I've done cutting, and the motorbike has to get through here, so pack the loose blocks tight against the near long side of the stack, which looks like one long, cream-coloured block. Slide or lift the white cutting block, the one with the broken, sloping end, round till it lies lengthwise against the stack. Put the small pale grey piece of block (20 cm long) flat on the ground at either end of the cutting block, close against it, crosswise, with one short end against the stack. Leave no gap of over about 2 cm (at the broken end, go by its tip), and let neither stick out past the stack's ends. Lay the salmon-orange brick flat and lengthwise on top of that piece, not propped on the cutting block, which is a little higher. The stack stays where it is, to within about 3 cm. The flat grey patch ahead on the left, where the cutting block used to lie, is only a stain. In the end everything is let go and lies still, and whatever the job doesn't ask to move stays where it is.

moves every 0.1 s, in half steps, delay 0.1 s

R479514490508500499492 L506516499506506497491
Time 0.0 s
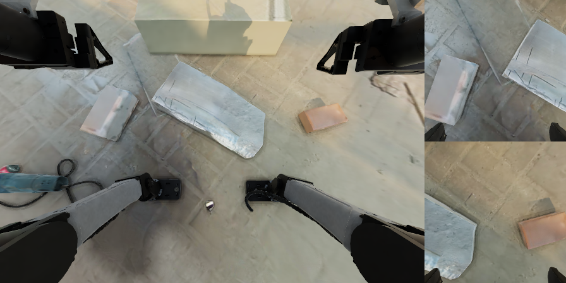C576 R568560306501589546600499499093 L435559308501588548600499499094

R456528480514500501492 L514532499512512495491
R439538470522502500483 L522544498518518494481
R437526472530504499487 L522536504526522494485
R442522479536510499493 L523528512529526493492
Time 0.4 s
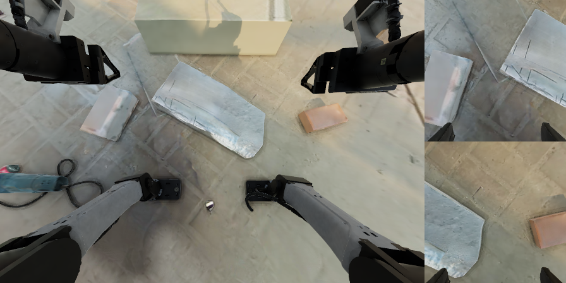C576 R560568301499588548600500503077 L437567306505588548600497495075

R463510495530512499500 L518514518527522493500
R466514497528514501486 L520514520527522493485
R462516498530516501486 L522520518527524493485
R447528487530514501493 L525530512529526493492
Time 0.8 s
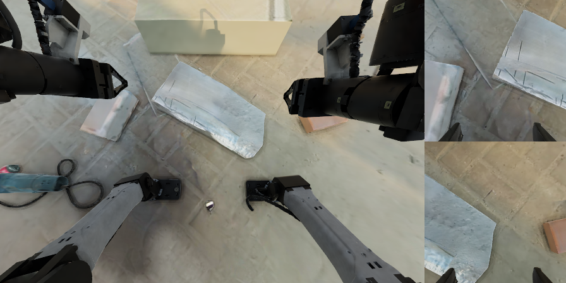C576 R550573296499582557600499504064 L440574306512583554599494487060

R465514491528516501500 L519516512526522494500
R472510497530520503486 L522512516527524493485
R469514495533522505486 L522514518529524493485
R452524486532518503493 L527530511529526493492
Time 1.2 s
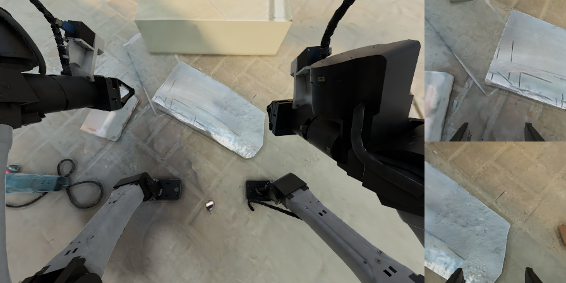C576 R541579292498576565600497507050 L442580305520578559597492478046

R471512493529522505500 L523518510526522496500
R478506496533526507487 L523512514528524495485
R473512495535528509487 L522512516531526493485
R456524484535522507492 L525526510531528493492
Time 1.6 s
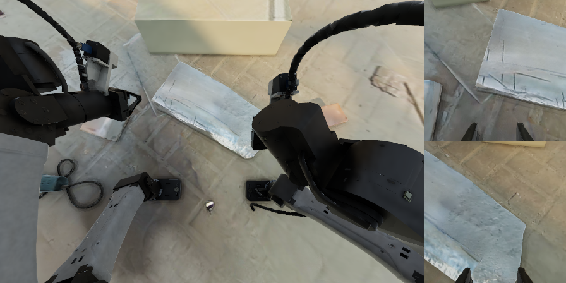C576 R532585287497569573600497507038 L445587305527573563595491469032

R471516495531522505500 L523516508526524494500
R474512496533524509486 L525510512530524495486
R469512493535522511487 L525510514531526493486
R452520482537516511493 L527524507531526493492
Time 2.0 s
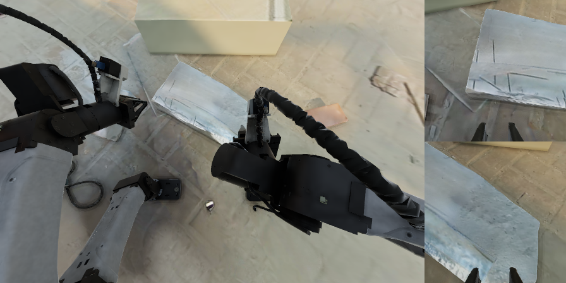C576 R523591283500561579600495504024 L448594305536567565591491460018

R469512489531516509500 L523514508527522493500
R469512491533516509488 L521510510530524495486
R465510487535514513488 L521510512534526495486
R450518479537510511494 L523522508533528493500
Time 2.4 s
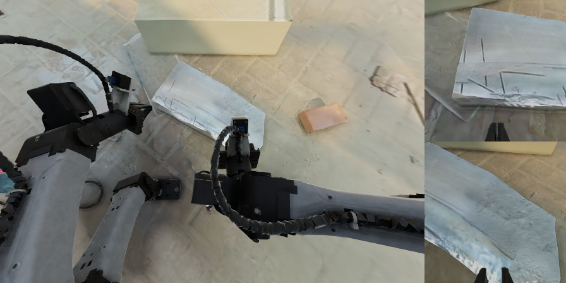C576 R514598279502553585600495501011 L451601304543560567587491452002

R463510487531508509500 L521516506527524493500
R469504495531508511493 L517510510528524495500
R472500499531506513493 L513504515530522495500
R469506495531502509500 L513510511528522495500
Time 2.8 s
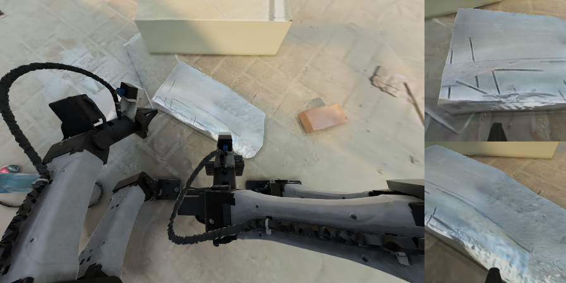C576 R508605276505544590600495497000 L453607304551554567582492444000

R478504496527500505500 L511506507524518496500
R486496503523498508500 L509496509524516498500
R491494507519496506500 L509494509522516498500
R495496507516496504500 L509496507518514496500
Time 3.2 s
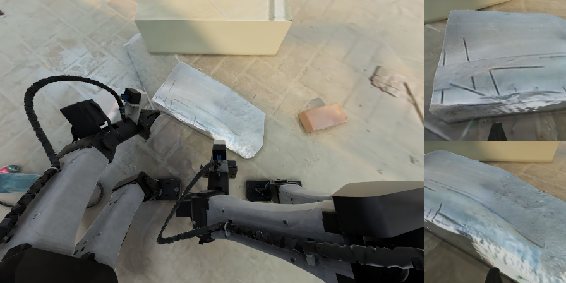C576 R505609275505537593600498495000 L453611305556549567579494439000

R501502506516496498500 L508498503516512496500
R503504506516496496500 L506496501516512496500
R503498506516494496500 L506494501514510497500
R503498506514494497500 L506496501512510497500
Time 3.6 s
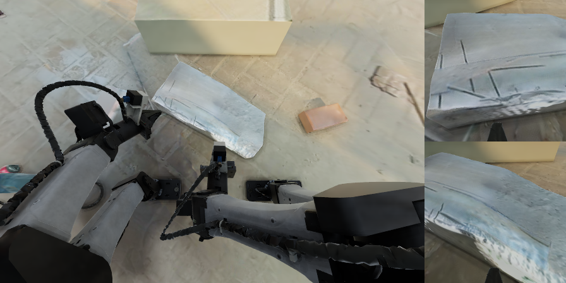C576 R505611275504534594600501495000 L454612306558546567577496436000

R503500506514494495500 L508498499512510497500
R501498506513494493500 L508498499510510495500
R501494506513496493500 L508494497510508495500
R502488504513496493500 L508490499510508495500
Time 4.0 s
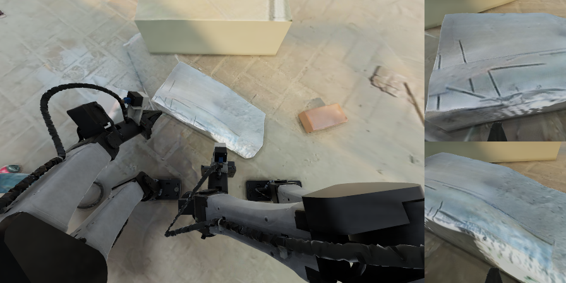C576 R505614275503533594600503496000 L454614306559545567576497435000

R504486504511496491500 L508490497510506497500
R504484504511496491500 L506490497508506497500
R504484504511496491500 L506492495506506495500
R504484504511496491500 L506490497506506495500
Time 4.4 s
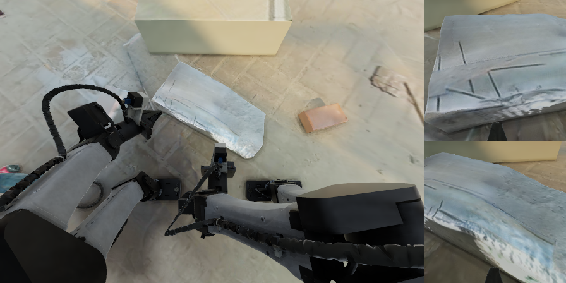C576 R504614275503532595600503496000 L454614306560544567575498434000

R504484504511496491500 L506490497506506495500
R504484504511496491500 L508490497506506495500
R504484504511496491500 L508490497506506495500
R504486504509496491500 L506492497506506495500
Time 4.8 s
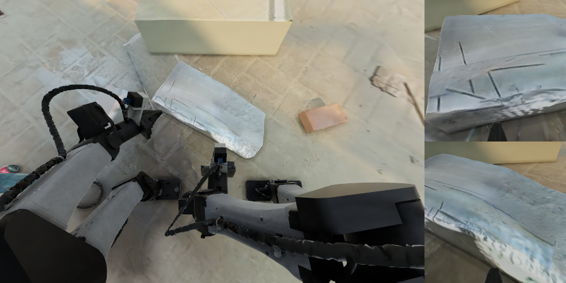C576 R504614275503532595600503496000 L454614306560544567575498434000

R504488504507496491500 L506492497506506495500
R504488504507496491500 L506490497506506495500
R504490502507496493500 L506490497506506495500
R504490502507496493500 L506490497506506497500
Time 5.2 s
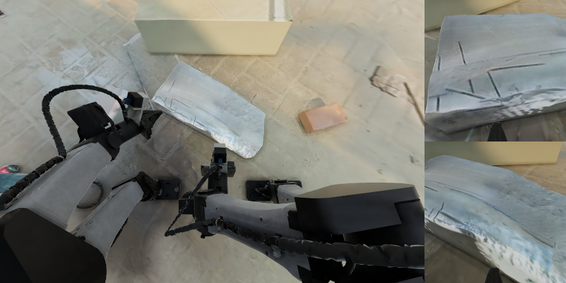C576 R504613276503531595600502497000 L454614306560544567575498434000

R504490502507496493500 L506490497506504497500
R504490504507498493500 L506490497506504495500
R504490504507498493500 L506490497506504495500
R504490502505498493500 L506490497506504495500
R504490502505498493500 L506490497506504495500
R504490504505498493500 L506492497504504496500
R504490504505498493500 L506492497504504496500
R504490502505498493500 L506492497504504498500
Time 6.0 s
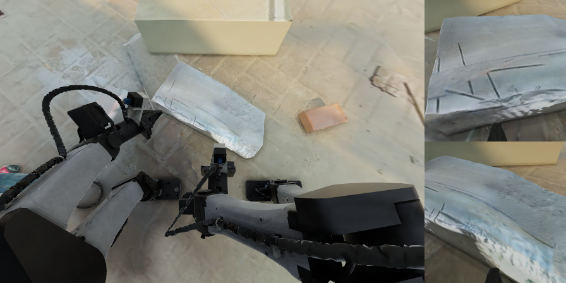C576 R504613276502530595600502497000 L454613306561543567575498434000

R504490502505498493500 L504492498
R504490504505498493500 L504492498
R504490504505498493500 L504492498
R503510508505496493500 L504514502
R503532512505494493500 L507534505
R502550516505494493500 L507554507
R496556516504494496500 L509556509
R490556519504494500500 L506548518510502501500
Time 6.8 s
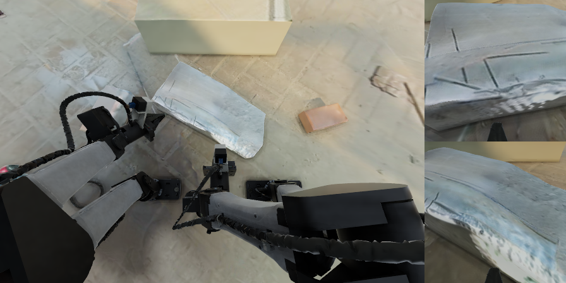C576 R506619276501531595600499499000 L455621306562543566574495433000

R490554517504494502500 L506544524512502503500
R494542521504496502500 L507532529512500503500
R494528525506496503500 L509518535513500505500
R495512529506498503500 L508502539515498507500
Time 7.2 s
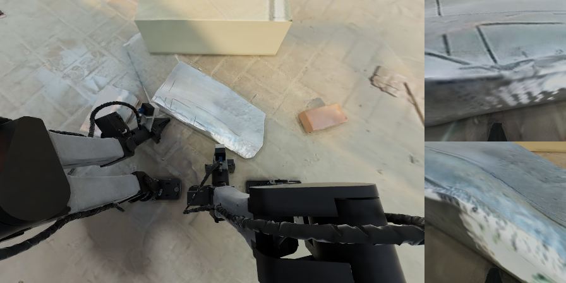C576 R506629279499532595600498501000 L457630307564543564573493432000

R497504528506498501500 L508500539511496505500
R502496524508500497500 L501492532511496505500
R514490523509504493500 L499488532511498507500
R522486522511508489500 L499482534515500509500
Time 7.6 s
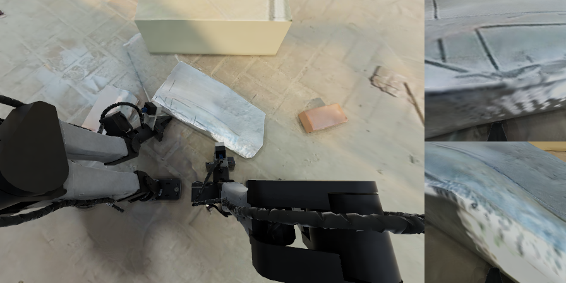C576 R506631281496531595600498505000 L458631309564541566573494432000

R532482523513512487500 L495476537519500508500
R538480524517514484500 L495474537519502508500
R545478526518516482500 L496468539523502510500
R551474529520516480500 L496464541525502510500
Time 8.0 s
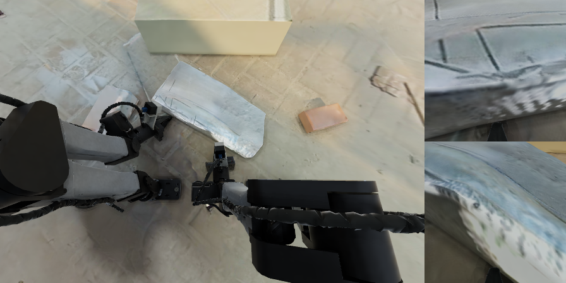C576 R506631281496530595600497506000 L458631309563541566574495433000

R559472531522518476500 L498460544527502509500
R563470532524518476500 L498458546529502509500
R564470534524520476500 L498456546529502509500
R558470535524520476500 L498456546527500509500
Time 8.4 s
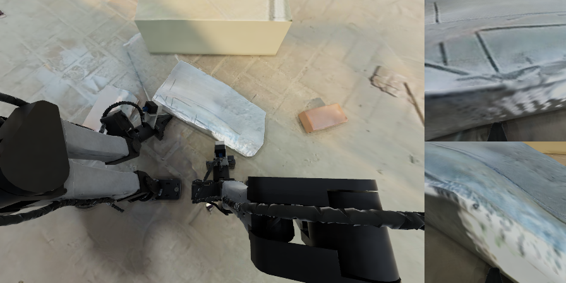C576 R507630282498530595600496504000 L458630310563540566574497432000

R554470537524520478500 L500458544527500507500
R550470537522520478500 L500458544525498508500
R550470537522520482500 L502458544525496508500
R548470536523520484500 L502460542523496506500
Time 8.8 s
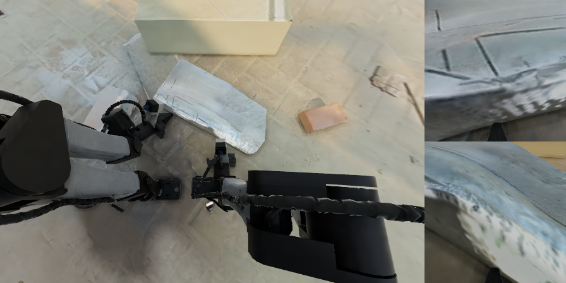C576 R508630284502529596600493500000 L459629312562539568574500432000

R547468534523520488500 L502460540523494506500
R543468534521520488500 L504462538521494506500
R543470532521522490500 L504462538521494506500
R548468536521524490500 L506460540523494506500
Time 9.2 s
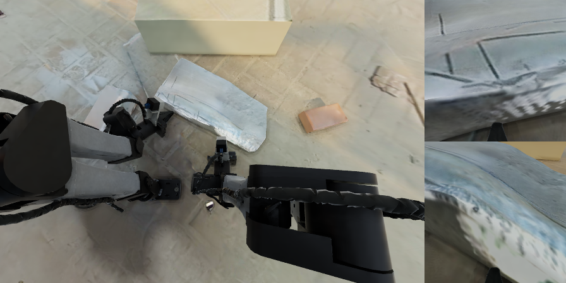C576 R509630286504528596600492498000 L460628313560539570575501434000

R545468534521524492500 L504460540523494506500
R543470532521522492500 L504460538520494504500
R537470533520522494500 L504460538520494504500
R537470533520522494500 L503460536520494504500
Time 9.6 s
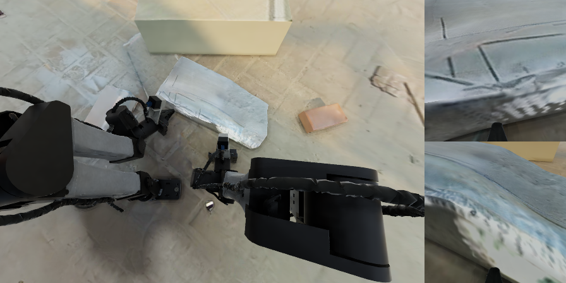C576 R511629289509526596600493493000 L461627315559539571577502436000

R539470532520524494500 L502460538520494504500
R539470532520524494500 L502460538520494504500
R537470533520524496500 L504460538520494504500
R537470533518524496500 L506458538520492502500
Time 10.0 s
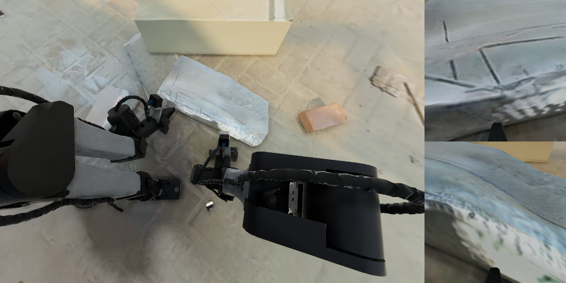C576 R512629290512526596599493490000 L461627316557538573578503437000

R542468540520528498500 L506458540520492502500
R540468540520526500500 L506456542522492504500
R536470537518524498500 L504456540522492502500
R533472533518522500500 L504456540520490502500
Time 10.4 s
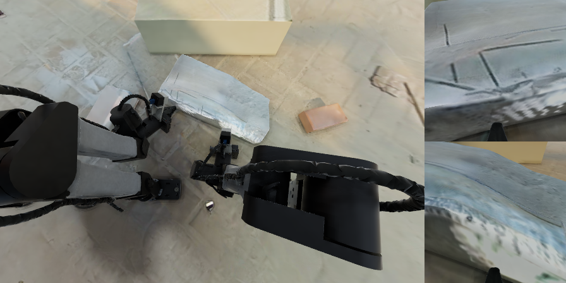C576 R514628293516525596599494485000 L463626317556538574579503439000

R531472533516522500500 L504458538520490500500
R531472533516522502500 L504456538520488500500
R536472539516526502500 L506454538520490500500
R534474537516524504500 L508452541522490500500
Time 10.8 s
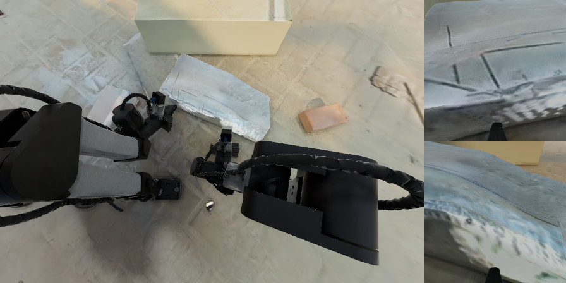C576 R515628294518524595598494483000 L463625318553538576581503442000

R534472539516526504500 L508454539520490500500
R533474533515522505500 L510454537522492500500
R529476529515520505500 L507454535520490500500
R527476528513520505500 L505454536520490498500
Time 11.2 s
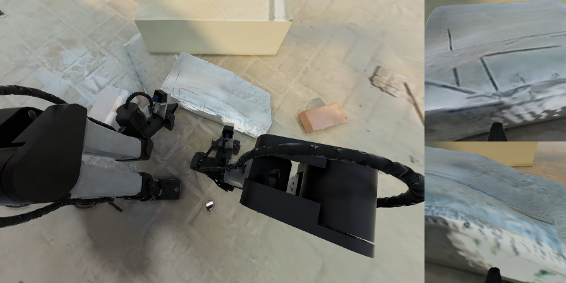C576 R517627297522523595597495478000 L465624320551537578583504444000

R529478525513518505500 L507454533520492500500
R526478522512516503500 L507456531520494500500
R526478518512516503500 L509456527520496500500
R527478513512516503500 L508456525520496500500
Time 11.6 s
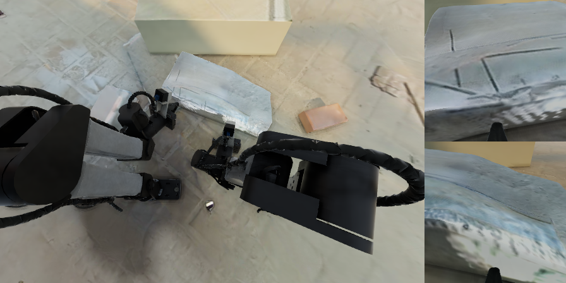C576 R517627298524523594597496477000 L465624320549537579584504446000

R529480511512516503500 L512458523520496500500
R500500500500500500500 L500500500500500500500
hold
hold
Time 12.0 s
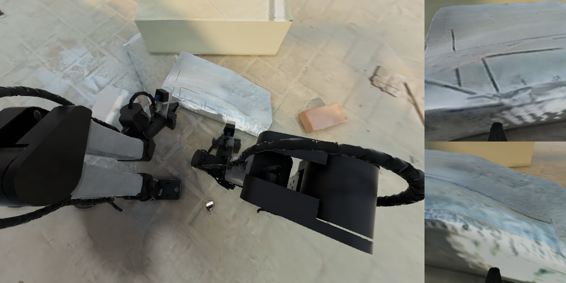C576 R517627299524523594597497477000 L466624320547537580585504448000

L504498500
L502496502
L500496504
L498496504
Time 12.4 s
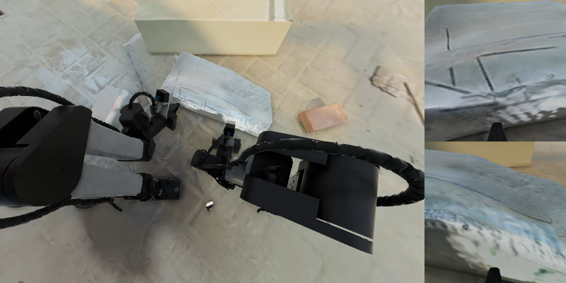C576 R517627299524523594597497477000 L466624320549537579584503446000

L498496504
L498496504
L498496504
L498496504
L498496504
L498496504
L498496504
L498496504
L498496504
L498496504
L498496504
L498496504
L498496504
L498496504
L498498504
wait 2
R498500502 L494514497492492499500
R494500503 L491532491484488498500
R492500503 L491540491484488498500
R492500503 L493550493486488497500
R492500503 L500538502490492497500
R492500503 L507520513496494498500
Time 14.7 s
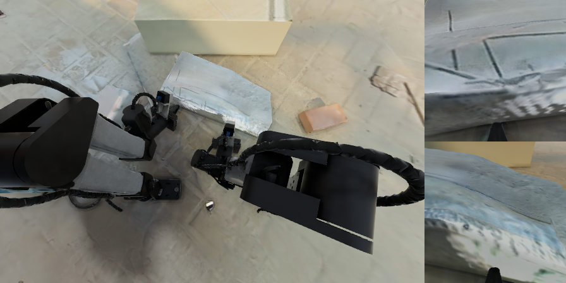C576 R517627299524523594597495477000 L465630320545542579586501450000

R497496506502506504500 L510496517
R501492508504510504500 L507490515504498498500
R505488510507516505500 L503488514
R509484511509518505500 L505486516506498497500
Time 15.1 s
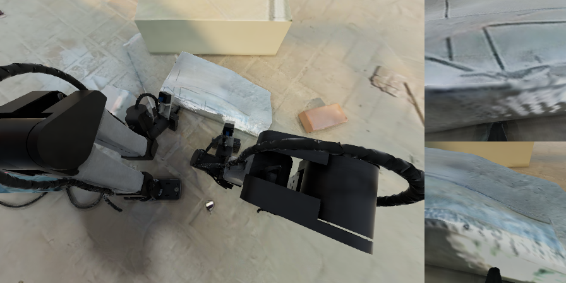C576 R518627299525523594597494475000 L465631320545543579587501450000

R513480513513522505500 L504482518506498497500
R517476514515522505500 L504480520508498497500
R522474516516522504500 L506478522510498497500
R526470518520520502500 L506476522510498497500
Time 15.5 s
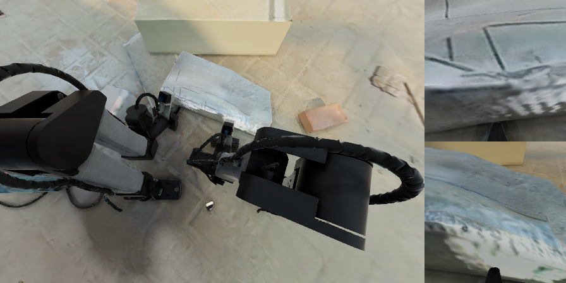C576 R518627299531525592595495469000 L465631321545543579587501450000

R524470520520516500500 L506474524512496497500
R520470520520514498500 L508472523512494497500
R514470523520514498500 L508472523512494497500
R510470525518512498500 L510470523512492497500
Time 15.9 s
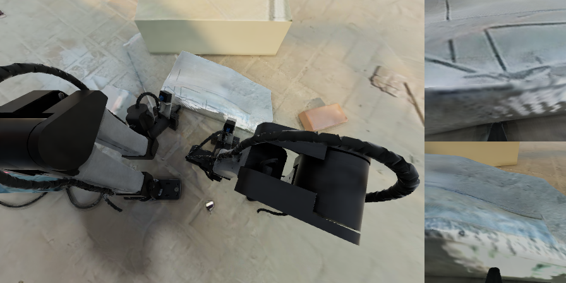C576 R519626300535524591594498465000 L466631321544542579587501451000

R509470529518514500500 L510470525514490497500
R509472531518514502500 L513468527514490495500
R505474532518512504500 L509468527514488495500
R505474534517512506500 L511466529516490495500
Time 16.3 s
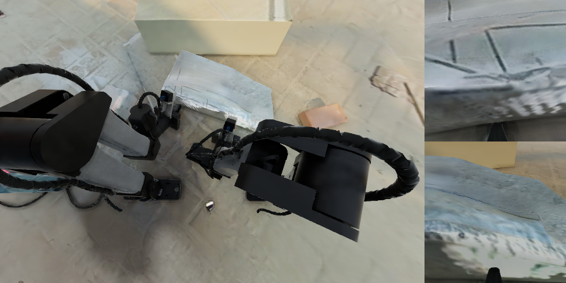C576 R520626301536523590593496463000 L466630322541542581589501454000

R508472541519514510500 L511464529516488495500
R504474542519512512500 L515462531516490495500
R501476536517510514500 L513464529515488493500
R497478532515508515500 L510466525515488493500
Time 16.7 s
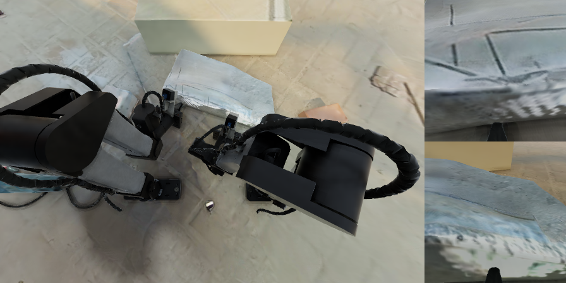C576 R522625304539522589592496461000 L467630323538541583591502458000

R497478532514506517500 L510464525515488493500
R495480533514506517500 L510464525515488493500
R495480533514506519500 L512466525515488493500
R489480535512506521500 L512464525515488493500
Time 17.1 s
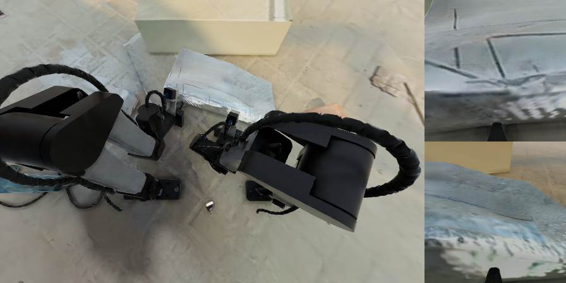C576 R523625307540521589591496460000 L469629325534540585592502462000

R489482535512504521500 L512464525515488491500
R486480544514506525500 L515462527515488491500
R482480548515504527500 L517462529515490491500
R479478556517506531500 L517460531517490490500
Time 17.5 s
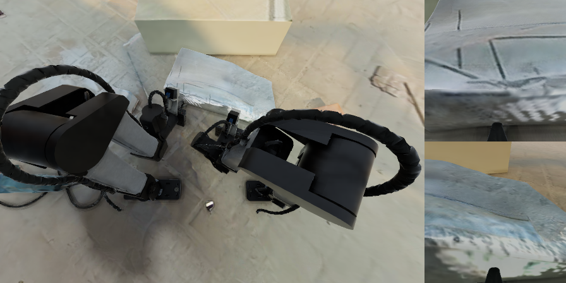C576 R524625307542521589591493459000 L469629325530539587594503467000

R473476557517502533500 L519458532517490490500
R472474565520502538500 L519458530517490490500
R466472566520500540500 L521458534519490488500
R462472566520496540500 L519460530517490488500
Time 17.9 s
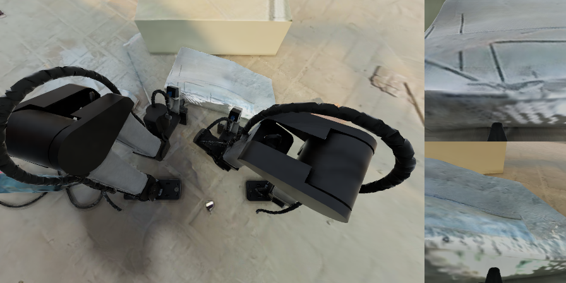C576 R527625309545521587590490457000 L470628326526538589596503471000

R458470566520494542500 L521458532519490488500
R455470555520490538500 L519460526517490488500
R454472549517488535500 L516464525515490489500
R453470553518488537500 L512464525515490489500
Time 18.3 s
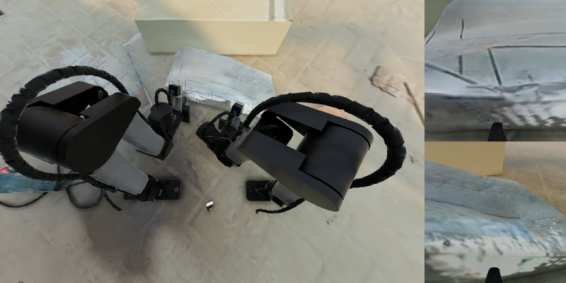C576 R528625313546521586589493455000 L472627328523536590597503474000

R451470555520486538500 L515462527515490489500
R451470553520486536500 L515462527515488489500
R451468551520486536500 L514464525515488489500
R451468553520484536500 L514466523515488489500
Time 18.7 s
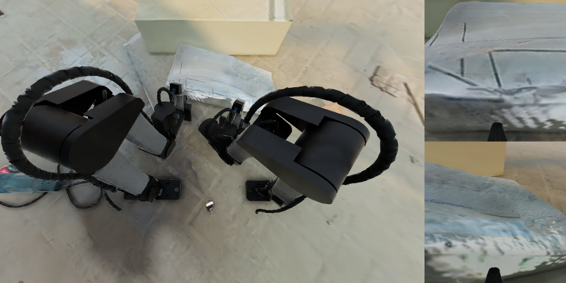C576 R529625316546521586589493455000 L472626329520534592598502478000

R451466551520484536500 L518466522515492489500
R452466549520484536500 L518466522515492489500
R454468547519484534500 L518466520513492487500
R456468544519484534500 L518466520513492487500
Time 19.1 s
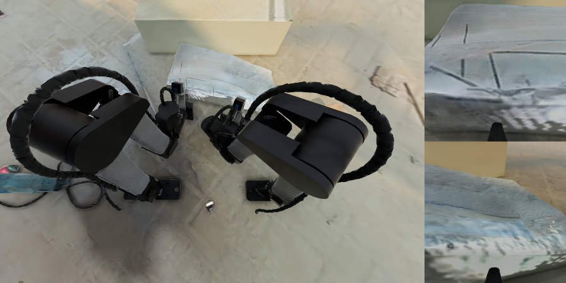C576 R529625318545521587589495455000 L473625331516533593598502482000

R454470541519486532500 L516468519513494489500
R457470534517486533500 L518470516513496489500
R459470530517486531500 L519470514511498489500
R463472530517486531500 L521470512511498491500
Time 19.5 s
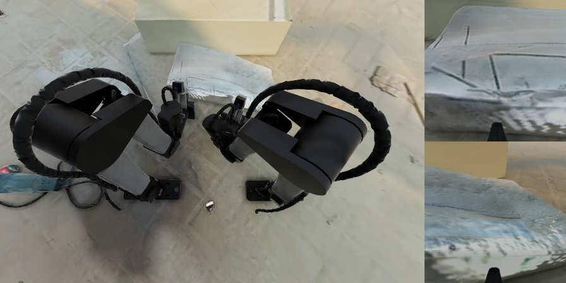C576 R529624319545521587589496455000 L474625331514532594599501485000

R500500500500500500500 L500500500500500500500
hold
R498500500
R496500498 L506498499
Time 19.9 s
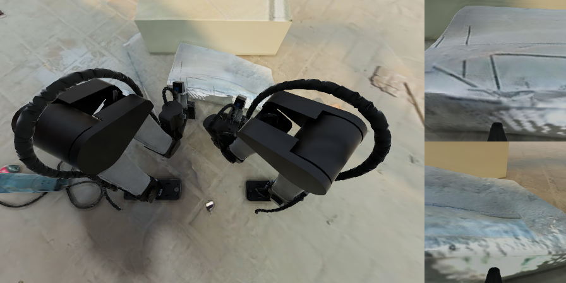C576 R529624319544521587590496456000 L474625331513532594599502486000

R496498496 L506498499
R496498496 L506500499
R496498496 L504498500
R490496499 L504498500
R486494501505496508500 L504500500
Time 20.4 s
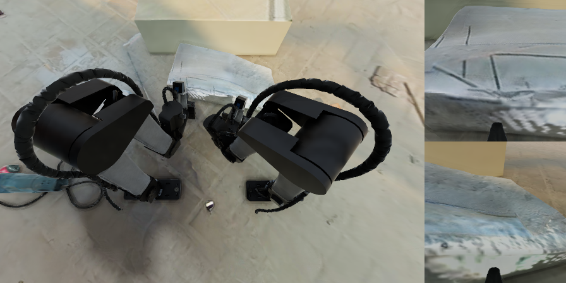C576 R531625319546522586589493455000 L474625331513532594599502486000

R486492501505496508500 L506498499
R486492501505496508500 L506498499
R484492502505496508500 L506500499
R484492502505496508500 L506498499
R484492502505496508500 L504498500
R484492502505496508500 L504500500
R484492502505496508500 L506498499
R486492501505496508500 L506498499
R488492501505496508500 L504498500
R490494501505498506500 L504498500
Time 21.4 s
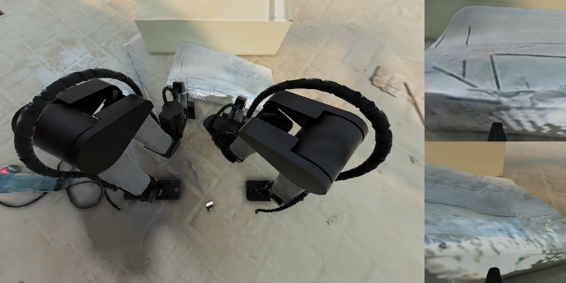C576 R531625319546522586589493454000 L474625331513532594599502486000

R490494501505498506500 L506498499
R490496501503498506500 L506498499
R490496501503498506500 L506498499
R490496501 L504498500
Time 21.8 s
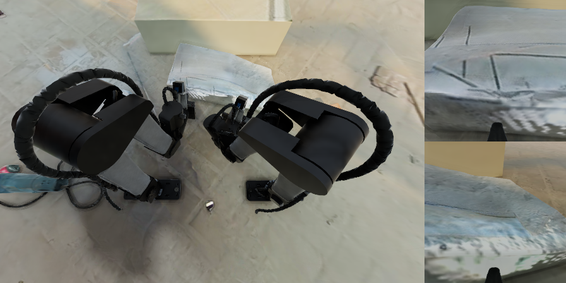C576 R531625319546522586589495454000 L474625331513532594599502486000

R490496501 L504498500
R490496501 L506500499
R490496501 L504500500
R490496503 L504498500
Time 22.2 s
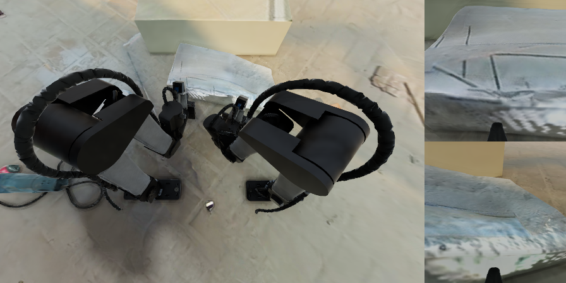C576 R531625319546522586589496454000 L474625331513532594599502486000

R492498503 L504498500
R496498500 L504498500
R496500500 L504500500
L504500500
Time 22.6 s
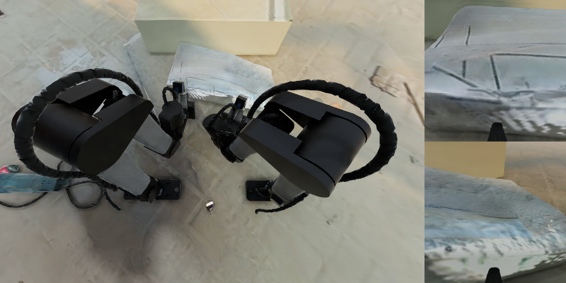C576 R530624319545521587589497454000 L474625331513532594599502486000

L506498499
L506498499
R491514495496492502500 L501510492496506498500
R491526487493488507500 L499522486492510497500
R493536489493488507500 L501532486492510497500
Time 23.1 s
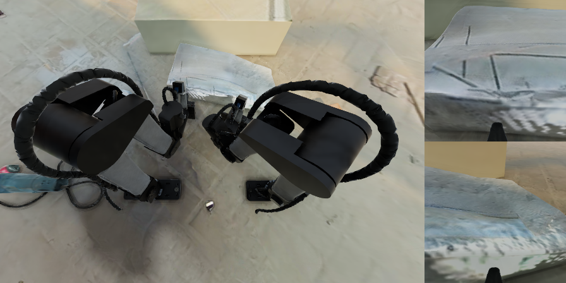C576 R529624319544522587589497455000 L474625331514532594599501485000

R499544492494492505500 L501544488492506499500
R500538500496494502500 L502542496492504501500
R503532506496496500500 L504542502488502503500
R503514510500498504500 L500538504486502503500
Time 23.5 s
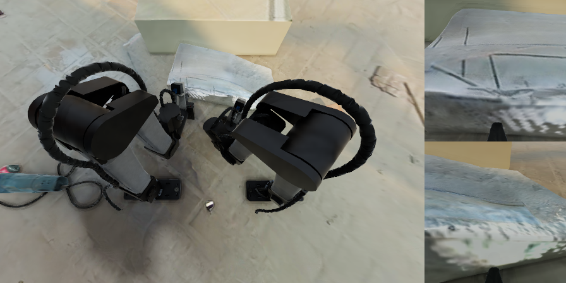C576 R528628318541524588591498458000 L474625331517529594598499483000

R503504512502498504500 L499536506486502503500
R504502516502500504500 L497532508488502503500
R504502516502500504500 L493530511490502503500
R500502518503500506500 L491526513490502503500
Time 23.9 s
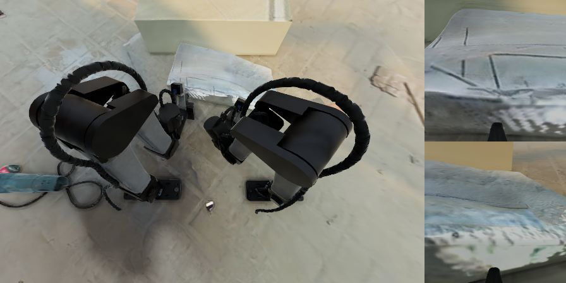C576 R528627319540523589591503458000 L474625331518529594598498482000

R498498520505500508500 L489522515492500503500
R498494524507500509500 L492520517494498503500
R499492530507500511500 L494516519494494503500
R499488534509500511500 L496514518496492500500
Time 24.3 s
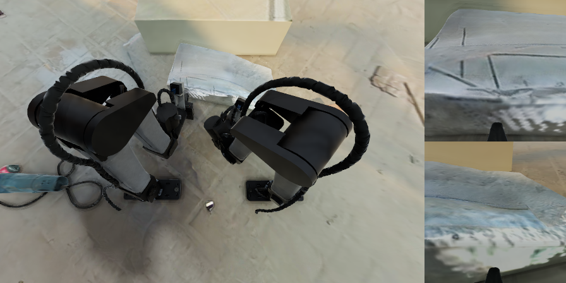C576 R528627320540523589591503458000 L474625331521528594598498479000

R497486536509500513500 L496512520496492500500
R498486540511498513500 L494510523496490500500
R496484543511498513500 L496510522498488500500
R492484545511496513500 L498508522498488500500
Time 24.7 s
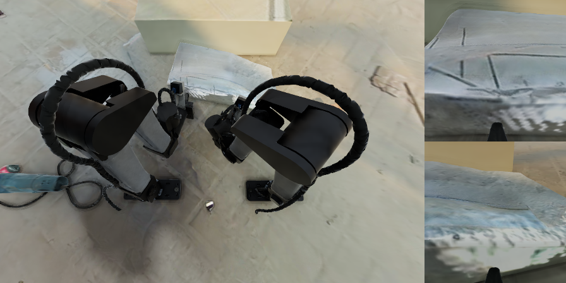C576 R528627321539523589591503459000 L474625332521528594598498479000

R490482547511496513500 L498506522500486500500
R493478557511496513500 L498504522500484498500
R493478557511494513500 L500502524502484498500
R496476563513494515500 L498500524502482496500
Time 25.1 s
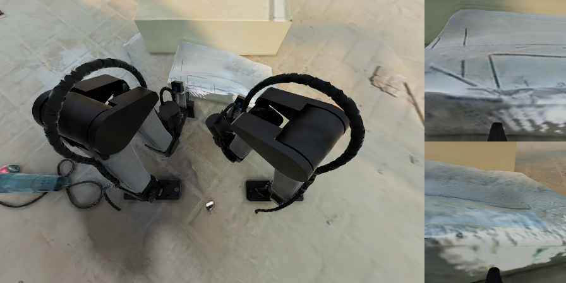C576 R527627322538523589592503460000 L475625333518528594598498482000

R496474565513494513500 L500498526502484496500
R495476557513494513500 L500498520502484496500
R495476555513494513500 L500498518502484496500
R495476555513494513500 L500496516504484496500
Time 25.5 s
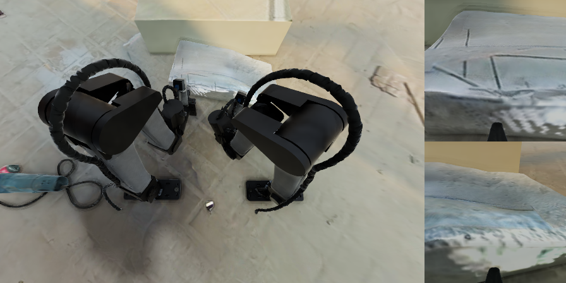C576 R528626325537523590592503462000 L475625335514527595599498486000

R493474557515492515500 L500496518504486496500
R489474557515492515500 L502494516504486496500
R484472560515492515500 L502494516504486496500
R493468573518492516500 L502492518505486493500
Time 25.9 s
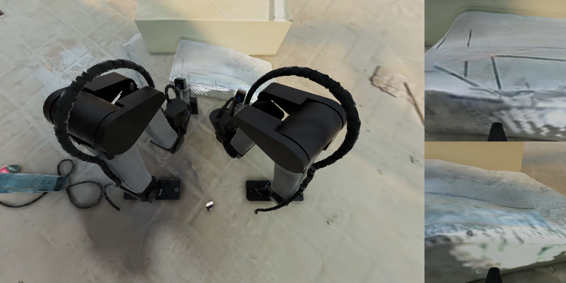C576 R528627327536523590593501463000 L476625336511527596599498489000

R497468571517490514500 L504490522505488493500
R490470561517488514500 L502490516505486493500
R492468565517488514500 L504490518505488493500
R486466566517488514500 L502492516506486495500
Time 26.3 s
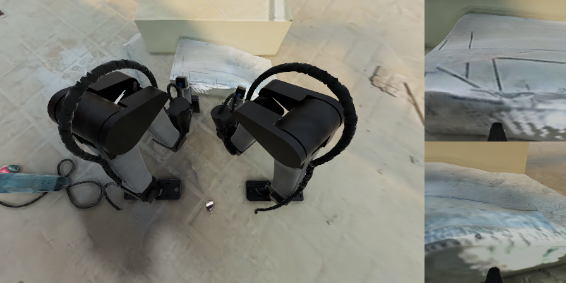C576 R528626330535522591593502464000 L477624338508525596600497492000

R486466562517488514500 L502492516506488495500
R487464570517488514500 L502492516506488495500
R487462570517486514500 L504490518505488493500
R494456585522486516500 L506490520505488493500
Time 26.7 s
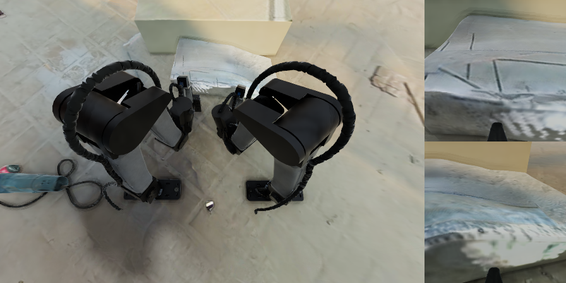C576 R527627331533523591594500466000 L477624338505525597600498495000

R496454585522486516500 L506490524505488493500
R491456569521486514500 L502490522505488493500
R482456568522486516500 L498488522507486493500
R490450581524486518500 L500488524507486493500
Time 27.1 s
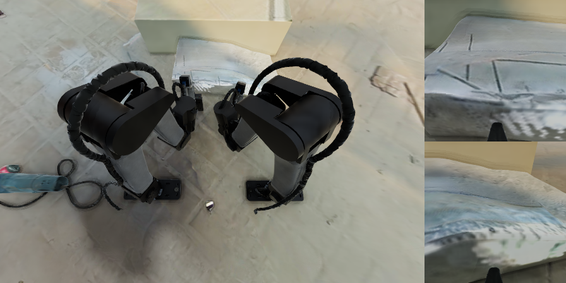C576 R528627334532524592595500468000 L479624339504524597600497497000

R493452579522486516500 L500486526507486493500
R486452568522486516500 L498486524507486493500
R487452570524486516500 L496486524507486493500
R484452568524486516500 L496486524507486493500
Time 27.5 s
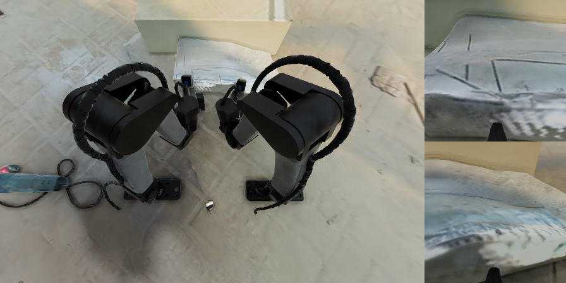C576 R529626337531524592595499468000 L481624340503524597600497498000

R489450573524486518500 L494484525507486493500
R488450567524486518500 L495484527507488493500
R486452562524488518500 L490484525507488493500
R484450560524488518500 L490484521507488493500
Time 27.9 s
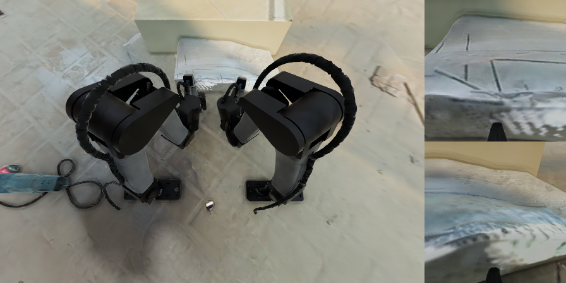C576 R529626338530524592595499470000 L482624340503524597600497498000

R487452557524488518500 L494484521507488493500
R489452555524488518500 L496484520507488493500
R500500500500500500500 L500500500500500500500
hold
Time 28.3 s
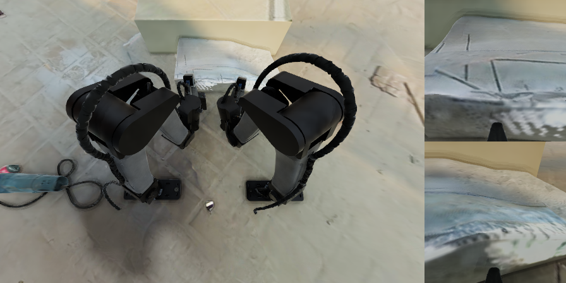C576 R529626338530524592595498470000 L482624340502524597600497499000

R502498500 L500500498
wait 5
R497484494 L497484488
R495470484 L498470476
R502452484500490500500 L480450456494504503500
R514446483498484500500 L460444440485508509500
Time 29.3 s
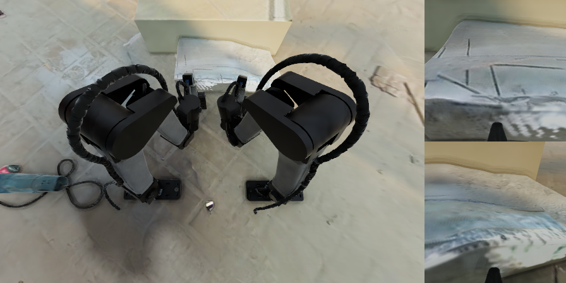C576 R529623338529523593595500470000 L481620339503522597600496498000

R525458490494474497500 L444456435475514514500
R530472501491466493500 L434480438468518521500
R525486508489464491500 L436514444460520526500
R517492508489458491500 L440536437453526531500
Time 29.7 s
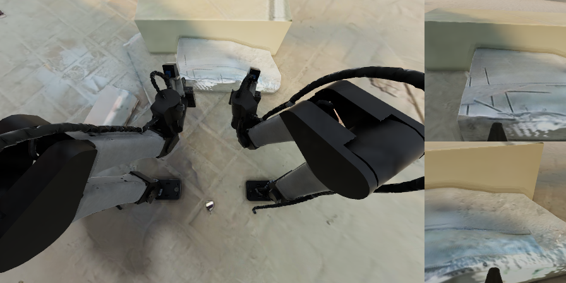C576 R534612337521522595597503478000 L473603332508521597600496493000

R511490509491454493500 L443544433447530531500
R511492505491456493500 L447544433449528529500
R511496507491454493500 L450544434448530527514
R509500507491450493500 L450538436450532525507
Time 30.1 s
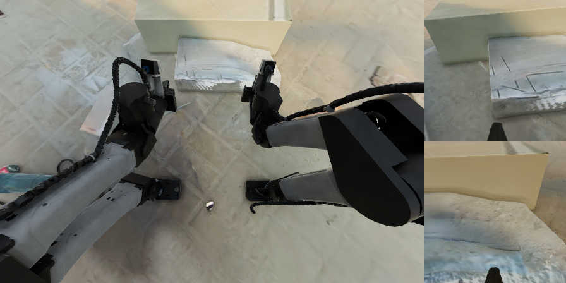C576 R541608339508524597600501492000 L461599326513535593599505484001

R509506505491454495500 L452534440454532520500
R508508503491452495500 L452532440456534518507
R507508505493450495500 L452534438457536516511
R507504509496452496500 L456532442459534514507
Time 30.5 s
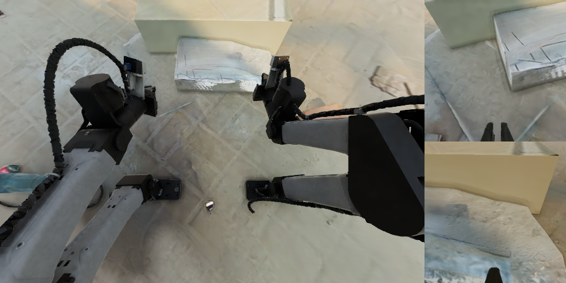C576 R548608341493528596600500507000 L449599320516552584596512474012

R507500513500452498500 L456532442461536514513
R507504513500450498500 L456534444461540512513
R511514511498452498500 L455532446465536511507
R515522509494450497500 L454530444467538509513
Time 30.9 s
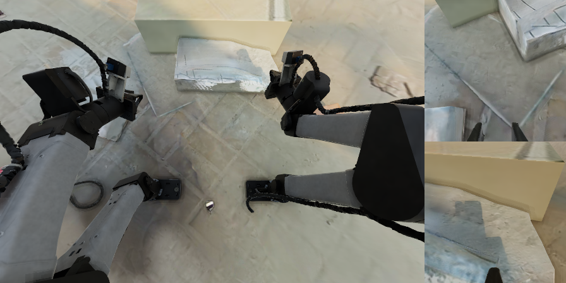C576 R555606343478527594597500523000 L436601315519566573592515463027

R513522509494448499500 L456526444467538509513
R513522507496452498500 L457522446469536509507
R514526503494452501500 L457520446469536509513
R514530501494450501500 L456520442467536507513
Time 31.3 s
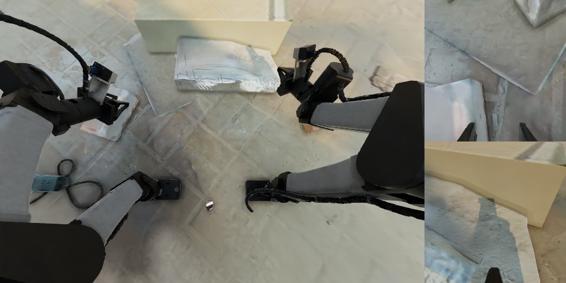C576 R561606347464528589593499537000 L425603311521575562586516452040

R516528500494452501500 L456520444466534505507
R518528498494452501500 L454520442466534505513
R518532494492452503500 L452522438465532507513
R517534492492454505500 L452520438465530507507
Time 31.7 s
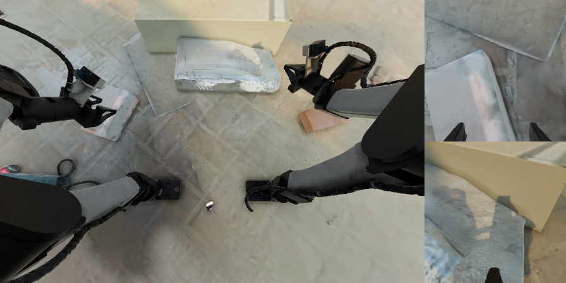C576 R569607350448530580583498555000 L412604306523584549576516437061

R515544489491454507500 L450520438463528508513
R510552483489454509500 L448520437461530508513
R506554481489456509500 L452520436460528506507
R502554476489460511500 L458520438462524504509
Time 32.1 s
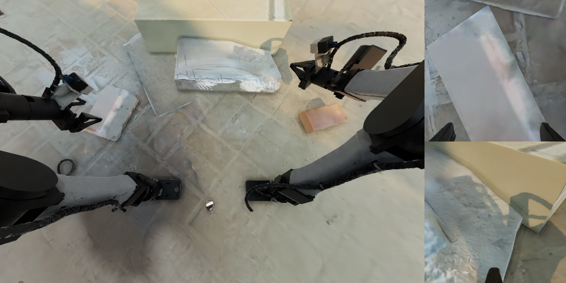C576 R576610353436533569572496569000 L398605302520591537567515427077

R493552471491464513500 L470518441464522499509
R489546469491470515500 L481514446468518497505
R485538469492476517500 L491512451471514495500
R487530473492480517500 L500512454473512493506
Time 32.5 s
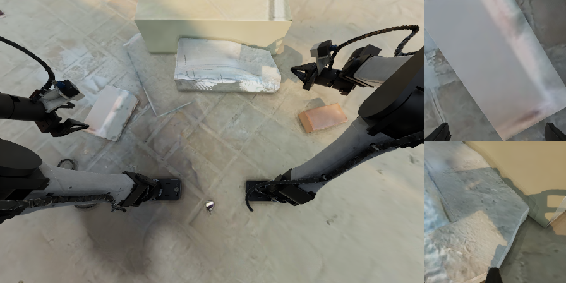C576 R578615353427536558561496579000 L389607298516595526559512420085

R490524477494484517500 L504512457475510492506
R490522481494486517500 L506512461477508492500
R490522481494488517500 L507510463477506490500
R490520483494490517500 L509510463479504490500
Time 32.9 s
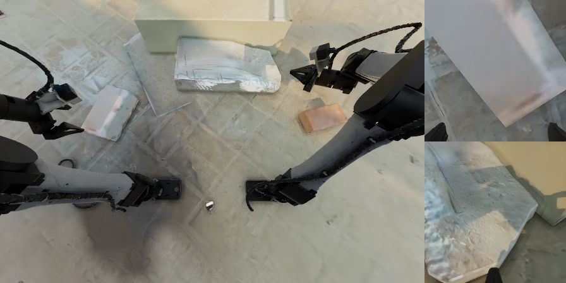C576 R579618353423537553555496583000 L386607296514597520555509417091

R493518485494492517500 L507510465479504490500
R495520486494494519500 L509510463479504490500
R495518486494496519500 L513508467481504488500
R493516487494498519500 L519508470483502488500
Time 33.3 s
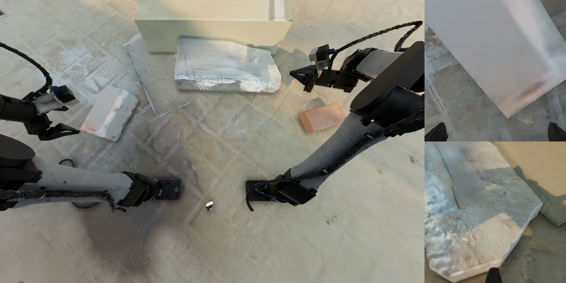C576 R579619352421537549552496586000 L383607295513598517553508416091

R491512487494498517500 L525508469485502485500
R491510491494500517500 L527508471485500485500
R491510493494500517500 L525508471485500485500
R491512493494500517500 L526508473485500485500
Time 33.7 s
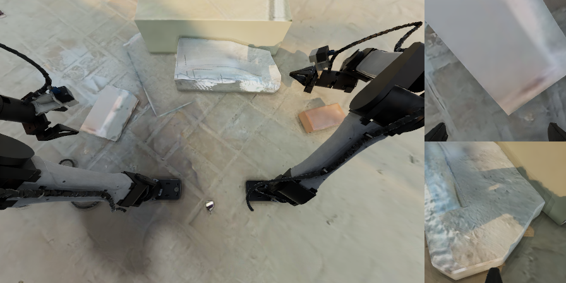C576 R579619352421537548551496586000 L382607295512598517553508415091

R491512493494500517500 L526508473485500485500
R493512493494500517500 L526508473485500485500
R493512493494500517500 L526508473485500485500
R491512493494500517500 L526508473485500487500
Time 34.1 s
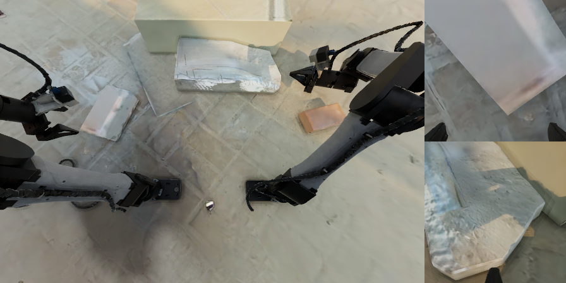C576 R579619352420537548550496586000 L382607295513598516553507415091

R491514493494502517500 L524508476487500487500
R491514493494502517500 L520504480491500491500
R491514493494502517500 L519504484493500491500
R491514491492502519500 L517504484493500493500
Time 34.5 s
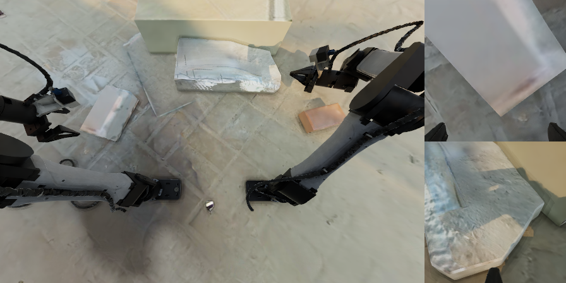C576 R579619352420537548550495586000 L383608293515598513553503415091

R491514491492500519500 L517504484493500493500
R491514489492502519500 L517504484493498493500
R491514491492502519500 L517504484493498493500
R491514491492502519500 L517504484493498493500
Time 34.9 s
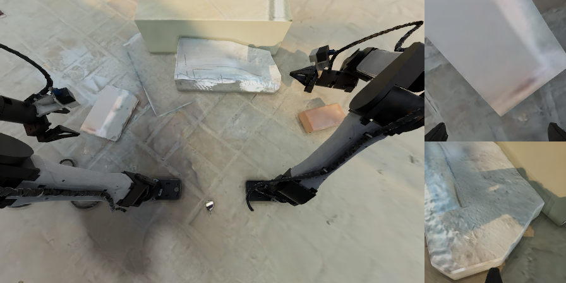C576 R579619352420537548550495586000 L383608293515598513552503415091

R491514491494502519500 L517504486493500493500
R491514491494502519500 L517504486493498493500
R491514491494502517500 L515504487493498493500
R491514491492502519500 L515504489493500493500
R491514491492502519500 L515504489493500493500
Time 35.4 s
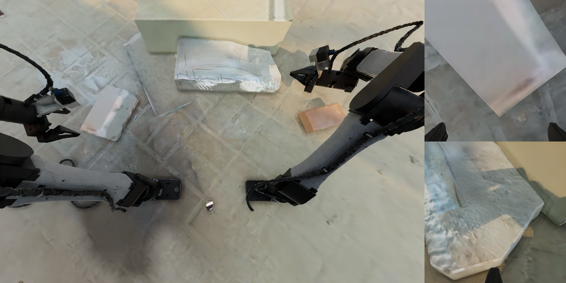C576 R579619352421537548550495586000 L384608293515598513552503415091

R491514489492502519500 L513502489495498492500
R491514489492502519500 L513502489495498492500
R491514489492502519500 L511504491495498494500
R491514489492502519500 L511504491495500494500
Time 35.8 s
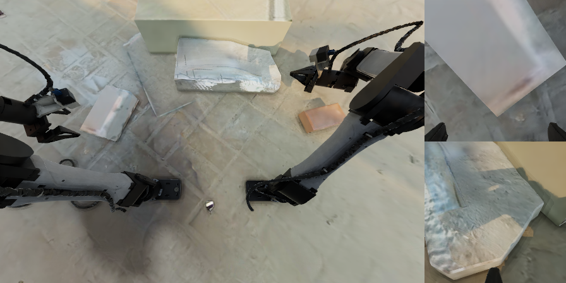C576 R579619352421537548550495586000 L384608293516598512553502415091

R489514489492502519500 L511504493495500494500
R491514489492500517500 L511502493495500494500
R491512491493500513500 L511504493495500494500
R493506495495500511500 L511504493495500494500
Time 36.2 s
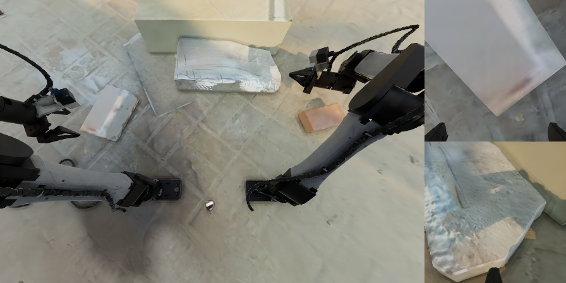C576 R579620351419534548551499586000 L384608293516598512553502415091

R496502496497500506500 L511504491495500494500
R498502496499500506500 L511504491495500494500
R498502498499500506500 L511504493495500494500
R499520490496500502500 L511504493495500494500
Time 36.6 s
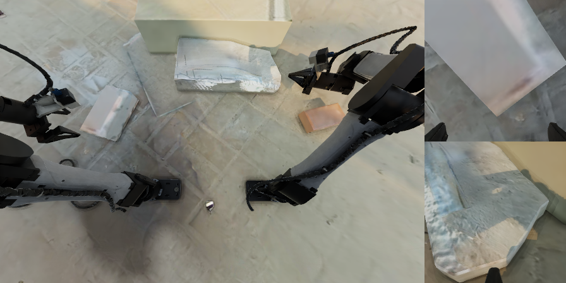C576 R579620351419533548551500586000 L384608293516598512553502415091

R501536486496498500500 L511502493495500494500
R499552486 L511504493495500494500
R497566488 L511504493495500494500
R493560491 L511504493495500494500
R493548495 L511502493495500494500
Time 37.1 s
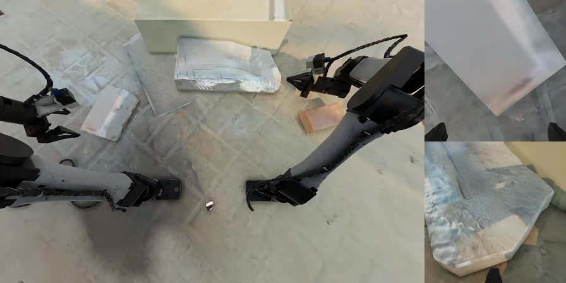C576 R579626350418533547551502586000 L384608293516598512553502415091

R490532499 L511504491495500494500
R486524501 L511502493495500494500
R478518500 L509502493
R476512502 L509502493
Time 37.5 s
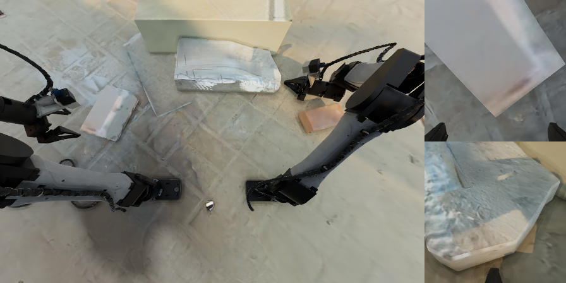C576 R578629350419533548551501586000 L384608292516598512553501415091

R468504503496496502500 L508502495
R466494503496494504500 L508502495
R456492498495492509500 L508502495
R447492495493490511500 L508502495
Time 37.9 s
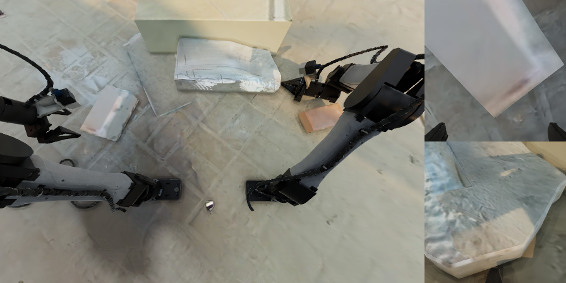C576 R576631350418533547551502586000 L384608292517598511553501415091

R443490495491490515500 L508502495
R431488496490488519500 L508502495
R419486496488486521500 L508502495
R407482497486484525500 L508502495
R399482496485482528500 L508502495
R391480494485480530500 L506502497
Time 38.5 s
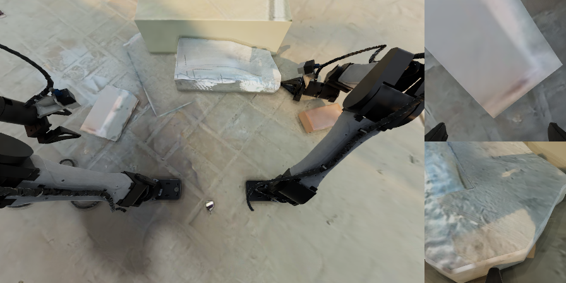C576 R575631350418533546550503587000 L385608292517598511553500415091

R385478495483480532500 L504502498
R379478493483478534500
R375476494481478534500
R371476492481478536500
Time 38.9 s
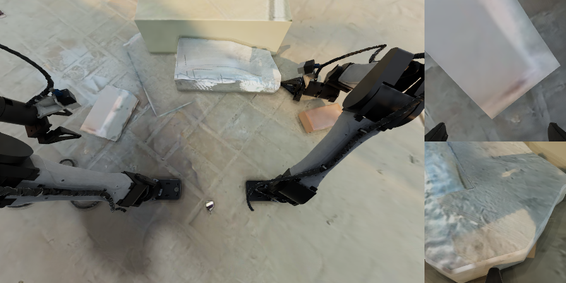C576 R575631350418533546550503587000 L385608292518598510553499415091

R367476493481478536500
R363474491482476538500
R361474491482476538500
R359474491482476538500
R359474491482476538500
R358474489482476538500
R358474489482476538500
R358474489482476538500
R358474489482476538500
R358474489482476538500
R358474487482476538500
R358474487482476538500
R358474487482476538500
R358474487482476538500
R358474487482476538500
R358474487482476538500
R358474485482476538500
R500500500500500500500
hold
R492498501
R488498501
R476496500498494504500
R462494500497492508500
R449492497495490513500
R442492498493488515500
R437492496494488517500
R431490495492488517500
R425488495492486519500
R419488494490486521500
R417488494490484521500
R411486492490484523500
R407486491488484525500
R407486491488484525500
R407486491488484523500
R407486491488484523500
R407486491488484523500
R407486491488484525500
R407486491488484523500
R407486491488484523500
R407486491488484523500
R407486491488484525500
R384478487485478532500
R358472485481474536500
R354472486481476536500
R352472486481476536500
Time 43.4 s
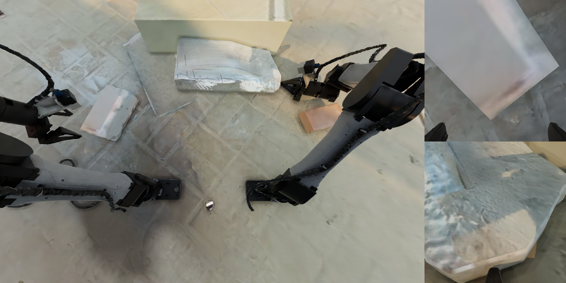C576 R575631350417533546550503587000 L385608291518598510553499415091

R348474486481476536500
R348474486481474536500
R346474487481474536500
R346474489483474536500
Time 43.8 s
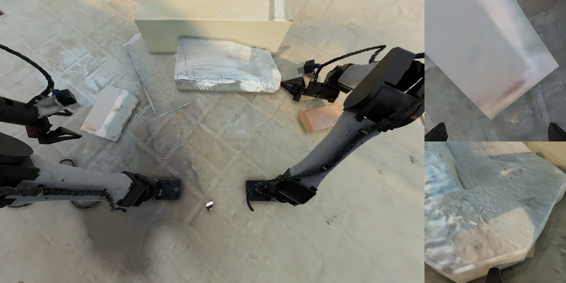C576 R575631350418533547551504586000 L385608291518598510553499415091

R344474489483472536500
R342474489483472536500
R340472489483472536500
R338474489483472536500
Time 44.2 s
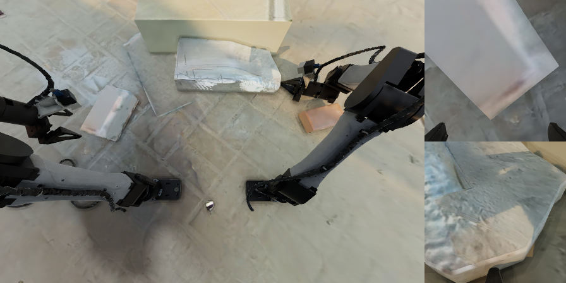C576 R575631350419533548552504585000 L385608291518598510553499415091

R338474489483470536500
R338474487485470536500
R336474487485468536500
R500500500500500500500
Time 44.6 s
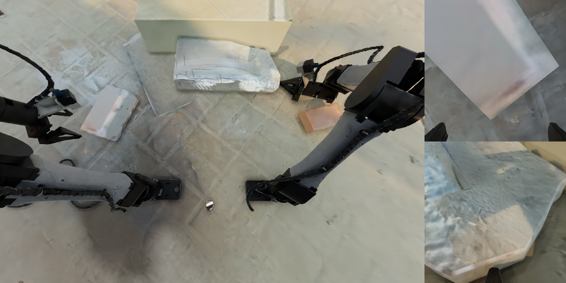C576 R574631350419533548553505585000 L385608291518598510553499415091

R500500500
R490498501
R488498501
R492486499 L500530500500498500500
R494474497 L500560500500496500500
R494470497 L498560502
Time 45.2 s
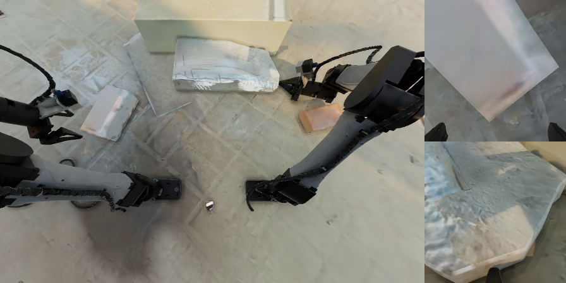C576 R573631350419533548552506585000 L386611291520598509553497415091

R497454494500500502500 L489566509505494506500
R501436492500506500500 L483570516507494509500
R501434494502506500500 L485560513507494507500
R499432492502518500500 L492556517505494506500
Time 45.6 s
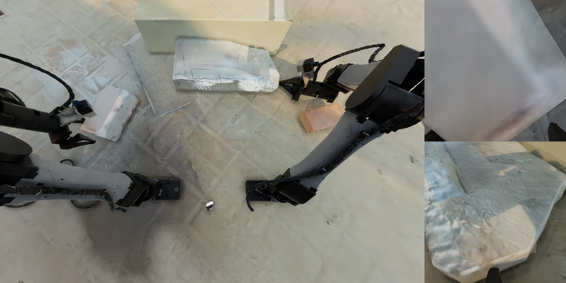C576 R573630349419533548553507585000 L388620290521597508554496416091

R504440496502530500500 L498550520505496506500
R505446493498540500500 L519530532512498499500
R519440508502546496500 L537510547517500490500
R530440519505550491500 L554496559521502484500
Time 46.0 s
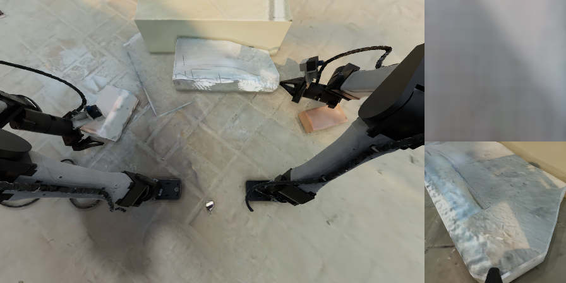C576 R570622343424534556563514577000 L388629291520598510555497417091

R534442519505554489500 L569488566522502480500
R536446517505556489500 L579488573520502482500
R536446515505556489500 L582486583519500484500
R535448511505556489500 L581484589519498488500
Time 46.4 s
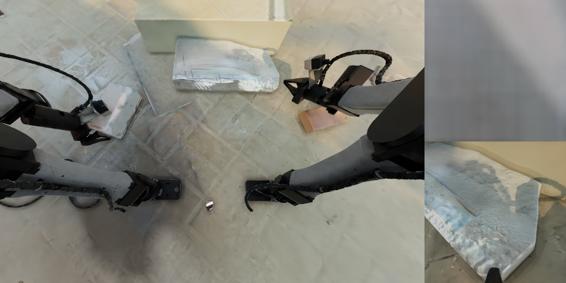C576 R572617341440537571579515559000 L395630297523596513554498416092

R537452507505556489500 L573480589519496490500
R534458501505556489500 L567480590519494492500
R534460497505556489500 L563476590522494494500
R537464492505556489500 L559474593522494496500
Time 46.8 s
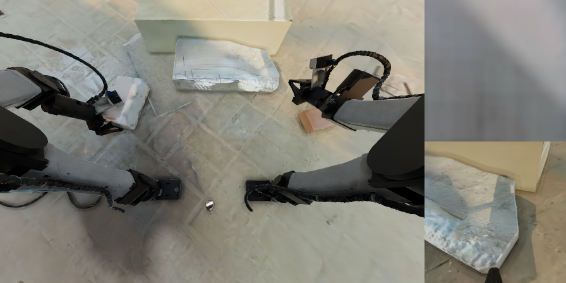C576 R574614338460541582591515538000 L405631306526596513553497415092

R539466490505556489500 L557474595522494496500
R541470486507556489500 L558474599524494496500
R542472482505558489500 L556472601524494494500
R542472480507558489500 L554470603524494494500
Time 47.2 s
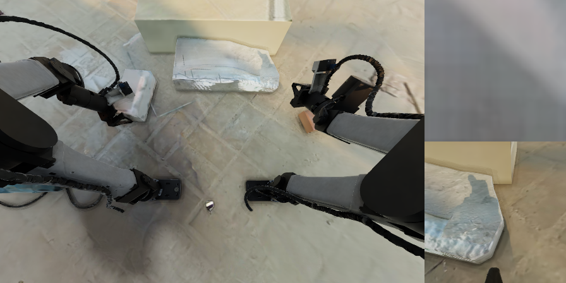C576 R577613333481545587598514515000 L413630315525596515554499416092

R544468480507558489500 L552472608524494494500
R546468478507558489500 L553474610524494494500
R546470476507560489500 L553474611526494494500
R546472472505560489500 L553472611526494494500
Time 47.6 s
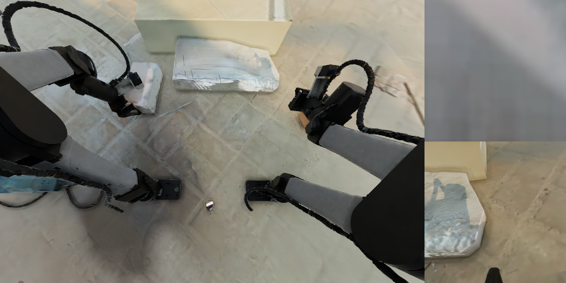C576 R579613329500547588599512494000 L420630322526595516555499416092

R545478468503560492500 L553470613526496494500
R547480463503562492500 L555470617526496494500
R546484459503562494500 L555470617527496493500
R546486457501562494500 L555468617527496493500
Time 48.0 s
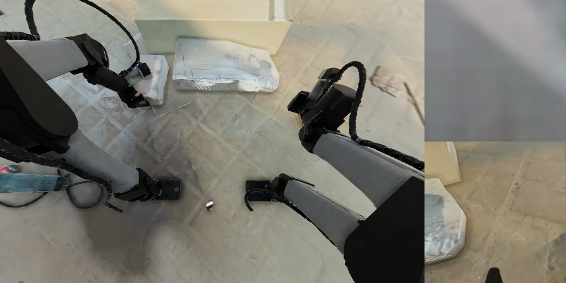C576 R582611324521548585595509471000 L427629332526595517556500417092

R546486455501562494500 L555468617527496493500
R546486455503564492515 L556466619527496493500
R544488454503564492515 L558468619527496491500
R544490452503564492531 L557466615527496491500
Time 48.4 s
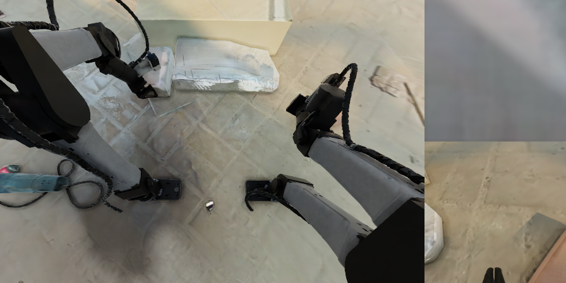C576 R585613318544551574584506446009 L435629343526595519557501418092

R543488450503564492519 L557466613527496491500
R541486450503564490528 L552466600527496491500
R542484454505564489519 L547466590526498494500
R540482458507562489529 L544466582526500494500
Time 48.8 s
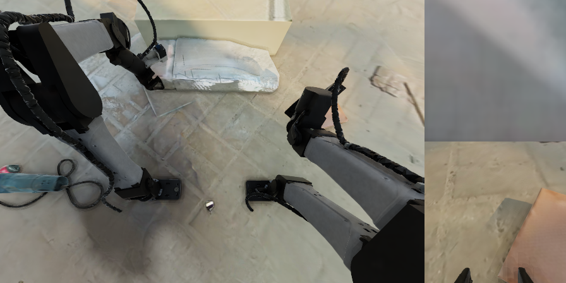C576 R589616311561554558568502427047 L441629351526594521559502419092

R540482458507562489519 L551466590527500493500
R534480461507558487523 L549466590531502491500
R531480465507554487514 L549464592533502491500
R525478471507544487515 L533470567527502491500
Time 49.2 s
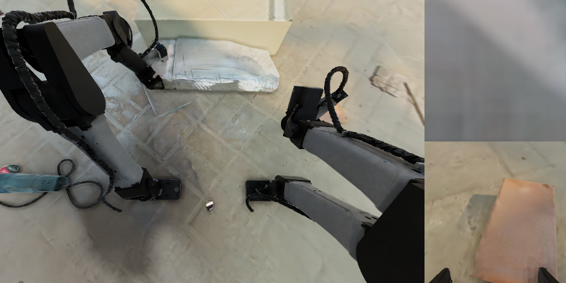C576 R592618305574555540548499412080 L440629351524596517560499420092

R522476476507536487508 L516474543520500494500
R518474482509526487500 L509476533518498496500
R515474491509520487500 L495482509510496499500
R514474495507516487500 L478488484502494502500
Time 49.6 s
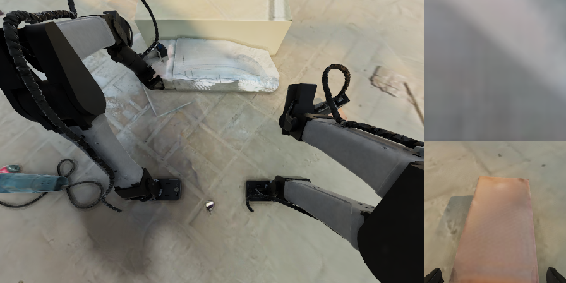C576 R594618301579555528535498406091 L440629350524596516560499420092

R512472499507514487500 L474488476498494502500
R510470503507510485500 L479448486
R511470505509508485500 L482410504508498503500
R509470505507508485500 L487386515512500503500
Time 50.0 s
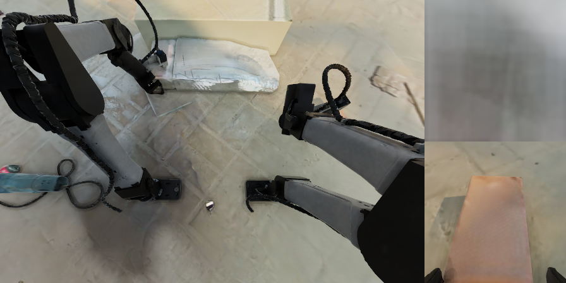C576 R594619300580555525532498405091 L439631345524597510562493422092

R509472507507508487500 L490392521516500504500
R509472507507506487500 L490402517514500503500
R509470507507506487500 L493418509510500503500
R509470507509506487500 L491426511510500503500
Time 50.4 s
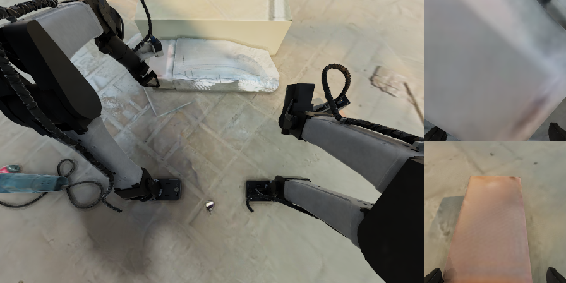C576 R594619300580555525531498405091 L439620347524596512562495422092

R509470507509506487500 L491430511510500503500
R509470509509506487500 L491434511512500503500
R509470507509506485500 L491438513512500503500
R509470509509506485500 L491440513514500503500
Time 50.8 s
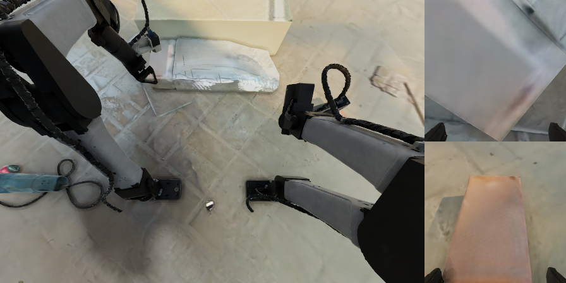C576 R594619300580555525531498405091 L439616346524597511562493422092

R509470509507506485500 L491440515514500503500
R509470509507506487500 L491440515514500503500
R509470509509506487500 L490440517516500504500
R509468509509504487500 L492448517514500503500
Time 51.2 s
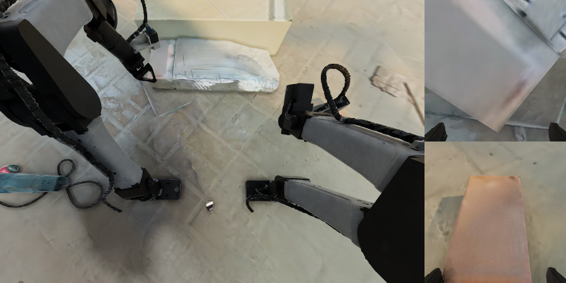C576 R594619300580555524531497405091 L439613346524597510562493422092

R509470509509504487500 L491454515514500503500
R509470509509504487500 L492456517514500503500
R509470507509506487500 L492460517516500502500
R509470509509506487500 L492460517516500504500
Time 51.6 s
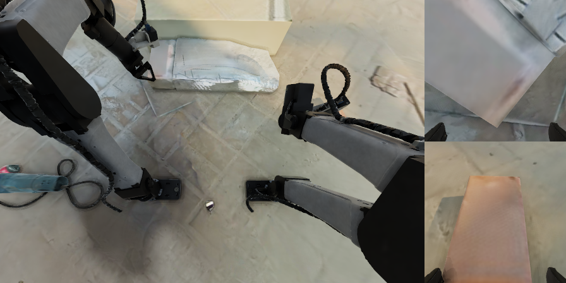C576 R594619300580555524530497405091 L439611346524597510562493422092

R509470509509504487500 L490462519516500504500
R509470509509504487500 L490462519516500504500
R509470507509504487500 L492462519516500502500
R509470507509504487500 L492462519516500502500
R509470507509504487500 L492462519516500502500
R509470509509504487500 L492462519516500502500
R509470509509504487500 L492462519516500502500
R509470507509504487500 L492462519516500502500
R509470507509504487500 L493468515512500503500
R509470507509504487500 L495482511508500501500
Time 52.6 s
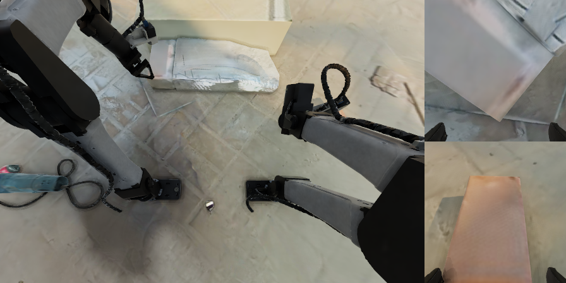C576 R594619300580555524530498405091 L438608347523596513562496422092

R509470507509504487500 L497496506
R509470507509504487500 L498500504
R509472507507504487500 L498500504
R507476505505504489500
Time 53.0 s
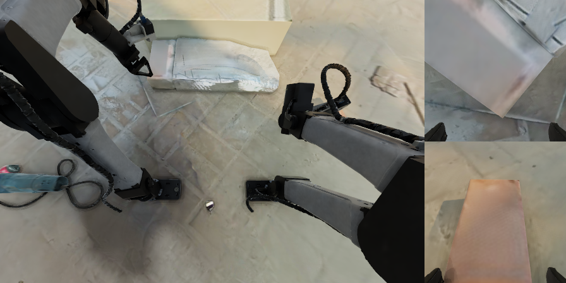C576 R595618300581553524530498405091 L438606347523596515562498422092

R505482506503502494500 L498500504
R503486506 L498502504
R503488506 L498502504
R503488506
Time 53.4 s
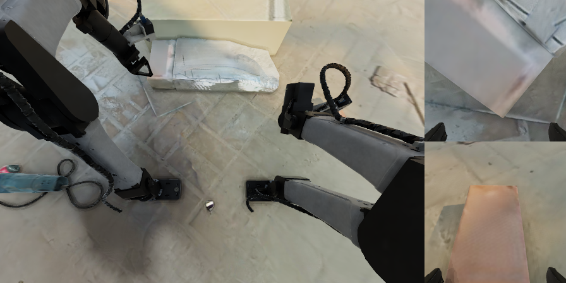C576 R595617300583551524529498404091 L438606347523596515562498422092

R503488506
R503488506
R509490509503502506500
R517492510499502514500
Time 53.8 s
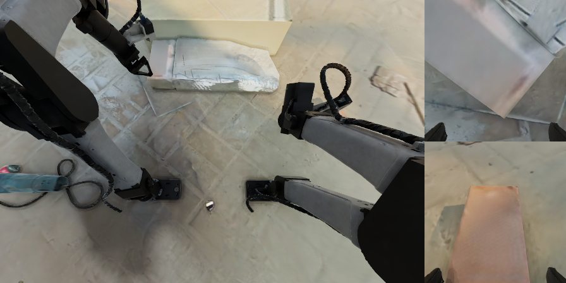C576 R595616300583550524529498404091 L438606348523596516562498422092

R527496513495502529500
R533508511488502541500
R531516513485498550500
R525526512481494554500
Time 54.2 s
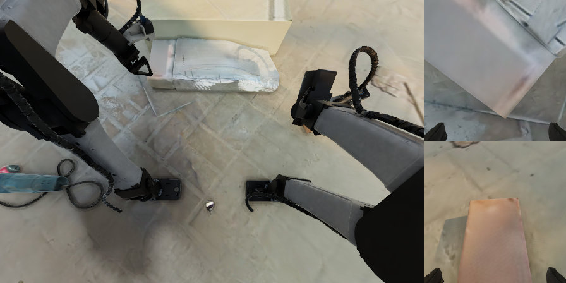C576 R602612303579557521524503403091 L438606348523596516562499422092

R517540508477492556500
R509546505477492554500
R500542502480490548500
R494542499482492542500
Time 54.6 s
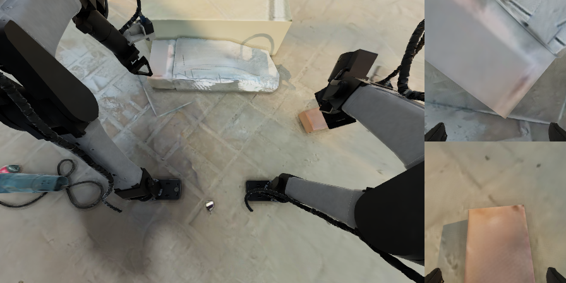C576 R608612306566574517522503403091 L438606348523596516562499422092

R492540497485492538500
R494540497487494535500
R494538497487496533500
R494538499489496533500
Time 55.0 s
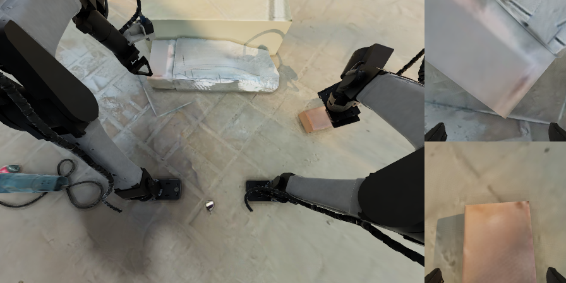C576 R610614306555583514523501403091 L438606348523596516562499422092

R492534499491496529500
R489532495492498525500
R487526495494498519500
R488522497495498515500
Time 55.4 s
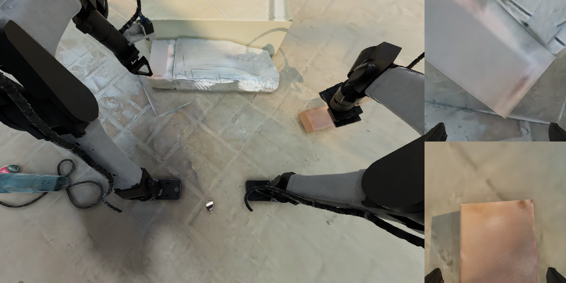C576 R611616307547587512523500403091 L438606348523596516562499422092

R488520497497498512500
R490518497497498512500
R492518497497498510500
R491518495497498510500
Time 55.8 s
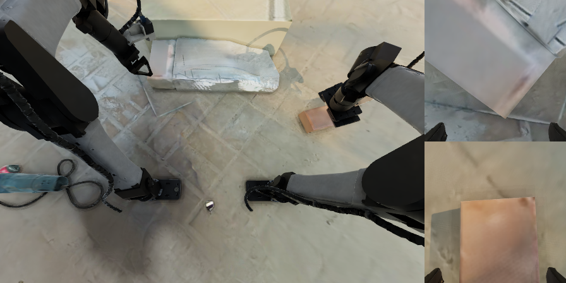C576 R610617307546588512524500403091 L438606348523596516562499422092

R491518495497500510500
R491518495497500510500
R491518495497500510500
R491518495497500510500
R491518495497500510500
R491518495497500510500
R494516497497500508500
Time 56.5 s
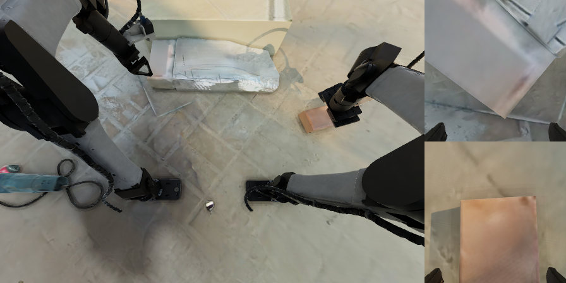C576 R610617307545589511524500403091 L438606348523596516562499422092

R494512499497500506500
R496506500
hold
hold
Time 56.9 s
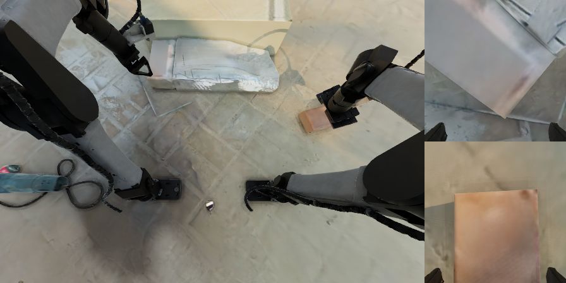C576 R609619306542590510524499403091 L438606348523596516562499422092

hold
R500502498500500502500
R501506494500498504500
R501512494
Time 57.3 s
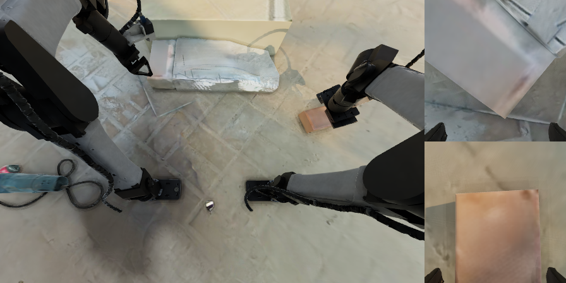C576 R609619306542590510524500403091 L438606348523596516562499422092

R500518496
R498532498
R498542496
R495544494
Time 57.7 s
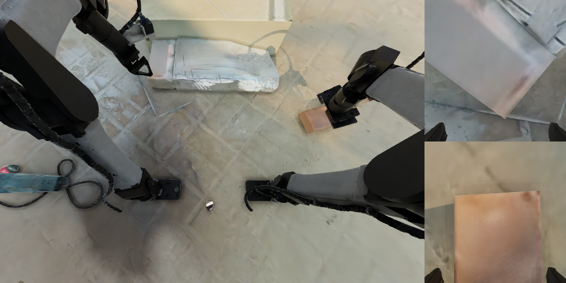C576 R610621306541591511524501403091 L438606348523596516562498422092

R497540494
R500532498
R500530498
R500528496
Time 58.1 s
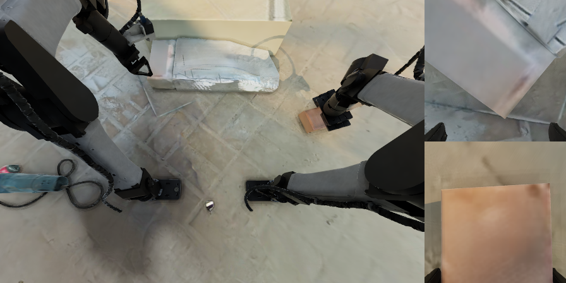C576 R610625306540591510524500403091 L438606348523596516562498422092

R498524496
R497524494
R497526494
R497526492
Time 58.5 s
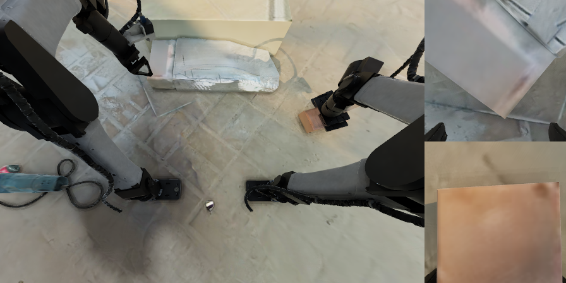C576 R610628306541591511524501403091 L438606348523596516562498422092

R497520492
R497514494
R497512494
R497512492
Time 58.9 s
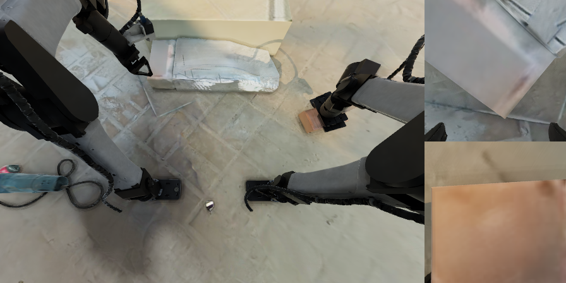C576 R610629307541591511524501403091 L438606348523596516562498422092

R495512492
R495512492
R495512492
R495512492
R497512492
R497510492
R498506496
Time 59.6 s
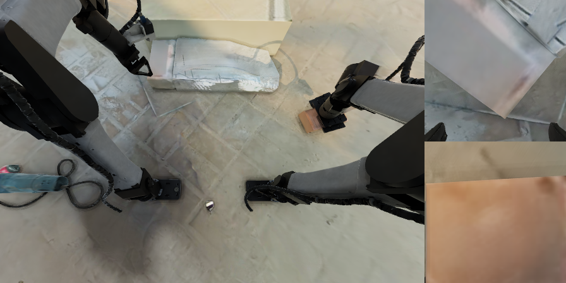C576 R609630306540591511524501403091 L438606348523596516562498422092

R500504498
R500504496
R500504496
R498504496
R498504496
R498504496
R498504496
R498504496
R500504496
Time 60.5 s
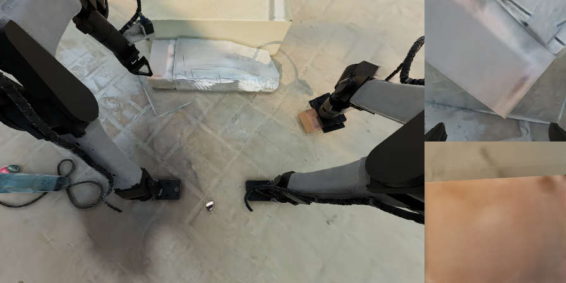C576 R609630306540591511525501403091 L438606348523596516562498422092

hold
hold
hold
hold
R500500500500500500460
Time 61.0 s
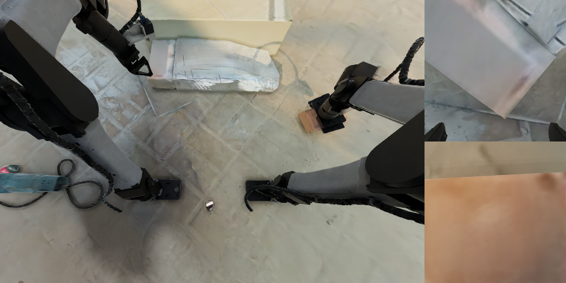C576 R609630306540591511525500403091 L438606348523596516562498422092

R500500498500500500460
R500500500500500502460
R500500500500500502460
R500500500500500500460
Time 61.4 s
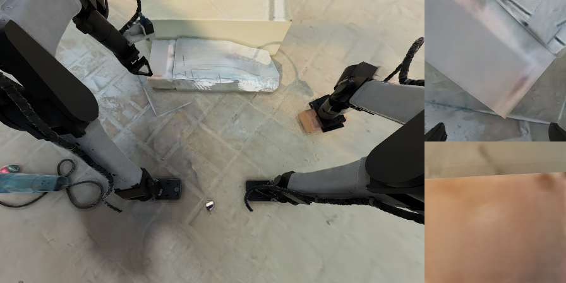C576 R609630306540591510525500403083 L438606348523596516562498422092

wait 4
R507482507504502498490
R513464515507502493490
R520444520511502489490
R527426528515504485490
R521398534518498482490
R516372543522494478490
R502358544526488475490
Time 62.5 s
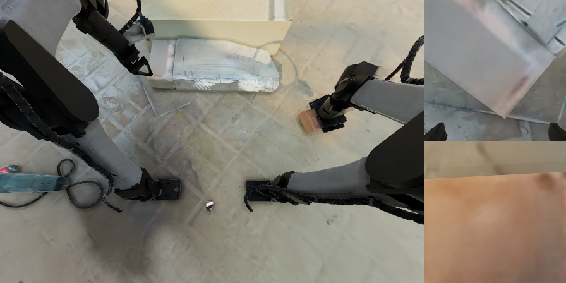C576 R609630304539592509525498403083 L438606348523596516562498422092

R511366549528490473490
R501368552530488475490
R481386550528484477490
R456396546526480479490
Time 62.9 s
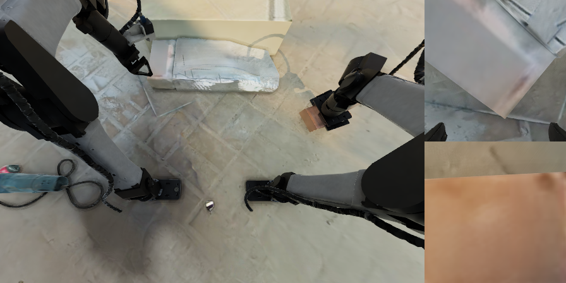C576 R605622305539591512531499405083 L438606348523596516562498422092

R446402545526478479490
R439418538524480482490
R439432530523482484490
R438440526523486486490
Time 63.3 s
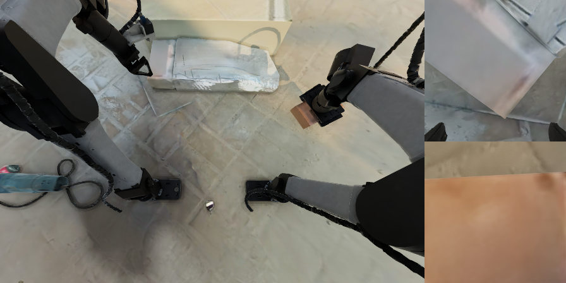C576 R592617308538590520546501411083 L438606348523596516562498422092

R436438528525486486490
R437434532527488485490
R439434534529488485490
R439434534529490485490
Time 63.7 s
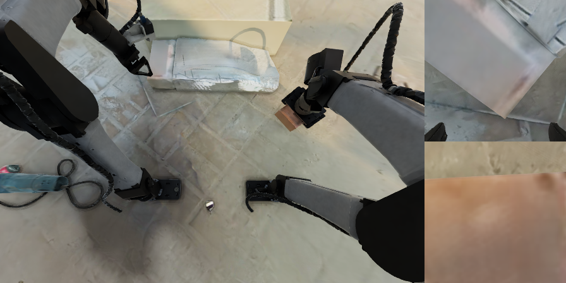C576 R578618308533591524558501418083 L438606348523596516562498422092

R439438530529490487490
R441438530529492487490
R439438530529490487490
R437438532529490489490
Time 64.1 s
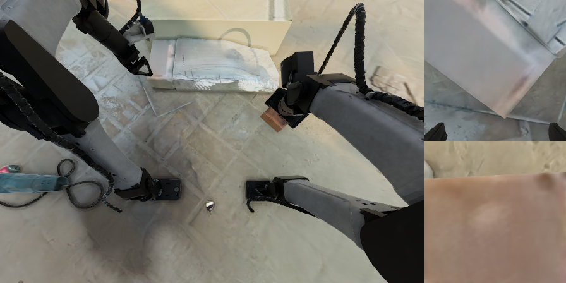C576 R563618308529592528568501427083 L438606348523596516562498422092

R437438532529492489490
R435438534529492491490
R433438535529490491490
R432438541529490493490
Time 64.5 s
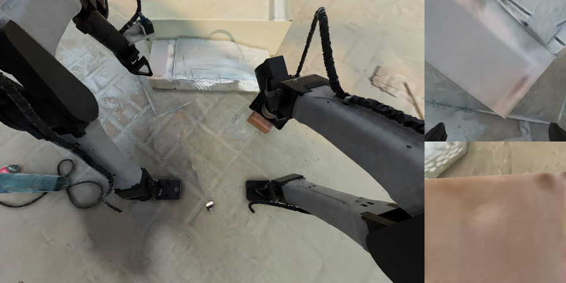C576 R550618307525591531577501436083 L438606348523596516562498422092

R428438545531490493490
R422434550532490495490
R423432552534490497490
R419430552534490499490
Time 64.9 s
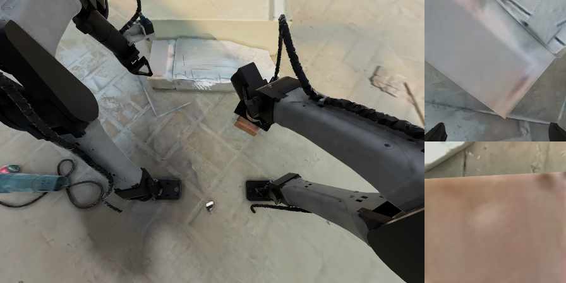C576 R537619306522592534584500446083 L438606348523596516562498422092

R418430550532490499490
R418432550532490499490
R414436550532488501490
R412440549532488501490
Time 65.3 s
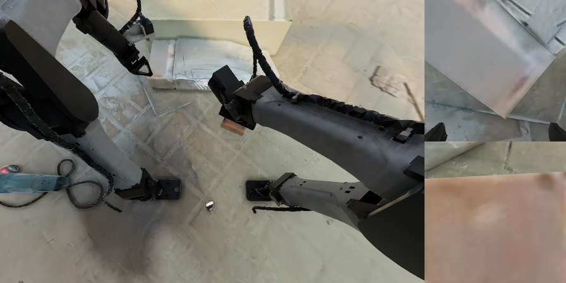C576 R525619306518591536589500454083 L438606348523596516562498422092

R416442548532490503490
R422450550533496505490
R427456551533502505490
R431466553533508505490
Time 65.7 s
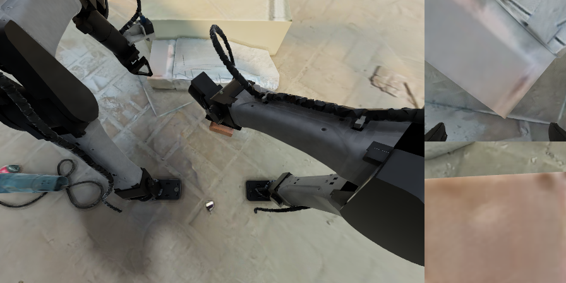C576 R513621306515592537594499465083 L438606348523596516562498422092

R431474553533508507490
R441472552535510509490
R451468551535510509490
R463462554535510507490
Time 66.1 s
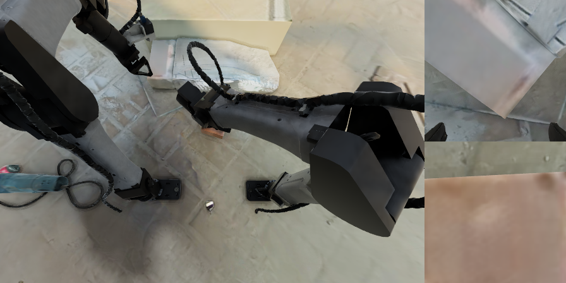C576 R505628305515592537594498465083 L438606348523596516562498422092

R471462555535508507490
R480462546529506505490
R485468536522506504490
R492474525518504500490
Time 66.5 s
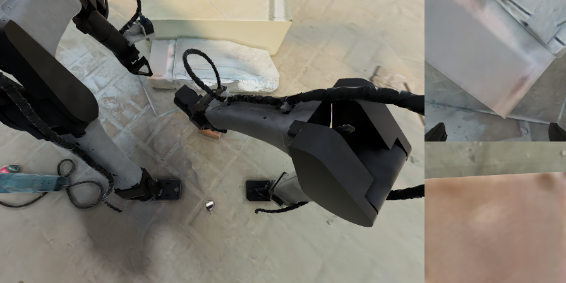C576 R503630307515591539593500464083 L438606348523596516562498422092

R494480521514504499490
R496484516512504499490
R496484516512504499490
R497490512510504499490
R499494510508504497490
R501498506506504497490
R500504502504504498490
R500504502
R500504502
R500504502
R500504502
R500504502
R502502502
R502502502
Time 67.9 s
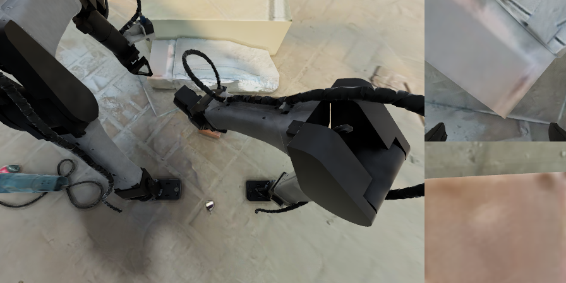C576 R503630307515591539593500464083 L438606348523596516562498422092

R502504502
R502504502
R502502502
R502502502502502498514
R502502502502502498511
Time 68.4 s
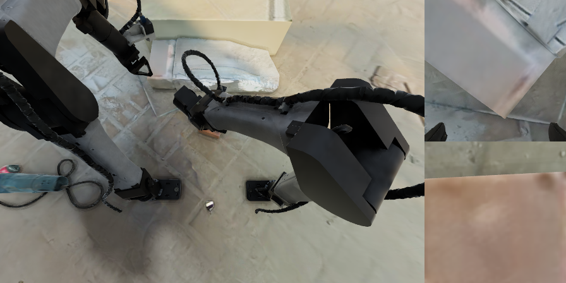C576 R503630307515591539593500463083 L438606348523596516562498422092

R502500502502502498511
R502490502
R502468500
R502452500
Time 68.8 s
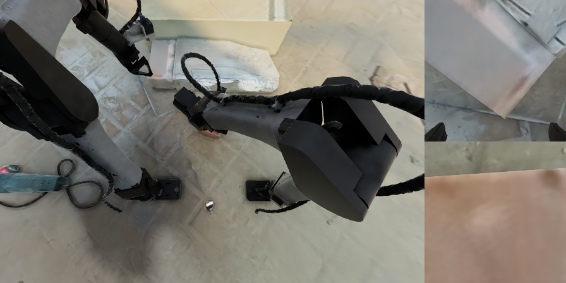C576 R503632307517590539592500462093 L438606348523596516562498422092

R502424502 L521498486500496500500
R502398504 L544498474502492500500
R520388504506492501500 L564494460504486500500
R540394502510488499500 L579474462512484499500
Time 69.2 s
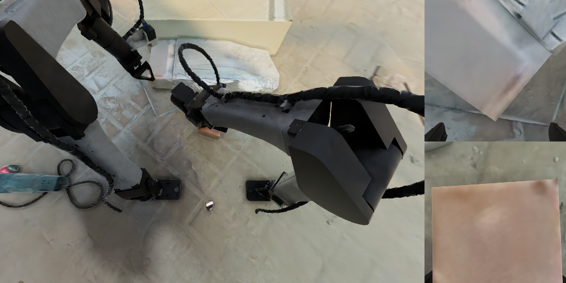C576 R502626308517590539592500462093 L440610343523596512564494423092

R554410499510486497500 L576464475516482500500
R574426499509482493500 L570468479518478502500
R588440496509478491500 L566478478514474503500
R590446495509476491500 L564484476512474503500
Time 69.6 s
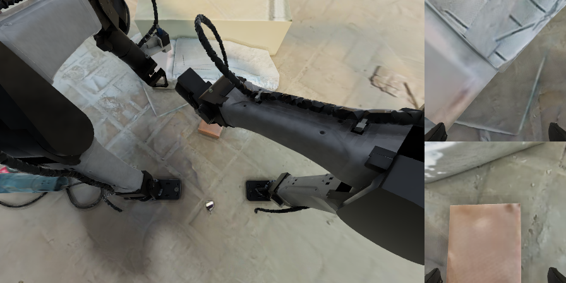C576 R509614308513588545594503466093 L453608336524596516568495427092

R585442502513474493500 L564482476512474503500
R577438507516472495500 L564482476514474503500
R571442505514472497500 L562482476514474501500
R569444504514470497500 L564486476514472501500
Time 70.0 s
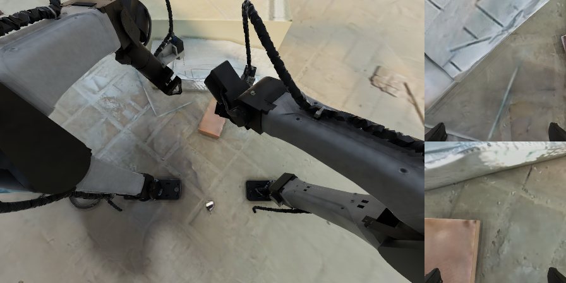C576 R524608308513585550596501473093 L465608328523596519574496433092

R567446504514468499500 L564488478514470501500
R560450500514468499500 L560490478514472501500
R560448500514466499500 L558494480514472501500
R558446502514462499500 L556496481516470500500
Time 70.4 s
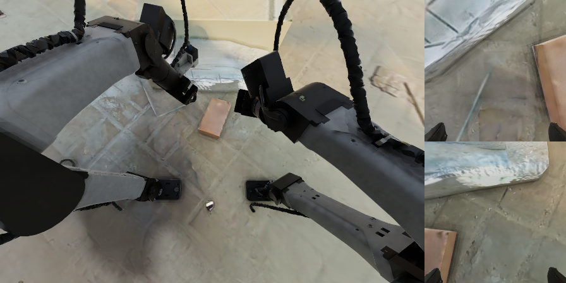C576 R537601309510582557598501480093 L477608321521595522579496439092

R555448503514464499500 L553498485516472500500
R546450502514462499500 L559502482516472500500
R536454501514462501500 L561504484518470498500
R526460500514464501500 L553504489518472498500
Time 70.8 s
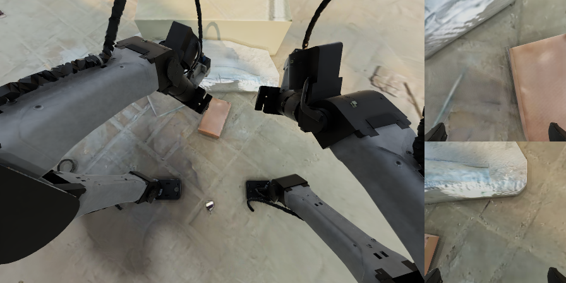C576 R550596309507579561599501488093 L487611314519595524584497445092

R514462501514466501500 L547506491518472498500
R504464502514468501500 L542502498518472498500
R500466502514474501500 L538502500518474498500
R498464502514478503500 L534502503518478496500
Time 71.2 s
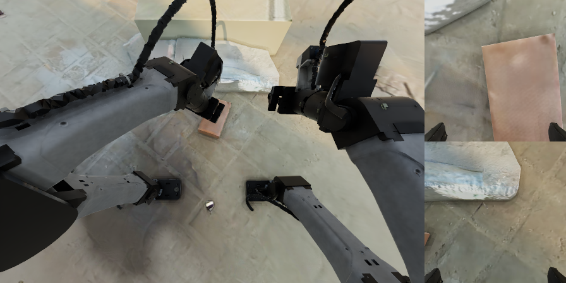C576 R556594309502578562600501496093 L495615308517595527588498452092

R496462502514480503500 L523508508516478498500
R496462504514482503500 L515510511514482499500
R494462505514484503500 L511510513514484501500
R492462505514484503500 L509510515512488501500
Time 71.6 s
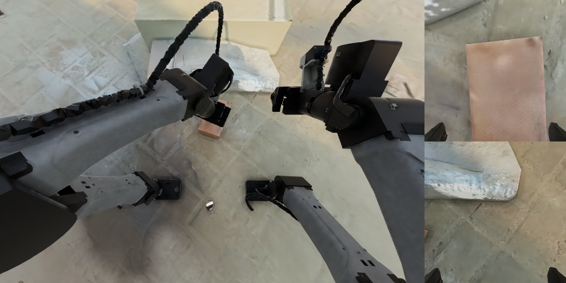C576 R557593309499578563600501500093 L499617306516594531591498458092

R490462503514486503500 L509512513512488501500
R488462503514488501500 L509512513512490501500
R488462503514490501500 L507512513512490503500
R488462503514490503500 L507508513510492503500
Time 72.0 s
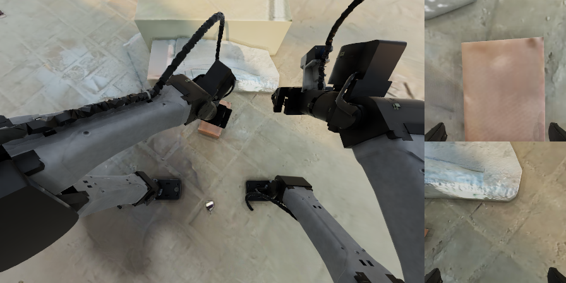C576 R558593309498578563600501502093 L500619306516593532592498461092

R490462505514490503500 L505506514510492503500
R490462503514490501500 L503502514510494503500
R490462503514490501500 L503500514510494503500
R490462505514490501500 L501500514510496503500
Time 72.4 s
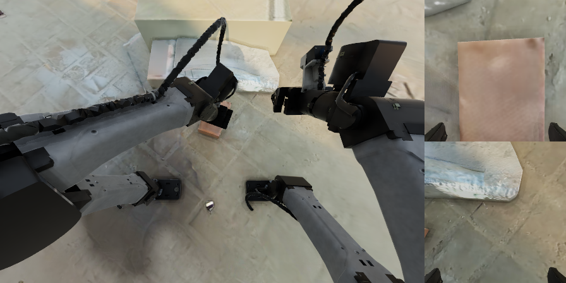C576 R558593309498578563600501502093 L501620306515593533593498462092

R490462505514492503500 L501500514510496503500
R490462505514492503500 L501500514510496503500
R490462503514492503500 L501500512510496503500
R490462503514492503500 L499500512510496503500
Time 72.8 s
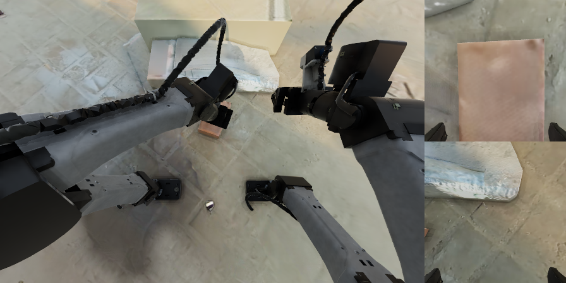C576 R558593309498578563600501502093 L501620306516593533593498463092

R490462503514492503500 L499500512510496503500
R490462505514492503500 L501498512510496503500
R490462505514492503500 L501496514510496503500
R492466505512492501500 L501496514510496503500
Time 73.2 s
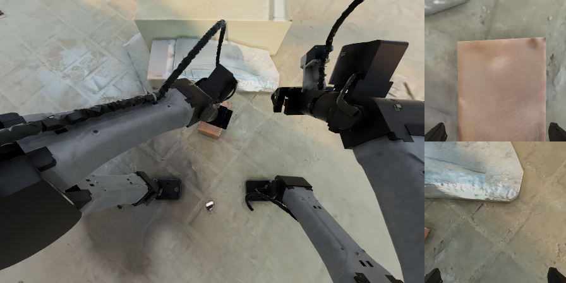C576 R557593309497577564600501503093 L501621306516593533593498463092

R492470505512494501500 L501496514510496503500
R494470505510494501500 L501496514510496503500
R494470505510494501500 L501496514510496503500
R494472505510494501500 L501496512508498503500
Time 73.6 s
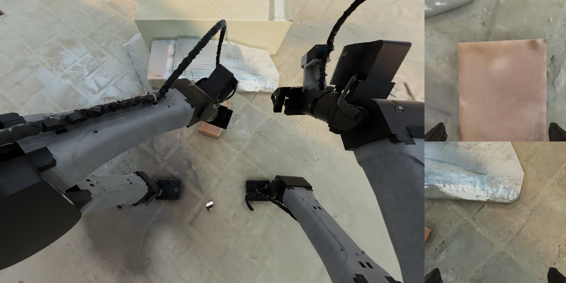C576 R557592309497577564600501503093 L501621306515593534593499463092

R494472505510494501500 L501498508506498501500
R494472505510494501500 L500500504
R494472505510494501500
R494472505510494501500
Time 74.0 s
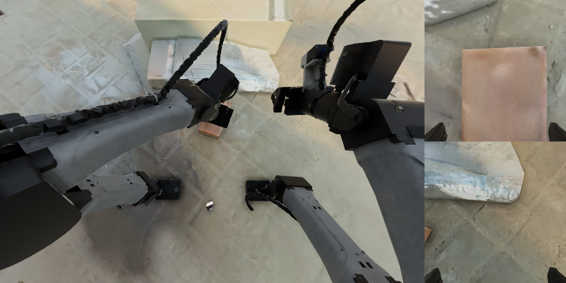C576 R557592309496577564600502504093 L501620307514592537593500464092

R495474507510494501500
R496480504506496499500
R498490504
R498496502
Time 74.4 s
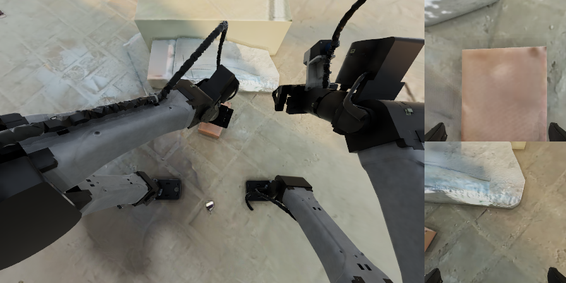C576 R557589309495574567600502506093 L501620307514592537593500464092

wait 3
L504502500
L510502497498502500500
L512506497
L510506499
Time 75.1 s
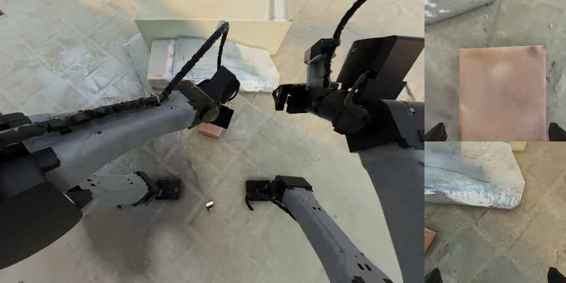C576 R557589310495574567600501506093 L502621307514592537593501464092

L508508501
L506510503
L504524504
L502532502
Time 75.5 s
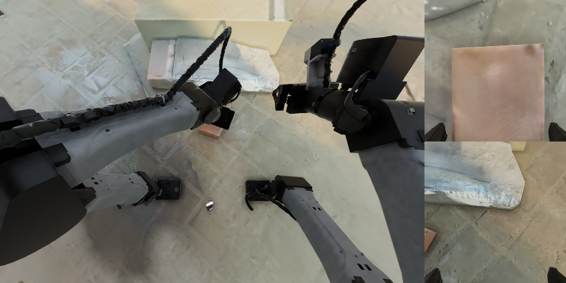C576 R557589310495574567600501506093 L502623307514592537593501463092

L502530502
L504522504
L507516505
L507514505
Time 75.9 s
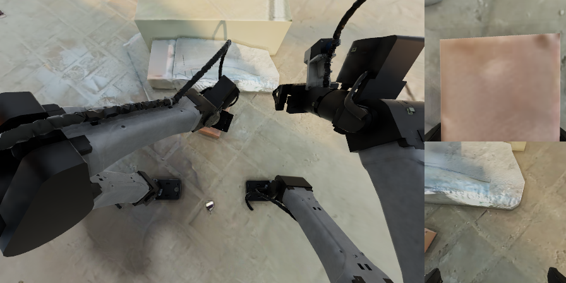C576 R557589310495574567600502506093 L502628306513592536593501463092

L504516504
L504512504
L504512504
L504512504
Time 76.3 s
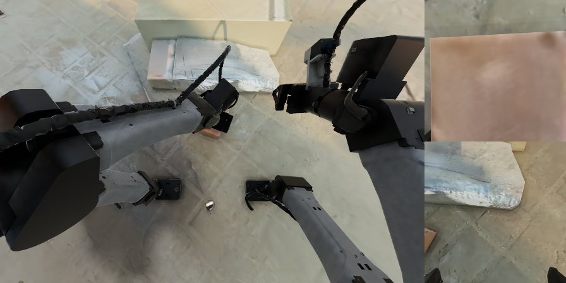C576 R557589310495574567600502506093 L502630307514592536593501463092

L502510502
L502506502
hold
hold
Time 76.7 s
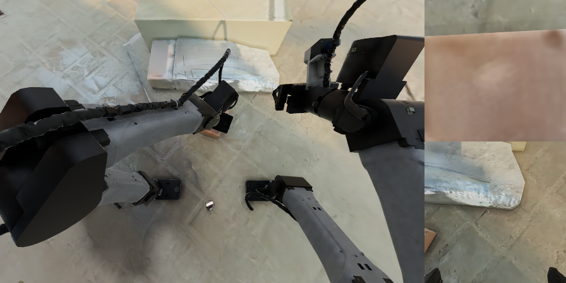C576 R557589310495574567600502506093 L502632307514592537593501463092

hold
hold
L500500500498500500460
L500500500498500500460
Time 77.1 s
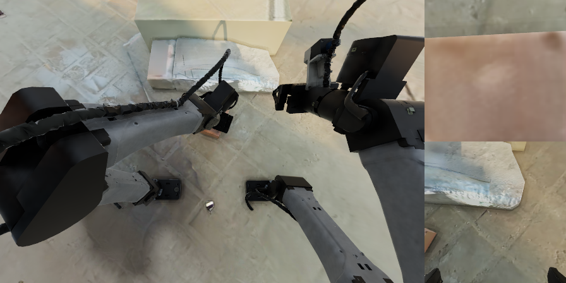C576 R557589310495574567600502506093 L503632307514592537593501463087

L500500500500500500460
L500500500500500500460
L500500500500500500460
hold
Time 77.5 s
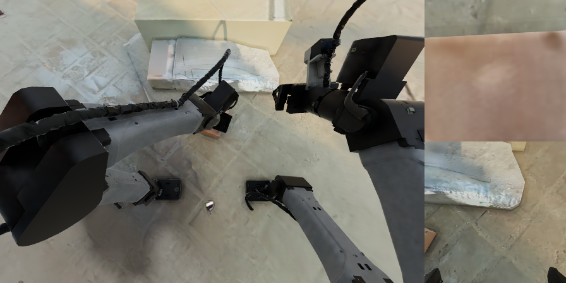C576 R557589310495574567600501506093 L502632307514592537593501463083

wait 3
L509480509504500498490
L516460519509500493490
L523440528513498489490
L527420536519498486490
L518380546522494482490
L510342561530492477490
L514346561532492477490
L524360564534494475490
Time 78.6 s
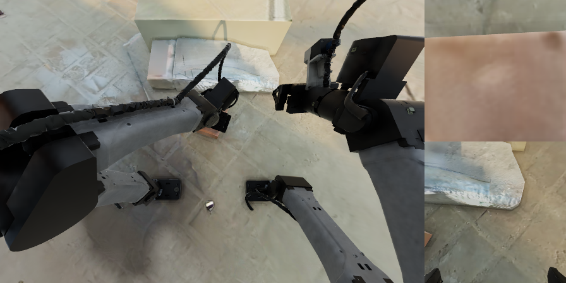C576 R557589310495574567600501506093 L501630306511593534593502464083

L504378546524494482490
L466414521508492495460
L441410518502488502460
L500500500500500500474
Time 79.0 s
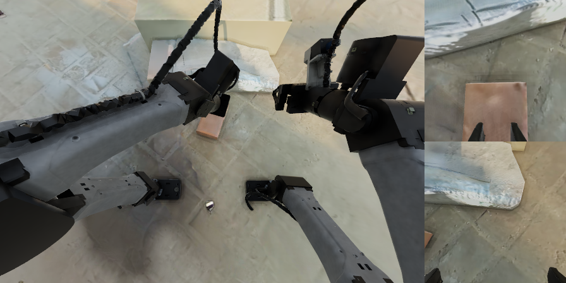C576 R557589310495574567600501506093 L502610314519586547595496469014

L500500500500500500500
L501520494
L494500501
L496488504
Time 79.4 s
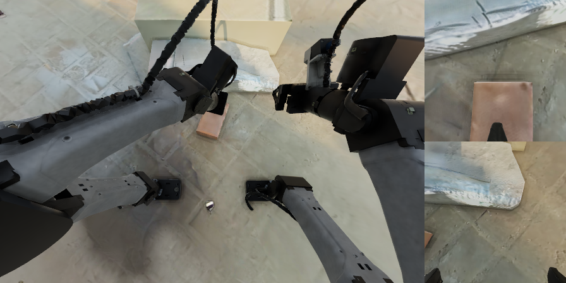C576 R557589310495574567600501506093 L501610314518586547595497470000

L496488502
L496496498500500500531
L497502492498502500531
L496514484494502503540
L494526476490504505532
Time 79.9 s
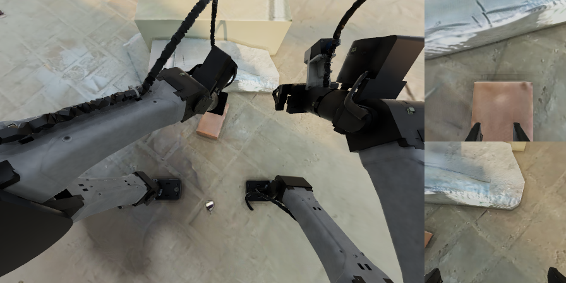C576 R557589310495574567600501506093 L501610314518587547595497470034

L494532474490504505540
L497532472488504505538
L502528476490504505524
L502520480492504503508
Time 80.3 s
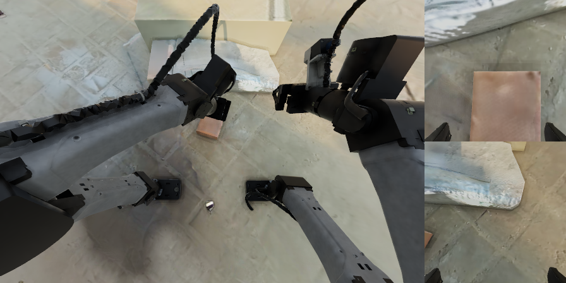C576 R557589310495574567600501506093 L500614312515589544595499469085

L500518480492504503500
L498518482492504503500
L501512486494502501500
L500514484494502501500
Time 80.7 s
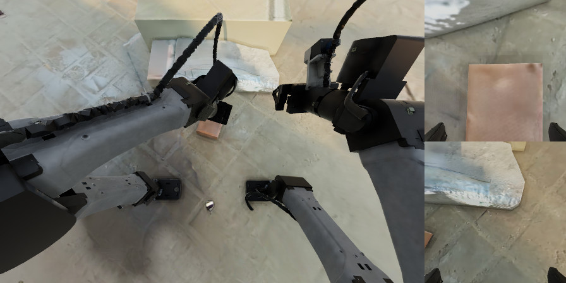C576 R557589310495574567600501506093 L500617310514590541595500468092

L502514482492504501500
L502512484494504501500
L503510488494502501500
L503508490
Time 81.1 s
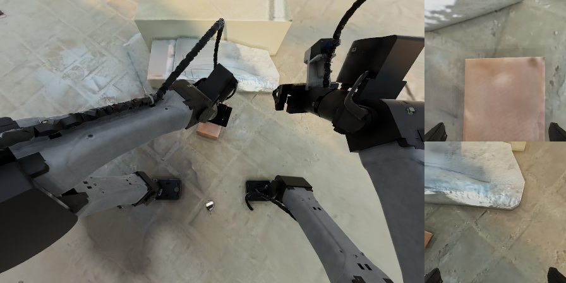C576 R557589310495574567600501506093 L500619308513591540594501467092

L503504492
L501502492
L501500492
L501500492
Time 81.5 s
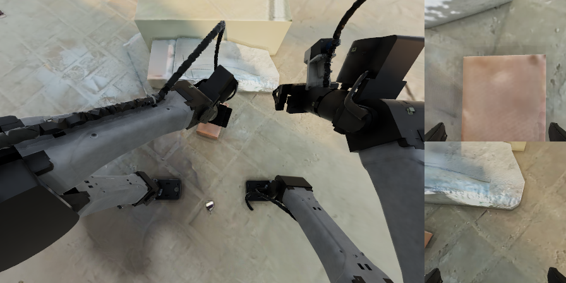C576 R557589310495574567600501506093 L500620308513591539594501467092

L501500492
L501500492
L501500492
L501500494
L500500496
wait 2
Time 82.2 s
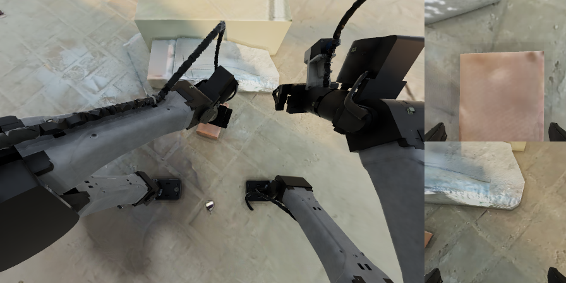C576 R557589310495574567600501506093 L500620307513592538594500467092

hold
L501502494500502500500
L505504489498504500500
L505510491
L506512495
L502526500
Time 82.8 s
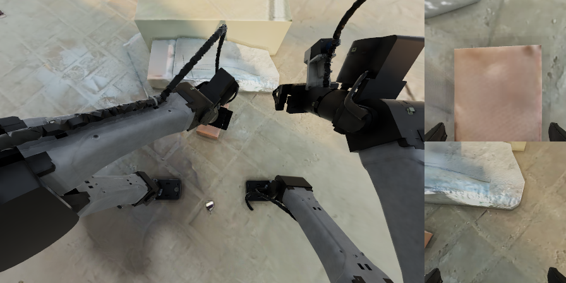C576 R557589310495574567600501506093 L500621306513592536594500465092

L504536504
L507534505
L509530507
L511520509506500495500
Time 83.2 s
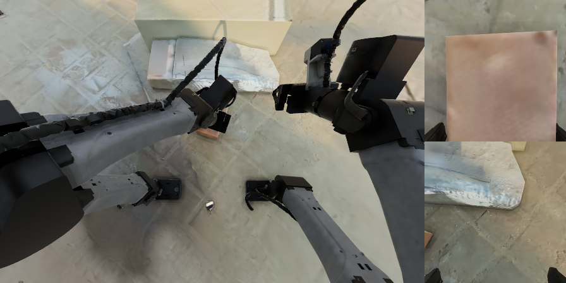C576 R557589310495574567600501506093 L499626304512593535594501465092

L511518511506500495500
L509518509
L509514509
L507514509
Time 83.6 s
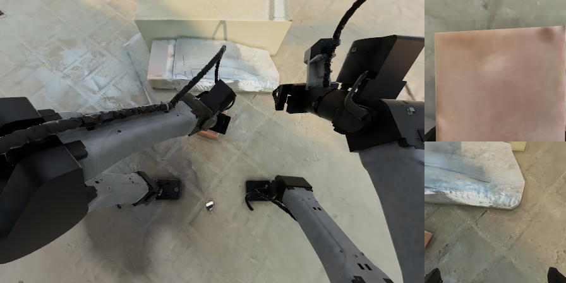C576 R557589310495574567600501506093 L500629305513593536594500465092

L507516509
L507516507
L505512508
L505506508
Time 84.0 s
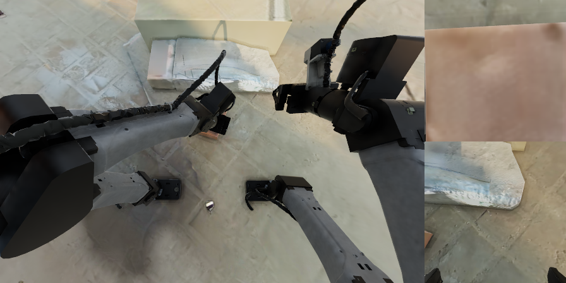C576 R557589310495574567600501506093 L500632305513592536594500465092

L507502507
L505502506
L505502506
L505502506
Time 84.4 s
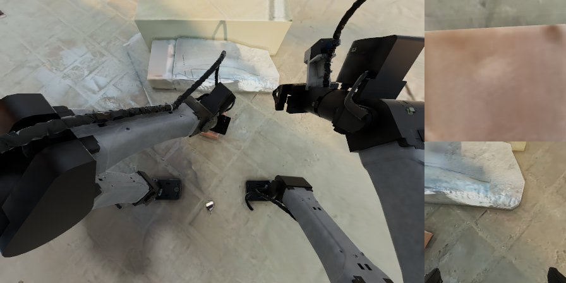C576 R557589310495574567600501506093 L500632305514592536594500465092

L503502506
L503502506
L505502506
L505502506
L503502506
L505502506
L503502506
L503502506
L503502506
L505502506
L505502506
L502502504
L502502504
L502502504
L502502504
L502502504
L502502504
L502502504
hold
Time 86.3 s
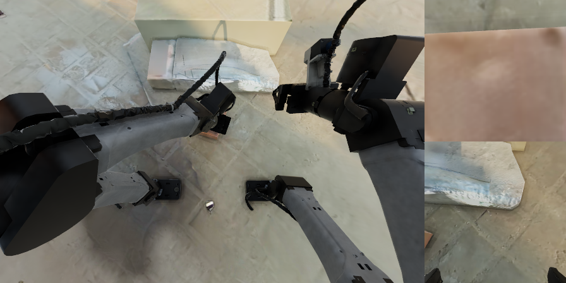C576 R557589310495574567600501506093 L500632305514592537594500465092

hold
hold
L500498500500500500460
L498500500500500500460
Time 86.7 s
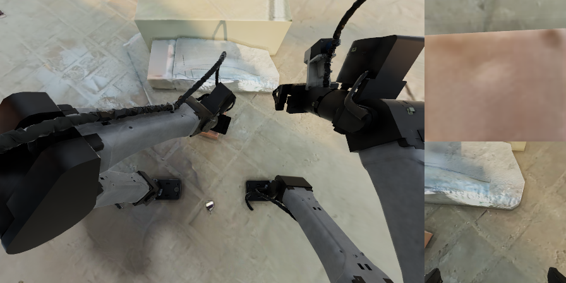C576 R557589310495574567600501506093 L501632306514592537594500465087

L500498500500500500460
L500498500500500500460
L500498500500500500460
hold
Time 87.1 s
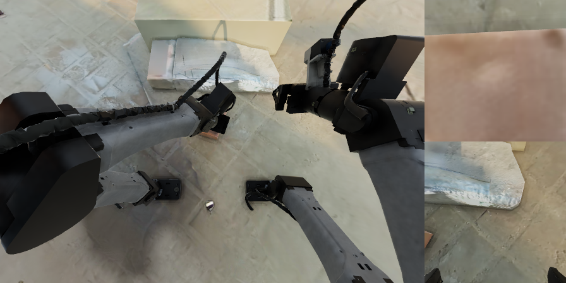C576 R557589310495574567600501506093 L501632306514592537594500465083

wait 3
L505484508504500498490
L511468515508500495490
L516452521511500493490
L521436526515500489490
L525420534519500486490
L530406541523500484490
L533382547526498479490
L538358557532496475490
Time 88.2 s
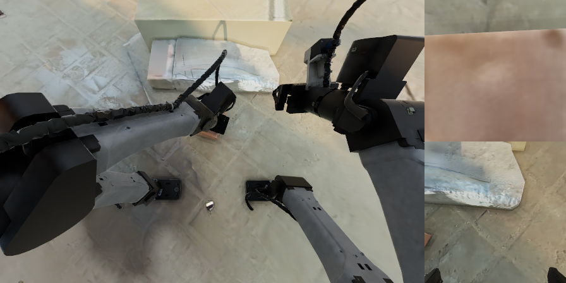C576 R557589310495574567600501506093 L500631304512593535594501465083

L540362560534496473490
L532358561534494473490
L515360557532492477490
L497358553528490481490
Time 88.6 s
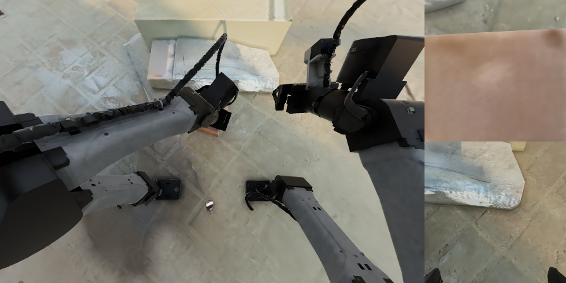C576 R557589310495574567600501506093 L501623306514592537594500465083

L481350558528486481490
L489366557530488481490
L486364560530490481490
L481364558531492483490
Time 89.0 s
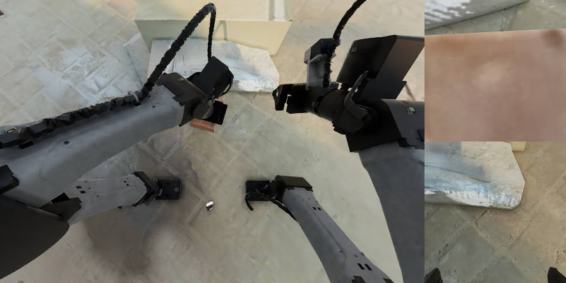C576 R557589310495574567600501506093 L496614307512592538595500470083

L468360569529490483490
L480372566533492483490
L479372570533494483490
L476384581533496485490
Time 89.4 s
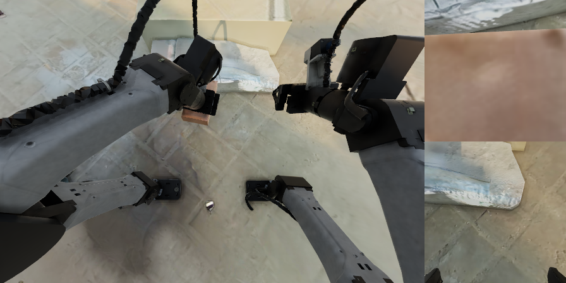C576 R557589310495574567600501506093 L489607311509592539597500477083

L467388596533496485490
L471394595535496487490
L473406601535496489490
L478418605531498489490
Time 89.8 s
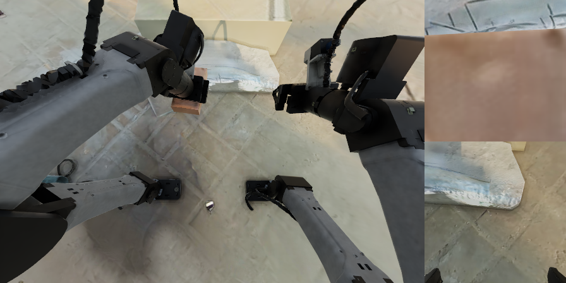C576 R557589310495574567600501506093 L481602319508591541598499482083

L483424598531500489490
L474420609533498489490
L471412615535498491490
L479406613537500490490
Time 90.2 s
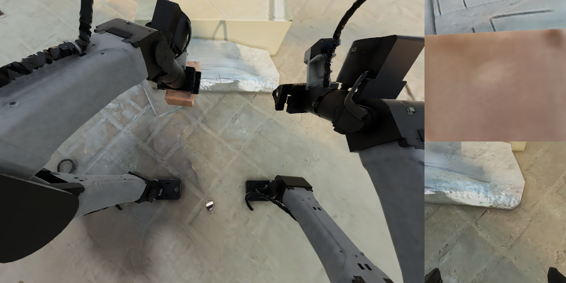C576 R557589310495574567600501506093 L475603326506592539599500485083

L475406617539498490490
L469408615539498490490
L474410607537500490490
L469408613537498492490
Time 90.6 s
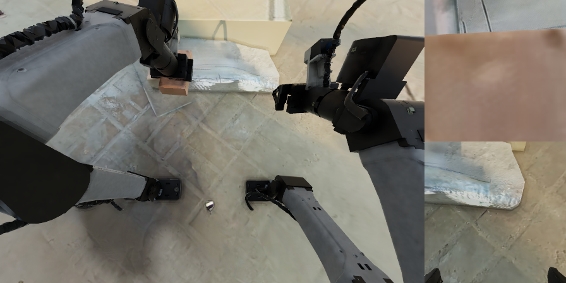C576 R557589310495574567600501506093 L470602335505592539599500488083

L465404618540498494490
L472404609540498494490
L464404612540498494490
L458404612538496494490
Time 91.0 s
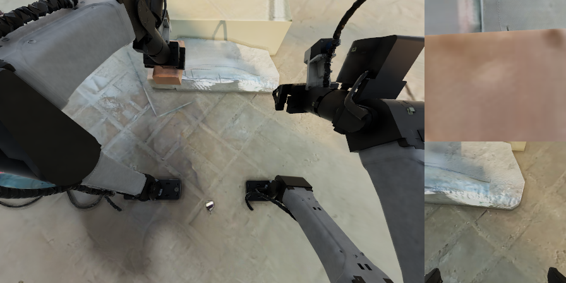C576 R557589310495574567600501506093 L463602346503591540600500493083

L466404606538498494490
L458402610538496496490
L458402604538498498490
L464400602538498498490
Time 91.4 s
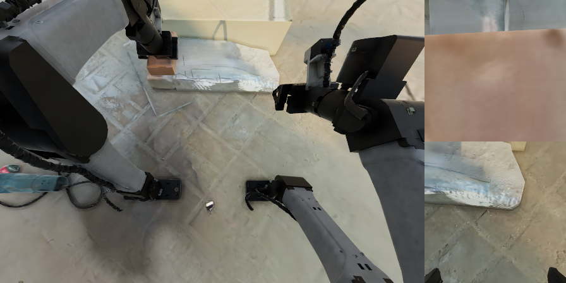C576 R557589310495574567600501506093 L457602355502591541600499497083

L465406594538500498490
L468410583536500499490
L471412577536502499490
L478410566536502499490
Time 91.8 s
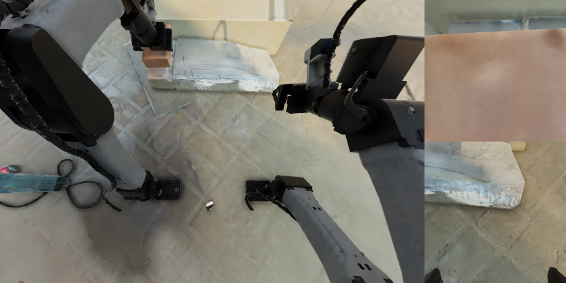C576 R557589310495574567600501506093 L452602363500591542600500499083

L482408564536504499490
L484406564538504498490
L484404568540504498490
L484404566540504498490
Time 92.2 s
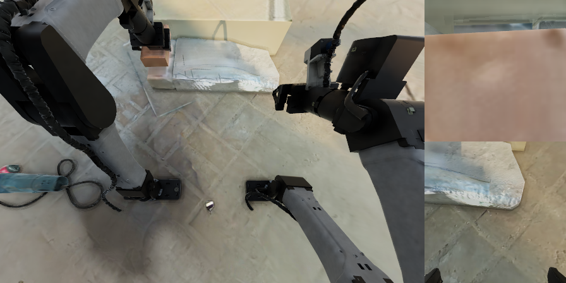C576 R557589310495574567600501506093 L450604365500592540600500500083

L482404568540504498490
L483404570540504498490
L484402568540504498490
L486402564540502498490
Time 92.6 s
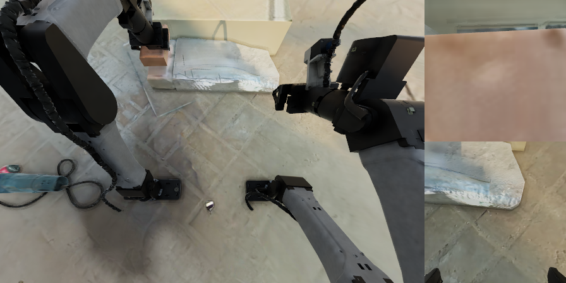C576 R557589310495574567600501506093 L448605366500592540600500499083

L488402559540504498490
L489400557540504498490
L491400557540504498490
L491400557540502500490
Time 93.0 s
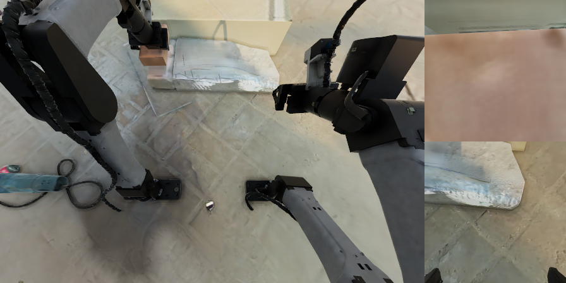C576 R557589310495574567600501506093 L447605367501592540600500499083

L491400557540502500490
L491400557540502500490
L491400557540502498490
L493400557540502498490
L493404555538502498490
L493410551536502499490
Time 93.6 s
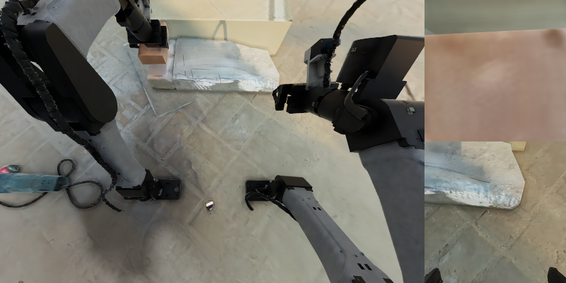C576 R557589310495574567600501506093 L447604368501591542600500499083

L495414549534502499490
L494416547534502499490
L494416547534502499490
L494418547534502499490
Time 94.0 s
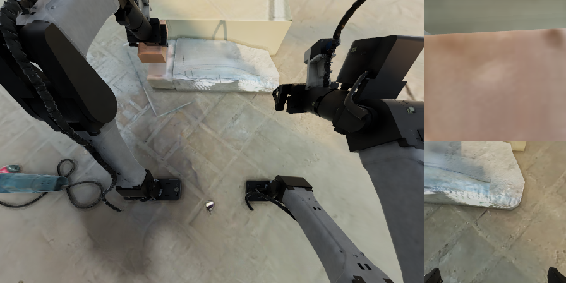C576 R557589310495574567600501506093 L447603368501590543600500499083

L494418547534502499490
L494432541528504499490
L495444537524504500490
L495456535524504500490
L495466533522504500490
L495476533522504500490
L495484533522504500490
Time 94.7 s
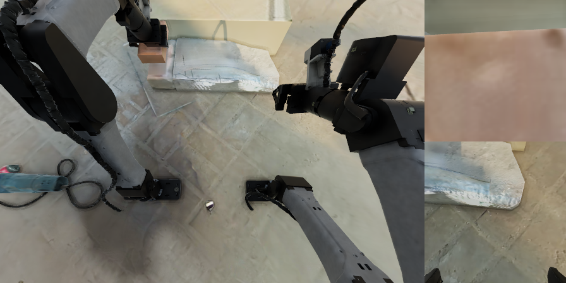C576 R557589310495574567600501506093 L447604368501591542600500498083

L495482535524502500490
L496474539526502500490
L496466543528502499490
L494460545530502499490
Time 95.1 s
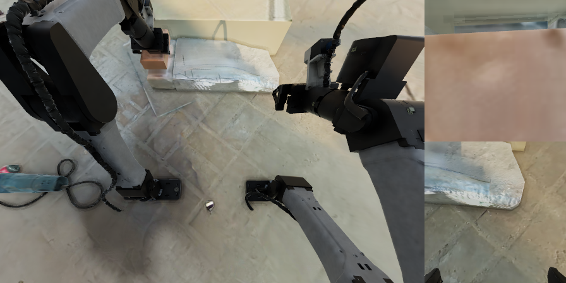C576 R557589310495574567600501506093 L447610367501592540600500498083

L495468537524502498490
L496478526518502498490
L498484520514500499490
L498488516512500499490
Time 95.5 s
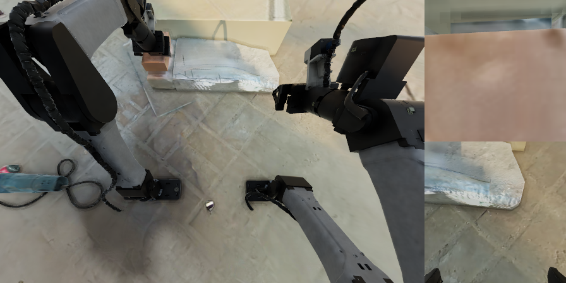C576 R557589310495574567600501506093 L447612366501592539600500497083

L498488518510500499490
L498482522514500499490
L498482522512500499490
L500486518510500499490
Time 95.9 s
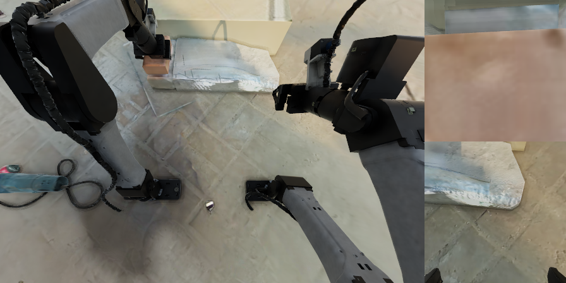C576 R557589310495574567600501506093 L447614365501593537600500498083

L500492516508500497490
L499496512506498497490
L501502510
L501502510
L499502510
L501502508
L501502508
L499500508
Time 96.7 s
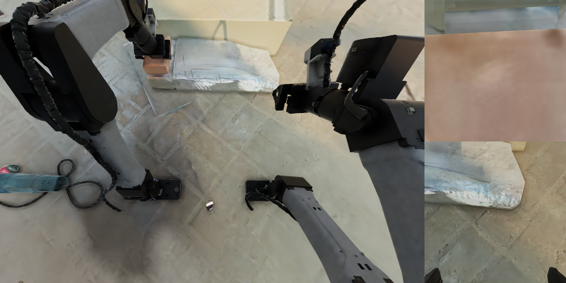C576 R557589310495574567600501506093 L447614365501592538600500498083

L499500506
L501500506
L501500506
L501500506
L499502506
L499500506
L501500506
L500500504
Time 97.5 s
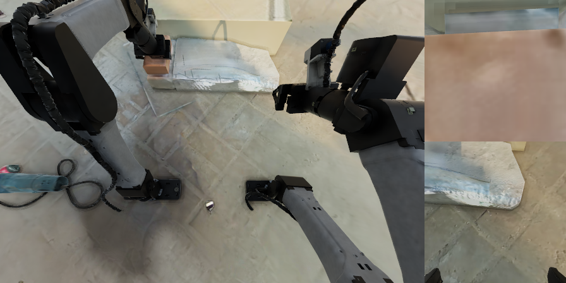C576 R557589310495574567600501506093 L447614366501592539600500498083

hold
L500500504502500498514
L500498504502500498510
L500496504502500498510
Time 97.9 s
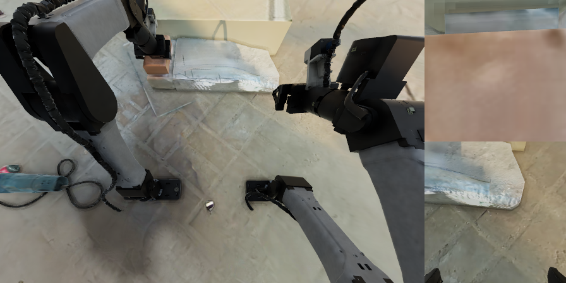C576 R557589310495574567600501506093 L447614366501592539600500498087

L500496498
L499484494
L499468494
L499448490
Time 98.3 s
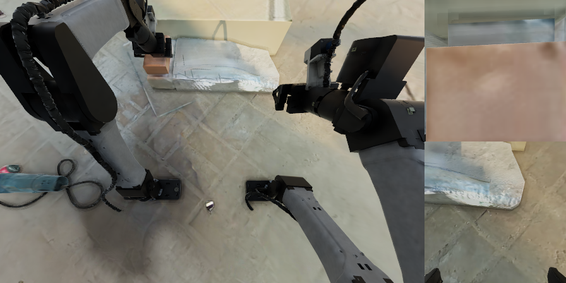C576 R557589310495574567600501506093 L447613368501591542600500498092

L500436484494500499500
L500428456490500499500
L498420432488500499500
L497422410488500499500
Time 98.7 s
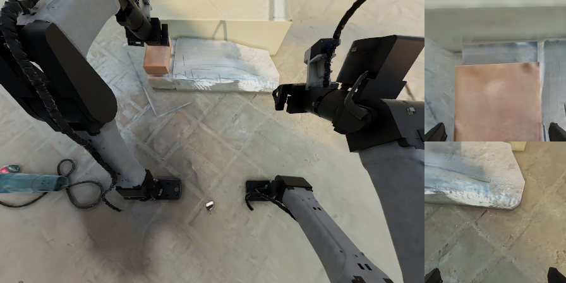C576 R557589310495574567600501506093 L447603370501590545600500498092

L497420406490500499500
L498434418492500499500
L497460424488500499500
L498492438484500500500
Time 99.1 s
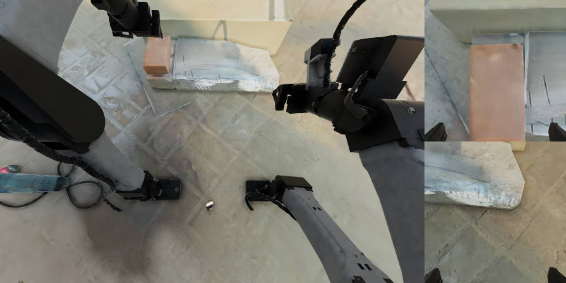C576 R557589310495574567600501506093 L447586360501588547600500498092

L497510448482500500500
L498516458482500500500
L499516464484500500500
L497512470488500499500
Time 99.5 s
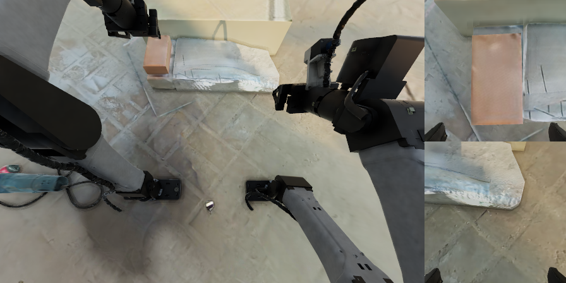C576 R557589310495574567600501506093 L447585356501590544600500498092

L498510474490500499500
L498510476490500499500
L498510476490500499500
L498510476490500499500
L498510476490500499500
L498510476490500499500
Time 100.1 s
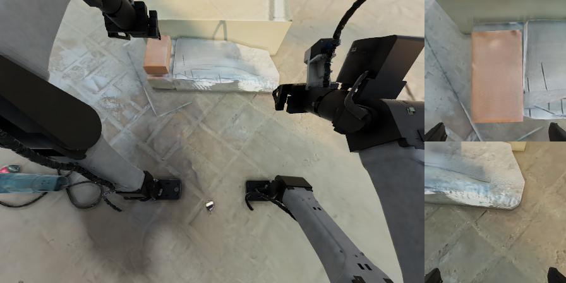C576 R557589310495574567600501506093 L447585355501590543600500498092

L498508478492500499500
L498506484
L499504490
L497500494
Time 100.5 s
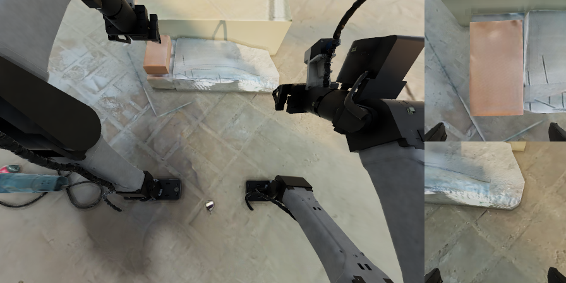C576 R557589310495574567600501506093 L447586353501592540600500498092

L498500496
L498500496
L498500496
L498500496
L498500496
L498500496
L498500496
L498500496
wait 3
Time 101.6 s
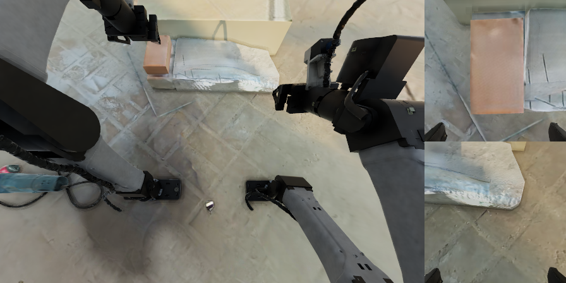C576 R557589310495574567600501506093 L447586352501592540600500498092

hold
hold
hold
hold
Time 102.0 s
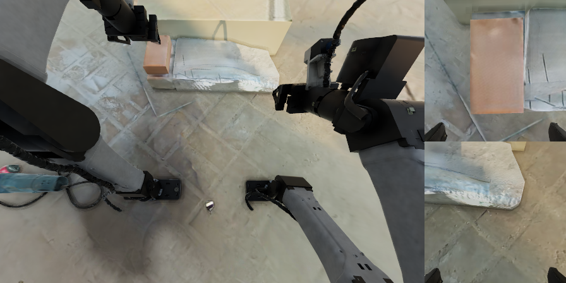C576 R557589310495574567600501506093 L447586352501592540600499498092

hold
hold
hold
hold
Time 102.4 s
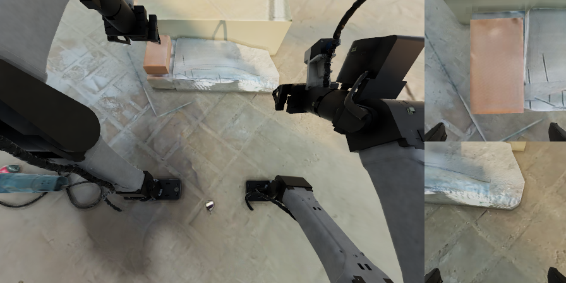C576 R557589310495574567600501506093 L447586352501592540600499498092

hold
hold
hold
hold
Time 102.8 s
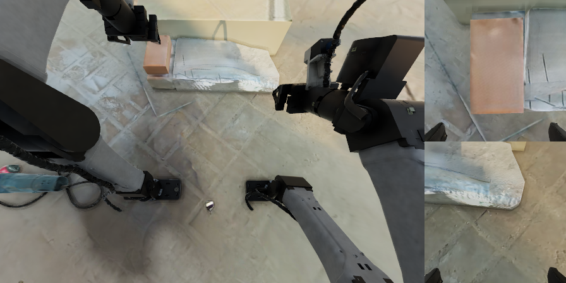C576 R557589310495574567600501506093 L447586352501592540600499498092

done
